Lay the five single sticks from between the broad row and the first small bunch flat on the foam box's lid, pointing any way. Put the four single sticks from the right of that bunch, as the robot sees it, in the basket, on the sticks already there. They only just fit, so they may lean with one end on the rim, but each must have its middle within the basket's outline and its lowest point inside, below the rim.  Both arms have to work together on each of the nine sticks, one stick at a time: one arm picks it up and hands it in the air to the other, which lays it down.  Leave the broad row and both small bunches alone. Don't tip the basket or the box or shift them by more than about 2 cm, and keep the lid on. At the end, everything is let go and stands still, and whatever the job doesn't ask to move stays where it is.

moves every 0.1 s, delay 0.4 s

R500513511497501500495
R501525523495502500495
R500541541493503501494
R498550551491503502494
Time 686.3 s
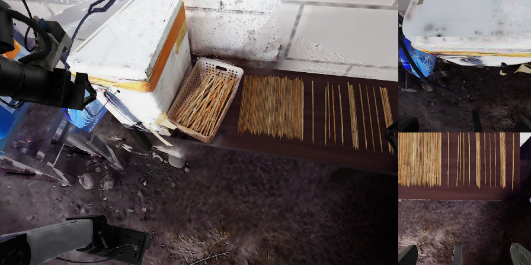C564 R585601291508587548599500483093 L426604326508590543598502480092

R497549560492504502494
R497545566494504502494
R497546567495504502494
R497544569496504502494
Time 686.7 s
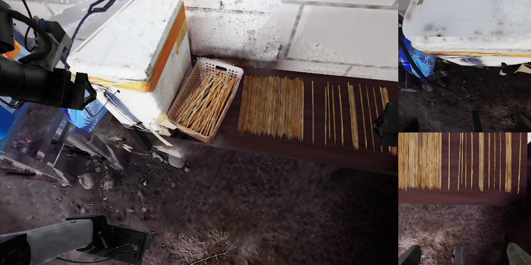C564 R584610300507590544599500484085 L426604326508590543598502480092

R495546567495503503494
R493548568494502503494
R492549563494502503494
R492548558494502503494
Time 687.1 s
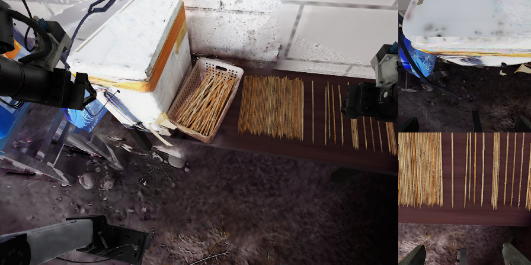C564 R582629322504594533599502484076 L426604326508590543598502480092

R494546541494501500494
R496544531496501498494
R496538516496500497494
R497533509496500497494
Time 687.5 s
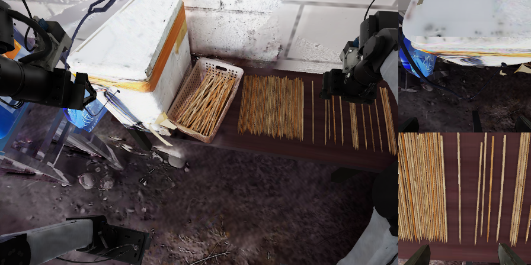C564 R580648343500597523598504483067 L426604326508590543598502480092

R499519507499501497494
R500508507501501498494
R500501505501500500494
R500500502501500502494
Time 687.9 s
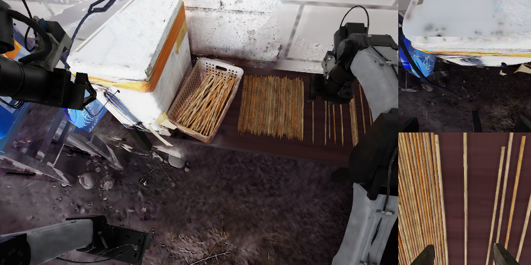C564 R578665350500599513599502483058 L426604326508590543598502480092

R500500503501500502494
R499500503501500501494
R499500503501499501494
R499500503501499501494
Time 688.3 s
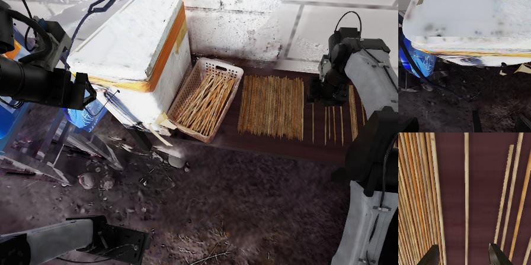C564 R578668350501599512599501483049 L426604326508590543598502480092

R499500503501499501494
R498500503501500501494
R499500503501500501494
R499500503501500501494
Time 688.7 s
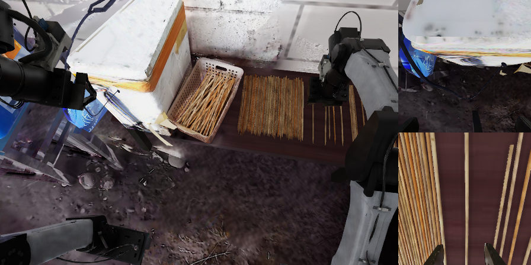C564 R578668350501599512599501483040 L426604326508590543598502480092

R499500503501500501494
R499500503501500501494
R498500503501500501494
R499500503501500501494
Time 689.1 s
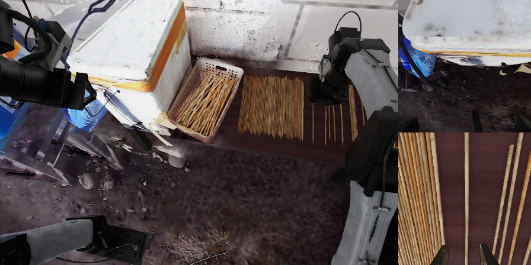C564 R578668350501599512599501483031 L426604326508590543598502480092

R499500502
R499500503
R500500502
R500500502
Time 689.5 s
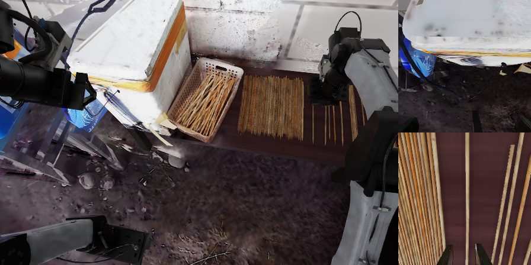C564 R578668350500599512599502483023 L426604326508590543598502480092

R503501501500499498500
R506502500499499496500
R506507499498499496500
R505513498497499497500
R504518498496499498500
R504520497495499498500
R504519497495499498500
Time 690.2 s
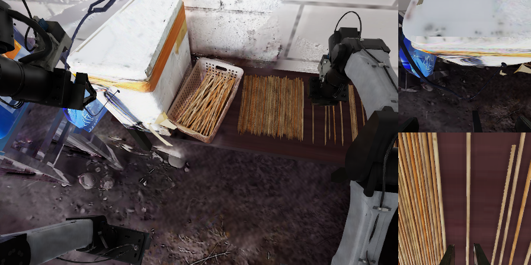C564 R578668350500599512599502484020 L426604326508590543598502480092

R504516497496500498500
R504515498497500498500
R504516497496500498500
R504514497497500498500
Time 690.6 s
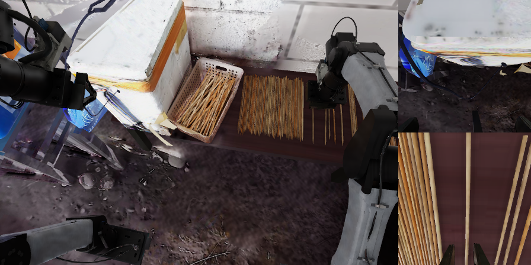C564 R578673349500600508599501484020 L426604326508590543598502480092

R504513498497500498500
R502507499498500499500
R501500501500501500500
hold
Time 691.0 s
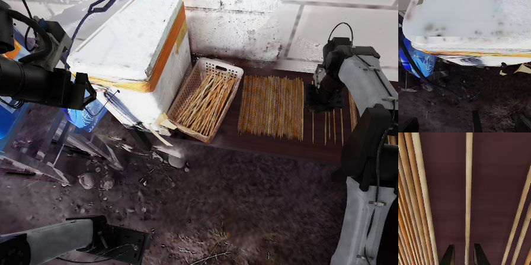C564 R578676349500600506599501485020 L426604326508590543598502480092

hold
R501501501
R502501501
R502501501
R502501501
R502501501
R502501501
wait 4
R500507498498500500500
R499514496497500501500
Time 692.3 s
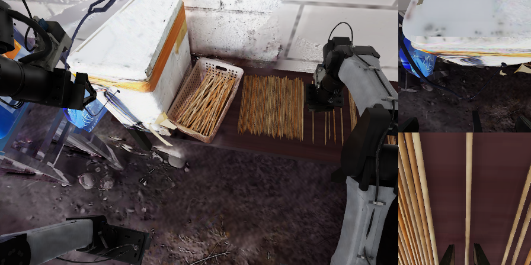C564 R578676349500600506599501485020 L426604326508590543598502480092

R499513496497500501495
R499513496497500501495
R499513496497500501494
R498513496497500501494
R497513496497500501495
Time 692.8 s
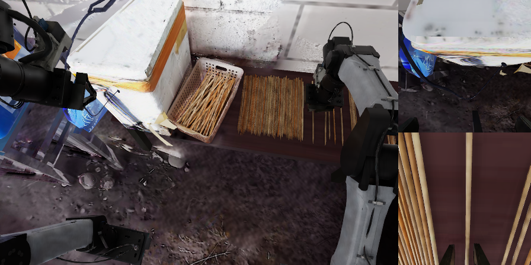C564 R578676349500600506599501484019 L426604326508590543598502480092

R496513496497499501495
R496513496497499501495
R496513496497499501495
R496513496497499501500
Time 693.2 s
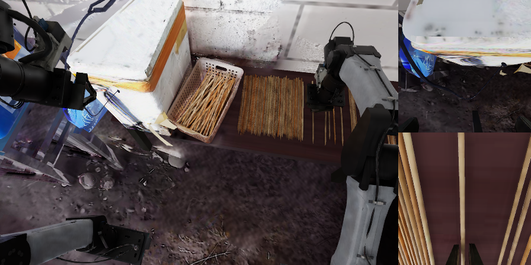C564 R579676349501600505599500484011 L426604326508590543598502480092

R496513496497499501500
R496513496497499501500
R496513496497499501500
R496484500504499502507 L518493494503501495495
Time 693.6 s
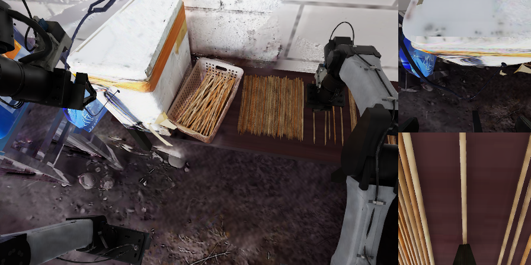C564 R579676349501600505599500484002 L426604326508590543598502480092

R496456504510498502500 L536486487507501489495
R492442504513499502500 L552481484510499486494
R489428506516500503500 L560477484512496483494
R476417503517501508500 L568479486510494479494
R462415496515501514500 L572484489507492476494
R446414487513500520500 L576493493504490474494
R436414483512498525500 L577499497502489474494
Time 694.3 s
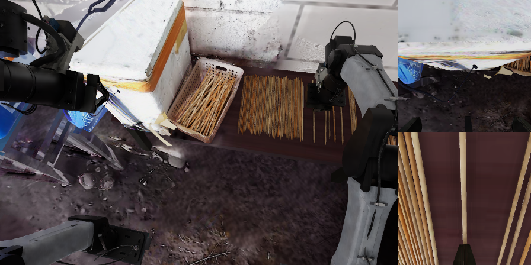C564 R578673349499600508599502484002 L439600323517586549597495475085

R433409482514497528500 L577513502499489476494
R433404482515497529500 L577523508497490478494
R437405482516496528500 L576534511495492479494
R441407482516495526500 L574538511495494479494
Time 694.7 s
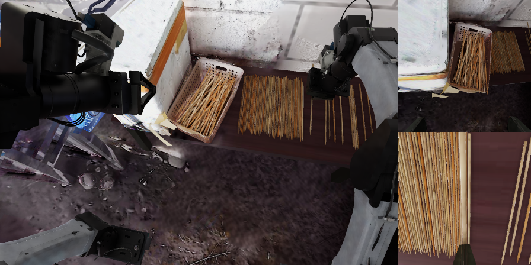C564 R569654348487598518597516483002 L467595320539572557592475469077

R452421484514495522500 L570537510496496480494
R462432485512496517500 L569537510497498481494
R476448487509497512500 L563536513498498485494
R485458489508498507500 L556535515498498490494
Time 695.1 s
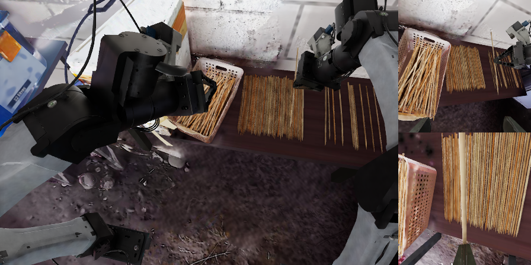C564 R551633345463589527590541488002 L497600322556558560582451471068

R495476493505499503500 L540526514498498495494
R501491496503499500500 L529517512499498497494
R501490496 L517499508501498496494
R500490496 L510486506503498495494
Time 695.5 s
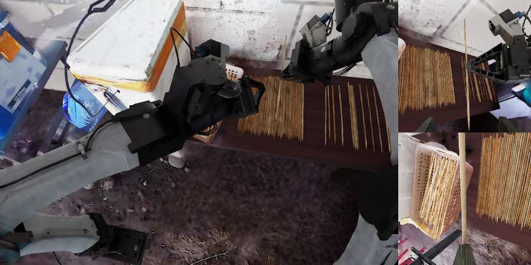C564 R542623343450581531584554492002 L522611326568543559568434470059

R499490496 L504488503502500497494
R499490496 L502494503501501499494
R499490495 L502494502501501499494
R499490496 L503494501501501499494
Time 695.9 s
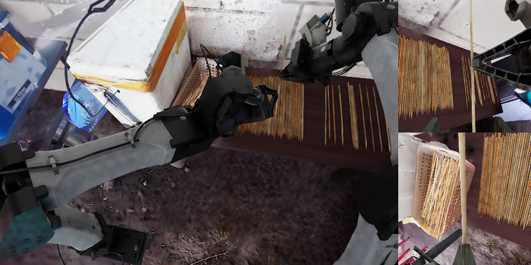C564 R541623343449581531583555492002 L530621329568545558568432473051

R499490496 L504494501501501499494
R499490496 L503494501501501499494
R499490496 L504494501501501499494
R499490496 L504494500501501499494
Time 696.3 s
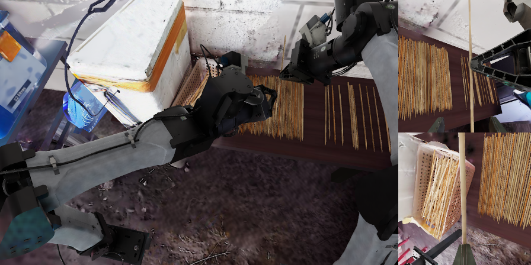C564 R541623343449581531583555492002 L530621329568545558568432473042

R499490496 L504493501
R499490496 L503494501
R499490496 L503494501
R499490496 L504494501
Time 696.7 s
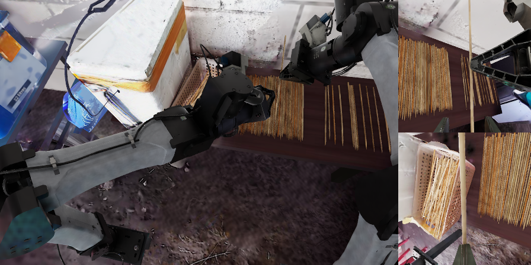C564 R541623343449581531583555492002 L530621329568545558568432473034

R499489496 L504494501
R499488497 L503494501
R499488497 L504494501
R492485499503499506500 L504495500500501499495
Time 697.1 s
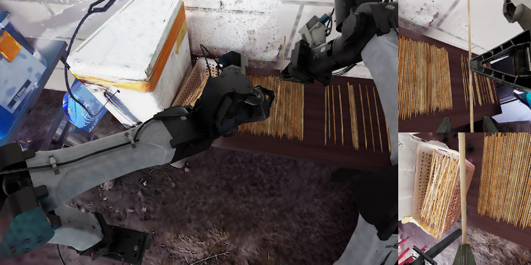C564 R541623343449581530583555492002 L530621329568545558568432473032

R484481502504498512500 L504495499500501498495
R477473503505497519500 L504495500499501497494
R472468502505496523500 L503495500499500497494
R476471498503496520500 L503495500499500497494
R481476495501497516500 L503495500
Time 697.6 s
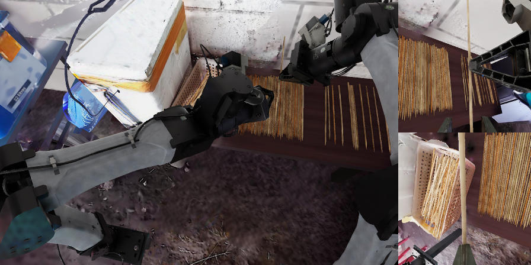C564 R541623343448580530582556493002 L530621329568545558568432473028

R489483495501498510500 L503495501
R494488496501499505500 L502496501501500499500
R497490496501499503500 L502496501
R498490497 L502496501
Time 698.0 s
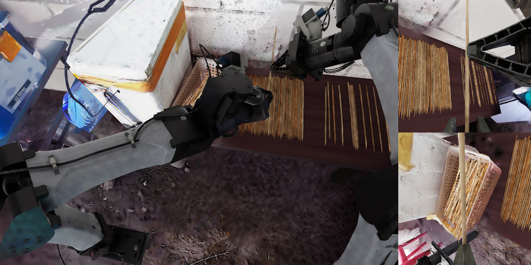C564 R535618345434568532572570499002 L530621329568545558568431474021

R498490497 L502496501
R498490497 L502496501
R498491497 L502496500
R498491497 L502496500
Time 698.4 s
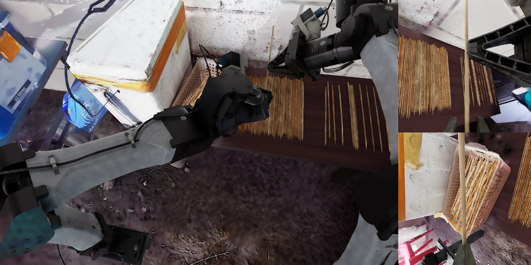C564 R533617345431565531568573499002 L530621329568545558568431474020

R498491497 L502497500
R498491497 L502497500
R498491497 L502497500
R498491497 L502497501
R498491497 L501497501
R498491497 L501497501
R499491497 L501497500
R499491497 L502497500
R499492498 L501497501
R499492498 L501497501
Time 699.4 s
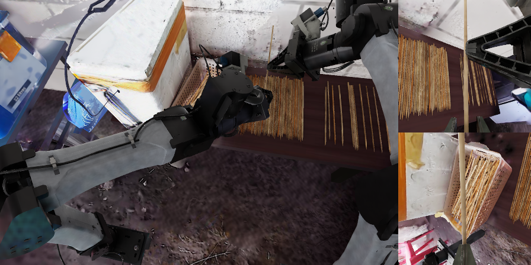C564 R533616345430565531568573499002 L530620329568544558567431474020

R499492498 L501497501
R499492498 L502497500
R499492498 L502497500
R500492498 L501497500
R500493498 L501497501
R500493498 L501497501
R500493498 L501497501
R500493498 L502497500
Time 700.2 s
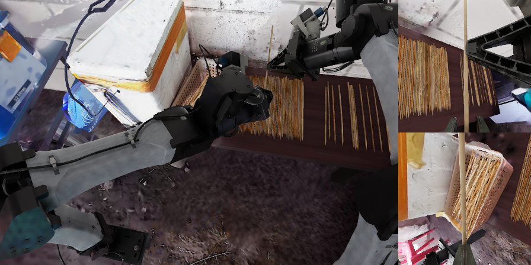C564 R533616345430564531567574499002 L530620329568544558567431474020

R500493498 L502497500
R500493498 L501497500
R500494498 L501497501
R500494498 L501497501
R500497499 L501497501
L501497500
L501497500
L502497500
L501497501501501500495
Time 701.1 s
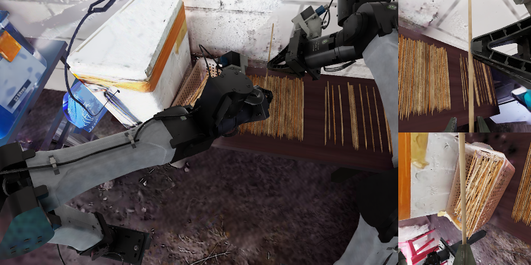C564 R533614344430564532567574500002 L530620329568544558567431474020

L501497501501500500495
L501497500501500500494
L501497500501500500494
L501497501501501500495
L501497501501501500495
L501498500501501500495
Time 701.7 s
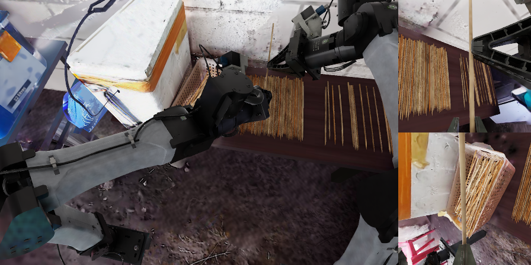C564 R533614344430564532567574500002 L531620329568544558567431474015

L501499500500500500495
hold
hold
hold
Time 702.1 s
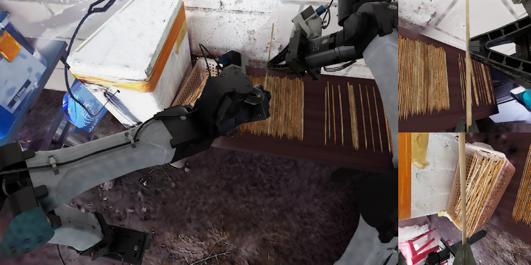C564 R533614344430564532567574500002 L531620329569544558567430473004

L500500501500500501507
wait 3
R500500500500500500514
R500500500500500500511
R500500500500500500505
hold
hold
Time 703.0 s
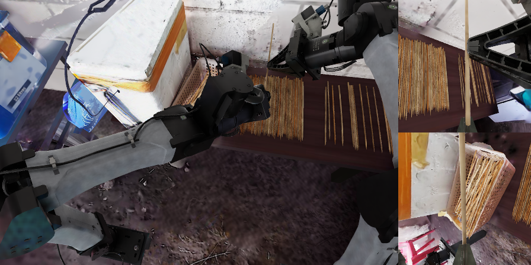C564 R533614344430564532567574500005 L531620329569544558567430473002

hold
R513490501 L487476501503501501500
R525480502502500500500 L474451503505503502500
R546501510503501489500 L458429507507504505500
R560538516500503478500 L447410510509504505500
R563573516494503470500 L445417514507505510500
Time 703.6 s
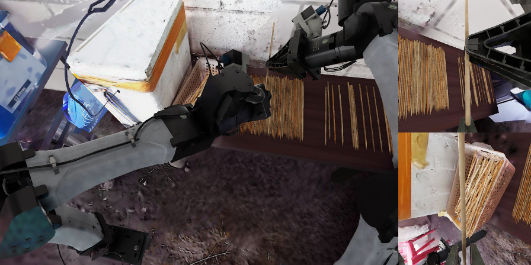C564 R533614344430564531567574499013 L531620329568545557568431473002

R564586513492503466500 L447436517504505515500
R564593508489503465500 L442450520503506518500
R565597507487503465500 L439458523504507519500
R567593504486504465500 L432471526504508520500
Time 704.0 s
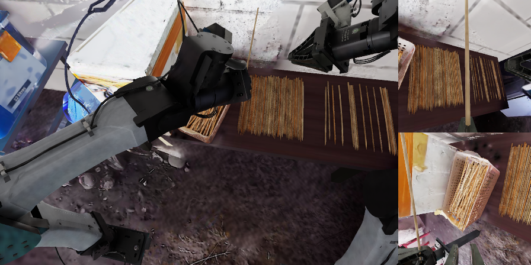C564 R546610343437569535574568499013 L516605333562555557577441473002

R568591502485505465500 L430478527505509520500
R564587499484505468500 L427490528506511520500
R559583496484505471500 L427499529506513520500
R549578493484505478500 L428506528505515520500
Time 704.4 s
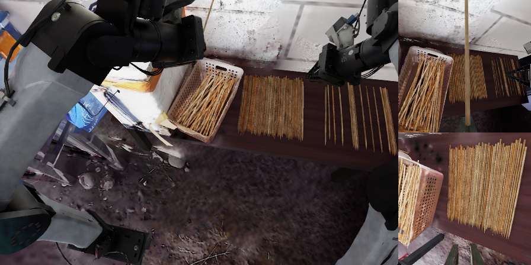C564 R562632345463587532591542492013 L493588340548568555587459474002

R541574490484504484500 L429508528505516520500
R532564489485504489500 L441511523506515516500
R525556490487503492500 L452514517506514513500
R517541492490502494500 L469513508505511508500
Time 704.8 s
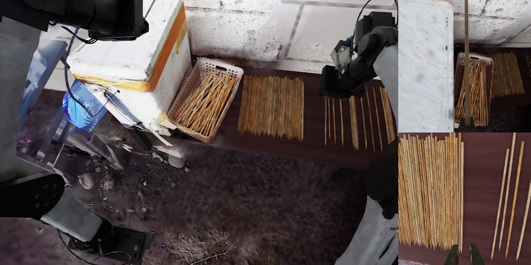C564 R578653347489597523598515485013 L465585350534576555593479470002

R511531493493501495500 L479511501504509505500
R504517497496500498500 L491502494504506502500
R498508500498500500500 L498492491505504500500
R498507501 L502496495502502499500
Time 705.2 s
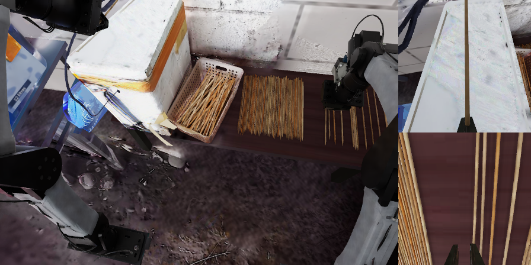C564 R585666345498599513598504480013 L444590359526579555592497461002

R500507501 L502505501499500500500
R501507500 L502507502
R501507501 L501506502
R501507501 L500506502
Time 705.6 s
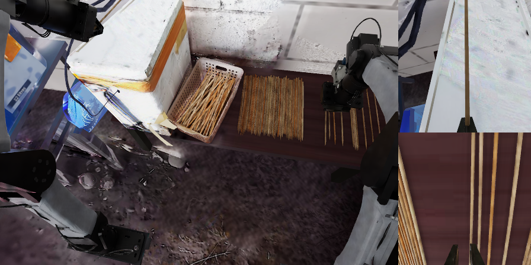C564 R586668345499599512598503480013 L439593360525580554590501457002

R501507501 L501505502
R501507501 L501505501
R502507501 L500504501
R502507501 L500504501
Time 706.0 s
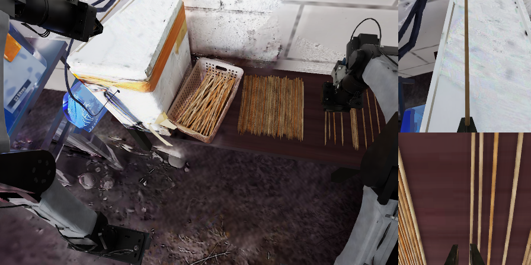C564 R586668344499599512598503480013 L439593360525580555590501456002

R502507501 L500504501
R501507501 L501504501
R501507501 L501504501
R501507501 L501504501
R502507501 L500504501
R501507501 L500504501
R501508500 L500504501
R501509500 L500504501
R502509500 L500504501
R505514497496500497500 L500504496501498500500
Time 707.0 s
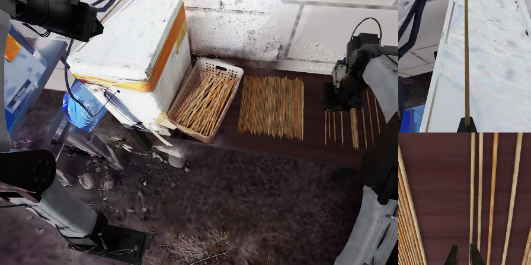C564 R586668345499599513598503480013 L439594361525580554590501456002

R508519495495500495500 L500504491503497500500
R507519495495500496500 L500507487502496500500
R506519495495500496500 L501501485503497500500
R503518496495500498500 L502496487503498499500
R501517497496500500500 L501495491
R501516497496500500500 L502501497500499499500
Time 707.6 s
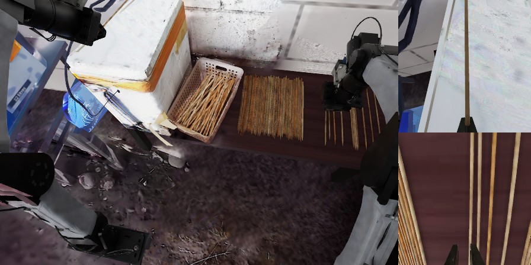C564 R586668345500599512598502480013 L439598361524581554590501457002

R501515497497500500500 L502506502498500498500
R501514498497500499500 L502505502498500498514
R501514497496500499500 L502505502499500498511
R502514497497500499500 L503503500499500498505
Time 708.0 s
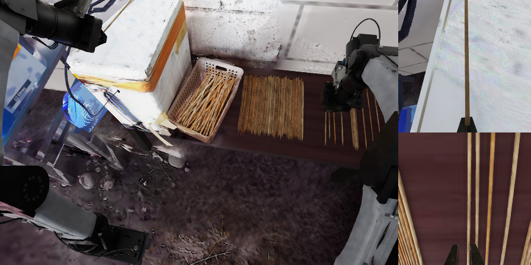C564 R586669345501599511598502480013 L439599359523580555591502458002

R501514498497500499500 L503501499
R501514497497500500500 L503501499
R501514497497500500500 L502501499
R501514497497500499500 L502501499
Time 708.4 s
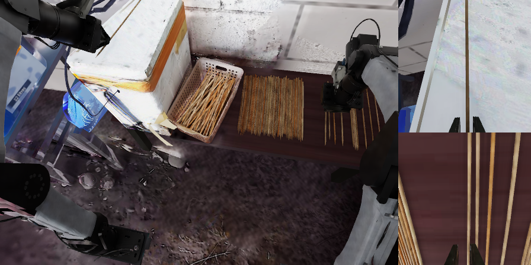C564 R586669345501599511598502480013 L439600360523581554591502458014

R501514497497500499500 L503501499
R502514497496500499500 L503501499
R501514497496500499500 L503501499
R501514497497500499500 L502501499
R501513498497500499500 L502501499
R501513497497500500500 L503501499
R501513498497500500500 L503501499
R501514497497500499500 L502501499
R501513498497500499500 L502501499
R502514497497500499500 L502501499
R501513497497500499500 L503501499
R501513497497500499500 L503501499
R501514497497500499500 L502501499
R501513497497500499500 L502501499
R503512497497500499500 L502501499
R504511497497499498500
R504515496496499498500
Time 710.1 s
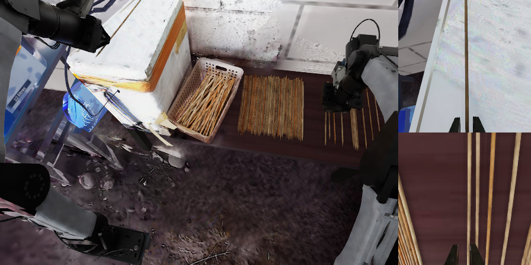C564 R586669345501599511598502480013 L439600360524580554591502458014

R503520496495499498500
R502525495494499499500
R502529493493499499500
R502533492492499499500
R502536491491499499500
R502535491491499499500
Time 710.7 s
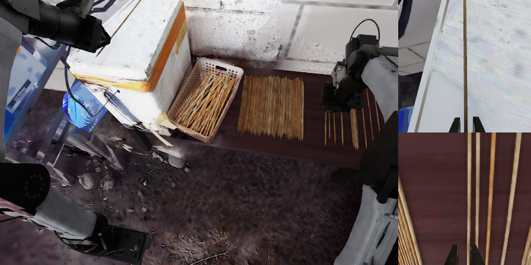C564 R586669344501599511598502480013 L440600360525580554591501458014

R502532491492499499500
R502512497497500499500
R502499500500500499500
hold
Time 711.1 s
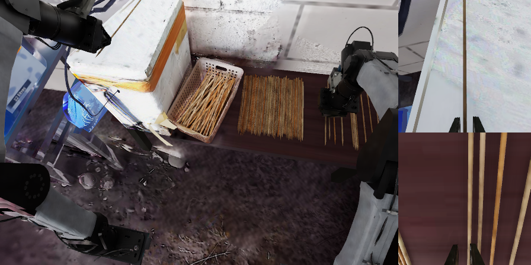C564 R586675343500600506598502480013 L440601360525581554591500458014

hold
R502501500
R502501500
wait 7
R500513497497500500500
R498525494494500502500
R498524494494500502495
R498523494495500502495
R498523494495500502495
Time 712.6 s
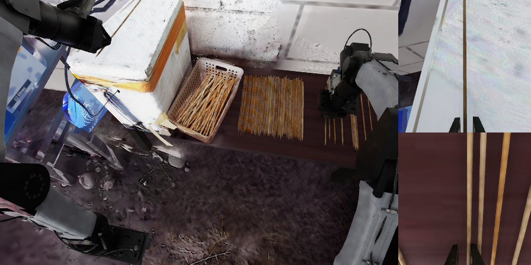C564 R586676343500600505598501480013 L440601360525581554591500458014

R497523493495500502495
R496523493495500502496
R496523493495500502500
R497523493495500502500
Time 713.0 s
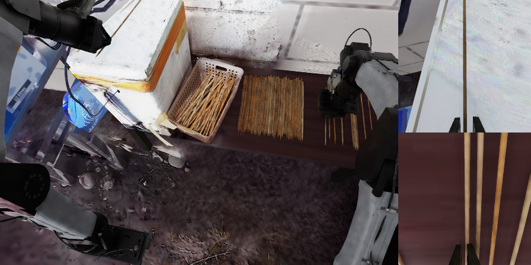C564 R587676343501600505598500480006 L440601360525581554591500458014

R497523493495500502500
R498489498503500502507 L500482498503500497500
R498455504511500501500 L500465497505500495500
R491442505513500502500 L514451489508498494517
R484431507516500503500 L526448485509496493517
R466434500513500510500 L547470476502493489508
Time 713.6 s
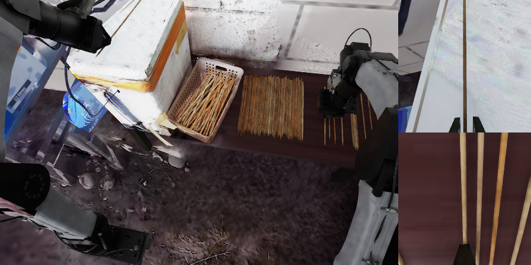C564 R586676343501600505598500480002 L440601360525581554591500458014

R449443491509499517500 L563481469499492485500
R432445487507497524500 L569488468497489482500
R425442485508497528500 L568495470494487481500
R422431486511496530500 L566505474493486480500
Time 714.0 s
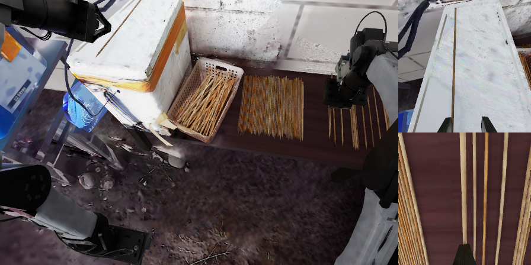C564 R586661345502599517598502480002 L446588356530575559591497458030

R422423488513495531500 L565511475492486479500
R426427486511494530500 L562520473492487478500
R431434485509494528500 L561524472493488477500
R445448487506494523500 L556534471493489477500
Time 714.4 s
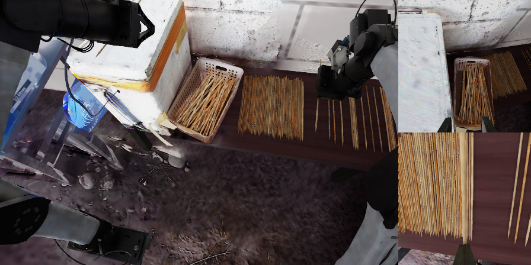C564 R568643343483595525596521484002 L473583345543568559589480458030

R457458489504495519500 L552542472493490477500
R473471492503497513500 L552560477492491480500
R483479493502498509500 L554574481491492484500
R493496497499500505500 L549573491491492490500
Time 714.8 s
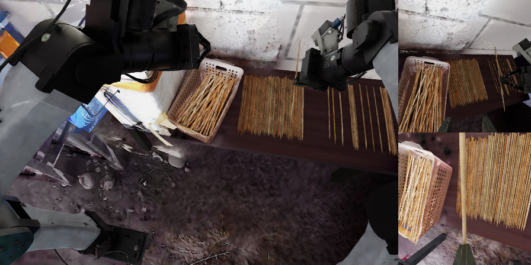C564 R548624340459585534589545493002 L499589335557558558582456462030

R499510500497500503500 L545568502492493495500
R499510500497500502500 L534545512495493498500
R498509499497500502500 L526523515499494499500
R497509499497500503500 L515507513500495499500
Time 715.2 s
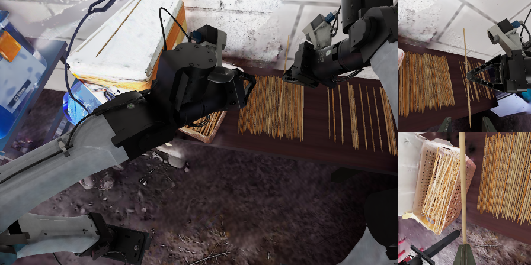C564 R542619339451580534584554495002 L520605325570542557568435465030

R498509499497500503500 L509497510502496499500
R497509499497500502500 L504498507501498500500
R497509499497499502500 L502504506501499502500
R497509499497500503500 L502504505
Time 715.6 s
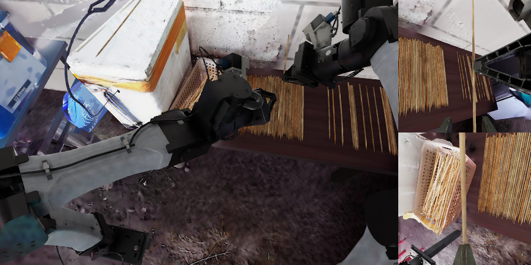C564 R542619339451580534584554495002 L531619327570543557566431471030

R498509499497500503500 L503504505
R497509499497500502500 L503504505
R497508499497500502500 L503504505
R497508499497500503500 L503504504
R498508499497500502500 L503504504
R497508499497499502500 L503504504
R497508499497499502500 L503504504
R497508500497500503500 L503504504
R497508500497500503500 L503504504
R497508499497500502500 L502500504
R497508499497500502500 L501497503
R497508499497500502500 L501495503
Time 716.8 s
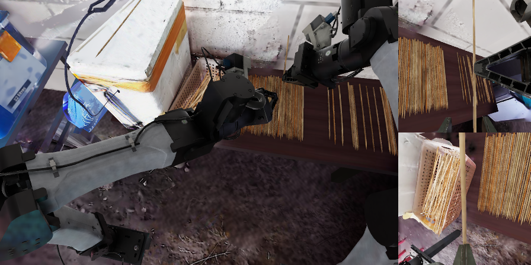C564 R542620339451580533584554495002 L532620327570543558566431472030

R498508499497500502500 L501495503
R498508500497500502500 L501495503
R498508499497500502500 L501496503
R497508499497499502500 L500496503
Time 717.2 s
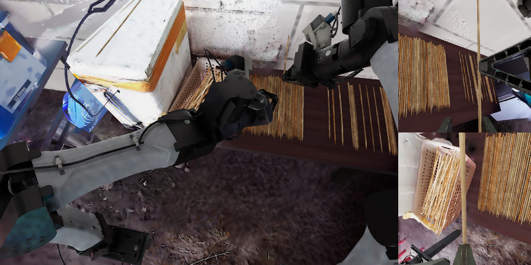C564 R542620339451580533584554495002 L532622328569544557567431472030

R498508499497499502500 L500497503
R498508500497499502500 L500497503
R497508500497500502500 L501497502
R497507500498500502500 L501497502
R497507499498500502500 L500496503
R498507499498499502500 L500497503
R498506499498500502500 L500497503
R498505499498500502500 L501497502
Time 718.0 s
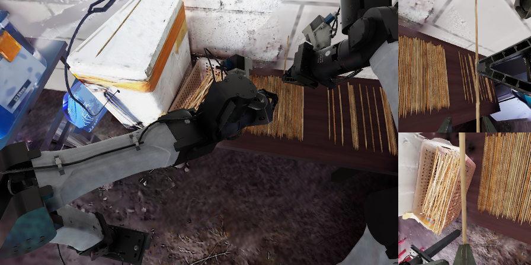C564 R542620339451580533584554495002 L532621328569544557567431472030

R497505499498500502500 L501497502
R497505499498499502500 L500495504501498499495
R498505499498499502500 L500493505502498498495
R492499501499499507500 L501491505502498497494
R486492502501498511500 L502490505503498496494
R480487503502497516500 L501491505502497497495
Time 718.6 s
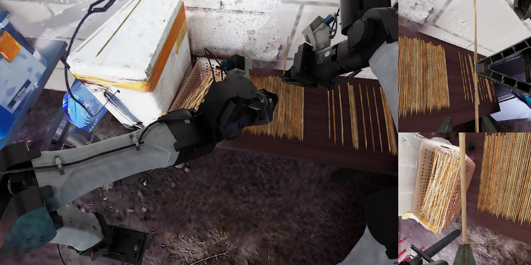C564 R542620339451580533584554495002 L532621328569544557567431472029

R476483503502496519500 L500494504502497498500
R479486500500496517500 L500497503501498499500
R483489498499496514500 L500498502500500500500
R489494498499497509500
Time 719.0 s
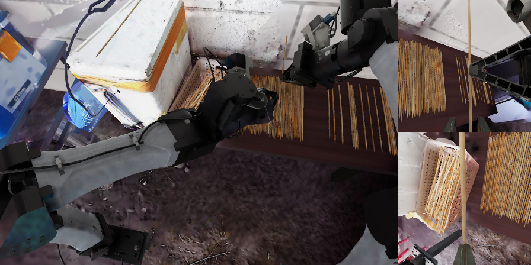C564 R540619340447578534582557496002 L533620328570541558565430470021

R494498499500498505500
R496500500500499503500 L501498500
R497500500 L502499499
R497500499499499503500 L501498500
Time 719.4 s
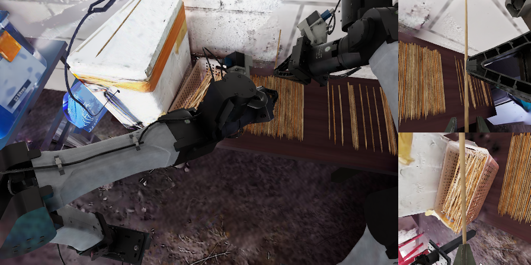C564 R536616340437570534574567499002 L533619328570540559565430470020

R497501499499499503500
R497500500499499503500 L501498500
R497500499499499503500 L501498500
R497500500499499503500 L501498500
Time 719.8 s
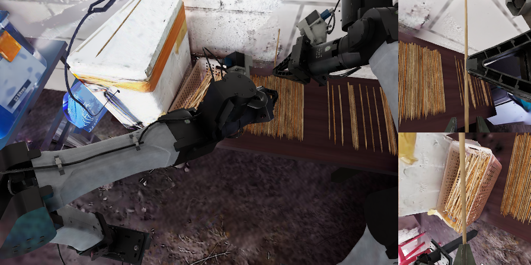C564 R535615340436569534574568499002 L533619328570540559565430470020

R496500499499499503500
R496500499500499503500
R497500499499499503500
R497501499499499503500
R496501499499499503500
R496501499499499503500
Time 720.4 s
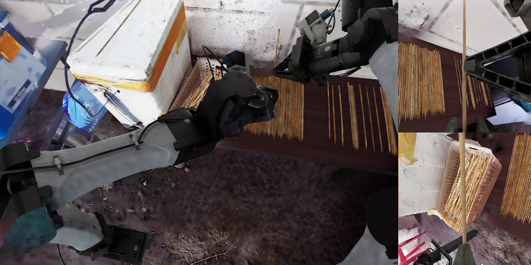C564 R535615340436569534574568499002 L533618329570540559565430470020

R497501499499499503500 L500501500500500500495
R497501499499499503500 L500501500500500500495
R497501499499499503500 L500500500500500500494
R496501499499499503500 L500500500500500500495
R497501499499499503500 L500500500500500500495
R497501499 L500500500500500500495
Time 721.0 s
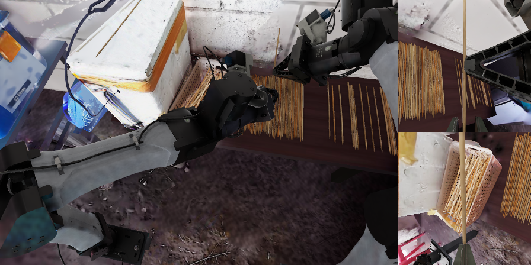C564 R535615340436569534574568500002 L533618329570540559565430470016

R497501499 L500500500500500500495
R497501499 L501499500500500499495
R497501499
R497501499
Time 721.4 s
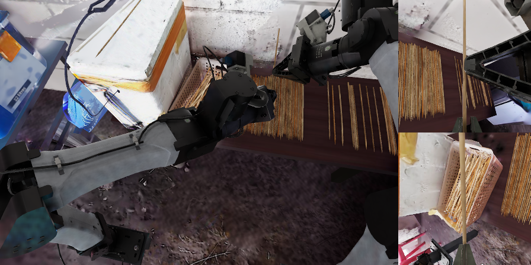C564 R535615340436569534573568500002 L533619329570540559565430471007

R497501499
R497501499 L501499500501500499507
R497501499
R498501499
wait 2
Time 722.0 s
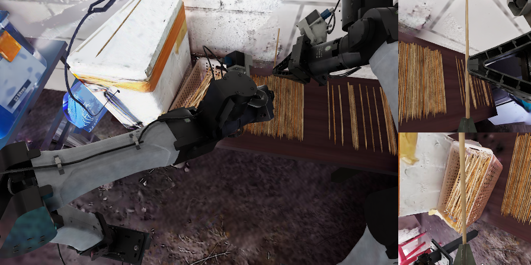C564 R535615340436569534573568500002 L533619329570541559566430471002

hold
R498501499
R498501499
R498502499499499500514
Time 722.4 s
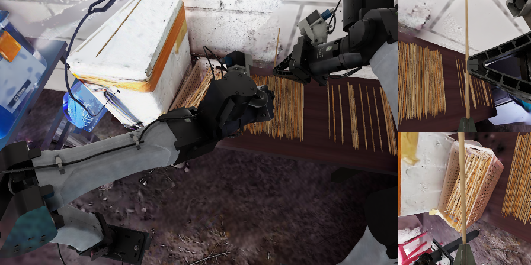C564 R536615341435568534572569500002 L533619329570541559565430471002

R498501499499499500512
R499502499499500499506 L498503499
R501503500 L497505499
R501504500 L498505499
R502504501 L498505498
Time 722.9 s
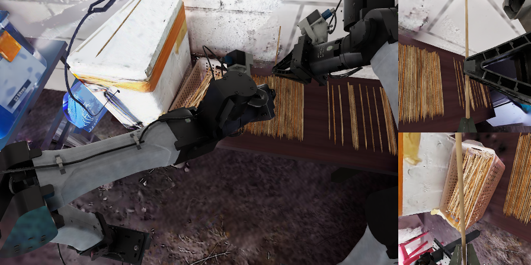C564 R535615340434567534571570500011 L534618329570538560564429470002

R513492502500500498500 L485480500501501503500
R525481503502500498500 L472456502503503504500
R546497513504501487500 L457434506504503507500
R565519519504503475500 L448411511507503506500
R571548522501503467500 L445420515506503511500
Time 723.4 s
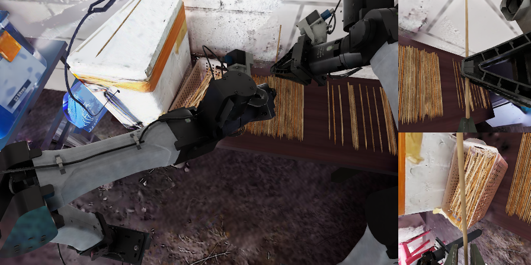C564 R535615340433567532570571499014 L533618329570539559565430470002

R573566522498502464500 L446440518503504517500
R575568521496502462500 L442453520501505520500
R576566519496503462500 L438457523502505520500
R578561520495504461500 L433468525503506521500
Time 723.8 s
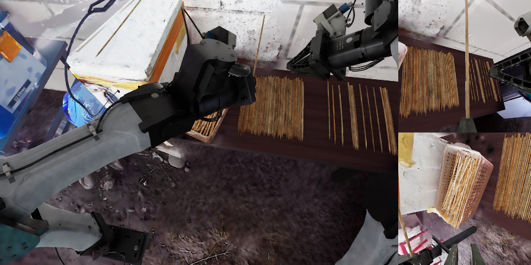C564 R546615342438572531575566496014 L519606332564551558574439471002

R579557518494504461500 L430476526503507522500
R574556515493504465500 L427489527504508523500
R568551512493504469500 L427497529505510523500
R556550502491504476500 L427505527504511523500
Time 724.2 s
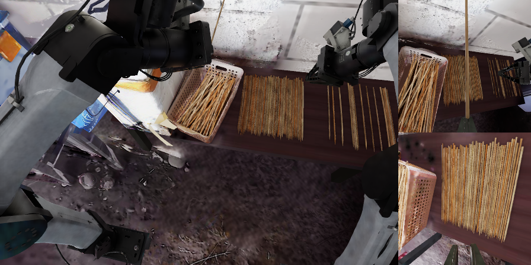C564 R564636348463588528591541492014 L497589339551565556586457473002

R547551495489504481500 L428508526504512523500
R537542493490503486500 L440508517505512518500
R531537492491503489500 L451507509506511514500
R524523494494501490500 L467512502503509509500
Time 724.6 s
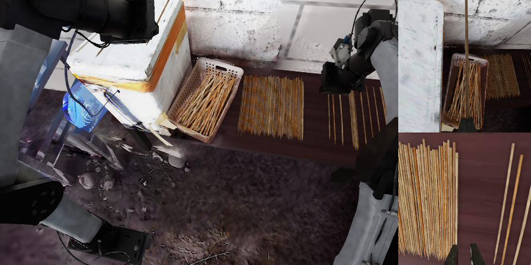C564 R580656352487597520598516487014 L470586349535575556593478471002

R520510496496501491500 L477514499502507506500
R512501499499500494500 L488505494502505503500
R505496503500500496500 L495498491501504501500
R506496502500500496500 L499500495499502500500
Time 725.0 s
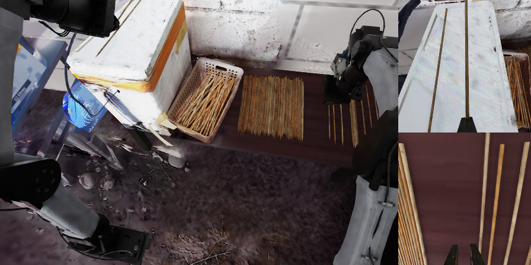C564 R587669351495599512598507483014 L450590358525578557593496464002

R507496502500500495500 L499506500497499501500
R509497502500500495500 L498506500497499501500
R509497502500500495500 L498505500
R509497502501500495500 L498504499
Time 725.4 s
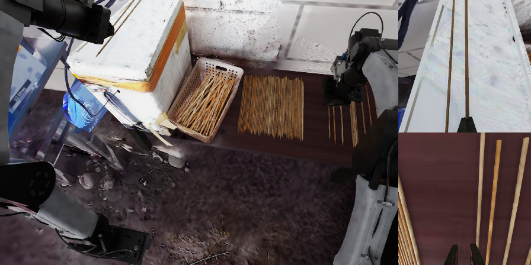C564 R588670351496599511598506483014 L446594359524579556592501460002

R509497502500500495500 L498502498
R509497502500500495500 L498501497
R509497502500500495500 L498501497
R509497502500500495500 L498501498
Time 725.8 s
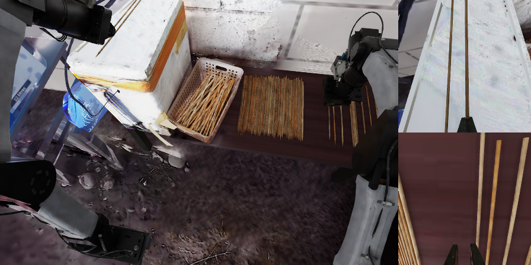C564 R588670351496599511598506483014 L446595360524580556591500460002

R509497502500500495500 L498501498
R509497502500500495500 L498501498
R509497502500500495500 L498501497
R508498501500500496500 L498501497
R507500500500500496500 L498500498
R505501499 L498501498
R504501499 L498500498
R503501499 L498501499
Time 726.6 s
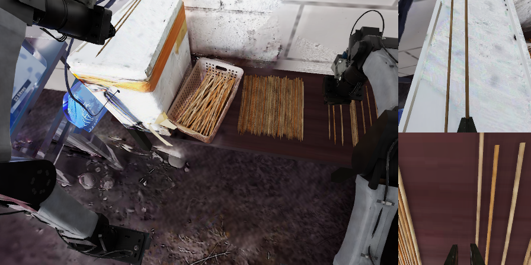C564 R588669352496599512598506483014 L446595360524580555591500460002

R503501499 L498500499
R503501499 L498500499
R503501499 L498501498
R503501499 L498501498
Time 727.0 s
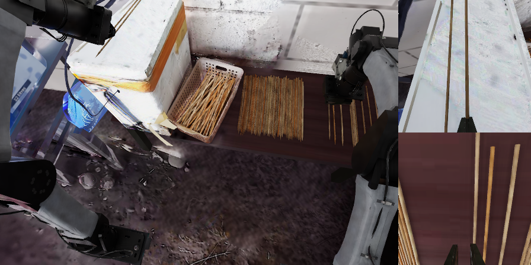C564 R589669352498599512598504483014 L446595360524580555591500460002

R503501499 L498501498
R503501499 L498501498
R502501499 L498501498
R502501499 L498501498
R502501499 L498501498
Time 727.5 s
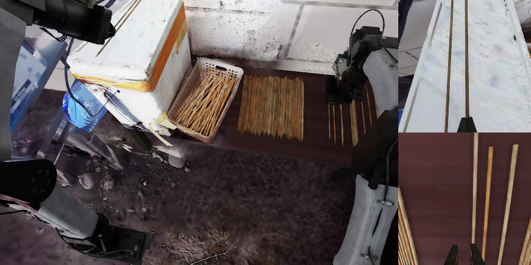C564 R589669352498599512598504482014 L446595360524580555591500460002

R502501499 L498501498
R502501499 L498501498
L499500498
L499500499
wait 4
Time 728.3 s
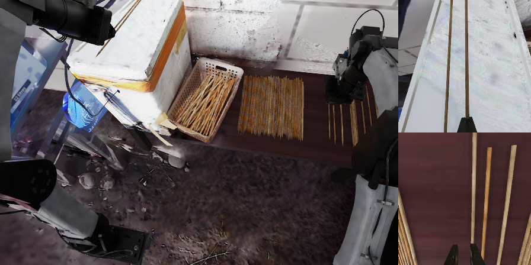C564 R589669352499599512598503482014 L446596359524580554591500460002

hold
R500498500
R504501499499500497500 L498498496502500499500
R509504497497500494500 L495497492504500498500
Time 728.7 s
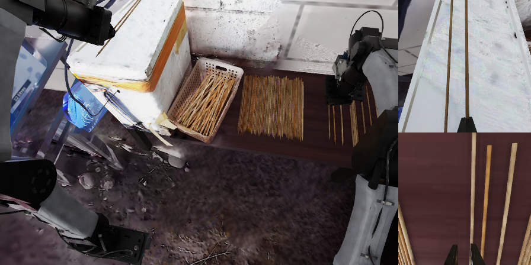C564 R589670351499599511598503483014 L446596359524580554592500460002

R508509497497500495500 L495501492504500498500
R506513497496500497500 L495502491504501498500
R502518496495500499500 L498499492503501498500
R501522495495500500500 L500498493502502498500
R500523495495500501500 L501503499500501499500
R499523495495500501500 L502508504498500500500
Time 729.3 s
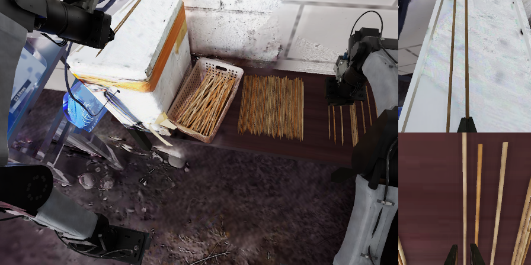C564 R591670351503599510599498483014 L444597359523580556592501461002

R499520496495500501500 L501507503498500500514
R499517496496500501500 L501507503499500500511
R498507499499500502500 L501504502499500500505
R496500501500501503500 L501502501
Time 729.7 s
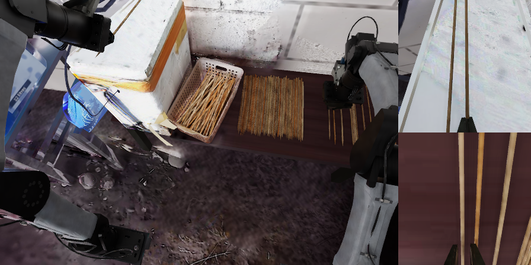C564 R591675350504600506599497483014 L444599358523580556592500461002

R496500501 L501502501
R497500501 L500502501
R497500501
R497500502
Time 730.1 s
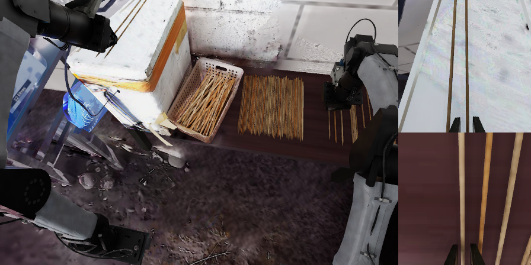C564 R591676349504600505599497483014 L444600359523580555592500461013

R497500502
R497500502
R497500502
R497500502
R497500501
R497500501
R497500502
R497500501
R497500502
R498507499499500501500
R499514496497500501500
R499514495496500501495
R498514495496500502495
R498514496497500501495
R499514496497500501495
R500514495496501501495
R502514494496501501500
R502513495496501501500
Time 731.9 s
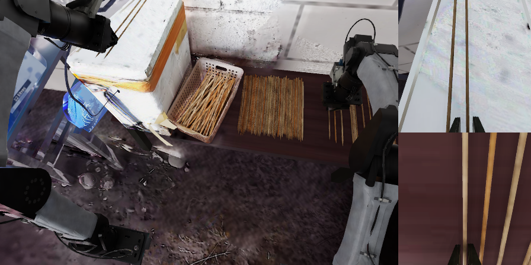C564 R591676350503600506599498484008 L444600359523580555592500461013

R502513495496501501500
R506485499502500497507 L500484499502500498500
R511457503508500494500 L500468497505500495500
R503445504511500497500 L514457492506499494517
R493433507515501502500 L526452486507497492517
R476431503514502508500 L546462475505495487509
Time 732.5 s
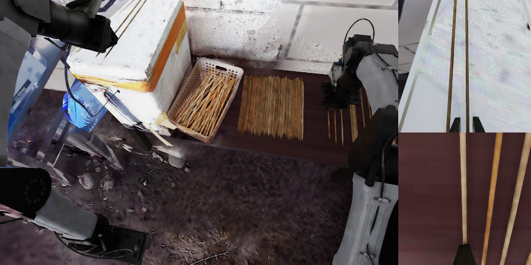C564 R590676350503600506599498484002 L444600359523581555592500461013

R461437498512502513500 L559474466502494484500
R445441490509501519500 L565482462500492480500
R431441486508500524500 L565482461499490478500
R424436485509499527500 L564489462498489476500
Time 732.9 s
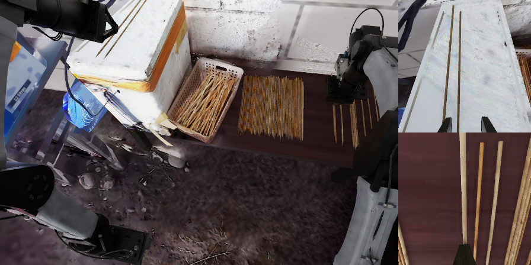C564 R591665350505599513599497484002 L449590357527577559592497462029

R423433484510500529500 L563498464496490476500
R424432483510499529500 L559511465494490475500
R424433482509498530500 L557517466495491474500
R430437484508497528500 L552526465495492474500
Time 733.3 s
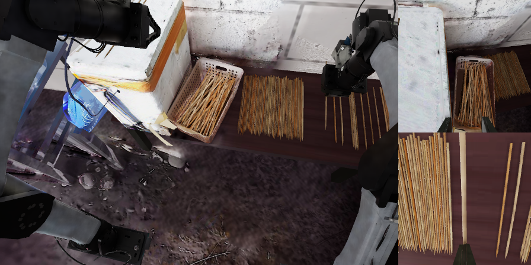C564 R577650348491598520598512485002 L475586347540570559590481462030

R436442485508496526500 L549531465495493474500
R450453487506497521500 L548547470494494478500
R460461488504497517500 L550560476493494482500
R475471490502499512500 L545558487493495488500
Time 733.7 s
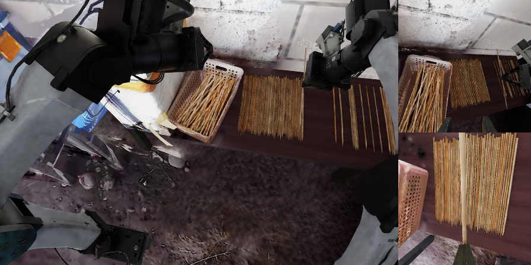C564 R556632344468590529592537490002 L500592337555559559583457465030

R484478493502499509500 L541553499494495493500
R494488498501500505500 L530531508496495496500
R500497501500500503500 L524509510499496496500
R500497502 L513493507501497496500
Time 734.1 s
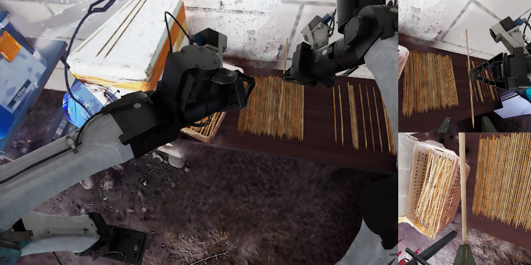C564 R542622341452582532585552495002 L520608327568544558570436467030

R498497501 L509482505503498495500
R498496501 L504485502502500497500
R498497501 L502491501501502499500
R498497501 L502492501
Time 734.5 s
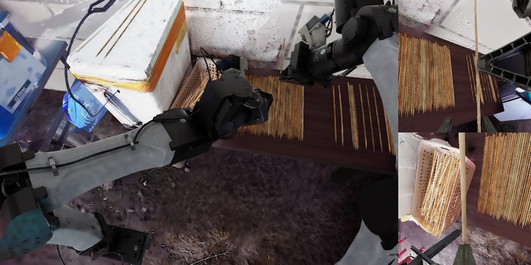C564 R541622341451581532584554494002 L530622328567546558569433473030

R498497501 L502492500
R498497501 L503491499
R498497501 L503491499
R498497501 L503491499
R499497501 L503491499
R500497501 L503492500
R500498501 L502491500
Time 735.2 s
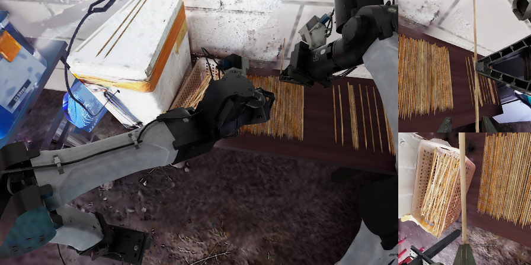C564 R541622341450581532584554494002 L531622329567545559568432473030

R500498501 L502492500
R501498501 L501493500
R500498501 L501493501
R501498502 L501493501
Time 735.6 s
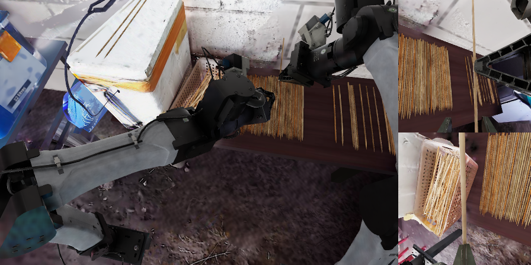C564 R540622341449580531583555495002 L531622329568545558568432473030

R501498501 L501493501
R501498502 L501493501
R501499501 L501493501
R501499501 L501494501
R501499501 L500496500
L500498500
hold
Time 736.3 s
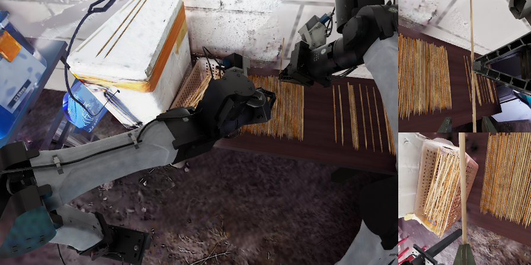C564 R540621341449580532583556495002 L531621329568545558568432472030

hold
hold
hold
hold
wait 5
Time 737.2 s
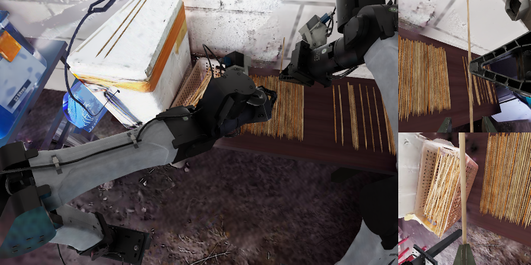C564 R540621341449580532583556495002 L532620329569544558568432472030

R493495501501500505500 L499498502501498499495
R487489503502499510500 L498497503501497498495
R482484503502497514500 L499497503500497498494
R478481501502496517500 L499496504500497498494
R482483502502496515500 L499496504501497497494
R486487500502497511500 L499496504500497497500
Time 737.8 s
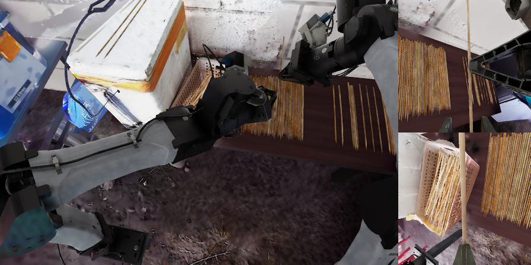C564 R540621342447578532582557495002 L532620329569544558568432471027

R492493500501498506500 L499498502500498498500
R497498499501499502500 L499500501500499499500
L499500501500499499495
L499500501500499499495
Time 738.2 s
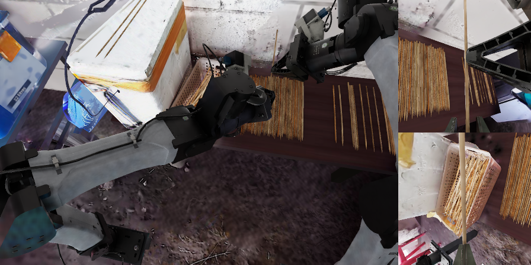C564 R535616343436569533573569498002 L532620329569543558567432471019

L499500501500499499494
L499500501500499499495
R499501498 L499500501499499499495
R499501498 L499501501499499499495
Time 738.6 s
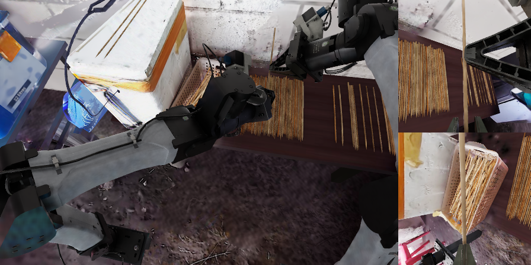C564 R534615343433567533571571499002 L532620329569543558567432471016

R499501498 L499501500499499499495
R499501498
R499501498
R499501498
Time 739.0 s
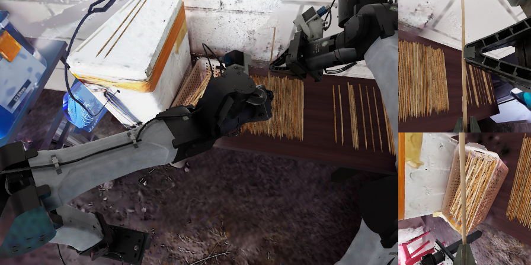C564 R534615343433566533570571500002 L532619329569543558567432471005

R499501498
R499502498 L500501500500499500507
R499501498
R499502498
R499501498
R499502498
R499501498
R499502498
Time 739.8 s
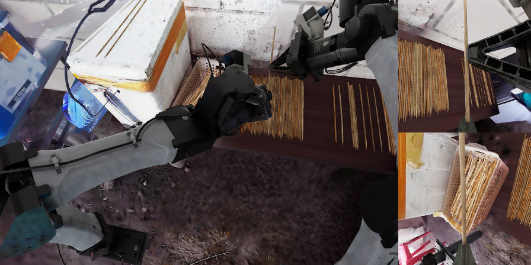C564 R534615344433566533570571500002 L532619329569543558567431472002

R499501498
R499502498 L499501501
R499501498
R499502498 L498501501
R499502497 L498501501
R499502497
R499502497499500499516
R499501497499500499516
R499501497499500499509
R499501498 L500502498
R499501498 L501503498
R499501498 L501502498
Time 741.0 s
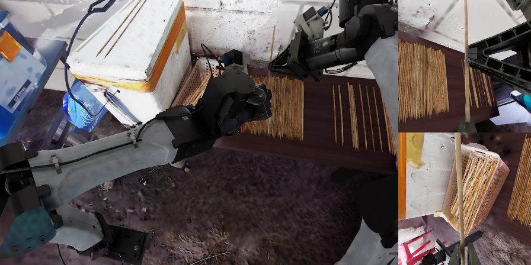C564 R534615344432566533570572500013 L532619330568542560567431472002

R512490498500500499500 L489479499501503501500
R524478499501499499500 L477455500503505501500
R547495508503501488500 L463435504505506504500
R563522515504501478500 L457415508507507505500
R568555513499501471500 L454419510506507510500
R570574512495500468500 L454432512504508514500
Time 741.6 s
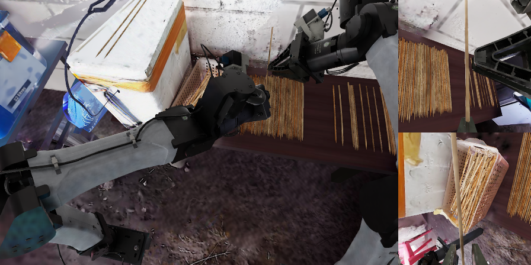C564 R535614342433567531570571497017 L529620330566546559570433474002

R570576508492500466500 L451446515503508517500
R571575507491501466500 L449454519502509518500
R572572506491501466500 L444467523502509521500
R574569504490502466500 L441477526502510522500
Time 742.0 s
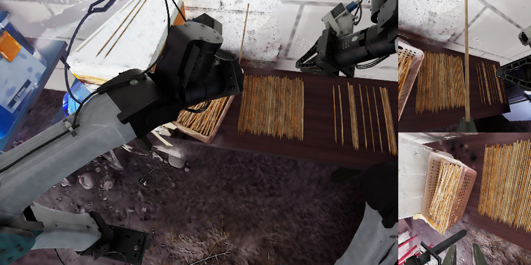C564 R553619345446577533581559495017 L512602334559555559579443475002

R569567501489503469500 L438487527503511522500
R562564498488503472500 L436494528504512522500
R549560494487502479500 L437502527504513522500
R539556492487502485500 L438507527504514522500
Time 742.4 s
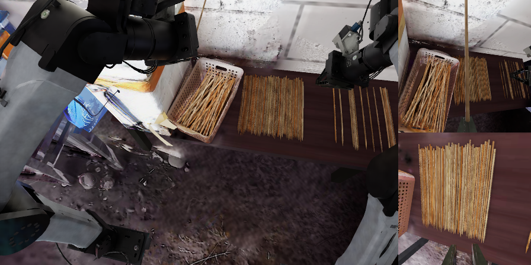C564 R573640348472592528594532490017 L490588341545569557589462476002

R529548492489502490500 L449508518504513518500
R522540492491502493500 L459508510505513513500
R515526494494501495500 L474512504503511508500
R510515496496500496500 L482513501502510504500
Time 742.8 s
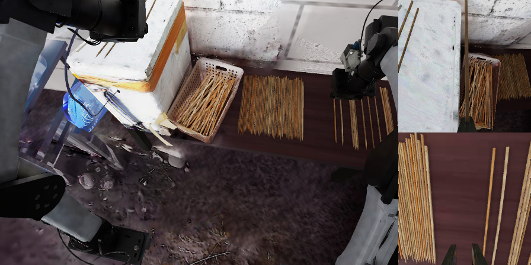C564 R589659348494598519599509486017 L465586351528577557595484474002

R502506499499500498500 L493504496502508501500
R496502502500500500500 L500497493502507499500
R496502501 L505499497500505499500
R498502500 L506505502498503500500
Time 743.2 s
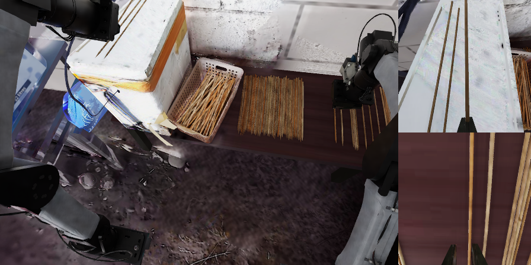C564 R593669347499599512599503483017 L450592357520579558595499469002

L505505503498502500500
L504505503
L504503502
L504501501
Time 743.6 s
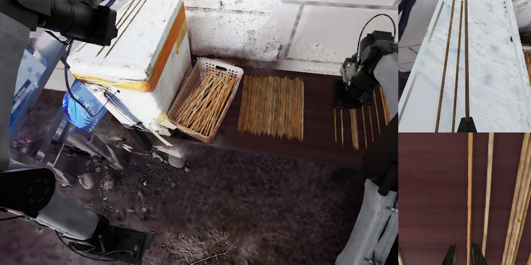C564 R594669347499599512599503483017 L448594357520579557594501466002

L504501501
L504501501
L504501501
L504501501
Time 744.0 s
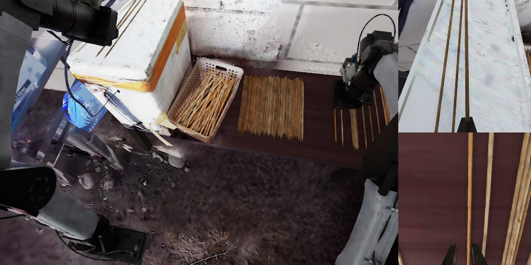C564 R594669347499599512599503483017 L448595358519580557594501466002

L504501501
L504500501
L503499500
L503499500
L504499500
R503505498498500498500 L505498495502503498500
R508508496497500495500 L507497490504504498500
R508512496496500495500 L507502489503504498500
R506514495496500497500 L507502488502504499500
R503516496496499499500 L506499490502504499500
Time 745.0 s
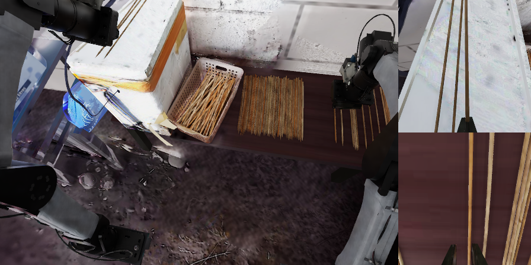C564 R593669347499599512599503483017 L448596358519580557594501466002

R502516496496499499500 L506498492501504499500
R501517496496499500500 L503502498500502499500
R501518495495499500500 L501507503498501500500
R501514496496499500500 L501507502498502500514
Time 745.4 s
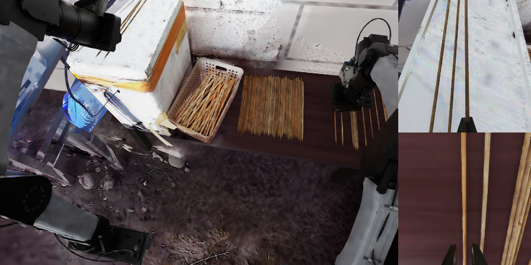C564 R595673346502600508599500483017 L449598358520579558594501466002

R501515496496499500500 L502506502498502499511
R500507499499499500500 L503505501498502499505
R499499501501500501500 L503505501
L503504501
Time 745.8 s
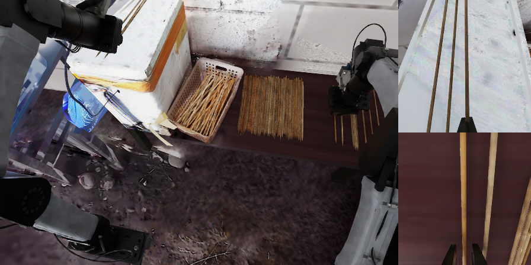C564 R595676345501600505598500483017 L449599358520579557594501465005

L503504500
L503504500
L503503500
L503503500
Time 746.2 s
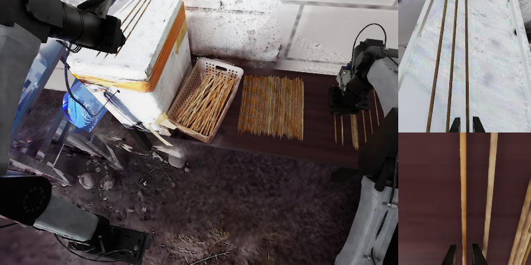C564 R595676345501600505598500483017 L449600358520580557594501465013

L503503500
L503503500
L503503500
L503503500
L503502500
L503502500
L503502500
L503502500
L503502500
L503501499
L503501499
L503501499
L503501499
L503501499
L503501499
L502501499
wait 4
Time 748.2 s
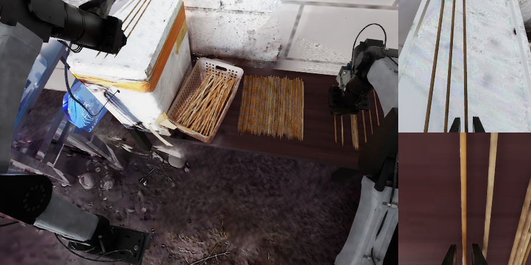C564 R595676345501600505598500483017 L449600358521580556593501464013

R499507498498500501500
R499515497497500501500
R499515497497500501495
R499514497497500501495
R500514497497500500494
R500514496496500500495
R500514496496500500495
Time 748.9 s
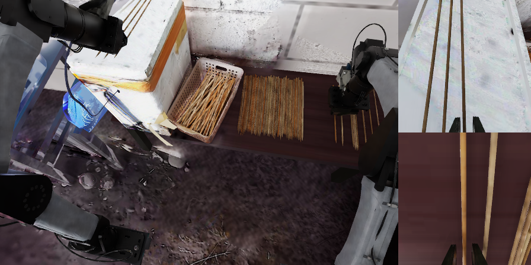C564 R594676345501600505599500483016 L450600358522580556593500464013

R500514495496500500495
R500514495496500500495
R500514495496500500500
R500514495496500500500
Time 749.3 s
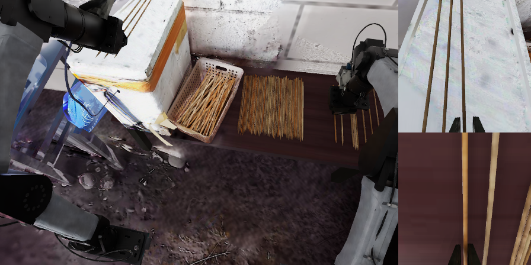C564 R594676346501600506599500483007 L450600358522580556593500464013

R500514495496500500500
R503486499502501498507 L501483498502500498500
R505457503508502495500 L501465497505500496500
R497445504511501498500 L516453494508498493517
R489432507514500500500 L529451488509495491517
R475421507516500505500 L550463475505493485509
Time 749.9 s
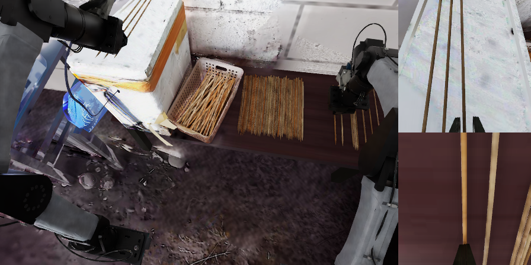C564 R594676346501600506598500483002 L450601357522581555593500463013

R461418503515500510500 L564472465503492479500
R445418496514500516500 L569480462501490475500
R435420492514500520500 L568485460499489472500
R429419490514499523500 L566497463497488471500
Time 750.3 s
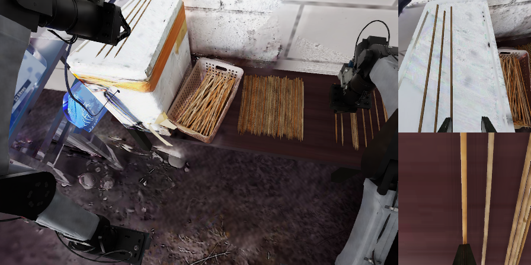C564 R593670346501600510598501482002 L456590354527577558593496462030

R427418488513499524500 L564509465495488471500
R427418487513498525500 L560523466495489471500
R427419485513498526500 L556530466495490471500
R432422486513497524500 L553545469494491474500
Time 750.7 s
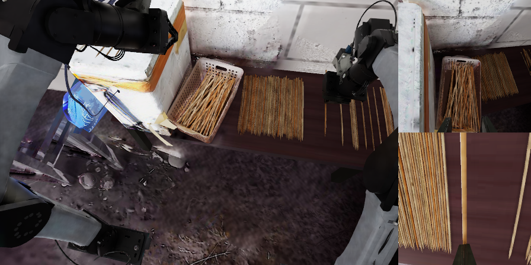C564 R577654344487598518597516483002 L483587343544568558589475462030

R438425487513497522500 L554556473493491476500
R452436489511497518500 L549557486493492483500
R464445489509498515500 L545555498493492489500
R480456491508499510500 L535535510496492493500
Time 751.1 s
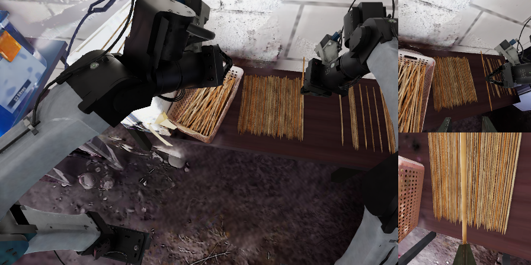C564 R556637342465590525591539488002 L509598332562554558578449464030

R489462493508500506500 L527514512499493494500
R498473496506500502500 L514494510501494494500
R503482500505500500500 L507483507502495494500
R503482500505500500500 L503483505502497495500
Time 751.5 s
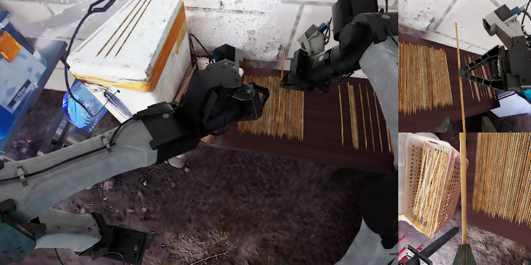C564 R541627340451582528584553492002 L528616327569545556568434468030

R503481499505500500500 L501489503501499497500
R502481499505500500500 L501490503501499497500
R501481499505500500500 L502489502501499497500
R501482499505500500500 L502489501502499497500
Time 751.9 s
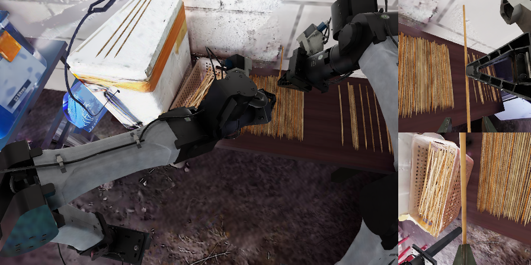C564 R541626340449581529583555491002 L532623328568546557569433472030

R501481499505500500500 L502489501502499497500
R501481499505500500500 L502489501501499497500
R502482499505500500500 L502489502501500497500
R502481499505500500500 L502489502502500497500
R501481499505500500500 L502489501502500497500
R501481499505500500500 L502489501502499497500
R501481499505500500500 L502489502502499497500
R501481499505500500500 L502490502502499497500
R501481499505500500500 L502489501502499497500
R501482499505500500500 L502490501502499497500
R494481501504499505500 L500493502500498498495
R487481503504498511500 L498497503499497499495
R480475504505497516500 L498497503499496498494
R477472504505497520500 L498497503499496498494
R480475501504497517500 L498497503499496498494
R484478498502497514500 L498497503499496498500
R491486497501498508500 L499496502499497498500
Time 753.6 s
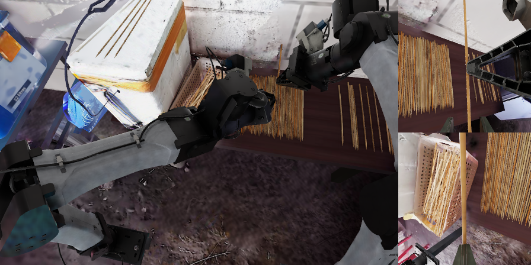C564 R539624341445578530581559493002 L532623328568547557569433472025

R496490497501499504500 L500495502500498498500
R498491498 L500495502
R499492498 L500495502
R499492498 L500495502
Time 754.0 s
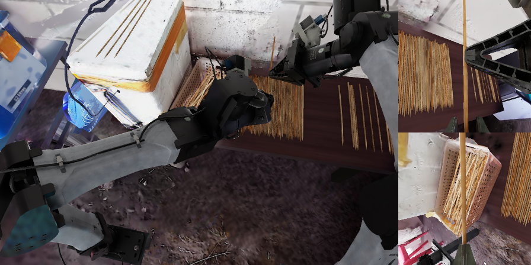C564 R534620342434569531572570496002 L532623328568547557569433474019

R498492498 L500495502
R499492499 L500495502
R499492498 L500495502
R498492498 L500495502
R498492498 L500496501
R498492498 L500496501
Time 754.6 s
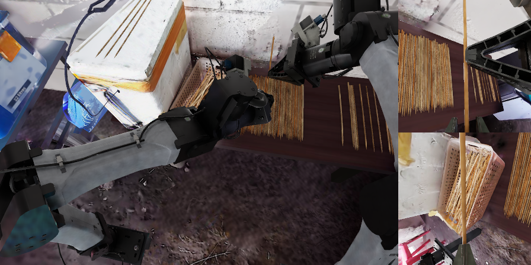C564 R534619342434568531571571497002 L532623328567547557569432474019

R499492498 L500496501
R499492498 L500496501
R499492499 L501496500
R499492498 L501496500
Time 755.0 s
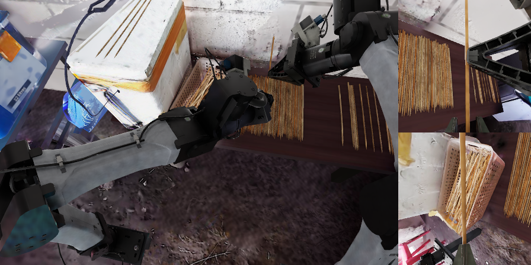C564 R534619342434568531571571496002 L531623329567547557569432475019

R498492498 L501496500
R499492498 L501496500501500499495
R499492498 L501496501501500499495
R499492498 L500496501501500499494
R499492499 L500496500501500500495
R498492498 L501496500501500500495
R499492499 L501496500501500499495
R499492499 L500496501501500499495
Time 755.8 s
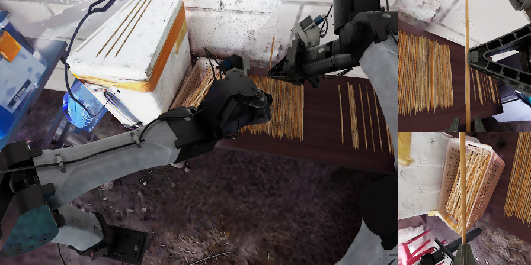C564 R534619342434568531571571496002 L531623329567547558569432475014

R499492499 L500497500
R499492499 L501497500
R499492499 L501497500
R499492499 L500497500
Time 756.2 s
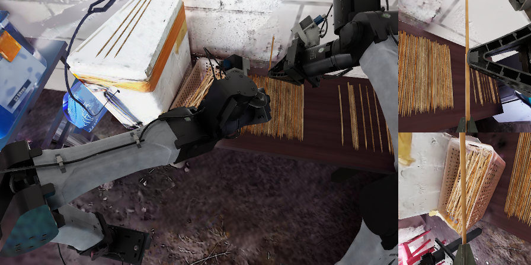C564 R534619342433568531570571497002 L531623329567547558569432475003

R499493499 L500497500500500500507
R499493499 L500497500
R499493499 L501497500
R499493499 L501497500
R499493499 L501497500
R499493499 L501497500
R499493499 L501497500
R499494499 L500497500
R499495498
R499496498
R499496498
R499496498
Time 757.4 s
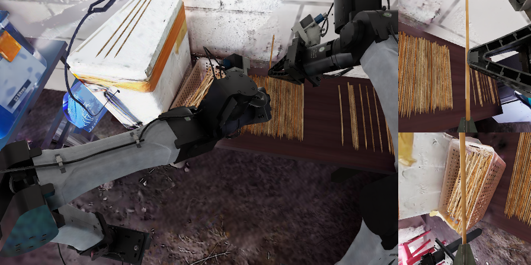C564 R534619342433568531570571497002 L531622329567546558569432475002

R499496498
R499496498
R499497498
R499496498
R499497498
R499497498
R499497498
R499497498501499501518
R499497498501499500518
R500498499501500500510
R502502500
R502505501
R502506502
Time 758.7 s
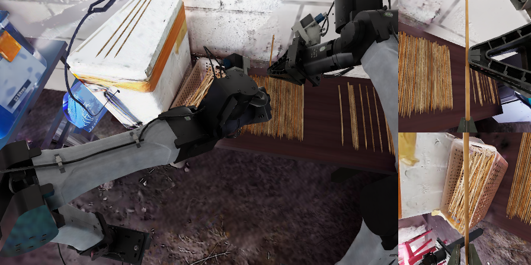C564 R533617342432566531569572498014 L531622329567547558569432475002

R516496503500500498500 L490475501503502499500
R529486504501500498500 L479452503505504499500
R553507512502501487500 L465433506506505503500
R571545519498502475500 L457421510509505505500
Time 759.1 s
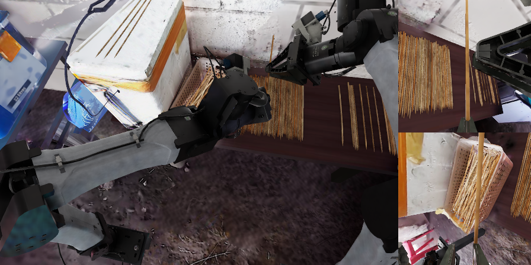C564 R533616342431565531568573499019 L531622329567547558569432475002

R577583520492502468500 L452422511509505508500
R581600518489502464500 L450430511508506512500
R582599513488501463500 L450448517505506517500
R583596509487501463500 L452461522503506519500
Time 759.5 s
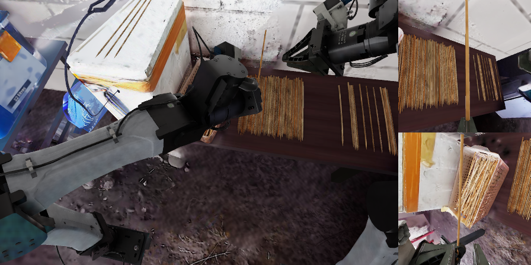C564 R542606340433566535570571500019 L523613330564552557573436476002

R584594507485501463500 L449473527503506522500
R584594503484502464500 L445485530503506524500
R579592500483502467500 L439493531504507525500
R573589495482503470500 L436497532505508526500
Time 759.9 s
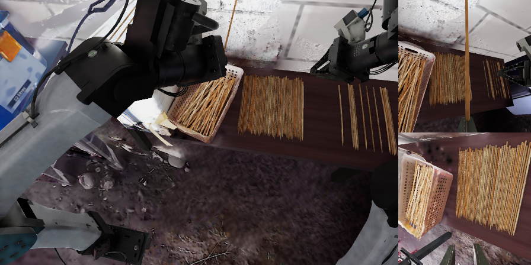C564 R564625345456583534587549494019 L504591334556560557582448475002

R558586490481502477500 L432506533505508528500
R546584486480502483500 L430514536505506530500
R533576484481502488500 L444516525505508523500
R526568484483502491500 L459515514504510515500
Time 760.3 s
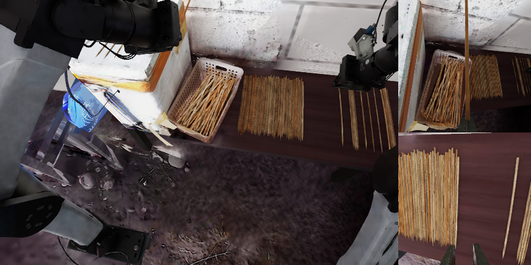C564 R586645349484594528597520488019 L482585343539573556592470475002

R519552485487501493500 L473518507502509510500
R514540487490500494500 L480517503502508506500
R507526491493500496500 L490509499502506503500
R500516495495499498500 L495504497501505502500
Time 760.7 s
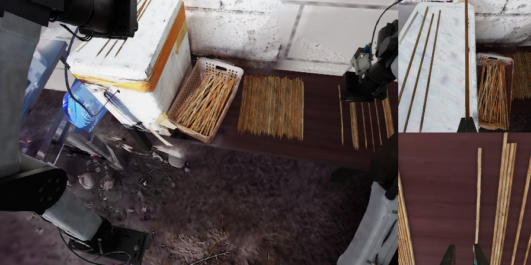C564 R597662348496598518599507484019 L461587353523578558596492472002

R501516495495499498500 L500507501499503502500
R502516495495500497500 L501513506498501503500
R503516495495500497500 L501513506498501502500
R503516495495500497500 L501513506498501502500
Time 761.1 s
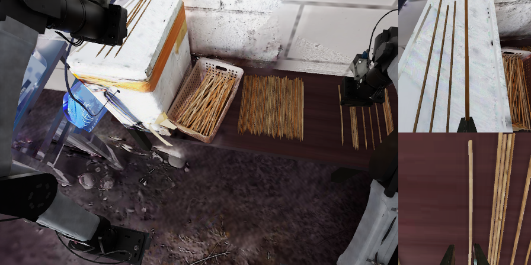C564 R598666348498599516598505483019 L454592355521579558595499468002

R504516494495500497500 L501513506497501502500
R504516494495500497500 L501513505497501502500
R504516494495500497500 L501513505497501502500
R503516494495500497500 L501511504498501502500
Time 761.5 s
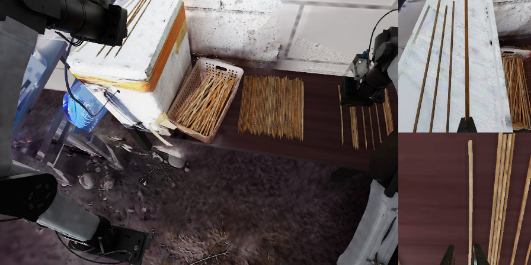C564 R598666348498599516598505483019 L454592355521579558595499467002

R503516494495500498500 L500510504
R503516494495500498500 L500510504
R503516495495500498500 L501510504
R503516494495500497500 L501510504
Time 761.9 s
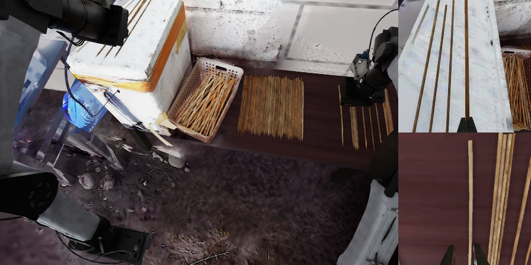C564 R598666348498599516598505483019 L455593355521579558595499467002

R503516495495500497500 L501510504
R504516494495500498500 L500510504
R503516494495500498500 L500510504
R503516495495500498500 L501510504
R503516495495500497500 L501510504
R509514494494498494500 L498509500500501501500
R514513492494497491500 L495508496502500501500
R513519492493497492500 L494512495
R510525492492497493500 L493510494
R507530492491498495500 L494506496
R506534492491499497500 L495505497
R505538491490499497500 L498510503498501501500
R505538491490499498500 L501515507497501502500
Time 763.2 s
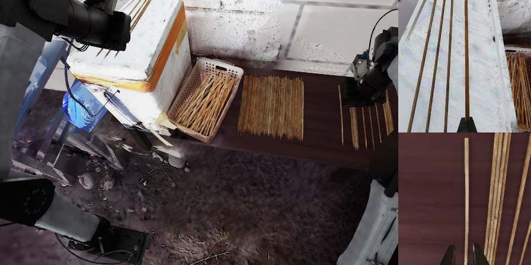C564 R599666347500599514599502485019 L454596355521579558595499467002

R504540490490499498500 L501514507497501502514
R504544489489499498500 L500514506497501502511
R503541489489498498500 L500511505498501502505
R504538489490498498500 L499509504
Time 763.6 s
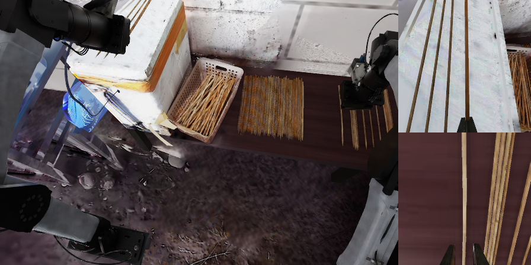C564 R600670346501599511599501485020 L454597355521579558595499468002

R504516495496499498500 L499509504
R503502499499500498500 L499509504
R502502499 L500509504
R503503498499500497500 L499509504
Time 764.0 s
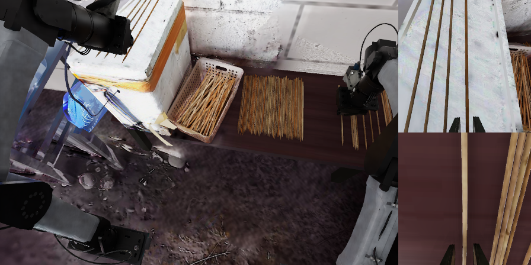C564 R599676345499600506599502485020 L454598355520579557595499468014

R504503498499500497500 L499508504
R504503498499500497500 L499509504
R503503498498499497500 L499509504
R503504498498500497500 L499509504
R504503498499500497500 L499509504
R504503498499500497500 L499509504
R504503498498500497500 L499509503
R504503498498500497500 L499509502
R504503498499500497500 L499506502
R504503498499500497500 L499504501
R504504498498500497500 L499503501
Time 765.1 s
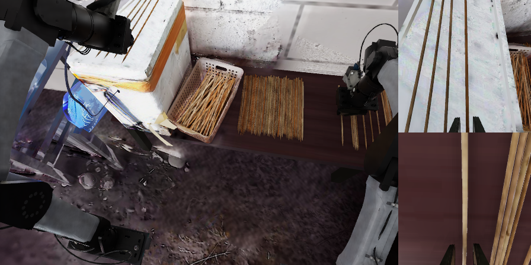C564 R599676345499600506599502485020 L454599356520579557594500467014

R503504498498500497500 L499503501
R504503498499500497500 L499503501
R504503498499500497500 L499503501
R504504497498500497500 L499503501
R503504497498500497500 L499503501
R504503498499500497500 L500503500
R504503498499500497500
R504504497498500497500
R503504497498500497500
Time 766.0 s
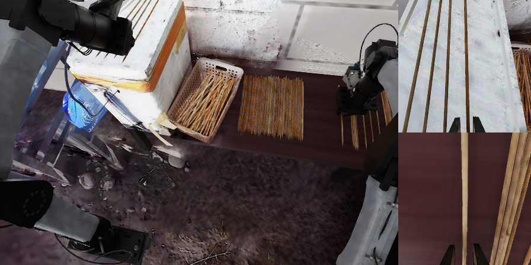C564 R599676345499600506599502485020 L454600356520580556594500467014

R503503498499500497500
R501515496496500500500
R499526493494500502500
R498525494494500502495
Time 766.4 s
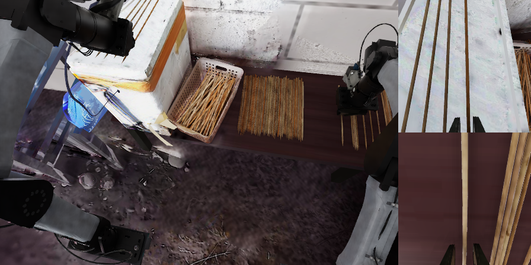C564 R599676345499600506599502485020 L454601356520580556594500467014

R498525494494500501495
R499524494494500501494
R499525493494500501494
R499525493494500500495
R499524493494500500495
R499524492494500500495
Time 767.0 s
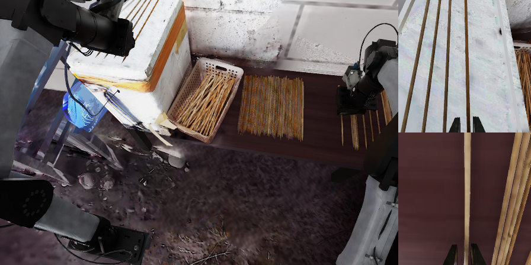C564 R599676345498600507599503485014 L454601356520580556594500467014

R500525492494500500495
R500525492494500500500
R499525492494500500500
R499525492494500500500
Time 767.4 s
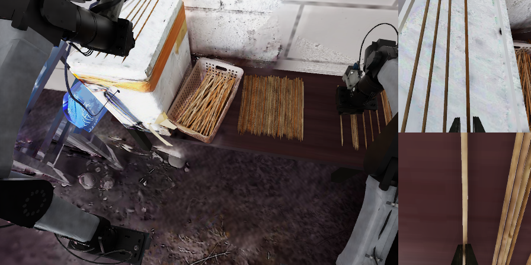C564 R599676345498600507599503485004 L454601356520580556594500467014

R501488499502501499507 L501482498503500498500
R502452505510502497500 L501466497505500497500
R496439507512501497500 L517455490506500492517
R491433507513500497500 L533453485505499487517
R473447498509500504500 L550467474502497482508
R456463492504500510500 L561477466500495478500
R437467487502500516500 L566490463498494475500
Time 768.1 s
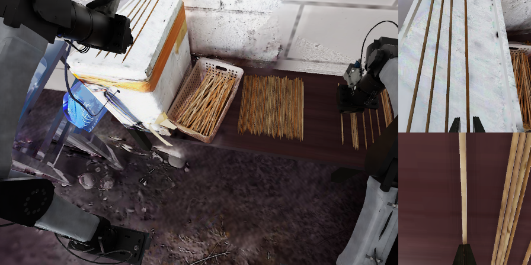C564 R599671346498599511599504485002 L454596356520579558594500467018

R428464486502500520500 L565494461497492472500
R424458486504500522500 L563505462496492471500
R424455486505500523500 L562516464494492471500
R425455485504499523500 L558530464493493472500
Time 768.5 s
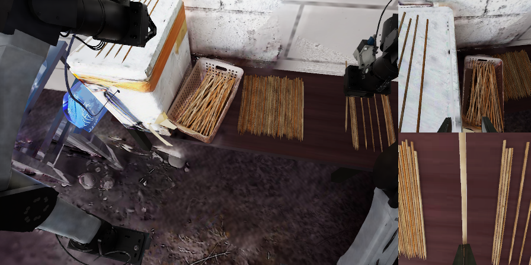C564 R591651347494597523598510486003 L472587349534573560592486464030

R425456485503498523500 L555537466493494473500
R430461487503498521500 L554553470491494477500
R435465488502497520500 L556565475490494480500
R451475491501498516500 L550563486491494486500
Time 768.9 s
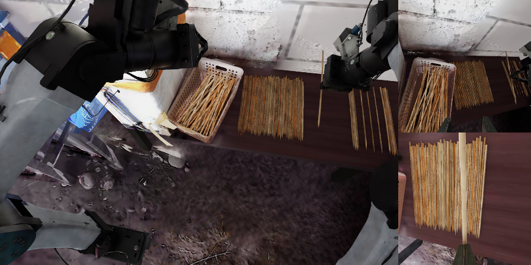C564 R568635344473592530594531489003 L497590337554559561584459465030

R464483493500499512500 L545559498492495492500
R481494496499500507500 L533537508495495496500
R491501497498501504500 L526514511498496496500
R500513501496501500500 L515498507500497496500
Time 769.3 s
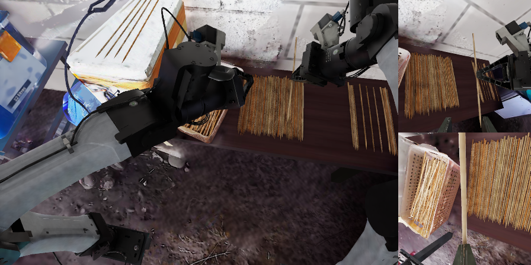C564 R546621341454582534586551496003 L519606328568544559570437466030

R506522505495501497500 L510488505501498496500
R506521505496501497500 L506490502501499498500
R505521505496501497500 L504495501500501499500
R504521505495501497500 L503497501
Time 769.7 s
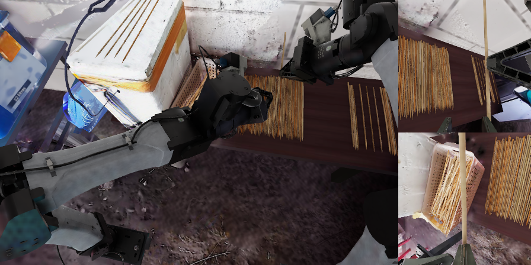C564 R539616340447577535582558497003 L530621329568545558568433472030

R504521505495501497500 L504496501
R504521505496501497500 L504497500
R504521505496501497500 L505497499
R504521505495501497500 L505496499
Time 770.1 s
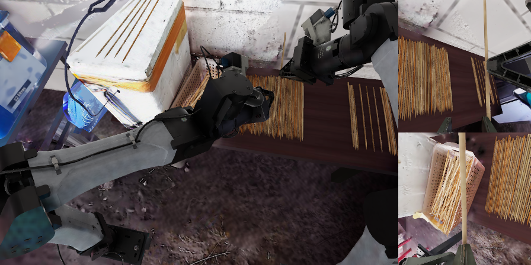C564 R539616340447577535581558497003 L530621329568544559568432472030

R504521505495501497500 L504497500
R504521505496501497500 L504496500
R504521505496501497500 L505496500
R504521505495501497500 L505496499
R504521505495501497500 L505496499
R504521505496501497500 L504496500
R504521505496501497500 L504496500
R504521504495501497500 L505496500
R500500500500500500500 L500500500500500500500
hold
hold
hold
R501502501
R501502501
R501502501
R501502500 L500500500
R501502501
R501502501
R501502501
R501502500
R501502500
R501502500
R501502500
R501502500
R501502500
R501502500
R501502500
R501502500
R501502500
R501502500
R501502500
R501501500
R500500500
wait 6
L503496499500501498495
L506493498499502495495
R495495501501499504500 L508488498500503493494
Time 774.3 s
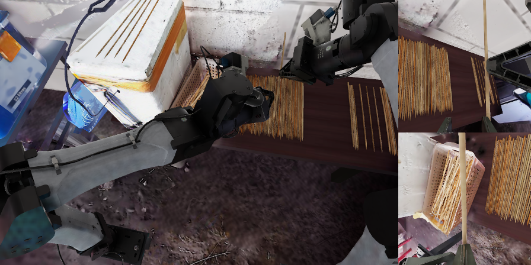C564 R539616340447577535581558497003 L530621329568544559568432472030

R491492502501499508500 L509487498500503492494
R487488502502498511500 L507490498499502493495
R483484503503497513500 L505493498498501495500
R485486501502496512500 L502497500499500497500
R488488500501497510500 L500499502500499499500
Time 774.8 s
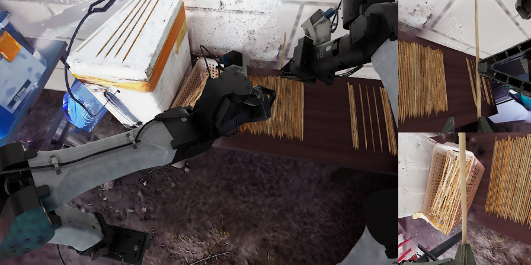C564 R539616340446577535581558497003 L532619329571540558564430470023

R492492500501497506500
R495495500502498503500
R497497501502498502500
R497498501
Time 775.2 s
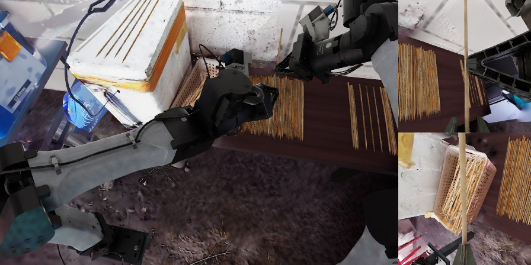C564 R536614341440571536576565498003 L533617329573537557561427469020

R497498500
R497498500
R497498500
R497498500
R497498500
R497498500
R497499500
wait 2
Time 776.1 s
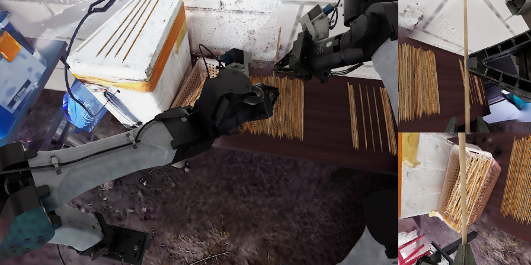C564 R536613341438570536574567499003 L533617329573537557561427469020

hold
L500500500500499500495
L500500500500500500495
L499500500500500500494
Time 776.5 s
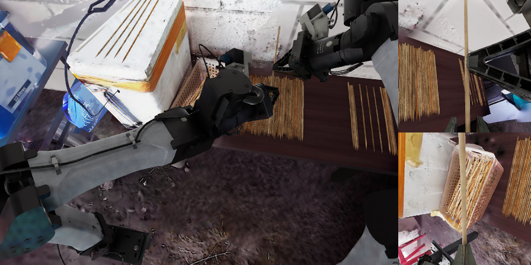C564 R535612341437569536574568500003 L533617329573537557561427469020

L500500500500500500495
L500500500500500500495
L500500500500500500495
L500500500500500500495
hold
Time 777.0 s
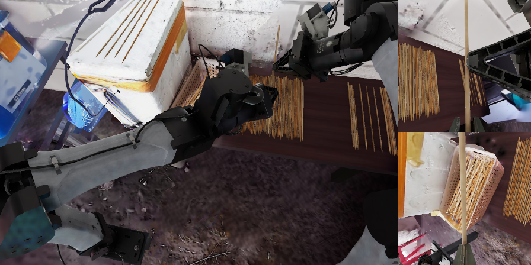C564 R535612341436569536574568501003 L533617329573537557561427470013

hold
hold
hold
hold
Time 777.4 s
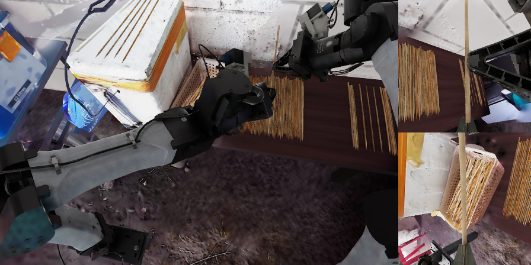C564 R535612341436568536574568501003 L533617329573537557561427470003

hold
hold
hold
R500501500499500500514
R501501500499500500514
R500501500499500500509
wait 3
R513489501501500500500 L486477501502501501500
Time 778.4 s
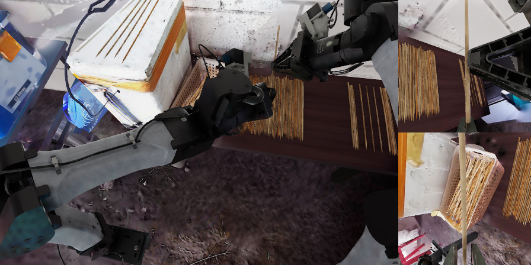C564 R535612341436568536574568501016 L533617329573537557561427470003

R525477502 L473453503505503503500
R550493509503501491500 L456432507507503507500
R570522516501502482500 L449407509511504508500
R578555514495502477500 L446413513509505513500
R580572513492501474500 L447432518506505518500
R580572510492500473500 L443445521505505522500
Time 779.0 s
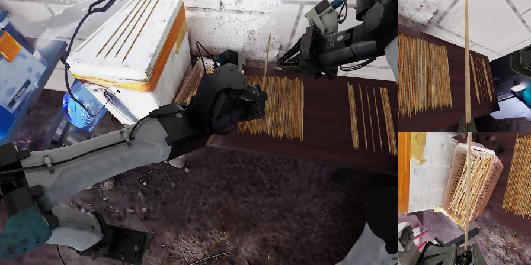C564 R539606339437569535574568500016 L527619330569547556568432474003

R580571508492500472500 L441450523505505524500
R582564510493501471500 L433463530506503528500
R584559511493502471500 L426472537508501530500
R585559509491503472500 L426488539508503531500
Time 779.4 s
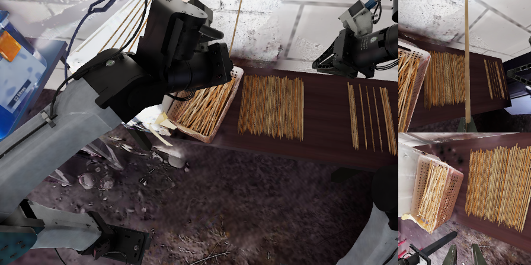C564 R562618343452580535585553496016 L507597336558560556580446475003

R586558508491503472500 L427499539507504532500
R580557505490503474500 L437504528507506527500
R572556502489504477500 L446503518508506522500
R555560496488503483500 L465506507506508513500
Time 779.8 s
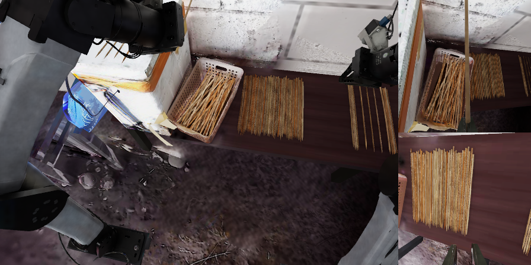C564 R585635345474591531595530492016 L483587345536575555593471477003

R542564490486503489500 L479507500504509505500
R529556488487503493500 L490498494504508501500
R522550489488503496500 L496491491503506500500
R516535492492503496500 L501494495502504501500
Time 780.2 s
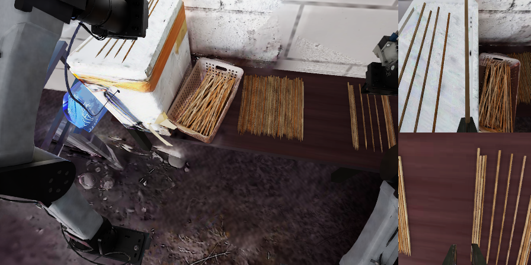C564 R607652347495597523599508487016 L463592356518580557597495475003

R512522494495502497500 L502500500500501502500
R505512497497502499500 L502500500
R498510498497501501500
R498510498497501501500 L501498500
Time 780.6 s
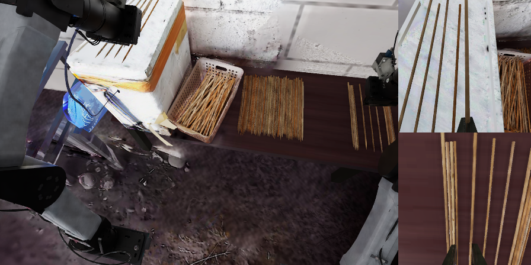C564 R614665346500599515599502485016 L459596358518580557596499472003

R500510498497501500500 L500496499
R501510498497502500500 L500496499
R501510498497502500500 L500496499
R501510498 L500496499
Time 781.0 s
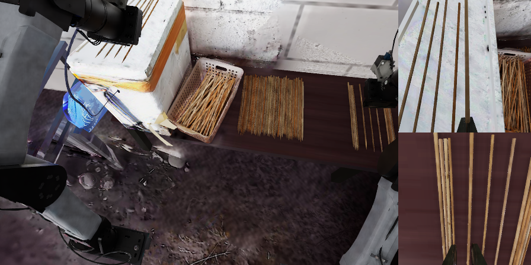C564 R614667346500599514599502485016 L459597358517581556596499471003

R502510498 L500496499
R502510498 L500496499
R502510498 L500496499
R501510498 L500496499
R501510499 L500496499
R501510498 L501497499
R502510498 L501498499
R502510498
R502510498
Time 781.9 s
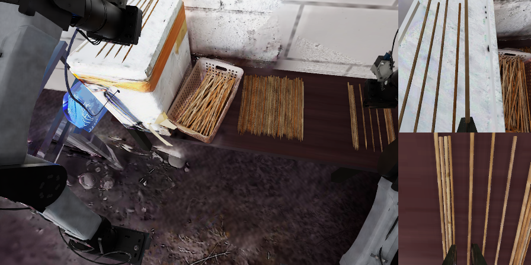C564 R614667345500599514599502485016 L459596358517581557596500472003

R502510498
R507507496497503497500 L503499494502503499500
R512505494496504493500 L504498490504505498500
R511511493494504494500 L504503489503506498500
R508517493494503496500 L503503488503505498500
R506522494494503498500 L503500490502504498500
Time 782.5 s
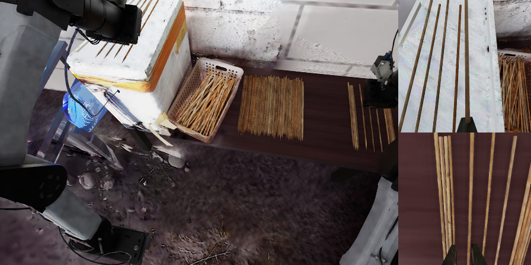C564 R614667345500599514599502485016 L459596358517580557596500471003

R504527493493503499500 L503498491501503498500
R503531492492503499500 L502503498500501499500
R503533492491502500500 L500509503498499500500
R502537491491502500500 L500509503498499500511
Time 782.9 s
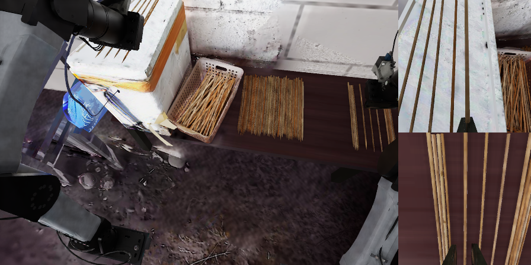C564 R615667345503599512599499484016 L459598357518579558595501469003

R502539491491502500500 L501508502498500500511
R502533490492502500500 L501507501499500499507
R502530491492502500500 L500505501
R502513496496501499500 L500505500
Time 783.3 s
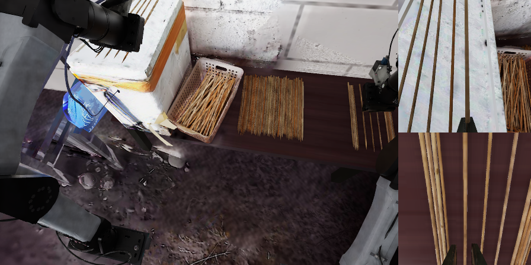C564 R615672344502600509599500484016 L459599357518580558595501469004

R502498501500501499500 L500505500
R502499500 L500505500
R503499500 L500505500
R503500500 L500505500
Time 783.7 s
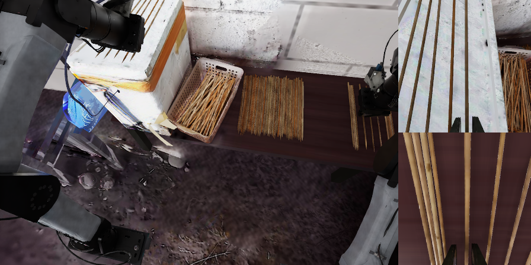C564 R615676343500600505599501484016 L460600358518580557595501469012

R503500500 L500505500
R503500500 L500503499
R503500500
R502500500
R503500500
R503500500
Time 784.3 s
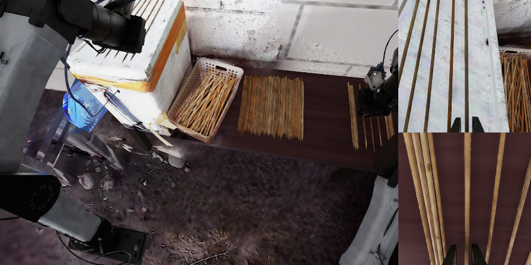C564 R615676343500600505599501484016 L460601358518580557595501469012

R503500500 L501499499
R502500500 L501498499
R502500500 L500498498
R503500500 L500498498
R503500500 L500498498
R500512497497500500500 L500498498
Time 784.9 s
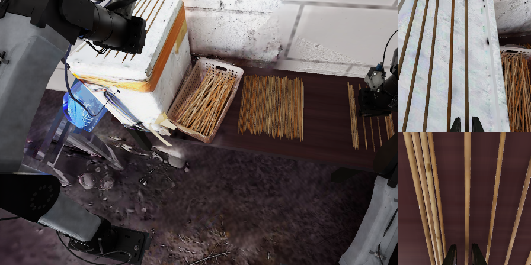C564 R615676343500600505599501484016 L460601358518580557595501469012

R497524495495500502500 L501498498
R498524494495500502495 L501498498
R498523494495501502495 L500498498
R498523494495501502495 L500498498
R497523494495500502495 L500498498
R497523494495500502495 L500498498
R497523494495500503495 L500498498
R497523494495500503495 L500498498
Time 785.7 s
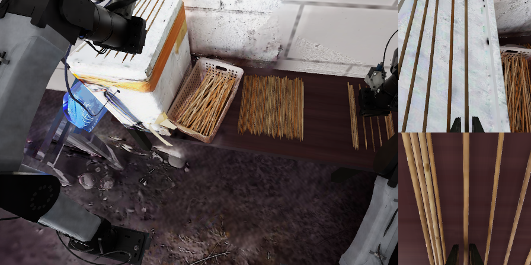C564 R615676343500600505599500484012 L460602358518580557595501469012

R497523495495500502500 L500498498
R496523495495500502500 L500498498
R497523495495500502500 L500498499
R498490500502500500507 L500482498503500500500
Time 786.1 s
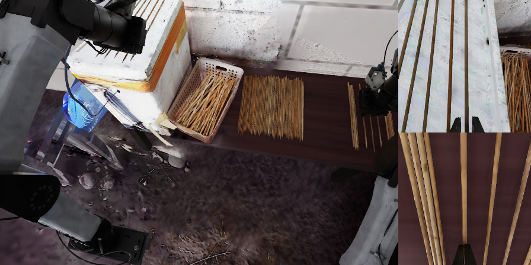C564 R615676343501600505599500484003 L460602358518580557595501469012

R500457507510499498500 L499465497505499499500
R497445507512499498500 L516454489506500492518
R496434509513500497500 L535455486505500486518
R480440504511501503500 L555474471499500479508
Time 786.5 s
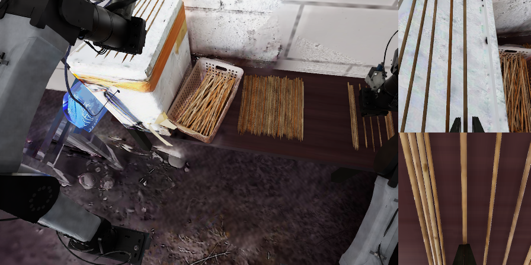C564 R615676343500600505599500484003 L460601357518581556595501468012

R462454499507502510500 L566483462497499474500
R441462494505502519500 L567498463496495474500
R428464491504501525500 L563506465496492477500
R422461489504501529500 L562519470494491480500
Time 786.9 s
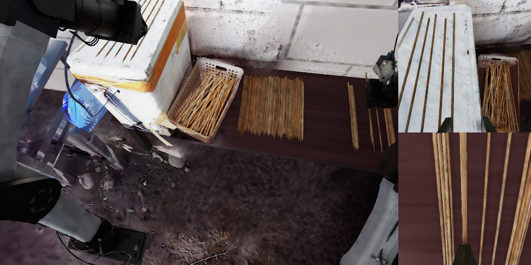C564 R614663344501599515599501484003 L466588352526575561594494467030

R421458489505501530500 L562529475492491482500
R421456490506501531500 L564550481490490487500
R421456491506500532500 L566564486489490491500
R427460491505499530500 L564566486490490493500
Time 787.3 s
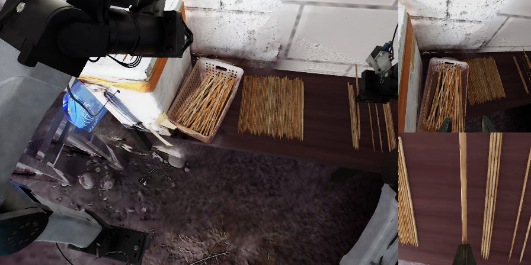C564 R598652342484597518597519485003 L491586339547565559588469464030

R434463492505499527500 L562567487491490494500
R449470493504499522500 L560566486492491495500
R460475494503500517500 L559562487494491494500
R476483496501500511500 L555553498496491495500
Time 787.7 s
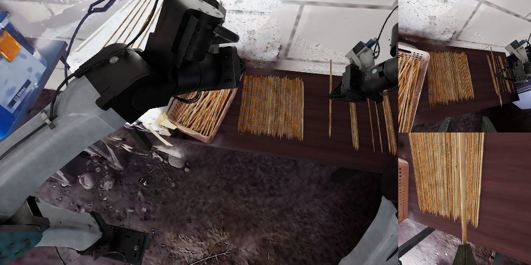C564 R574641339456587523587547488003 L515599330558560555581451468030

R487488497500501507500 L551547507498492496500
R498500500499501503500 L537538514499493498500
R504509501497501501500 L528525516501494499500
R504509501497501500500 L516508512502495499500
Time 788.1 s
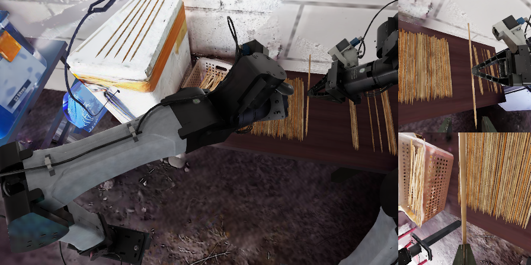C564 R559634337439575525576564492003 L538616323563557553576441474030

R503509501497501500500 L511499509503496499500
R503509501497501500500 L505503507502498501500
R502509501497501500500 L503509506501499502500
R503509501497501500500 L503510506
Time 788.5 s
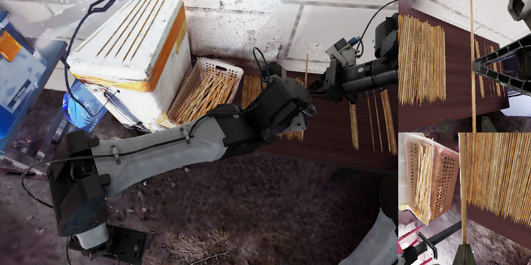C564 R558633337437573525574567492003 L548630325562558553576439479030

R503509501497501500500 L503510506
R503509501497501500500 L504510505
R503509501497501500500 L504510504
R502509501497501500500 L503508504
R502509501497501500500 L503505504
R502507501 L503505504
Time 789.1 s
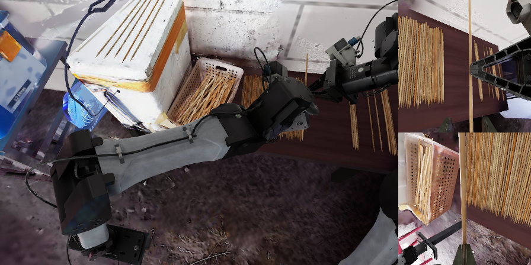C564 R558633337437573525574567492003 L549630325562557554576438479030

R502505501 L503505504
R502505501 L503505504
R502505501 L503505503
R502505500 L503505503
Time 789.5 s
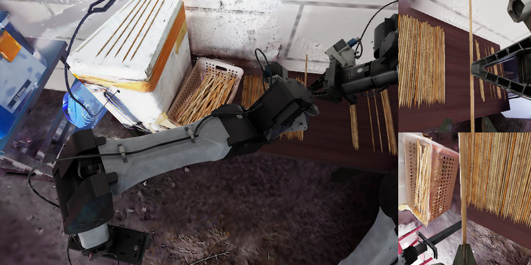C564 R558633337437573525574567491003 L549631325561558554576439479030

R502504500 L503503503
R502505500 L502501504
R502505501 L502501504
R502505500 L502501503
R502505500 L502501503
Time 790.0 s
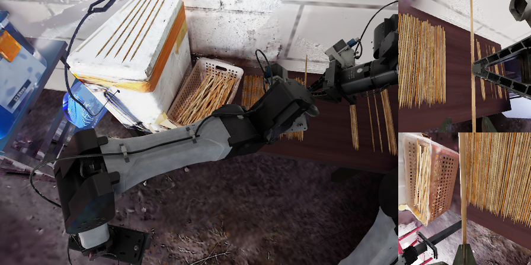C564 R558634337437573524574567491003 L550632325561558554577439479030

R502504500 L502501503
R502505500 L502501504
R502504501 L502501504
R502504501 L502500503
R502504501 L502498503
R502504501 L502498503
R502504501 L502498503
R502503500 L502498503
R502501501 L502498504
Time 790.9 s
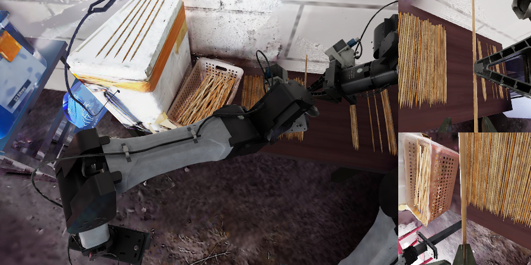C564 R558634337437573524574567491003 L550632325561559553577440479030

R502500500 L502498504
R502500501 L501497503
R502500500 L501496503
R502500500 L501496503
L501496503
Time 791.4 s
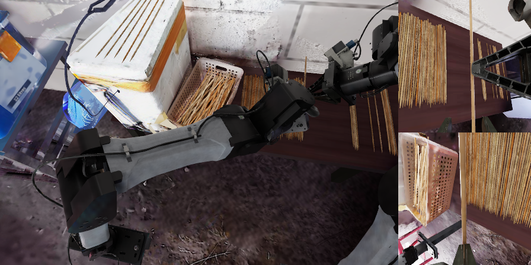C564 R558635337436573524574567490003 L550633325561559553577440479030

R496495501501500504500 L502496502501500499495
R491490502501500509500 L503495501500499498495
R486484502502500513500 L503495501500499497494
R483479503504499517500 L504495502500499497494
R485480502503499515500 L503496502500499497495
R487483502503499513500 L502497501
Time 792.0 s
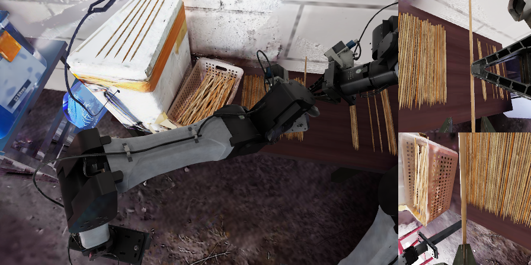C564 R557635337436573524573568490003 L550633326561559553577440479027

R492489501502499508500 L501499501
R496493501502499504500 L499501501499499500500
R498496501 L499501500499499500495
R498496501 L500501500499499500495
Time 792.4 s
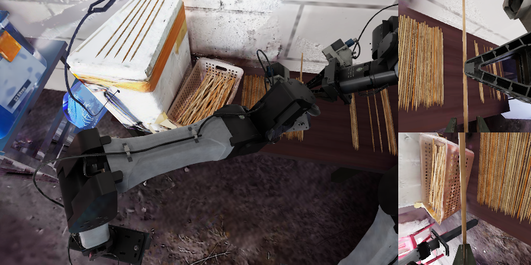C564 R554631338428565525565576491003 L551631326562557554576438478020

R498496501 L500501500499499500494
R498496501 L500501500499499500495
R498496501 L499501501499499500495
R498496501 L499501501499499500495
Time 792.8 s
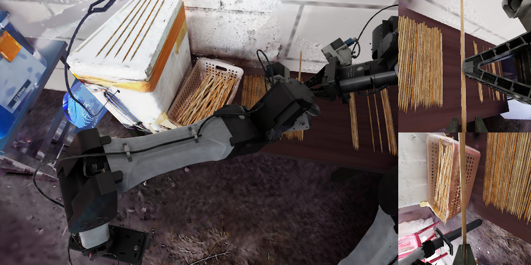C564 R553630338426562525562578492003 L551631326562557554575438478016

R498496500 L500500500499499500495
R497496500 L500499499499500500495
R497496500
R497496500
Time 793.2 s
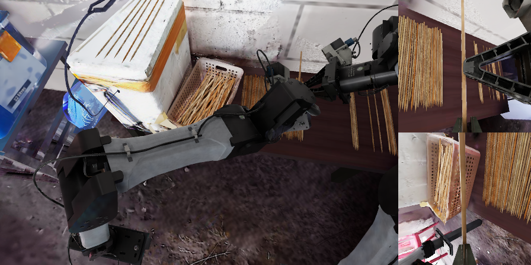C564 R553630338426562525562578491003 L551631326562557554576438478007

R497496501
R497496501 L501499499499500499507
R497496501
R497497501
R497497501
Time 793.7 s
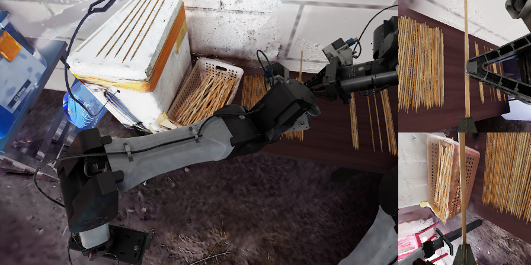C564 R554630338426562525562578491003 L551632326561557555576439479002

R497497500
R497497500
R497497500
R497497500
R497497500
R497497500
R498497500
R498497500
R498497500
R498497500
R499498500
R499498500
R499498500
R499498500
R499498500
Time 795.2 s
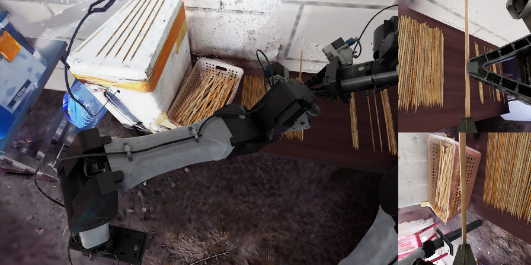C564 R553630338425562525562578492003 L551631326561557555576438480003

R498498500
R498498500500500501515
R499498500500500501515
R500499500500500500509
hold
R502501500
R502501500
R516493501501501497500 L488486501502502503500
R531486501502501495500 L476473502504504505500
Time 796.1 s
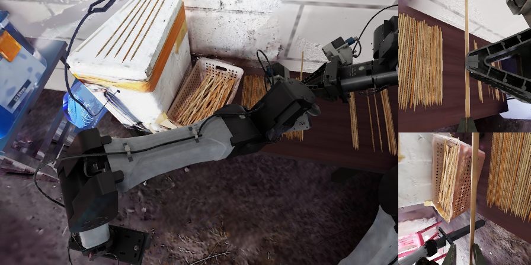C564 R553629338424559526560580493017 L551631326562557554575438479003

R549494503502501486500 L461468503505506512500
R563508506503502478500 L451460506508507516500
R569530507500501470500 L442460510511506520500
R570543506497501466500 L438463514513505523500
R572547507496502464500 L432481513512505528500
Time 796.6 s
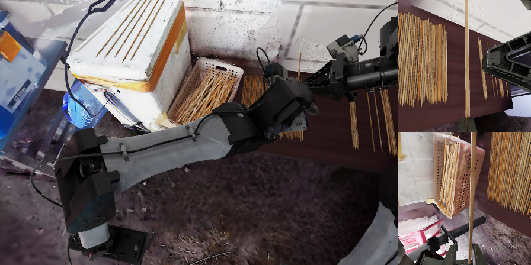C564 R557625338424560525560580492017 L547632325559562552579442479003

R574546507496503462500 L428496512510506531500
R577543507495503462500 L427506512509507531500
R578542505494504462500 L424513513508508532500
R578546501492504463500 L425520515508509531500
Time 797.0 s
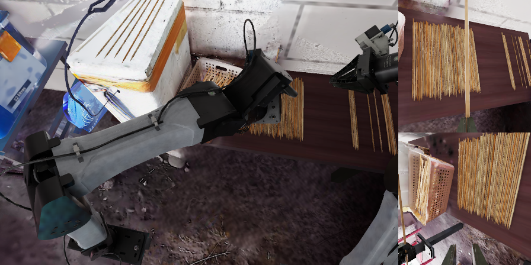C564 R575630341439574528576565493017 L529626328545573552589464472003

R577550496490504463500 L426524516508509530500
R571552492488504467500 L437526513507509525500
R564555487486505472500 L448525511506508521500
R551557484484505480500 L465524505503507513500
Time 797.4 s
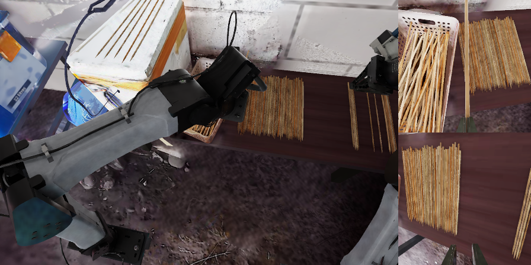C564 R594642345466589529592538491017 L508629332525580554594493466003

R542556481484505485500 L477522500501507507500
R532547484487505489500 L485513498500505504500
R526538485489504492500 L490504495500504502500
R520524488492504493500 L494503497499502502500
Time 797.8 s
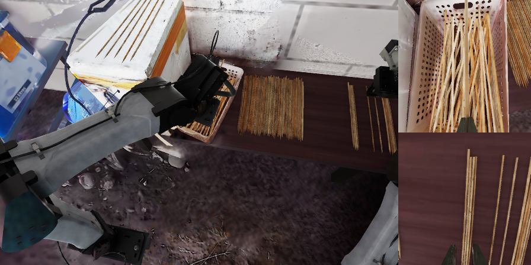C564 R612655346492596525599512489017 L491639337511582556590515460003

R517515490494503493500 L496509497499500504500
R510505495497503495500 L496508498499500504500
R504502497498502497500 L495507498499500504500
R504502497498503497500 L494506499499500503500
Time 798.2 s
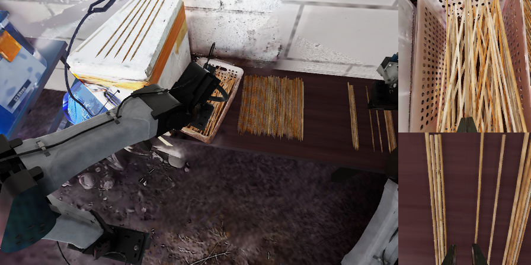C564 R618668344497599516599505486017 L488644338510582556588519456003

R505502497498503496500 L495505499499500503500
R505502497498503496500 L495505498499500503500
R506502496497503496500 L496505498499500503500
R507502496497503496500 L496505498499500503500
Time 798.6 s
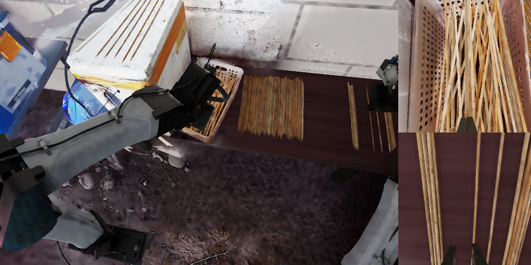C564 R618669344497599515599505486017 L488645338510582556588519456003

R507502496498503496500 L495505498499500503500
R507502496498503496500 L495505498499500503500
R507502496497503496500 L495505498499500503500
R506502496497503496500 L496505498499500503500
R507502497498503496500 L496505498499500503500
R507502496498503496500 L496505498
R507502496498503496500 L495504498
R506502496498503496500 L495504498
R506503496497503496500 L496503498
R506503496497503496500 L496503498
R507502496498503496500 L496503499
R507503496498503496500 L496503499
R507503496497503496500 L496503499
R506503496497503496500 L496503499
R507502496498503496500 L496503499
R507502496497503496500 L496503499
R507503496497503496500 L497503499
R507502496498503496500 L497503499
R507503496498503496500 L498503499
R507503496497503496500 L498503499
R506503496497503496500 L498503499
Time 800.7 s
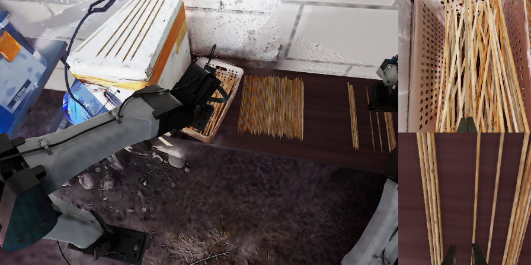C564 R618669344497599515599505486017 L488646337509583555588520456003

R506503496497503496500 L498503499
R507503496497503496500 L498503499
R507503496498503496500 L498503499
R507503496498503496500 L498503499
R506503496497503496500 L499502498
R506503495497503497500 L499502498
R507503495497503496500 L499502499
R506503496497503496500
R506503496497503496500 L500502499
R507503495497503496500
R507503495497503496500
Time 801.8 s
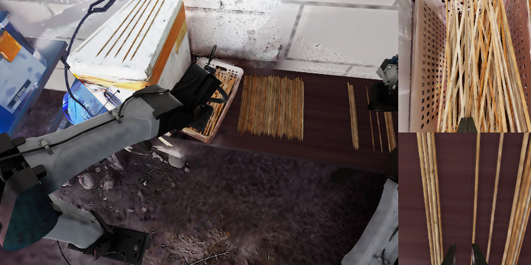C564 R618668344497599515599505486017 L487646337508583555587521456003

R507503495497503497500
R506503495497503496500
R512507492494504493500 L497509500499501500500
R519512488491505489500 L494517500498503500500
R519517488491505490500 L494518502498503499500
R515520488491505492500 L495515504499503498500
R512519490492504494500 L498512505499503498500
R510519490493504494500 L498512504499504498500
R509522490492503495500 L500508503499503498500
R508524489492503496500 L500506501498502498500
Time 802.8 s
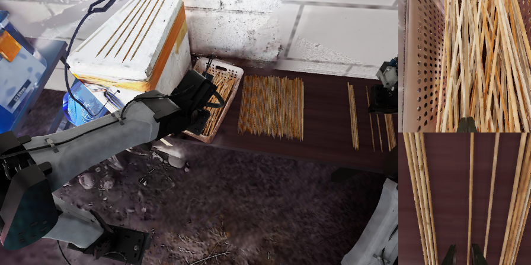C564 R619671342500599512599502485017 L484651337507584554586522455003

R508523489492503496500 L501502500499501499500
R508519490493503495500 L502498501500500499500
R507510493495502495500 L502499501500500499514
R506501496498502496500 L502499502500500499511
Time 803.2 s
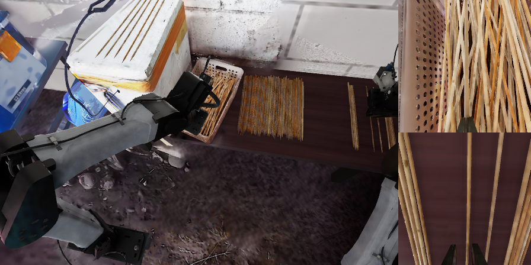C564 R620675342499600508599502485017 L484654339508583555586522453003

R507501495498502496500 L502498502500500499505
R507501495497502495500 L502497502
R507502495497502495500 L502497502
R507501495497502495500 L502497502
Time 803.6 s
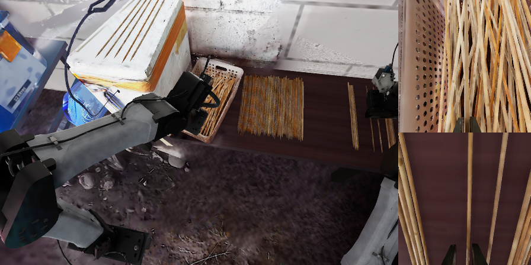C564 R619676341499600508599502485017 L484654339508583555586522453011

R508502495497502495500 L502497502
R508501495497502495500 L502497502
R508501495497502495500 L502497502
R508501495497502495500 L502497502
R508501495497502495500 L502497502
R508501495497502495500 L502497501
R507501496498502496500 L502498501
R506501496498502496500 L502498501
R503501497498502497500 L502497501
R502501498 L502497501
R502501498 L502497501
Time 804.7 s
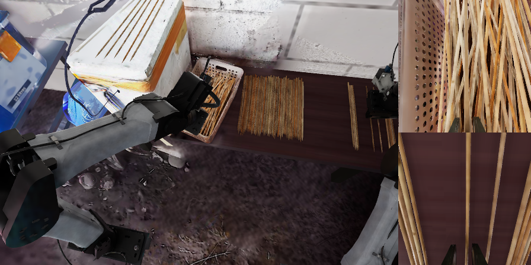C564 R620676341500600507599501485017 L484654339508583555586522453014

R503501498 L502498501
R503501498 L502498501
R503501498 L502498501
R503501498 L502498501
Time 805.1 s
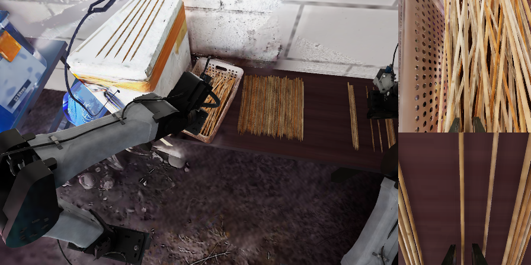C564 R621676341502600507599499484017 L484654339508583555586522453014

R503501498 L502498501
R503501498 L501498501
R502501498 L501498501
L501498501
L501498501
L501498501
L501498500
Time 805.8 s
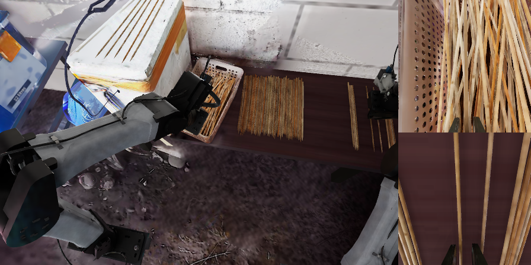C564 R621676340503600506599498483017 L484654339508583555586522453014

hold
hold
hold
hold
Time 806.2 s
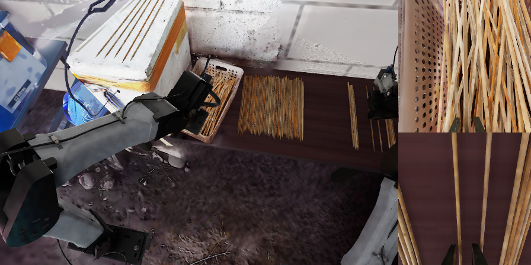C564 R621676340503600506598498483017 L484654339509583555586522453014

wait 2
R499509498498500501500
R498518496497500502500
R498517496497500502495
R498517496497500502495
R498517496497500502494
R498517496497500502495
R499517496497500502495
R500517496497500502495
R501516495497501502495
R502516495497501502500
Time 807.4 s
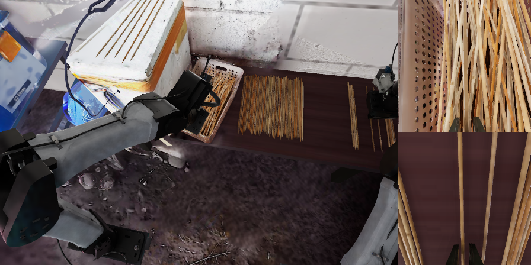C564 R620676341504600506599497483010 L484654339509583555586522453014

R502516495497501501500
R502516495497501501500
R502517495497501502507
R506486498502501497500 L503474500505499497500
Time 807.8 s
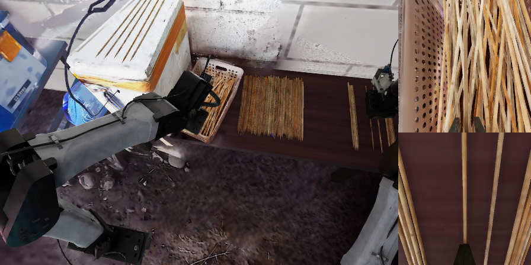C564 R620676341503600506599498484001 L484654339509583555586522453014

R509456502507502492500 L506448499509499494500
R501442505511501495500 L512433497511498491517
R492428512516500499500 L517429496511497489517
R470428512516500508500 L535455488501496485508
R450438506513500516500 L550479482491495482500
R428447503511500524500 L560487479488493477500
R413450503511499530500 L563491479486491474500
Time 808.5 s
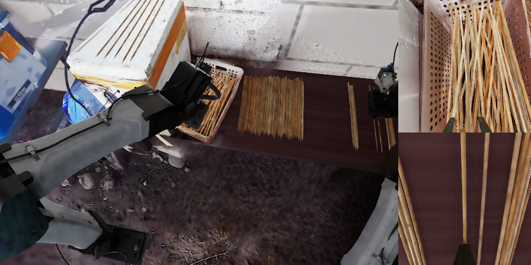C564 R621671340508599507598494483002 L486640338514580559587519454026

R406447502511499533500 L562488479487490472500
R405444502512499535500 L563485481489490470500
R405442502513498535500 L561488482489490470500
R405441502513498536500 L559494481489490471500
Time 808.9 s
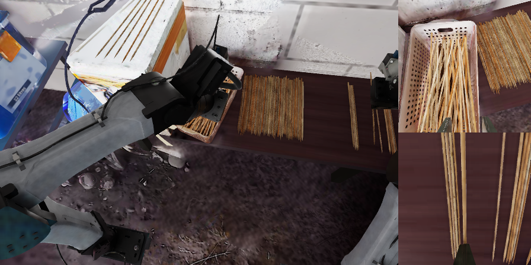C564 R609657339496599513598506481001 L502627334527577557590501456030

R410443499512497535500 L553508484490489474500
R417444499511497533500 L548519487491487477500
R434451499510498528500 L547528496492489482500
R448456499509498523500 L546538504494490487500
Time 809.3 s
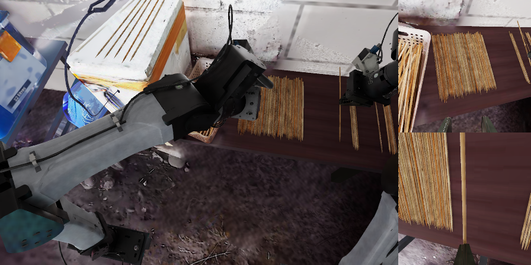C564 R583648338468593518592535483001 L522619328547570554588468464030

R467463499507499517500 L535542509495492495500
R480468500506499512500 L524537509497494499500
R491480502505499508500 L513519507499496499500
R497489504503499505500 L507506504501497498500
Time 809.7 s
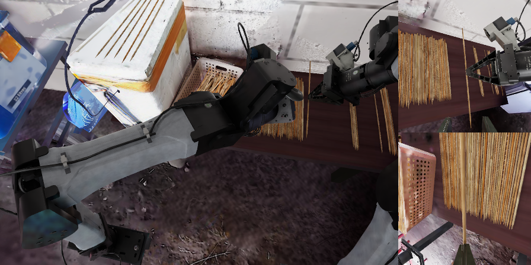C564 R561639338446581522581558487001 L541618324562556555576441473030

R497489504504499504500 L502508502500499501500
R496489504504499504500 L499515502499500503500
R496489504504498504500 L500515501499500503500
R495489504504498504500 L500514501499501503500
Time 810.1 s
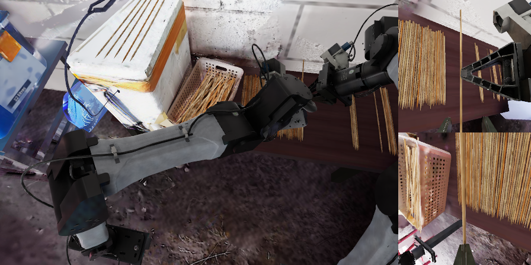C564 R557637338440577523576563486001 L548628326561557555576439479030

R496489504504499504500 L500514500499501503500
R496489504504499504500 L501514499499501503500
R496489504504499504500 L501514499500501503500
R496489504504498504500 L501514499500501503500
R496489504504498504500 L500515500499501503500
R496489504504499504500 L500514500499501503500
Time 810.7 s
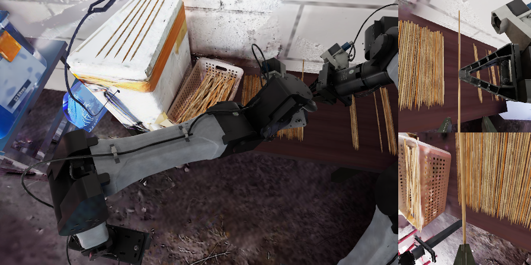C564 R557637338440577523576563486001 L548628326562556555576438479030

R496489504504499504500 L501515499500501503500
R496489504504498504500 L500514500500500503500
R496489504504498504500 L500514500500500503500
R496489504504499504500 L500514500500500503500
R496489504504499504500 L500514500500500503500
R489484505504499510500 L497514501500500505495
R483479506505499516500 L494513502501499506495
R475468507507498524500 L492515501501500508494
R470460507508497530500 L490517500501500510494
R473463505507497527500 L491516500501500509494
R478467504506497523500 L494512501501500507500
R486476502504498516500 L497509501501500504500
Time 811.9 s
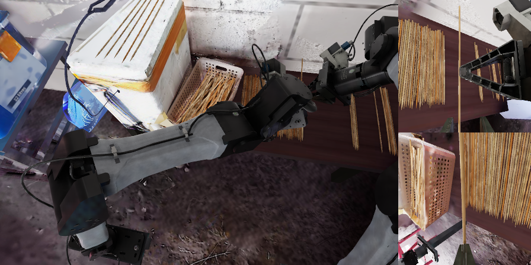C564 R555636338437574524573567487001 L548628326561558554576439479025

R490483501504498511500 L499508500500500502500
R493486501503498508500 L500507501
R494487501503498507500 L499507501
R495486501503498506500 L500507501
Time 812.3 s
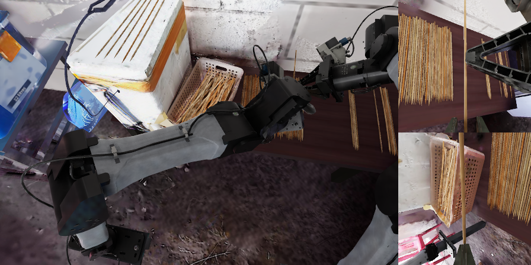C564 R550630340424560526560580490001 L546631325558561554580443479019

R495486501503498506500 L500507500
R495486502504498506500 L500507500
R495486503505498506500 L500507501
R495486503504498506500 L500507501
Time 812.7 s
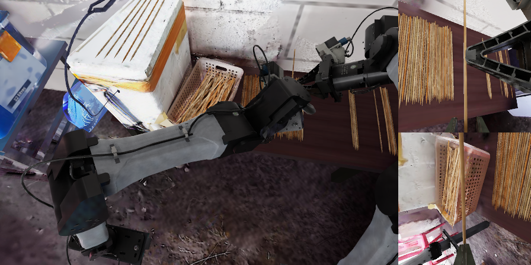C564 R549629340423558526557581491001 L546631325558562554580443479019

R495486503504498506500 L500507501
R495486503505498506500 L500507500
R495486503505498506500 L500507500
R495486503504498506500 L500507501
R495486503504498506500 L499507501
R495486503505498506500 L499507501
R495486503505499506500 L500507500500500502495
R495486503504498506500 L500507500500500502495
R495486502504498506500 L500507500500500502494
R495486502504498506500 L499507501500500502495
R495486502504498506500 L499507501500500502495
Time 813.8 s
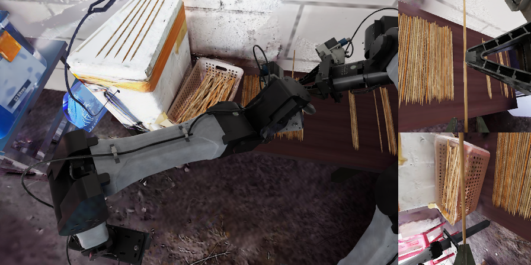C564 R549629340422558526557581490001 L546631325558562554580443479018

R495486502504498506500 L500506501500500502495
R495486502504498506500 L500506500501500502495
R495486502504498506500 L500506500
R495486502504498506500 L500505501
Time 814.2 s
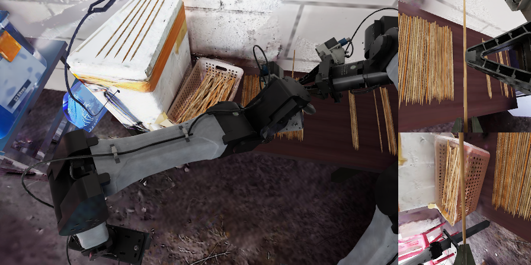C564 R549630340422558526557581490001 L546631325558562554580444479009

R495486503504498506500 L500505501
R495486503504499505500 L500506501
R496487502504499505500 L500506500
R496487501503499505500 L500506500
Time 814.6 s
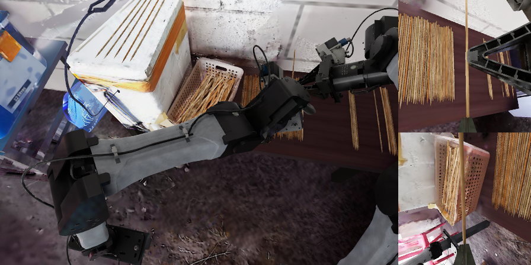C564 R549630340422558526557581490001 L546631325557562554580444479001

R496488501503499505500 L500506500
R496488501503499505500 L500506500
R496488501503499504500 L500506500
R495488501503499504500 L500506500
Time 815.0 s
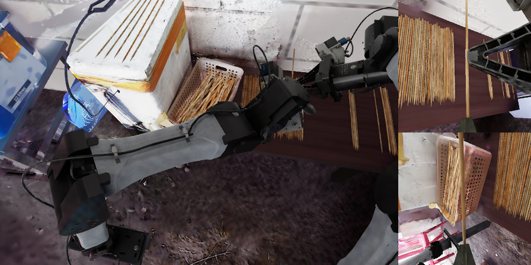C564 R549629340422557526556582491001 L545631326557562554580444479001

R495488501503499504500 L500506499
R496488501503499504500 L500506499
R496488501503500504500 L500506500
R496488501503500504500 L500506500
R496488501502499504500 L500506499
R496489500502500504500 L500506499
R496489501503500504500 L500506499
R496489500502500504500 L500507499
R495490500502500504500 L500507499
R495490500502500504500 L500507499
R496490500502500504500 L500507499
R496490499502500504500 L500507498
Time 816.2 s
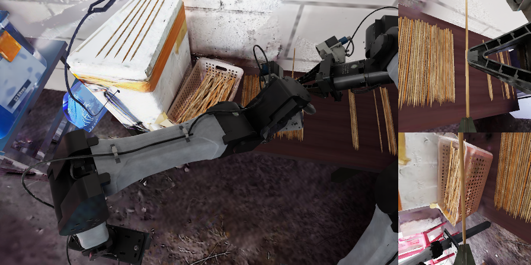C564 R549629340421556526556582492001 L546631326557561555580444479001

R496490499502500504500 L500506498
R496490499501500504500 L500506499
R495490499501500504500 L499506499
R495490499502500504518 L499506499
R496490500502500504517 L500506498
R497491499501500503510 L499505498
R497492499 L499502499
R497492499 L498501499
R497492499 L498501499
R514485500502500501500 L485487500500503503500
R530479500503500499500 L472473501502505506500
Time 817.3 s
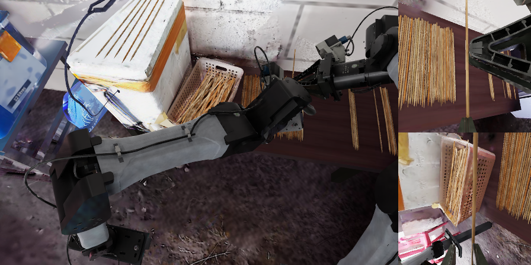C564 R549628340420555526555583493019 L546632326557562555581445478001

R552491504505501489500 L454463504505506512500
R567511507505501479500 L443448510509507514500
R573531508504502470500 L430454513511506519500
R575541509503502465500 L423469515512506525500
R575545505500502463500 L423482515512507527500
R577545504499503462500 L422493514512508529500
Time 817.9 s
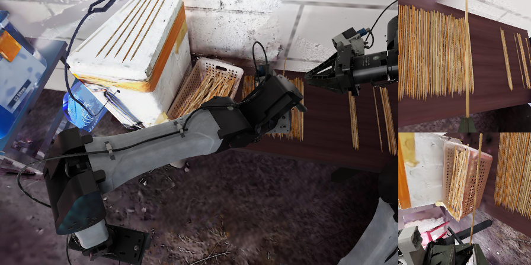C564 R559623340422557527556582491019 L536635326548572550587458476001

R578547501497503463500 L425502514512510529500
R579548497494503464500 L426507515512511528500
R580547496492503464500 L435511513511509523500
R581546497491503463500 L445512513510508518500
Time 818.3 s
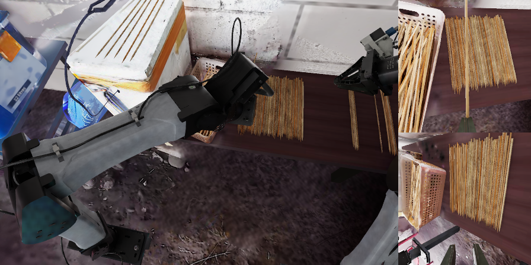C564 R580633342443576531578562491019 L513631329531580551593485467001

R576546497490502466500 L465510508507507510500
R571544495488502469500 L478509504503507504500
R557547490486502478500 L489499502503504500500
R545548486485503485500 L494490500503502498500
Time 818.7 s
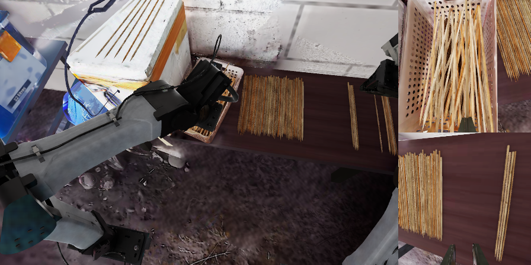C564 R602645344473591533594532489019 L492641333513584553590513458001

R533541487487503490500 L499489502503500498500
R525534490490503493500 L500493503503498499500
R518518493494502494500 L500492503503498499500
R513506495497502495500 L499492503503498499500
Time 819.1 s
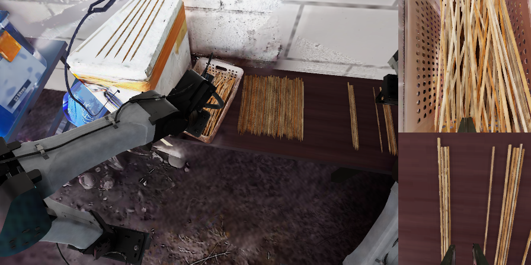C564 R619660343496598522599508486019 L485649335509584553585521452001

R506496499500502496500 L499492504503498499500
R500492502501501498500 L499491504503498499500
R500493502 L499491504503498499500
R502493501 L499491504503498499500
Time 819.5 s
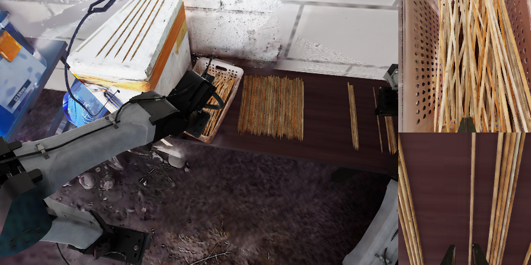C564 R624671341498599513599503485019 L485649335509584553585521452001

R503493500 L499491504503498499500
R503493500 L499491504503498499500
R503493500 L499490503503498499500
R503493500 L500490503503498499500
R503493500 L499490504503498499500
R503493500 L499490504503498499500
R503493500 L499490504503498499500
R503493500 L499490503503498499500
R503493500 L499490504503498499500
R503493500 L499490504503498499500
R503493500 L499490503503498499500
R507497497498502496500 L498500504502499499500
R511502494496503494500 L497510505
R509507494496503495500 L497517504500500499500
R506512495496502497500 L495522502
R502517495495501499500 L496514501
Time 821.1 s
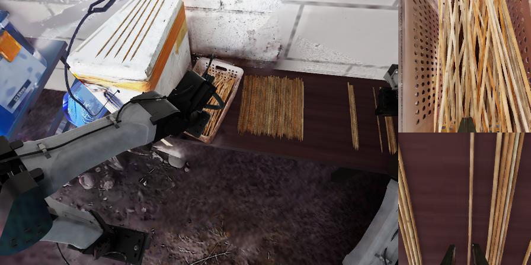C564 R624671341499599512599503484019 L485649335509584553585521452001

R500522494495501501500 L497506499
R500528493494501502500 L497500499500499500500
R498534492493501503500 L498497500501498501500
R498533493493500502500 L498497500501498501512
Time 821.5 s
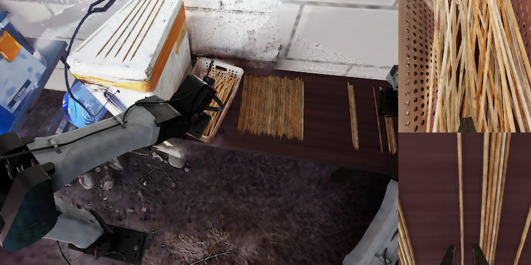C564 R626671340503599510598499483019 L486654336510584554585521452001

R498528494494500502500 L498497501501498500512
R498514497497500501500 L497496501501498500508
R498503500500499501500 L499497500
R498503500 L499497499
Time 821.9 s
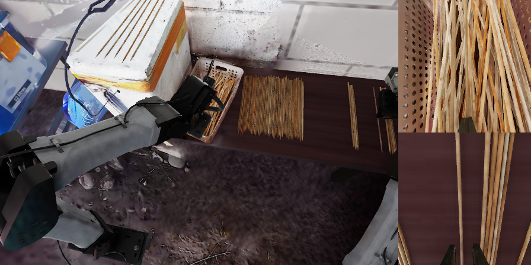C564 R626674339502600508598499483019 L486654337510583554585521452003

R498504500 L499497499
R499504499 L499497499
R499504499 L499497499
R499504499 L500497499
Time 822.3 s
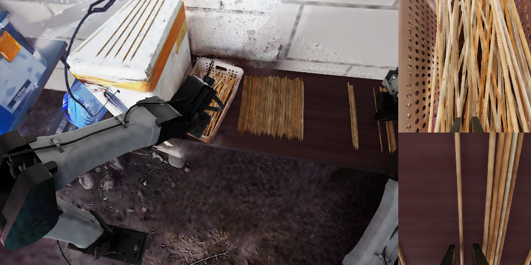C564 R626675339502600507598499483019 L486654337509583555585522453012

R499504499 L500497499
R499504500 L499497499
R499504500 L499497500
R499504500 L499497499
R499504500 L500497499
R499504500 L500497499
R499504499 L500497499
R499504499 L500497499
R499508498499500501500 L499497500
R499512497498500501500 L499497500
R497518496496500502500 L500497499
R497523495495500503500 L500497499
R497523495496500503500 L500497499
R498521496496500502500 L500497500
R498512497498500501500 L500497500
R499502500500500500500 L500497500
R499503499 L500497500
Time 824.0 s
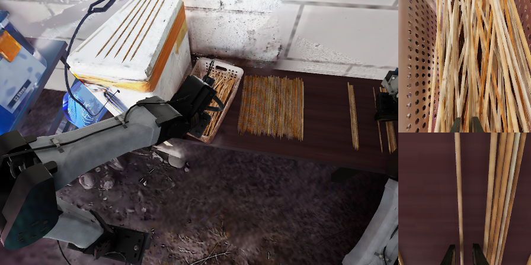C564 R626676339502600506598499483019 L486654337509583555585522453012

R499503499 L500497499
R499504499 L500497500
R499504499 L500497500
R499504499 L499497500
R499504499 L500497500
R499504499 L500497499
R499504499 L500497499
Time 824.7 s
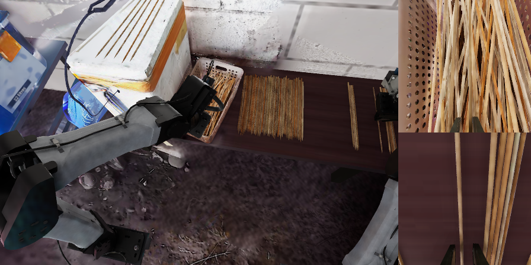C564 R626676339502600506598499483019 L486654337509583555586522453012

R499503499 L500497500
R499504499 L500497500
R499503499 L500497500
R499503499 L500497499
R499504499 L500497499
R499509498498500501500 L500497500
R498515497497500502500 L500497500
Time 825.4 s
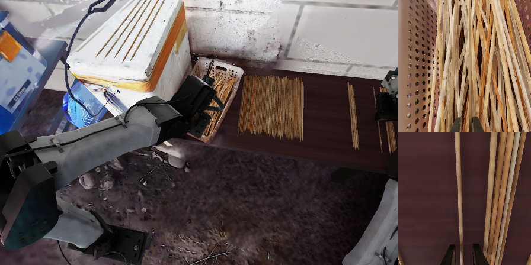C564 R626676339502600507598499483019 L486654337509583555586522453012

R498514497497500502495 L500497500
R498514497497500502495 L500497500
R499514497497500502494 L500497500
R499514497497500502495 L500497500
R498514497497500502495 L500498500
R498514498497500501495 L501498500
R498514497497500501495 L501498500
R499514497497500502500 L501498500
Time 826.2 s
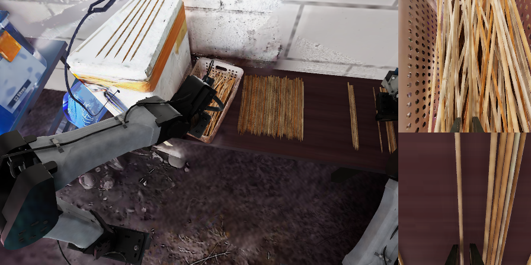C564 R626676339502600507598499483012 L485654337509583555586522453012

R498514497497500502500 L501498500
R499514497 L501498500
R499514497497500501500 L501498500
R501484501503500498500 L503472500505499497500
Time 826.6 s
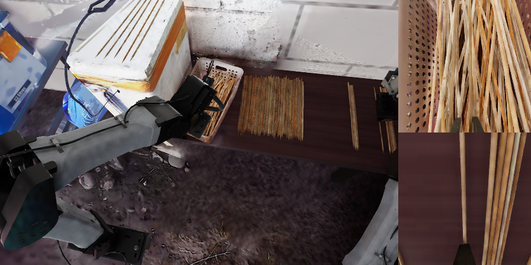C564 R626676339502600507598499483002 L485654337509583555586522453012

R504455505509500495500 L506447499509499494500
R496442507511500496500 L514431500511498490518
R488432510513500498500 L521427501512498488518
R466439507511501506500 L536453495502496485509
R443454502508500515500 L551477490493495482500
R423464499505499524500 L561484488489493477500
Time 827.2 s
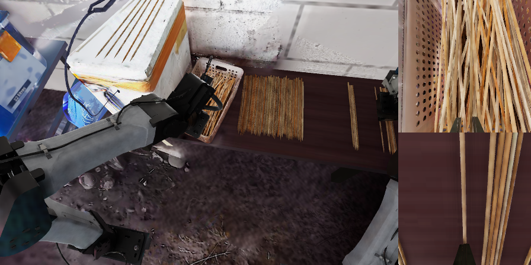C564 R626673339503600509598499483002 L485647335510582556586521454017

R412466498505499528500 L563489487487492475500
R408463498506500531500 L562485487489491472500
R406459497507500532500 L563482488490490470500
R407455498508499532500 L563486488491490469500
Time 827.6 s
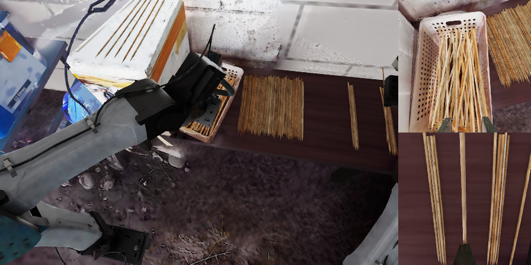C564 R616655340499598518598505482002 L497629333523578559589507456030

R407455500508498532500 L562491487490491470500
R413458500507498531500 L555506488491490474500
R418461498506497530500 L551517490491488477500
R436467496504498525500 L550525499494489481500
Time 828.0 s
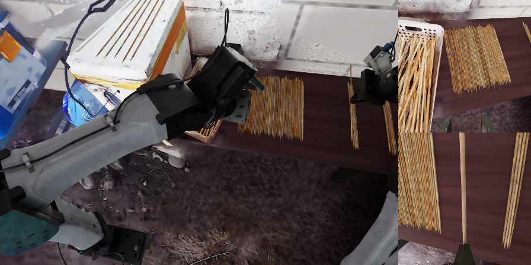C564 R589647339472594521593532484002 L516622328542573554590476463030

R451472496503499520500 L550534508496490486500
R471479498502500514500 L537540512497492495500
R484484498501500509500 L526538512498494500500
R495496500500500505500 L516518510500496499500
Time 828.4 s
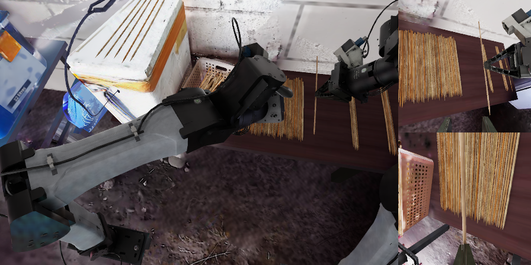C564 R564637339448581525582556489002 L536617324560559554579446471030

R502505502499500502500 L510503508502497498500
R502505502 L505505506502499500500
R500505502 L502511505501500502500
R500505502 L502511505
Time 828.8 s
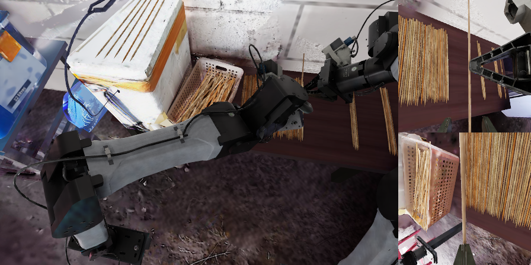C564 R556634338439575526575565489002 L546629325561558554577440479030

R500505502 L503511504
R500505502 L503511503
R500505502 L503511503
R500505502 L503512503
R500504502 L504512503
R500502501 L504511503
L504511503
R500498501 L503511503
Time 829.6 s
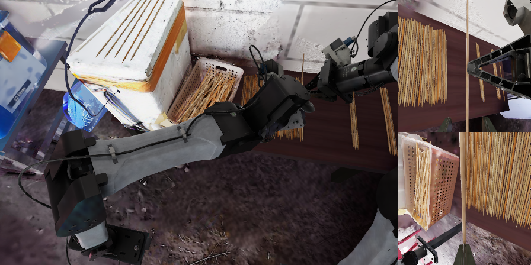C564 R556634339439575526575565489002 L547629326561558554576439480030

R500498501 L503511503
R501498501 L504512503
R501498501 L504511503
R500498501 L503511503
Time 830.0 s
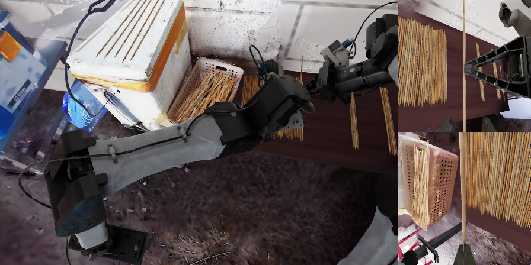C564 R556635339438574525574566489001 L547629326561558554576439480030

R500498501 L503511503
R501498501 L504511503
R501498501 L504512503
R494492502502500506500 L501510503501500503495
R487485504503499512500 L498508503502500504495
R481478504504499518500 L497509503502500505494
R478472504504499522500 L497509503503500505494
R482475503503499520500 L498508504503500505494
R486480501502499516500 L498507504503500505500
R492488500501499509500 L499506504503500503500
R497494499500500504500 L502504504502500501500
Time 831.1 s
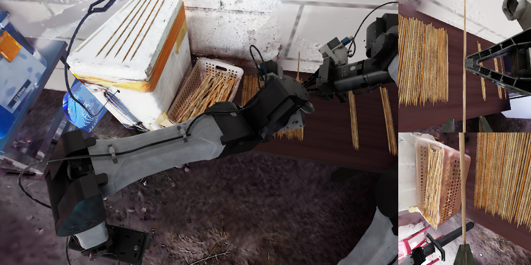C564 R552632340430567527567574492001 L546629325560559554577440480023

R499497499 L502504504
R500498499 L502504503
R499498499 L502504503
R499498499 L502504503
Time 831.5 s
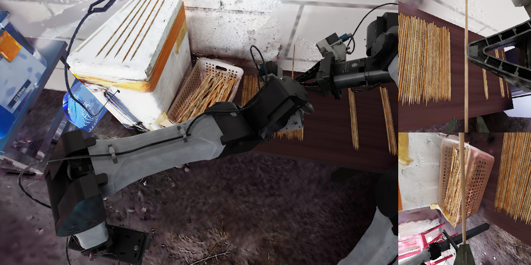C564 R549627340422556528557582495001 L546630325559560554578441480019

R500498499 L502504504
L502504504
R499498499 L502504504
R499498499 L502504503
R500498499 L502504503
R499498499 L502504503
R499498499 L501504504
R500498499 L501504504
R500498499 L501506503
R499498499 L501506503
R499498499 L501505503502500502495
R500498499 L501506503502500502495
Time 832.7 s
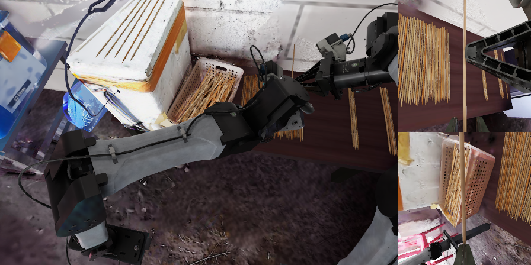C564 R549627340422556528557582495001 L546630325560559554578440480019

R500498499 L501506503502500502494
R499498499 L500506503501500502495
R499498499 L500506503501500502495
R500498499 L500506502501500502495
L501506502501500502495
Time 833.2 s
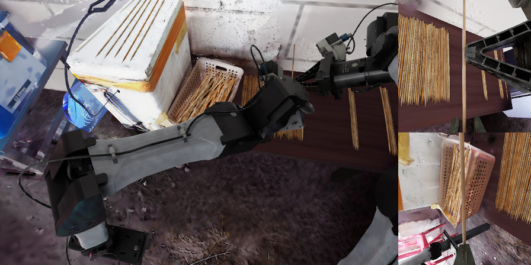C564 R549627340422556528557582495001 L546629325560559554578440479014

R498499499 L501506502
R498499499 L501506502
R498499499 L501506502
R498499499 L502506501
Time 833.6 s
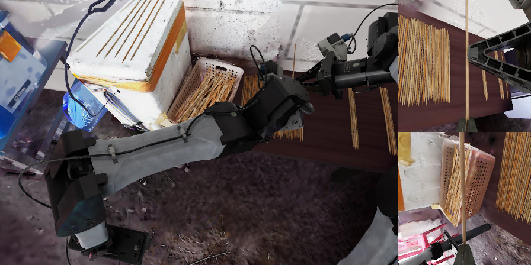C564 R549627341421555528556583494001 L546629326559559554578441479003

R498499499 L501506501
R498499499 L501506502
L501506502
L501506502
L502506502
L501506502
L501506501
L501506501
L501506501
L501506502
L501506502
L501506501
L501506501
R500500499500500500519 L501506501
R500500499500500500519 L501506501
R500500499500500500511 L501506501
L501506501
L501505502
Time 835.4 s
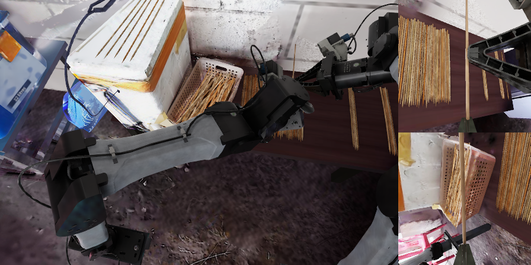C564 R549627341421555528556583494005 L546629326559559554578441479002

L500504502
R516492499501500498500 L489490502502502503500
R533484499502500497500 L478477502503505505500
R559493503505501487500 L463471504505506511500
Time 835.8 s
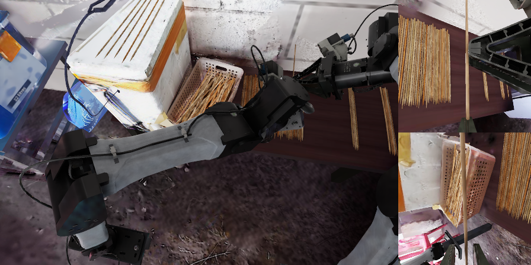C564 R549627341421555528556583493020 L546630326559559554578441479002

R579512505507501477500 L454460506507507513500
R589532503506502469500 L445459510509506517500
R592541502505502465500 L441464513511505521500
R591548496500502464500 L437481512510506525500
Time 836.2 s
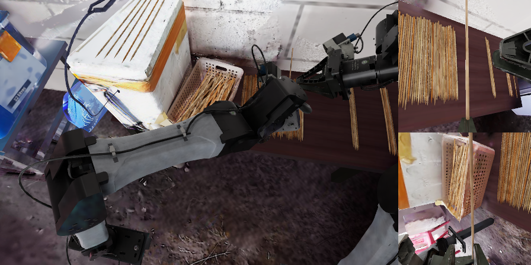C564 R554623338422556526556582489020 L542632326556564553582447478002

R591551493498501464500 L435495509509507527500
R592550491496501465500 L435504508508508528500
R593550490494501465500 L433513506507509529500
R596545491493501464500 L436518507508509527500
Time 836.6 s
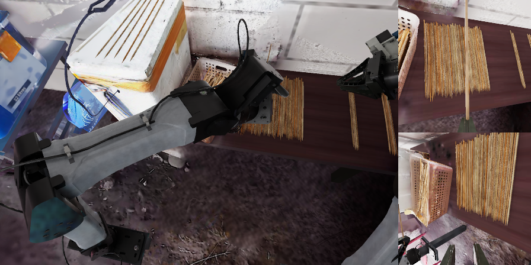C564 R580630338440573533574566488020 L524627328542574552591469472002

R598537493494501463500 L438520508508509526500
R591535493492501466500 L448521508507508521500
R584535491491501470500 L457521509506507516500
R564543488488501479500 L471520504503506509500
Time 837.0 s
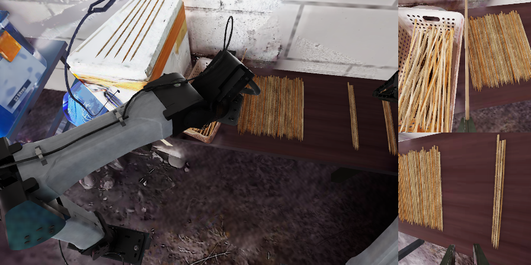C564 R607642337469588535591538485020 L505631331524581554593497463002

R548550486486501487500 L481519500500506504500
R531546486486501493500 L489508498500504501500
R522538488488501496500 L493501497500503500500
R516521491493501496500 L498500498500501500500
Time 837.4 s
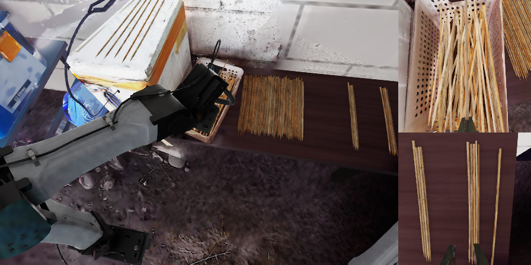C564 R633653335498595530598508481020 L490641333511582556588518457002

R513508495496500496500 L500504499499500501500
R506502499499500498500 L500504499
R500502503501499500500 L500504499
R500503503 L499503500
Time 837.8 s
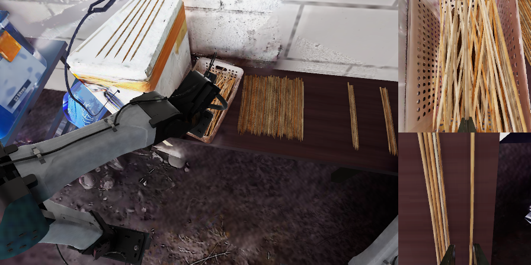C564 R640668331502598517598502480020 L487646334510583555586521453002

R501503502 L499502500
R501503502 L499502499
R501503502 L500502499
R501503502 L499502499
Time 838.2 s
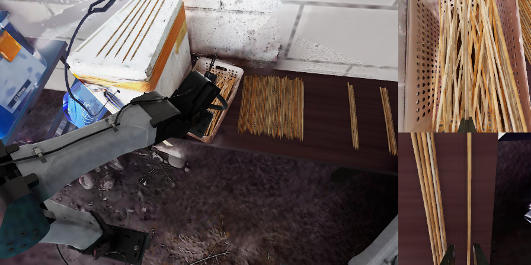C564 R640668331502599516598501479020 L487646334510583555586521453002

R501503501 L499502500
R502503501 L499502500
R501503501 L499502499
R501503502 L500502499
R501503502 L500502499
R501503501 L499502499
R501503502 L499502500
R501503502 L499502500
R506506497497499497500 L498510500
R510510492494498494500 L497517500498501501500
R509515491493498495500 L497523499497501502500
R507520492493498497500 L496526498496501502500
R504523493493499499500 L497524499496501501500
R502527494493499500500 L496521499496500501500
R502529493493499501500 L496516498497500501500
R501528493493499501500 L496512497
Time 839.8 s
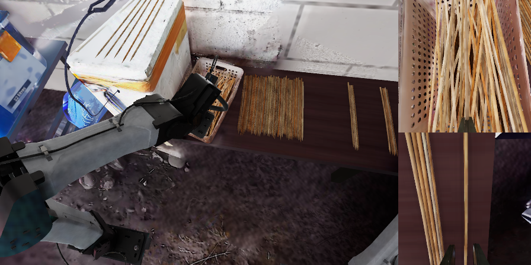C564 R641669330504599515598499480020 L488649335511582556586521453002

R502524494494499500500 L497505498499499501500
R502519495495499500500 L498501500500499501500
R502507498498499499500 L499501500500498501512
R502498501501500499500 L498501500500498501512
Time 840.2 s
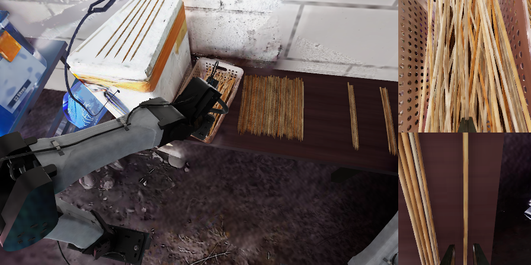C564 R641675329502599510598500480020 L488653335511583555585521452002

R502499500 L498501501500498501508
R503499500 L498500501
R502499500 L498500501
R502499500 L498500501
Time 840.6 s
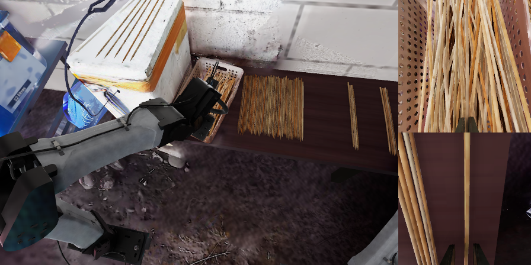C564 R641676329502600509598500480020 L488653335510583555585521452008

R502499500 L498500501
R502499500 L498500501
R502499500
R502499500
R502499500
hold
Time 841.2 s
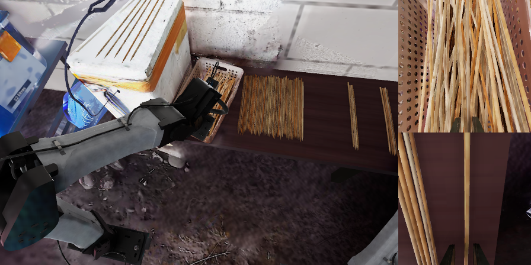C564 R641676329502600509598500480020 L488654335510583555585521452012

hold
hold
R502499500
hold
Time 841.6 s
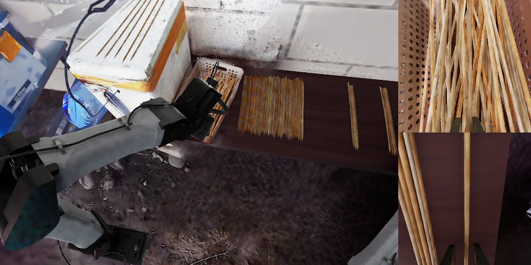C564 R641676329502600509598500480020 L487654335509583555586522453012

R499508498498500501500
R497518496497500503500
R498517496497500502495
R498517496497500502495
R497517496497500502494
R497517496497500503494
R497517495496500503495
R497517495496500502495
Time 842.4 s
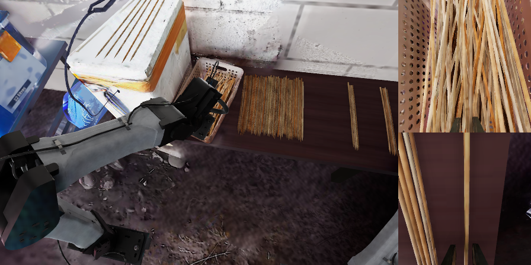C564 R641676329502600510598500480017 L488654335509583555586522454012

R498516495496500502495
R498517495496500502495
R498517495496500502500
R498516495496500502500
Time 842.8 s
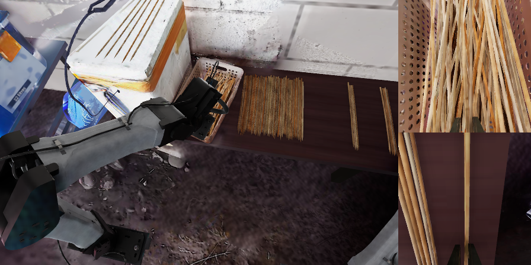C564 R641676329502599510598500480008 L488654335509583555586522454012

R498517495496500502500
R498517495496500502507
R501485499502501499500 L503474499505500497500
R504454504509502496500 L506449498509499494500
R496441506510501495500 L512434497511499491518
R491430510512500495500 L518425496511498487518
R468437509511500502500 L533447492502497483509
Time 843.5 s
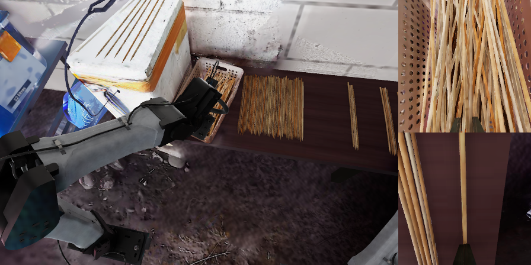C564 R641676329502599510598501480002 L487653335508583555586522454012

R446453506508500510500 L546471487492495479500
R422465505506499519500 L555480484488494475500
R411468505505499523500 L558485483486493472500
R408465505506500525500 L558482482488492470500
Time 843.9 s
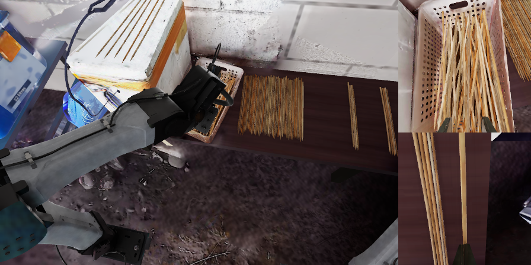C564 R640663330506598518598498480002 L492637334514579560587519455030

R408461505507501525500 L558478482489492468500
R409460506508501525500 L556488479489492469500
R409460506508500526500 L553499476488492471500
R408461504507499527500 L549506477490490473500
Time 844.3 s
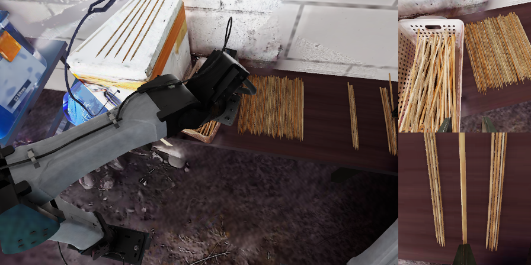C564 R617654331489597520597515482002 L508627331529578556591495460030

R408461504507499527500 L545511481492488475500
R414462503506499526500 L544520490493490480500
R419463502505499525500 L545527500495491484500
R437469500503499521500 L534532505496494492500
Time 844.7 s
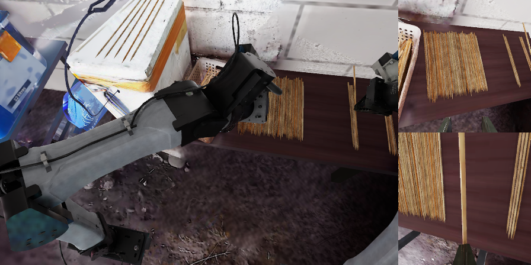C564 R589645332466591525591538485002 L527620326550567554587462468030

R452474499502500517500 L523530505497496497500
R473480499501501512500 L513512504499498498500
R486484498501501507500 L508498502500499497500
R497494500500501503500 L503498500500500498500
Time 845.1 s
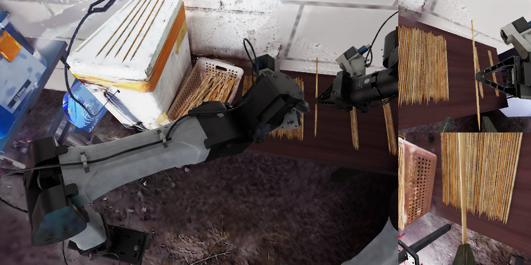C564 R563637334446579528581558491002 L544624323561556556577441476030

R503503502499501501500 L500506499499502500500
R503502502 L499507499
R501502502 L499507499
R501502502 L500507497
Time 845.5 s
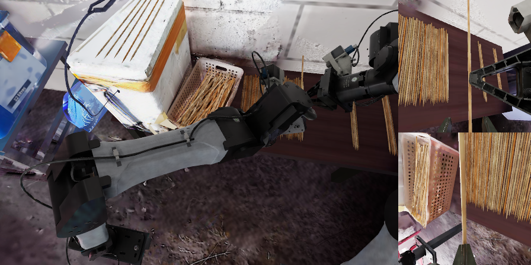C564 R555635334439574528574566490002 L547630324560558556577440480030

R501502502 L500507497
R501502502 L500507497
R501502502 L500507497
R501502502 L500507497
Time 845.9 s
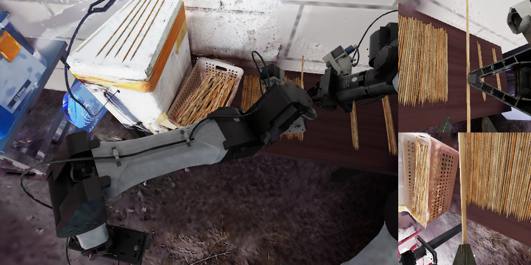C564 R555635334439574528574566490002 L547630324560558556577440480030

R501502502 L499507497
R501502502 L499506498
R501501502 L499503499
L499503499
R500498502 L499503500
R500497502 L499502500
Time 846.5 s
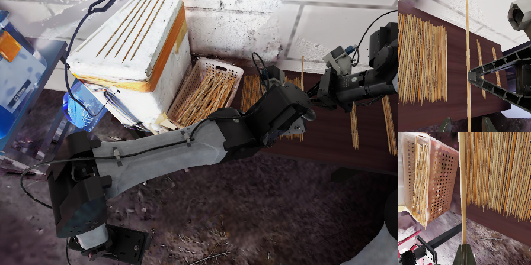C564 R555635334439574528574566490002 L548631324561558554577439479030

R500497502
R500497502
R500497502 L499502500
R500497501 L499502500
R500497501
R500497501
R500497501
R500497501
R500498501
R500498501
hold
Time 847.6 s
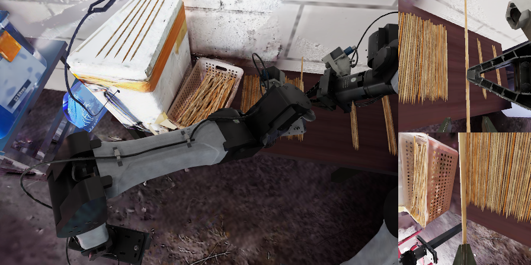C564 R555636334438574528574566489002 L548632323561558554577440479030

hold
R495493502501500505500 L500499501500499500495
R490488503502500510500 L500499501499498499495
R485483503503499514500 L500498501499498499494
R483480503503499516500 L500498501499498498494
R486483502503499514500 L500498501499498498494
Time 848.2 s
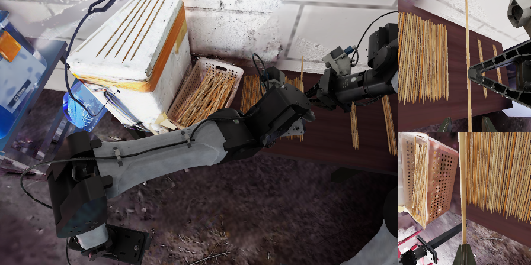C564 R555635334438573528574567489002 L548632323561558554577440478029

R489486502502499511500
R494492500501499506500
R497497499 L500500500499499499500
L500500500499499500495
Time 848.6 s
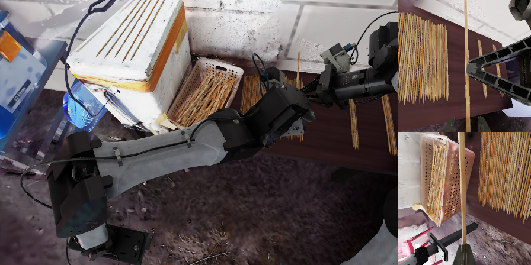C564 R551631335430564530565575491002 L548632323561558554577440478021

L500500500500499500495
L500500500500499500494
L500500500500499500495
L499500500500499500495
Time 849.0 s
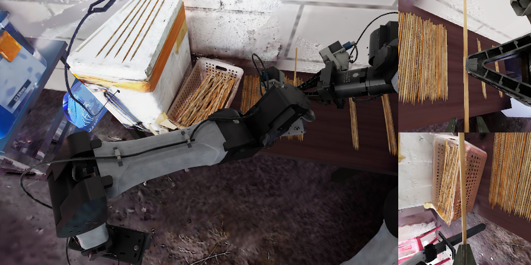C564 R550629336425559530560579493002 L548632323561558554577439479018

L500500500500499500495
L500500500500499500495
hold
hold
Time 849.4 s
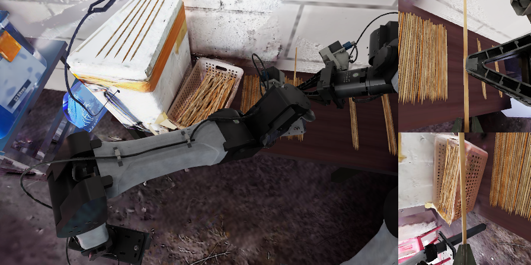C564 R549629336425559530560580493002 L548632323561558554577439479009

hold
hold
L500499500500500500507
hold
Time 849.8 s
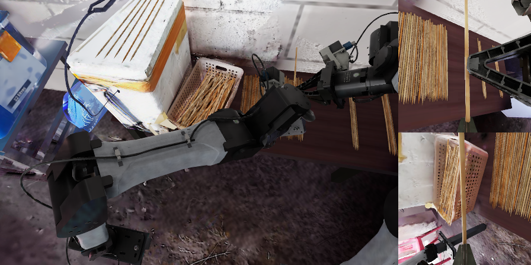C564 R550629336425559530560580493002 L548632324561558554577439479002

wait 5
R500501499499500499514
R500501499499500499511
R500501499499500499505
hold
hold
hold
R510493498 L490483502502502501500
R521486497 L480466504503504503500
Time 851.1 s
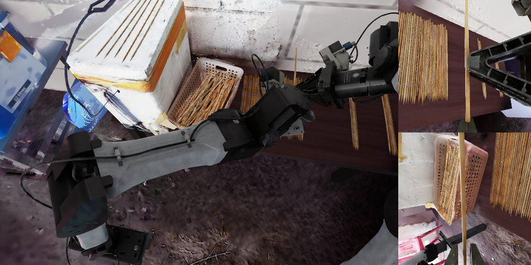C564 R550629336425559530560580493014 L548632324561558554577439479002

R534478497503503491526 L465462507505506509500
R541475496507505484526 L458454510508508512500
R540477490506506476513 L450456514511507517500
R538475485506507472500 L445464517513506522500
R538470482507508468500 L441482514511508526500
R540467480507508467500 L438495512510509528500
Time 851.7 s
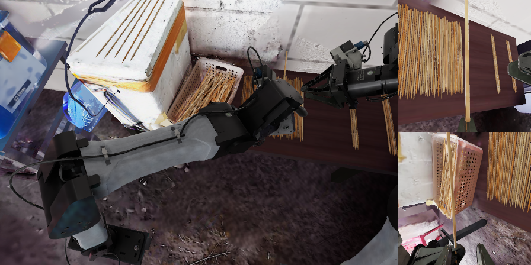C564 R556626333427561529561578488033 L539632324553567552584449479002

R539471480506508469500 L439502509509510528500
R538476482505508471500 L438509506508511529500
R531481486503507476500 L440517505508511528500
R524483488502506481500 L443521505509511527500
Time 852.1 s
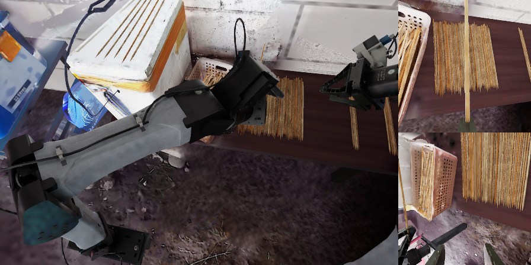C564 R566622329445576534577562485039 L520627328537576553592474472002

R517486492502504487500 L450524505508510523500
R511486494503503491500 L457524507507509518500
R508485495504502494500 L471522506504508510500
R506484496504502495500 L481520503501507505500
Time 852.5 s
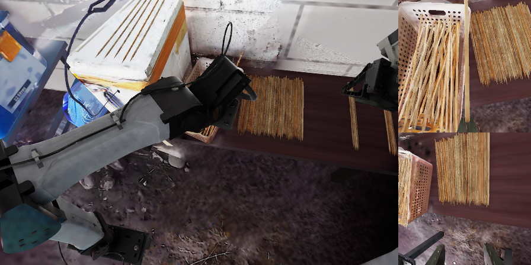C564 R575618324467586538589542482039 L502633329520582554593502463002

R505485496504501496500 L491510500500505502500
R504485496504501496500 L495502498500504500500
R504485496504501496500 L500502499500502500500
R504485496504502496500 L502507500499501502500
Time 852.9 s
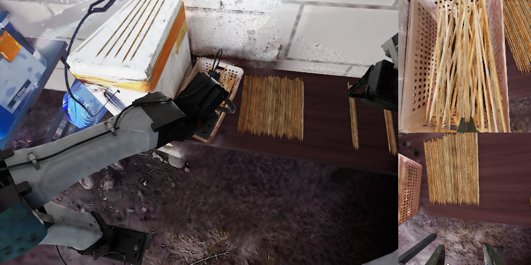C564 R577618323472588537591537480039 L490643331510582556588519456002

R504485496504502496500 L501506500
R504485496504502496500 L501506501
R503486497503502497500 L501503501
R503486497503502497500 L501503501
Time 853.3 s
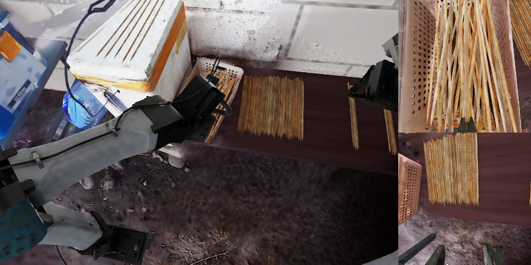C564 R577618323473589538591536481039 L489646331510583556586521454002

R503488498503501497500 L501503501
R503488498503501498500 L501503501
R502488498503501498500 L501502501
R502488498503501498500 L501502501
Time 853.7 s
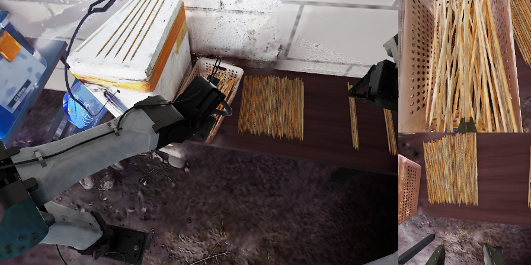C564 R577617323474589538591536481039 L489646331509583555586521454002

R502488498503501498500
R502488498503501498500
R502488498503501498500
R502490498503501498500
R502493499
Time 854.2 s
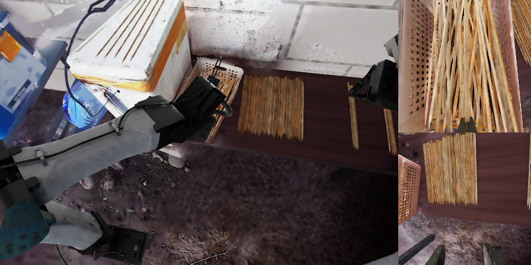C564 R578617323474589538591535481039 L489647331509583555586521454002

R501497500
hold
hold
R501500501
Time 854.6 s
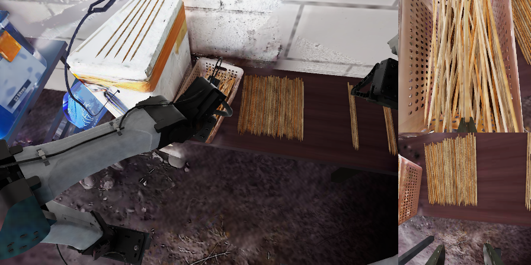C564 R578615322475588540592535481039 L489647331508583555586521454002

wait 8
L498510501499501500500
L497520502
L497527500497502501500
L493535496494501503500
L493528494494501502500
L494520493495501501500
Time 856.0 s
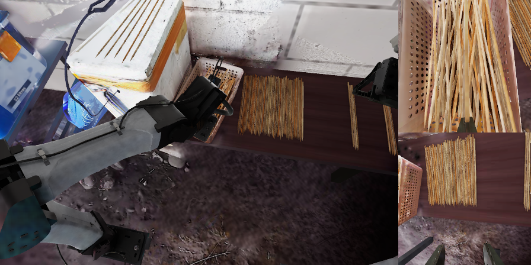C564 R578614322476588541592534481039 L490647332510582556586521454002

L495510494497500501500
L496505496499499501500
L496505496499499501514
L496505496499499501511
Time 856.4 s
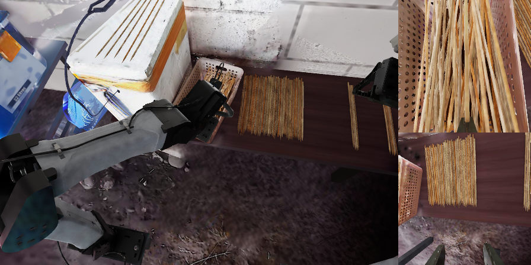C564 R578614322476588541592534481039 L490652333510582556586521453002

L496506496499499501505
L496505496
L496506496
L496506497
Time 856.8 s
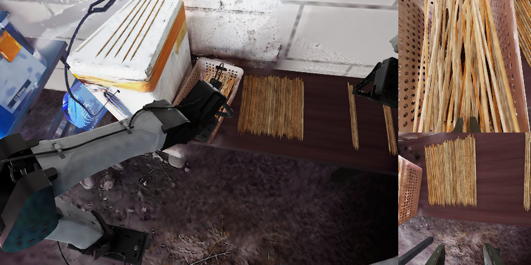C564 R578614322476588541592534481039 L490652333510582556586522453011

L496506497
L496506496
L496506496
L496506497
L496506497
L496506496
L496506496
L496506496
L496506496
L496506496
L496506496
L496506497
L497504498
L498501499
L499501499
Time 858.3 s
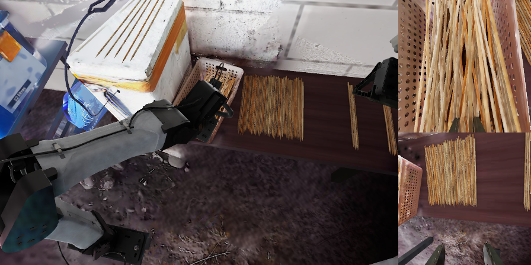C564 R578614322476588541592534481039 L490652333509582556586522453014

L499501499
hold
hold
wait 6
L503486498501500498500
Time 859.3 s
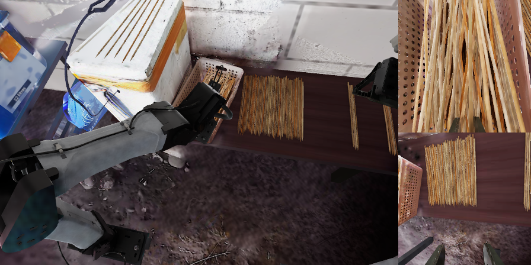C564 R578614322476588541592534481039 L489654333509583555585522453014

L506473496503501498500
L510456494505501497527
L518439495507502494527
L526427494508501493513
L529426491508500493500
L525439491506499494500
L519453494505498495500
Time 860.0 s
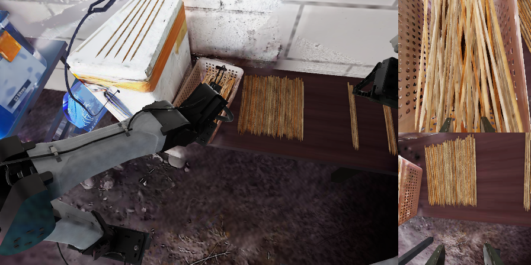C564 R578614322476588541592534481039 L489650330507584554585524452034

L511472499504498497500
L507485501503498498500
L504493502
L503494502
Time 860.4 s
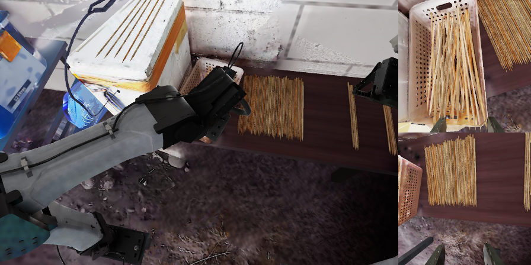C564 R578614322476588541592534481039 L497631326512581557585522451040

L504494502
L504494502
L504494502
L504494501
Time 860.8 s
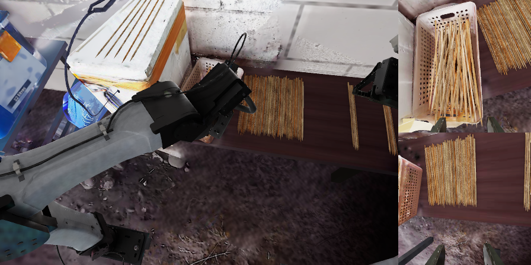C564 R578614322476588541592534481039 L498627326512580559586522454040

L504494501
L504494501
L504494502
L504494502
L504495501
L503496501
L503496501
L503496501
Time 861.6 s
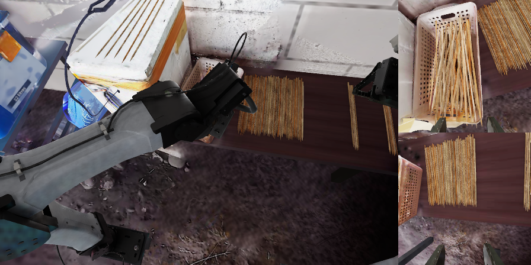C564 R578614322476588541592534481039 L498627326512579559586522454040

L503496501
L503496501
L502497501
L501498501
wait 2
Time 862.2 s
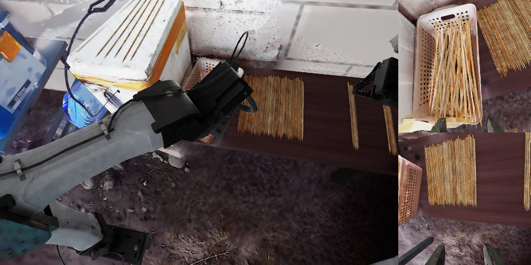C564 R578614322476588541592534481039 L499627326512579560586522454040

hold
hold
hold
hold
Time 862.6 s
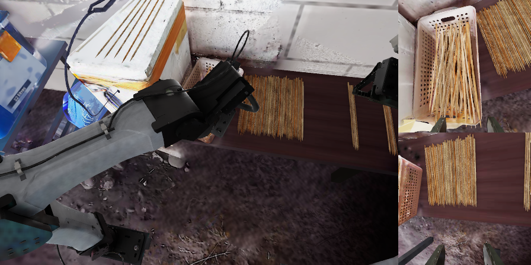C564 R578614322476588541592534481039 L499626326512579560586522454040

hold
hold
hold
hold
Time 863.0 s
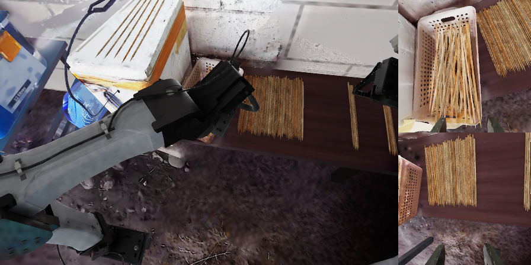C564 R578614322476588541592534481039 L499626326512579560586522454040

hold
hold
hold
hold
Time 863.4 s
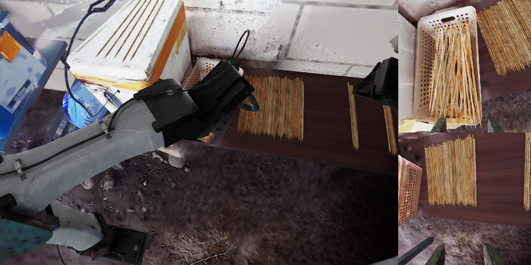C564 R578614322476588541592534481039 L499626326512579560586522454040

done
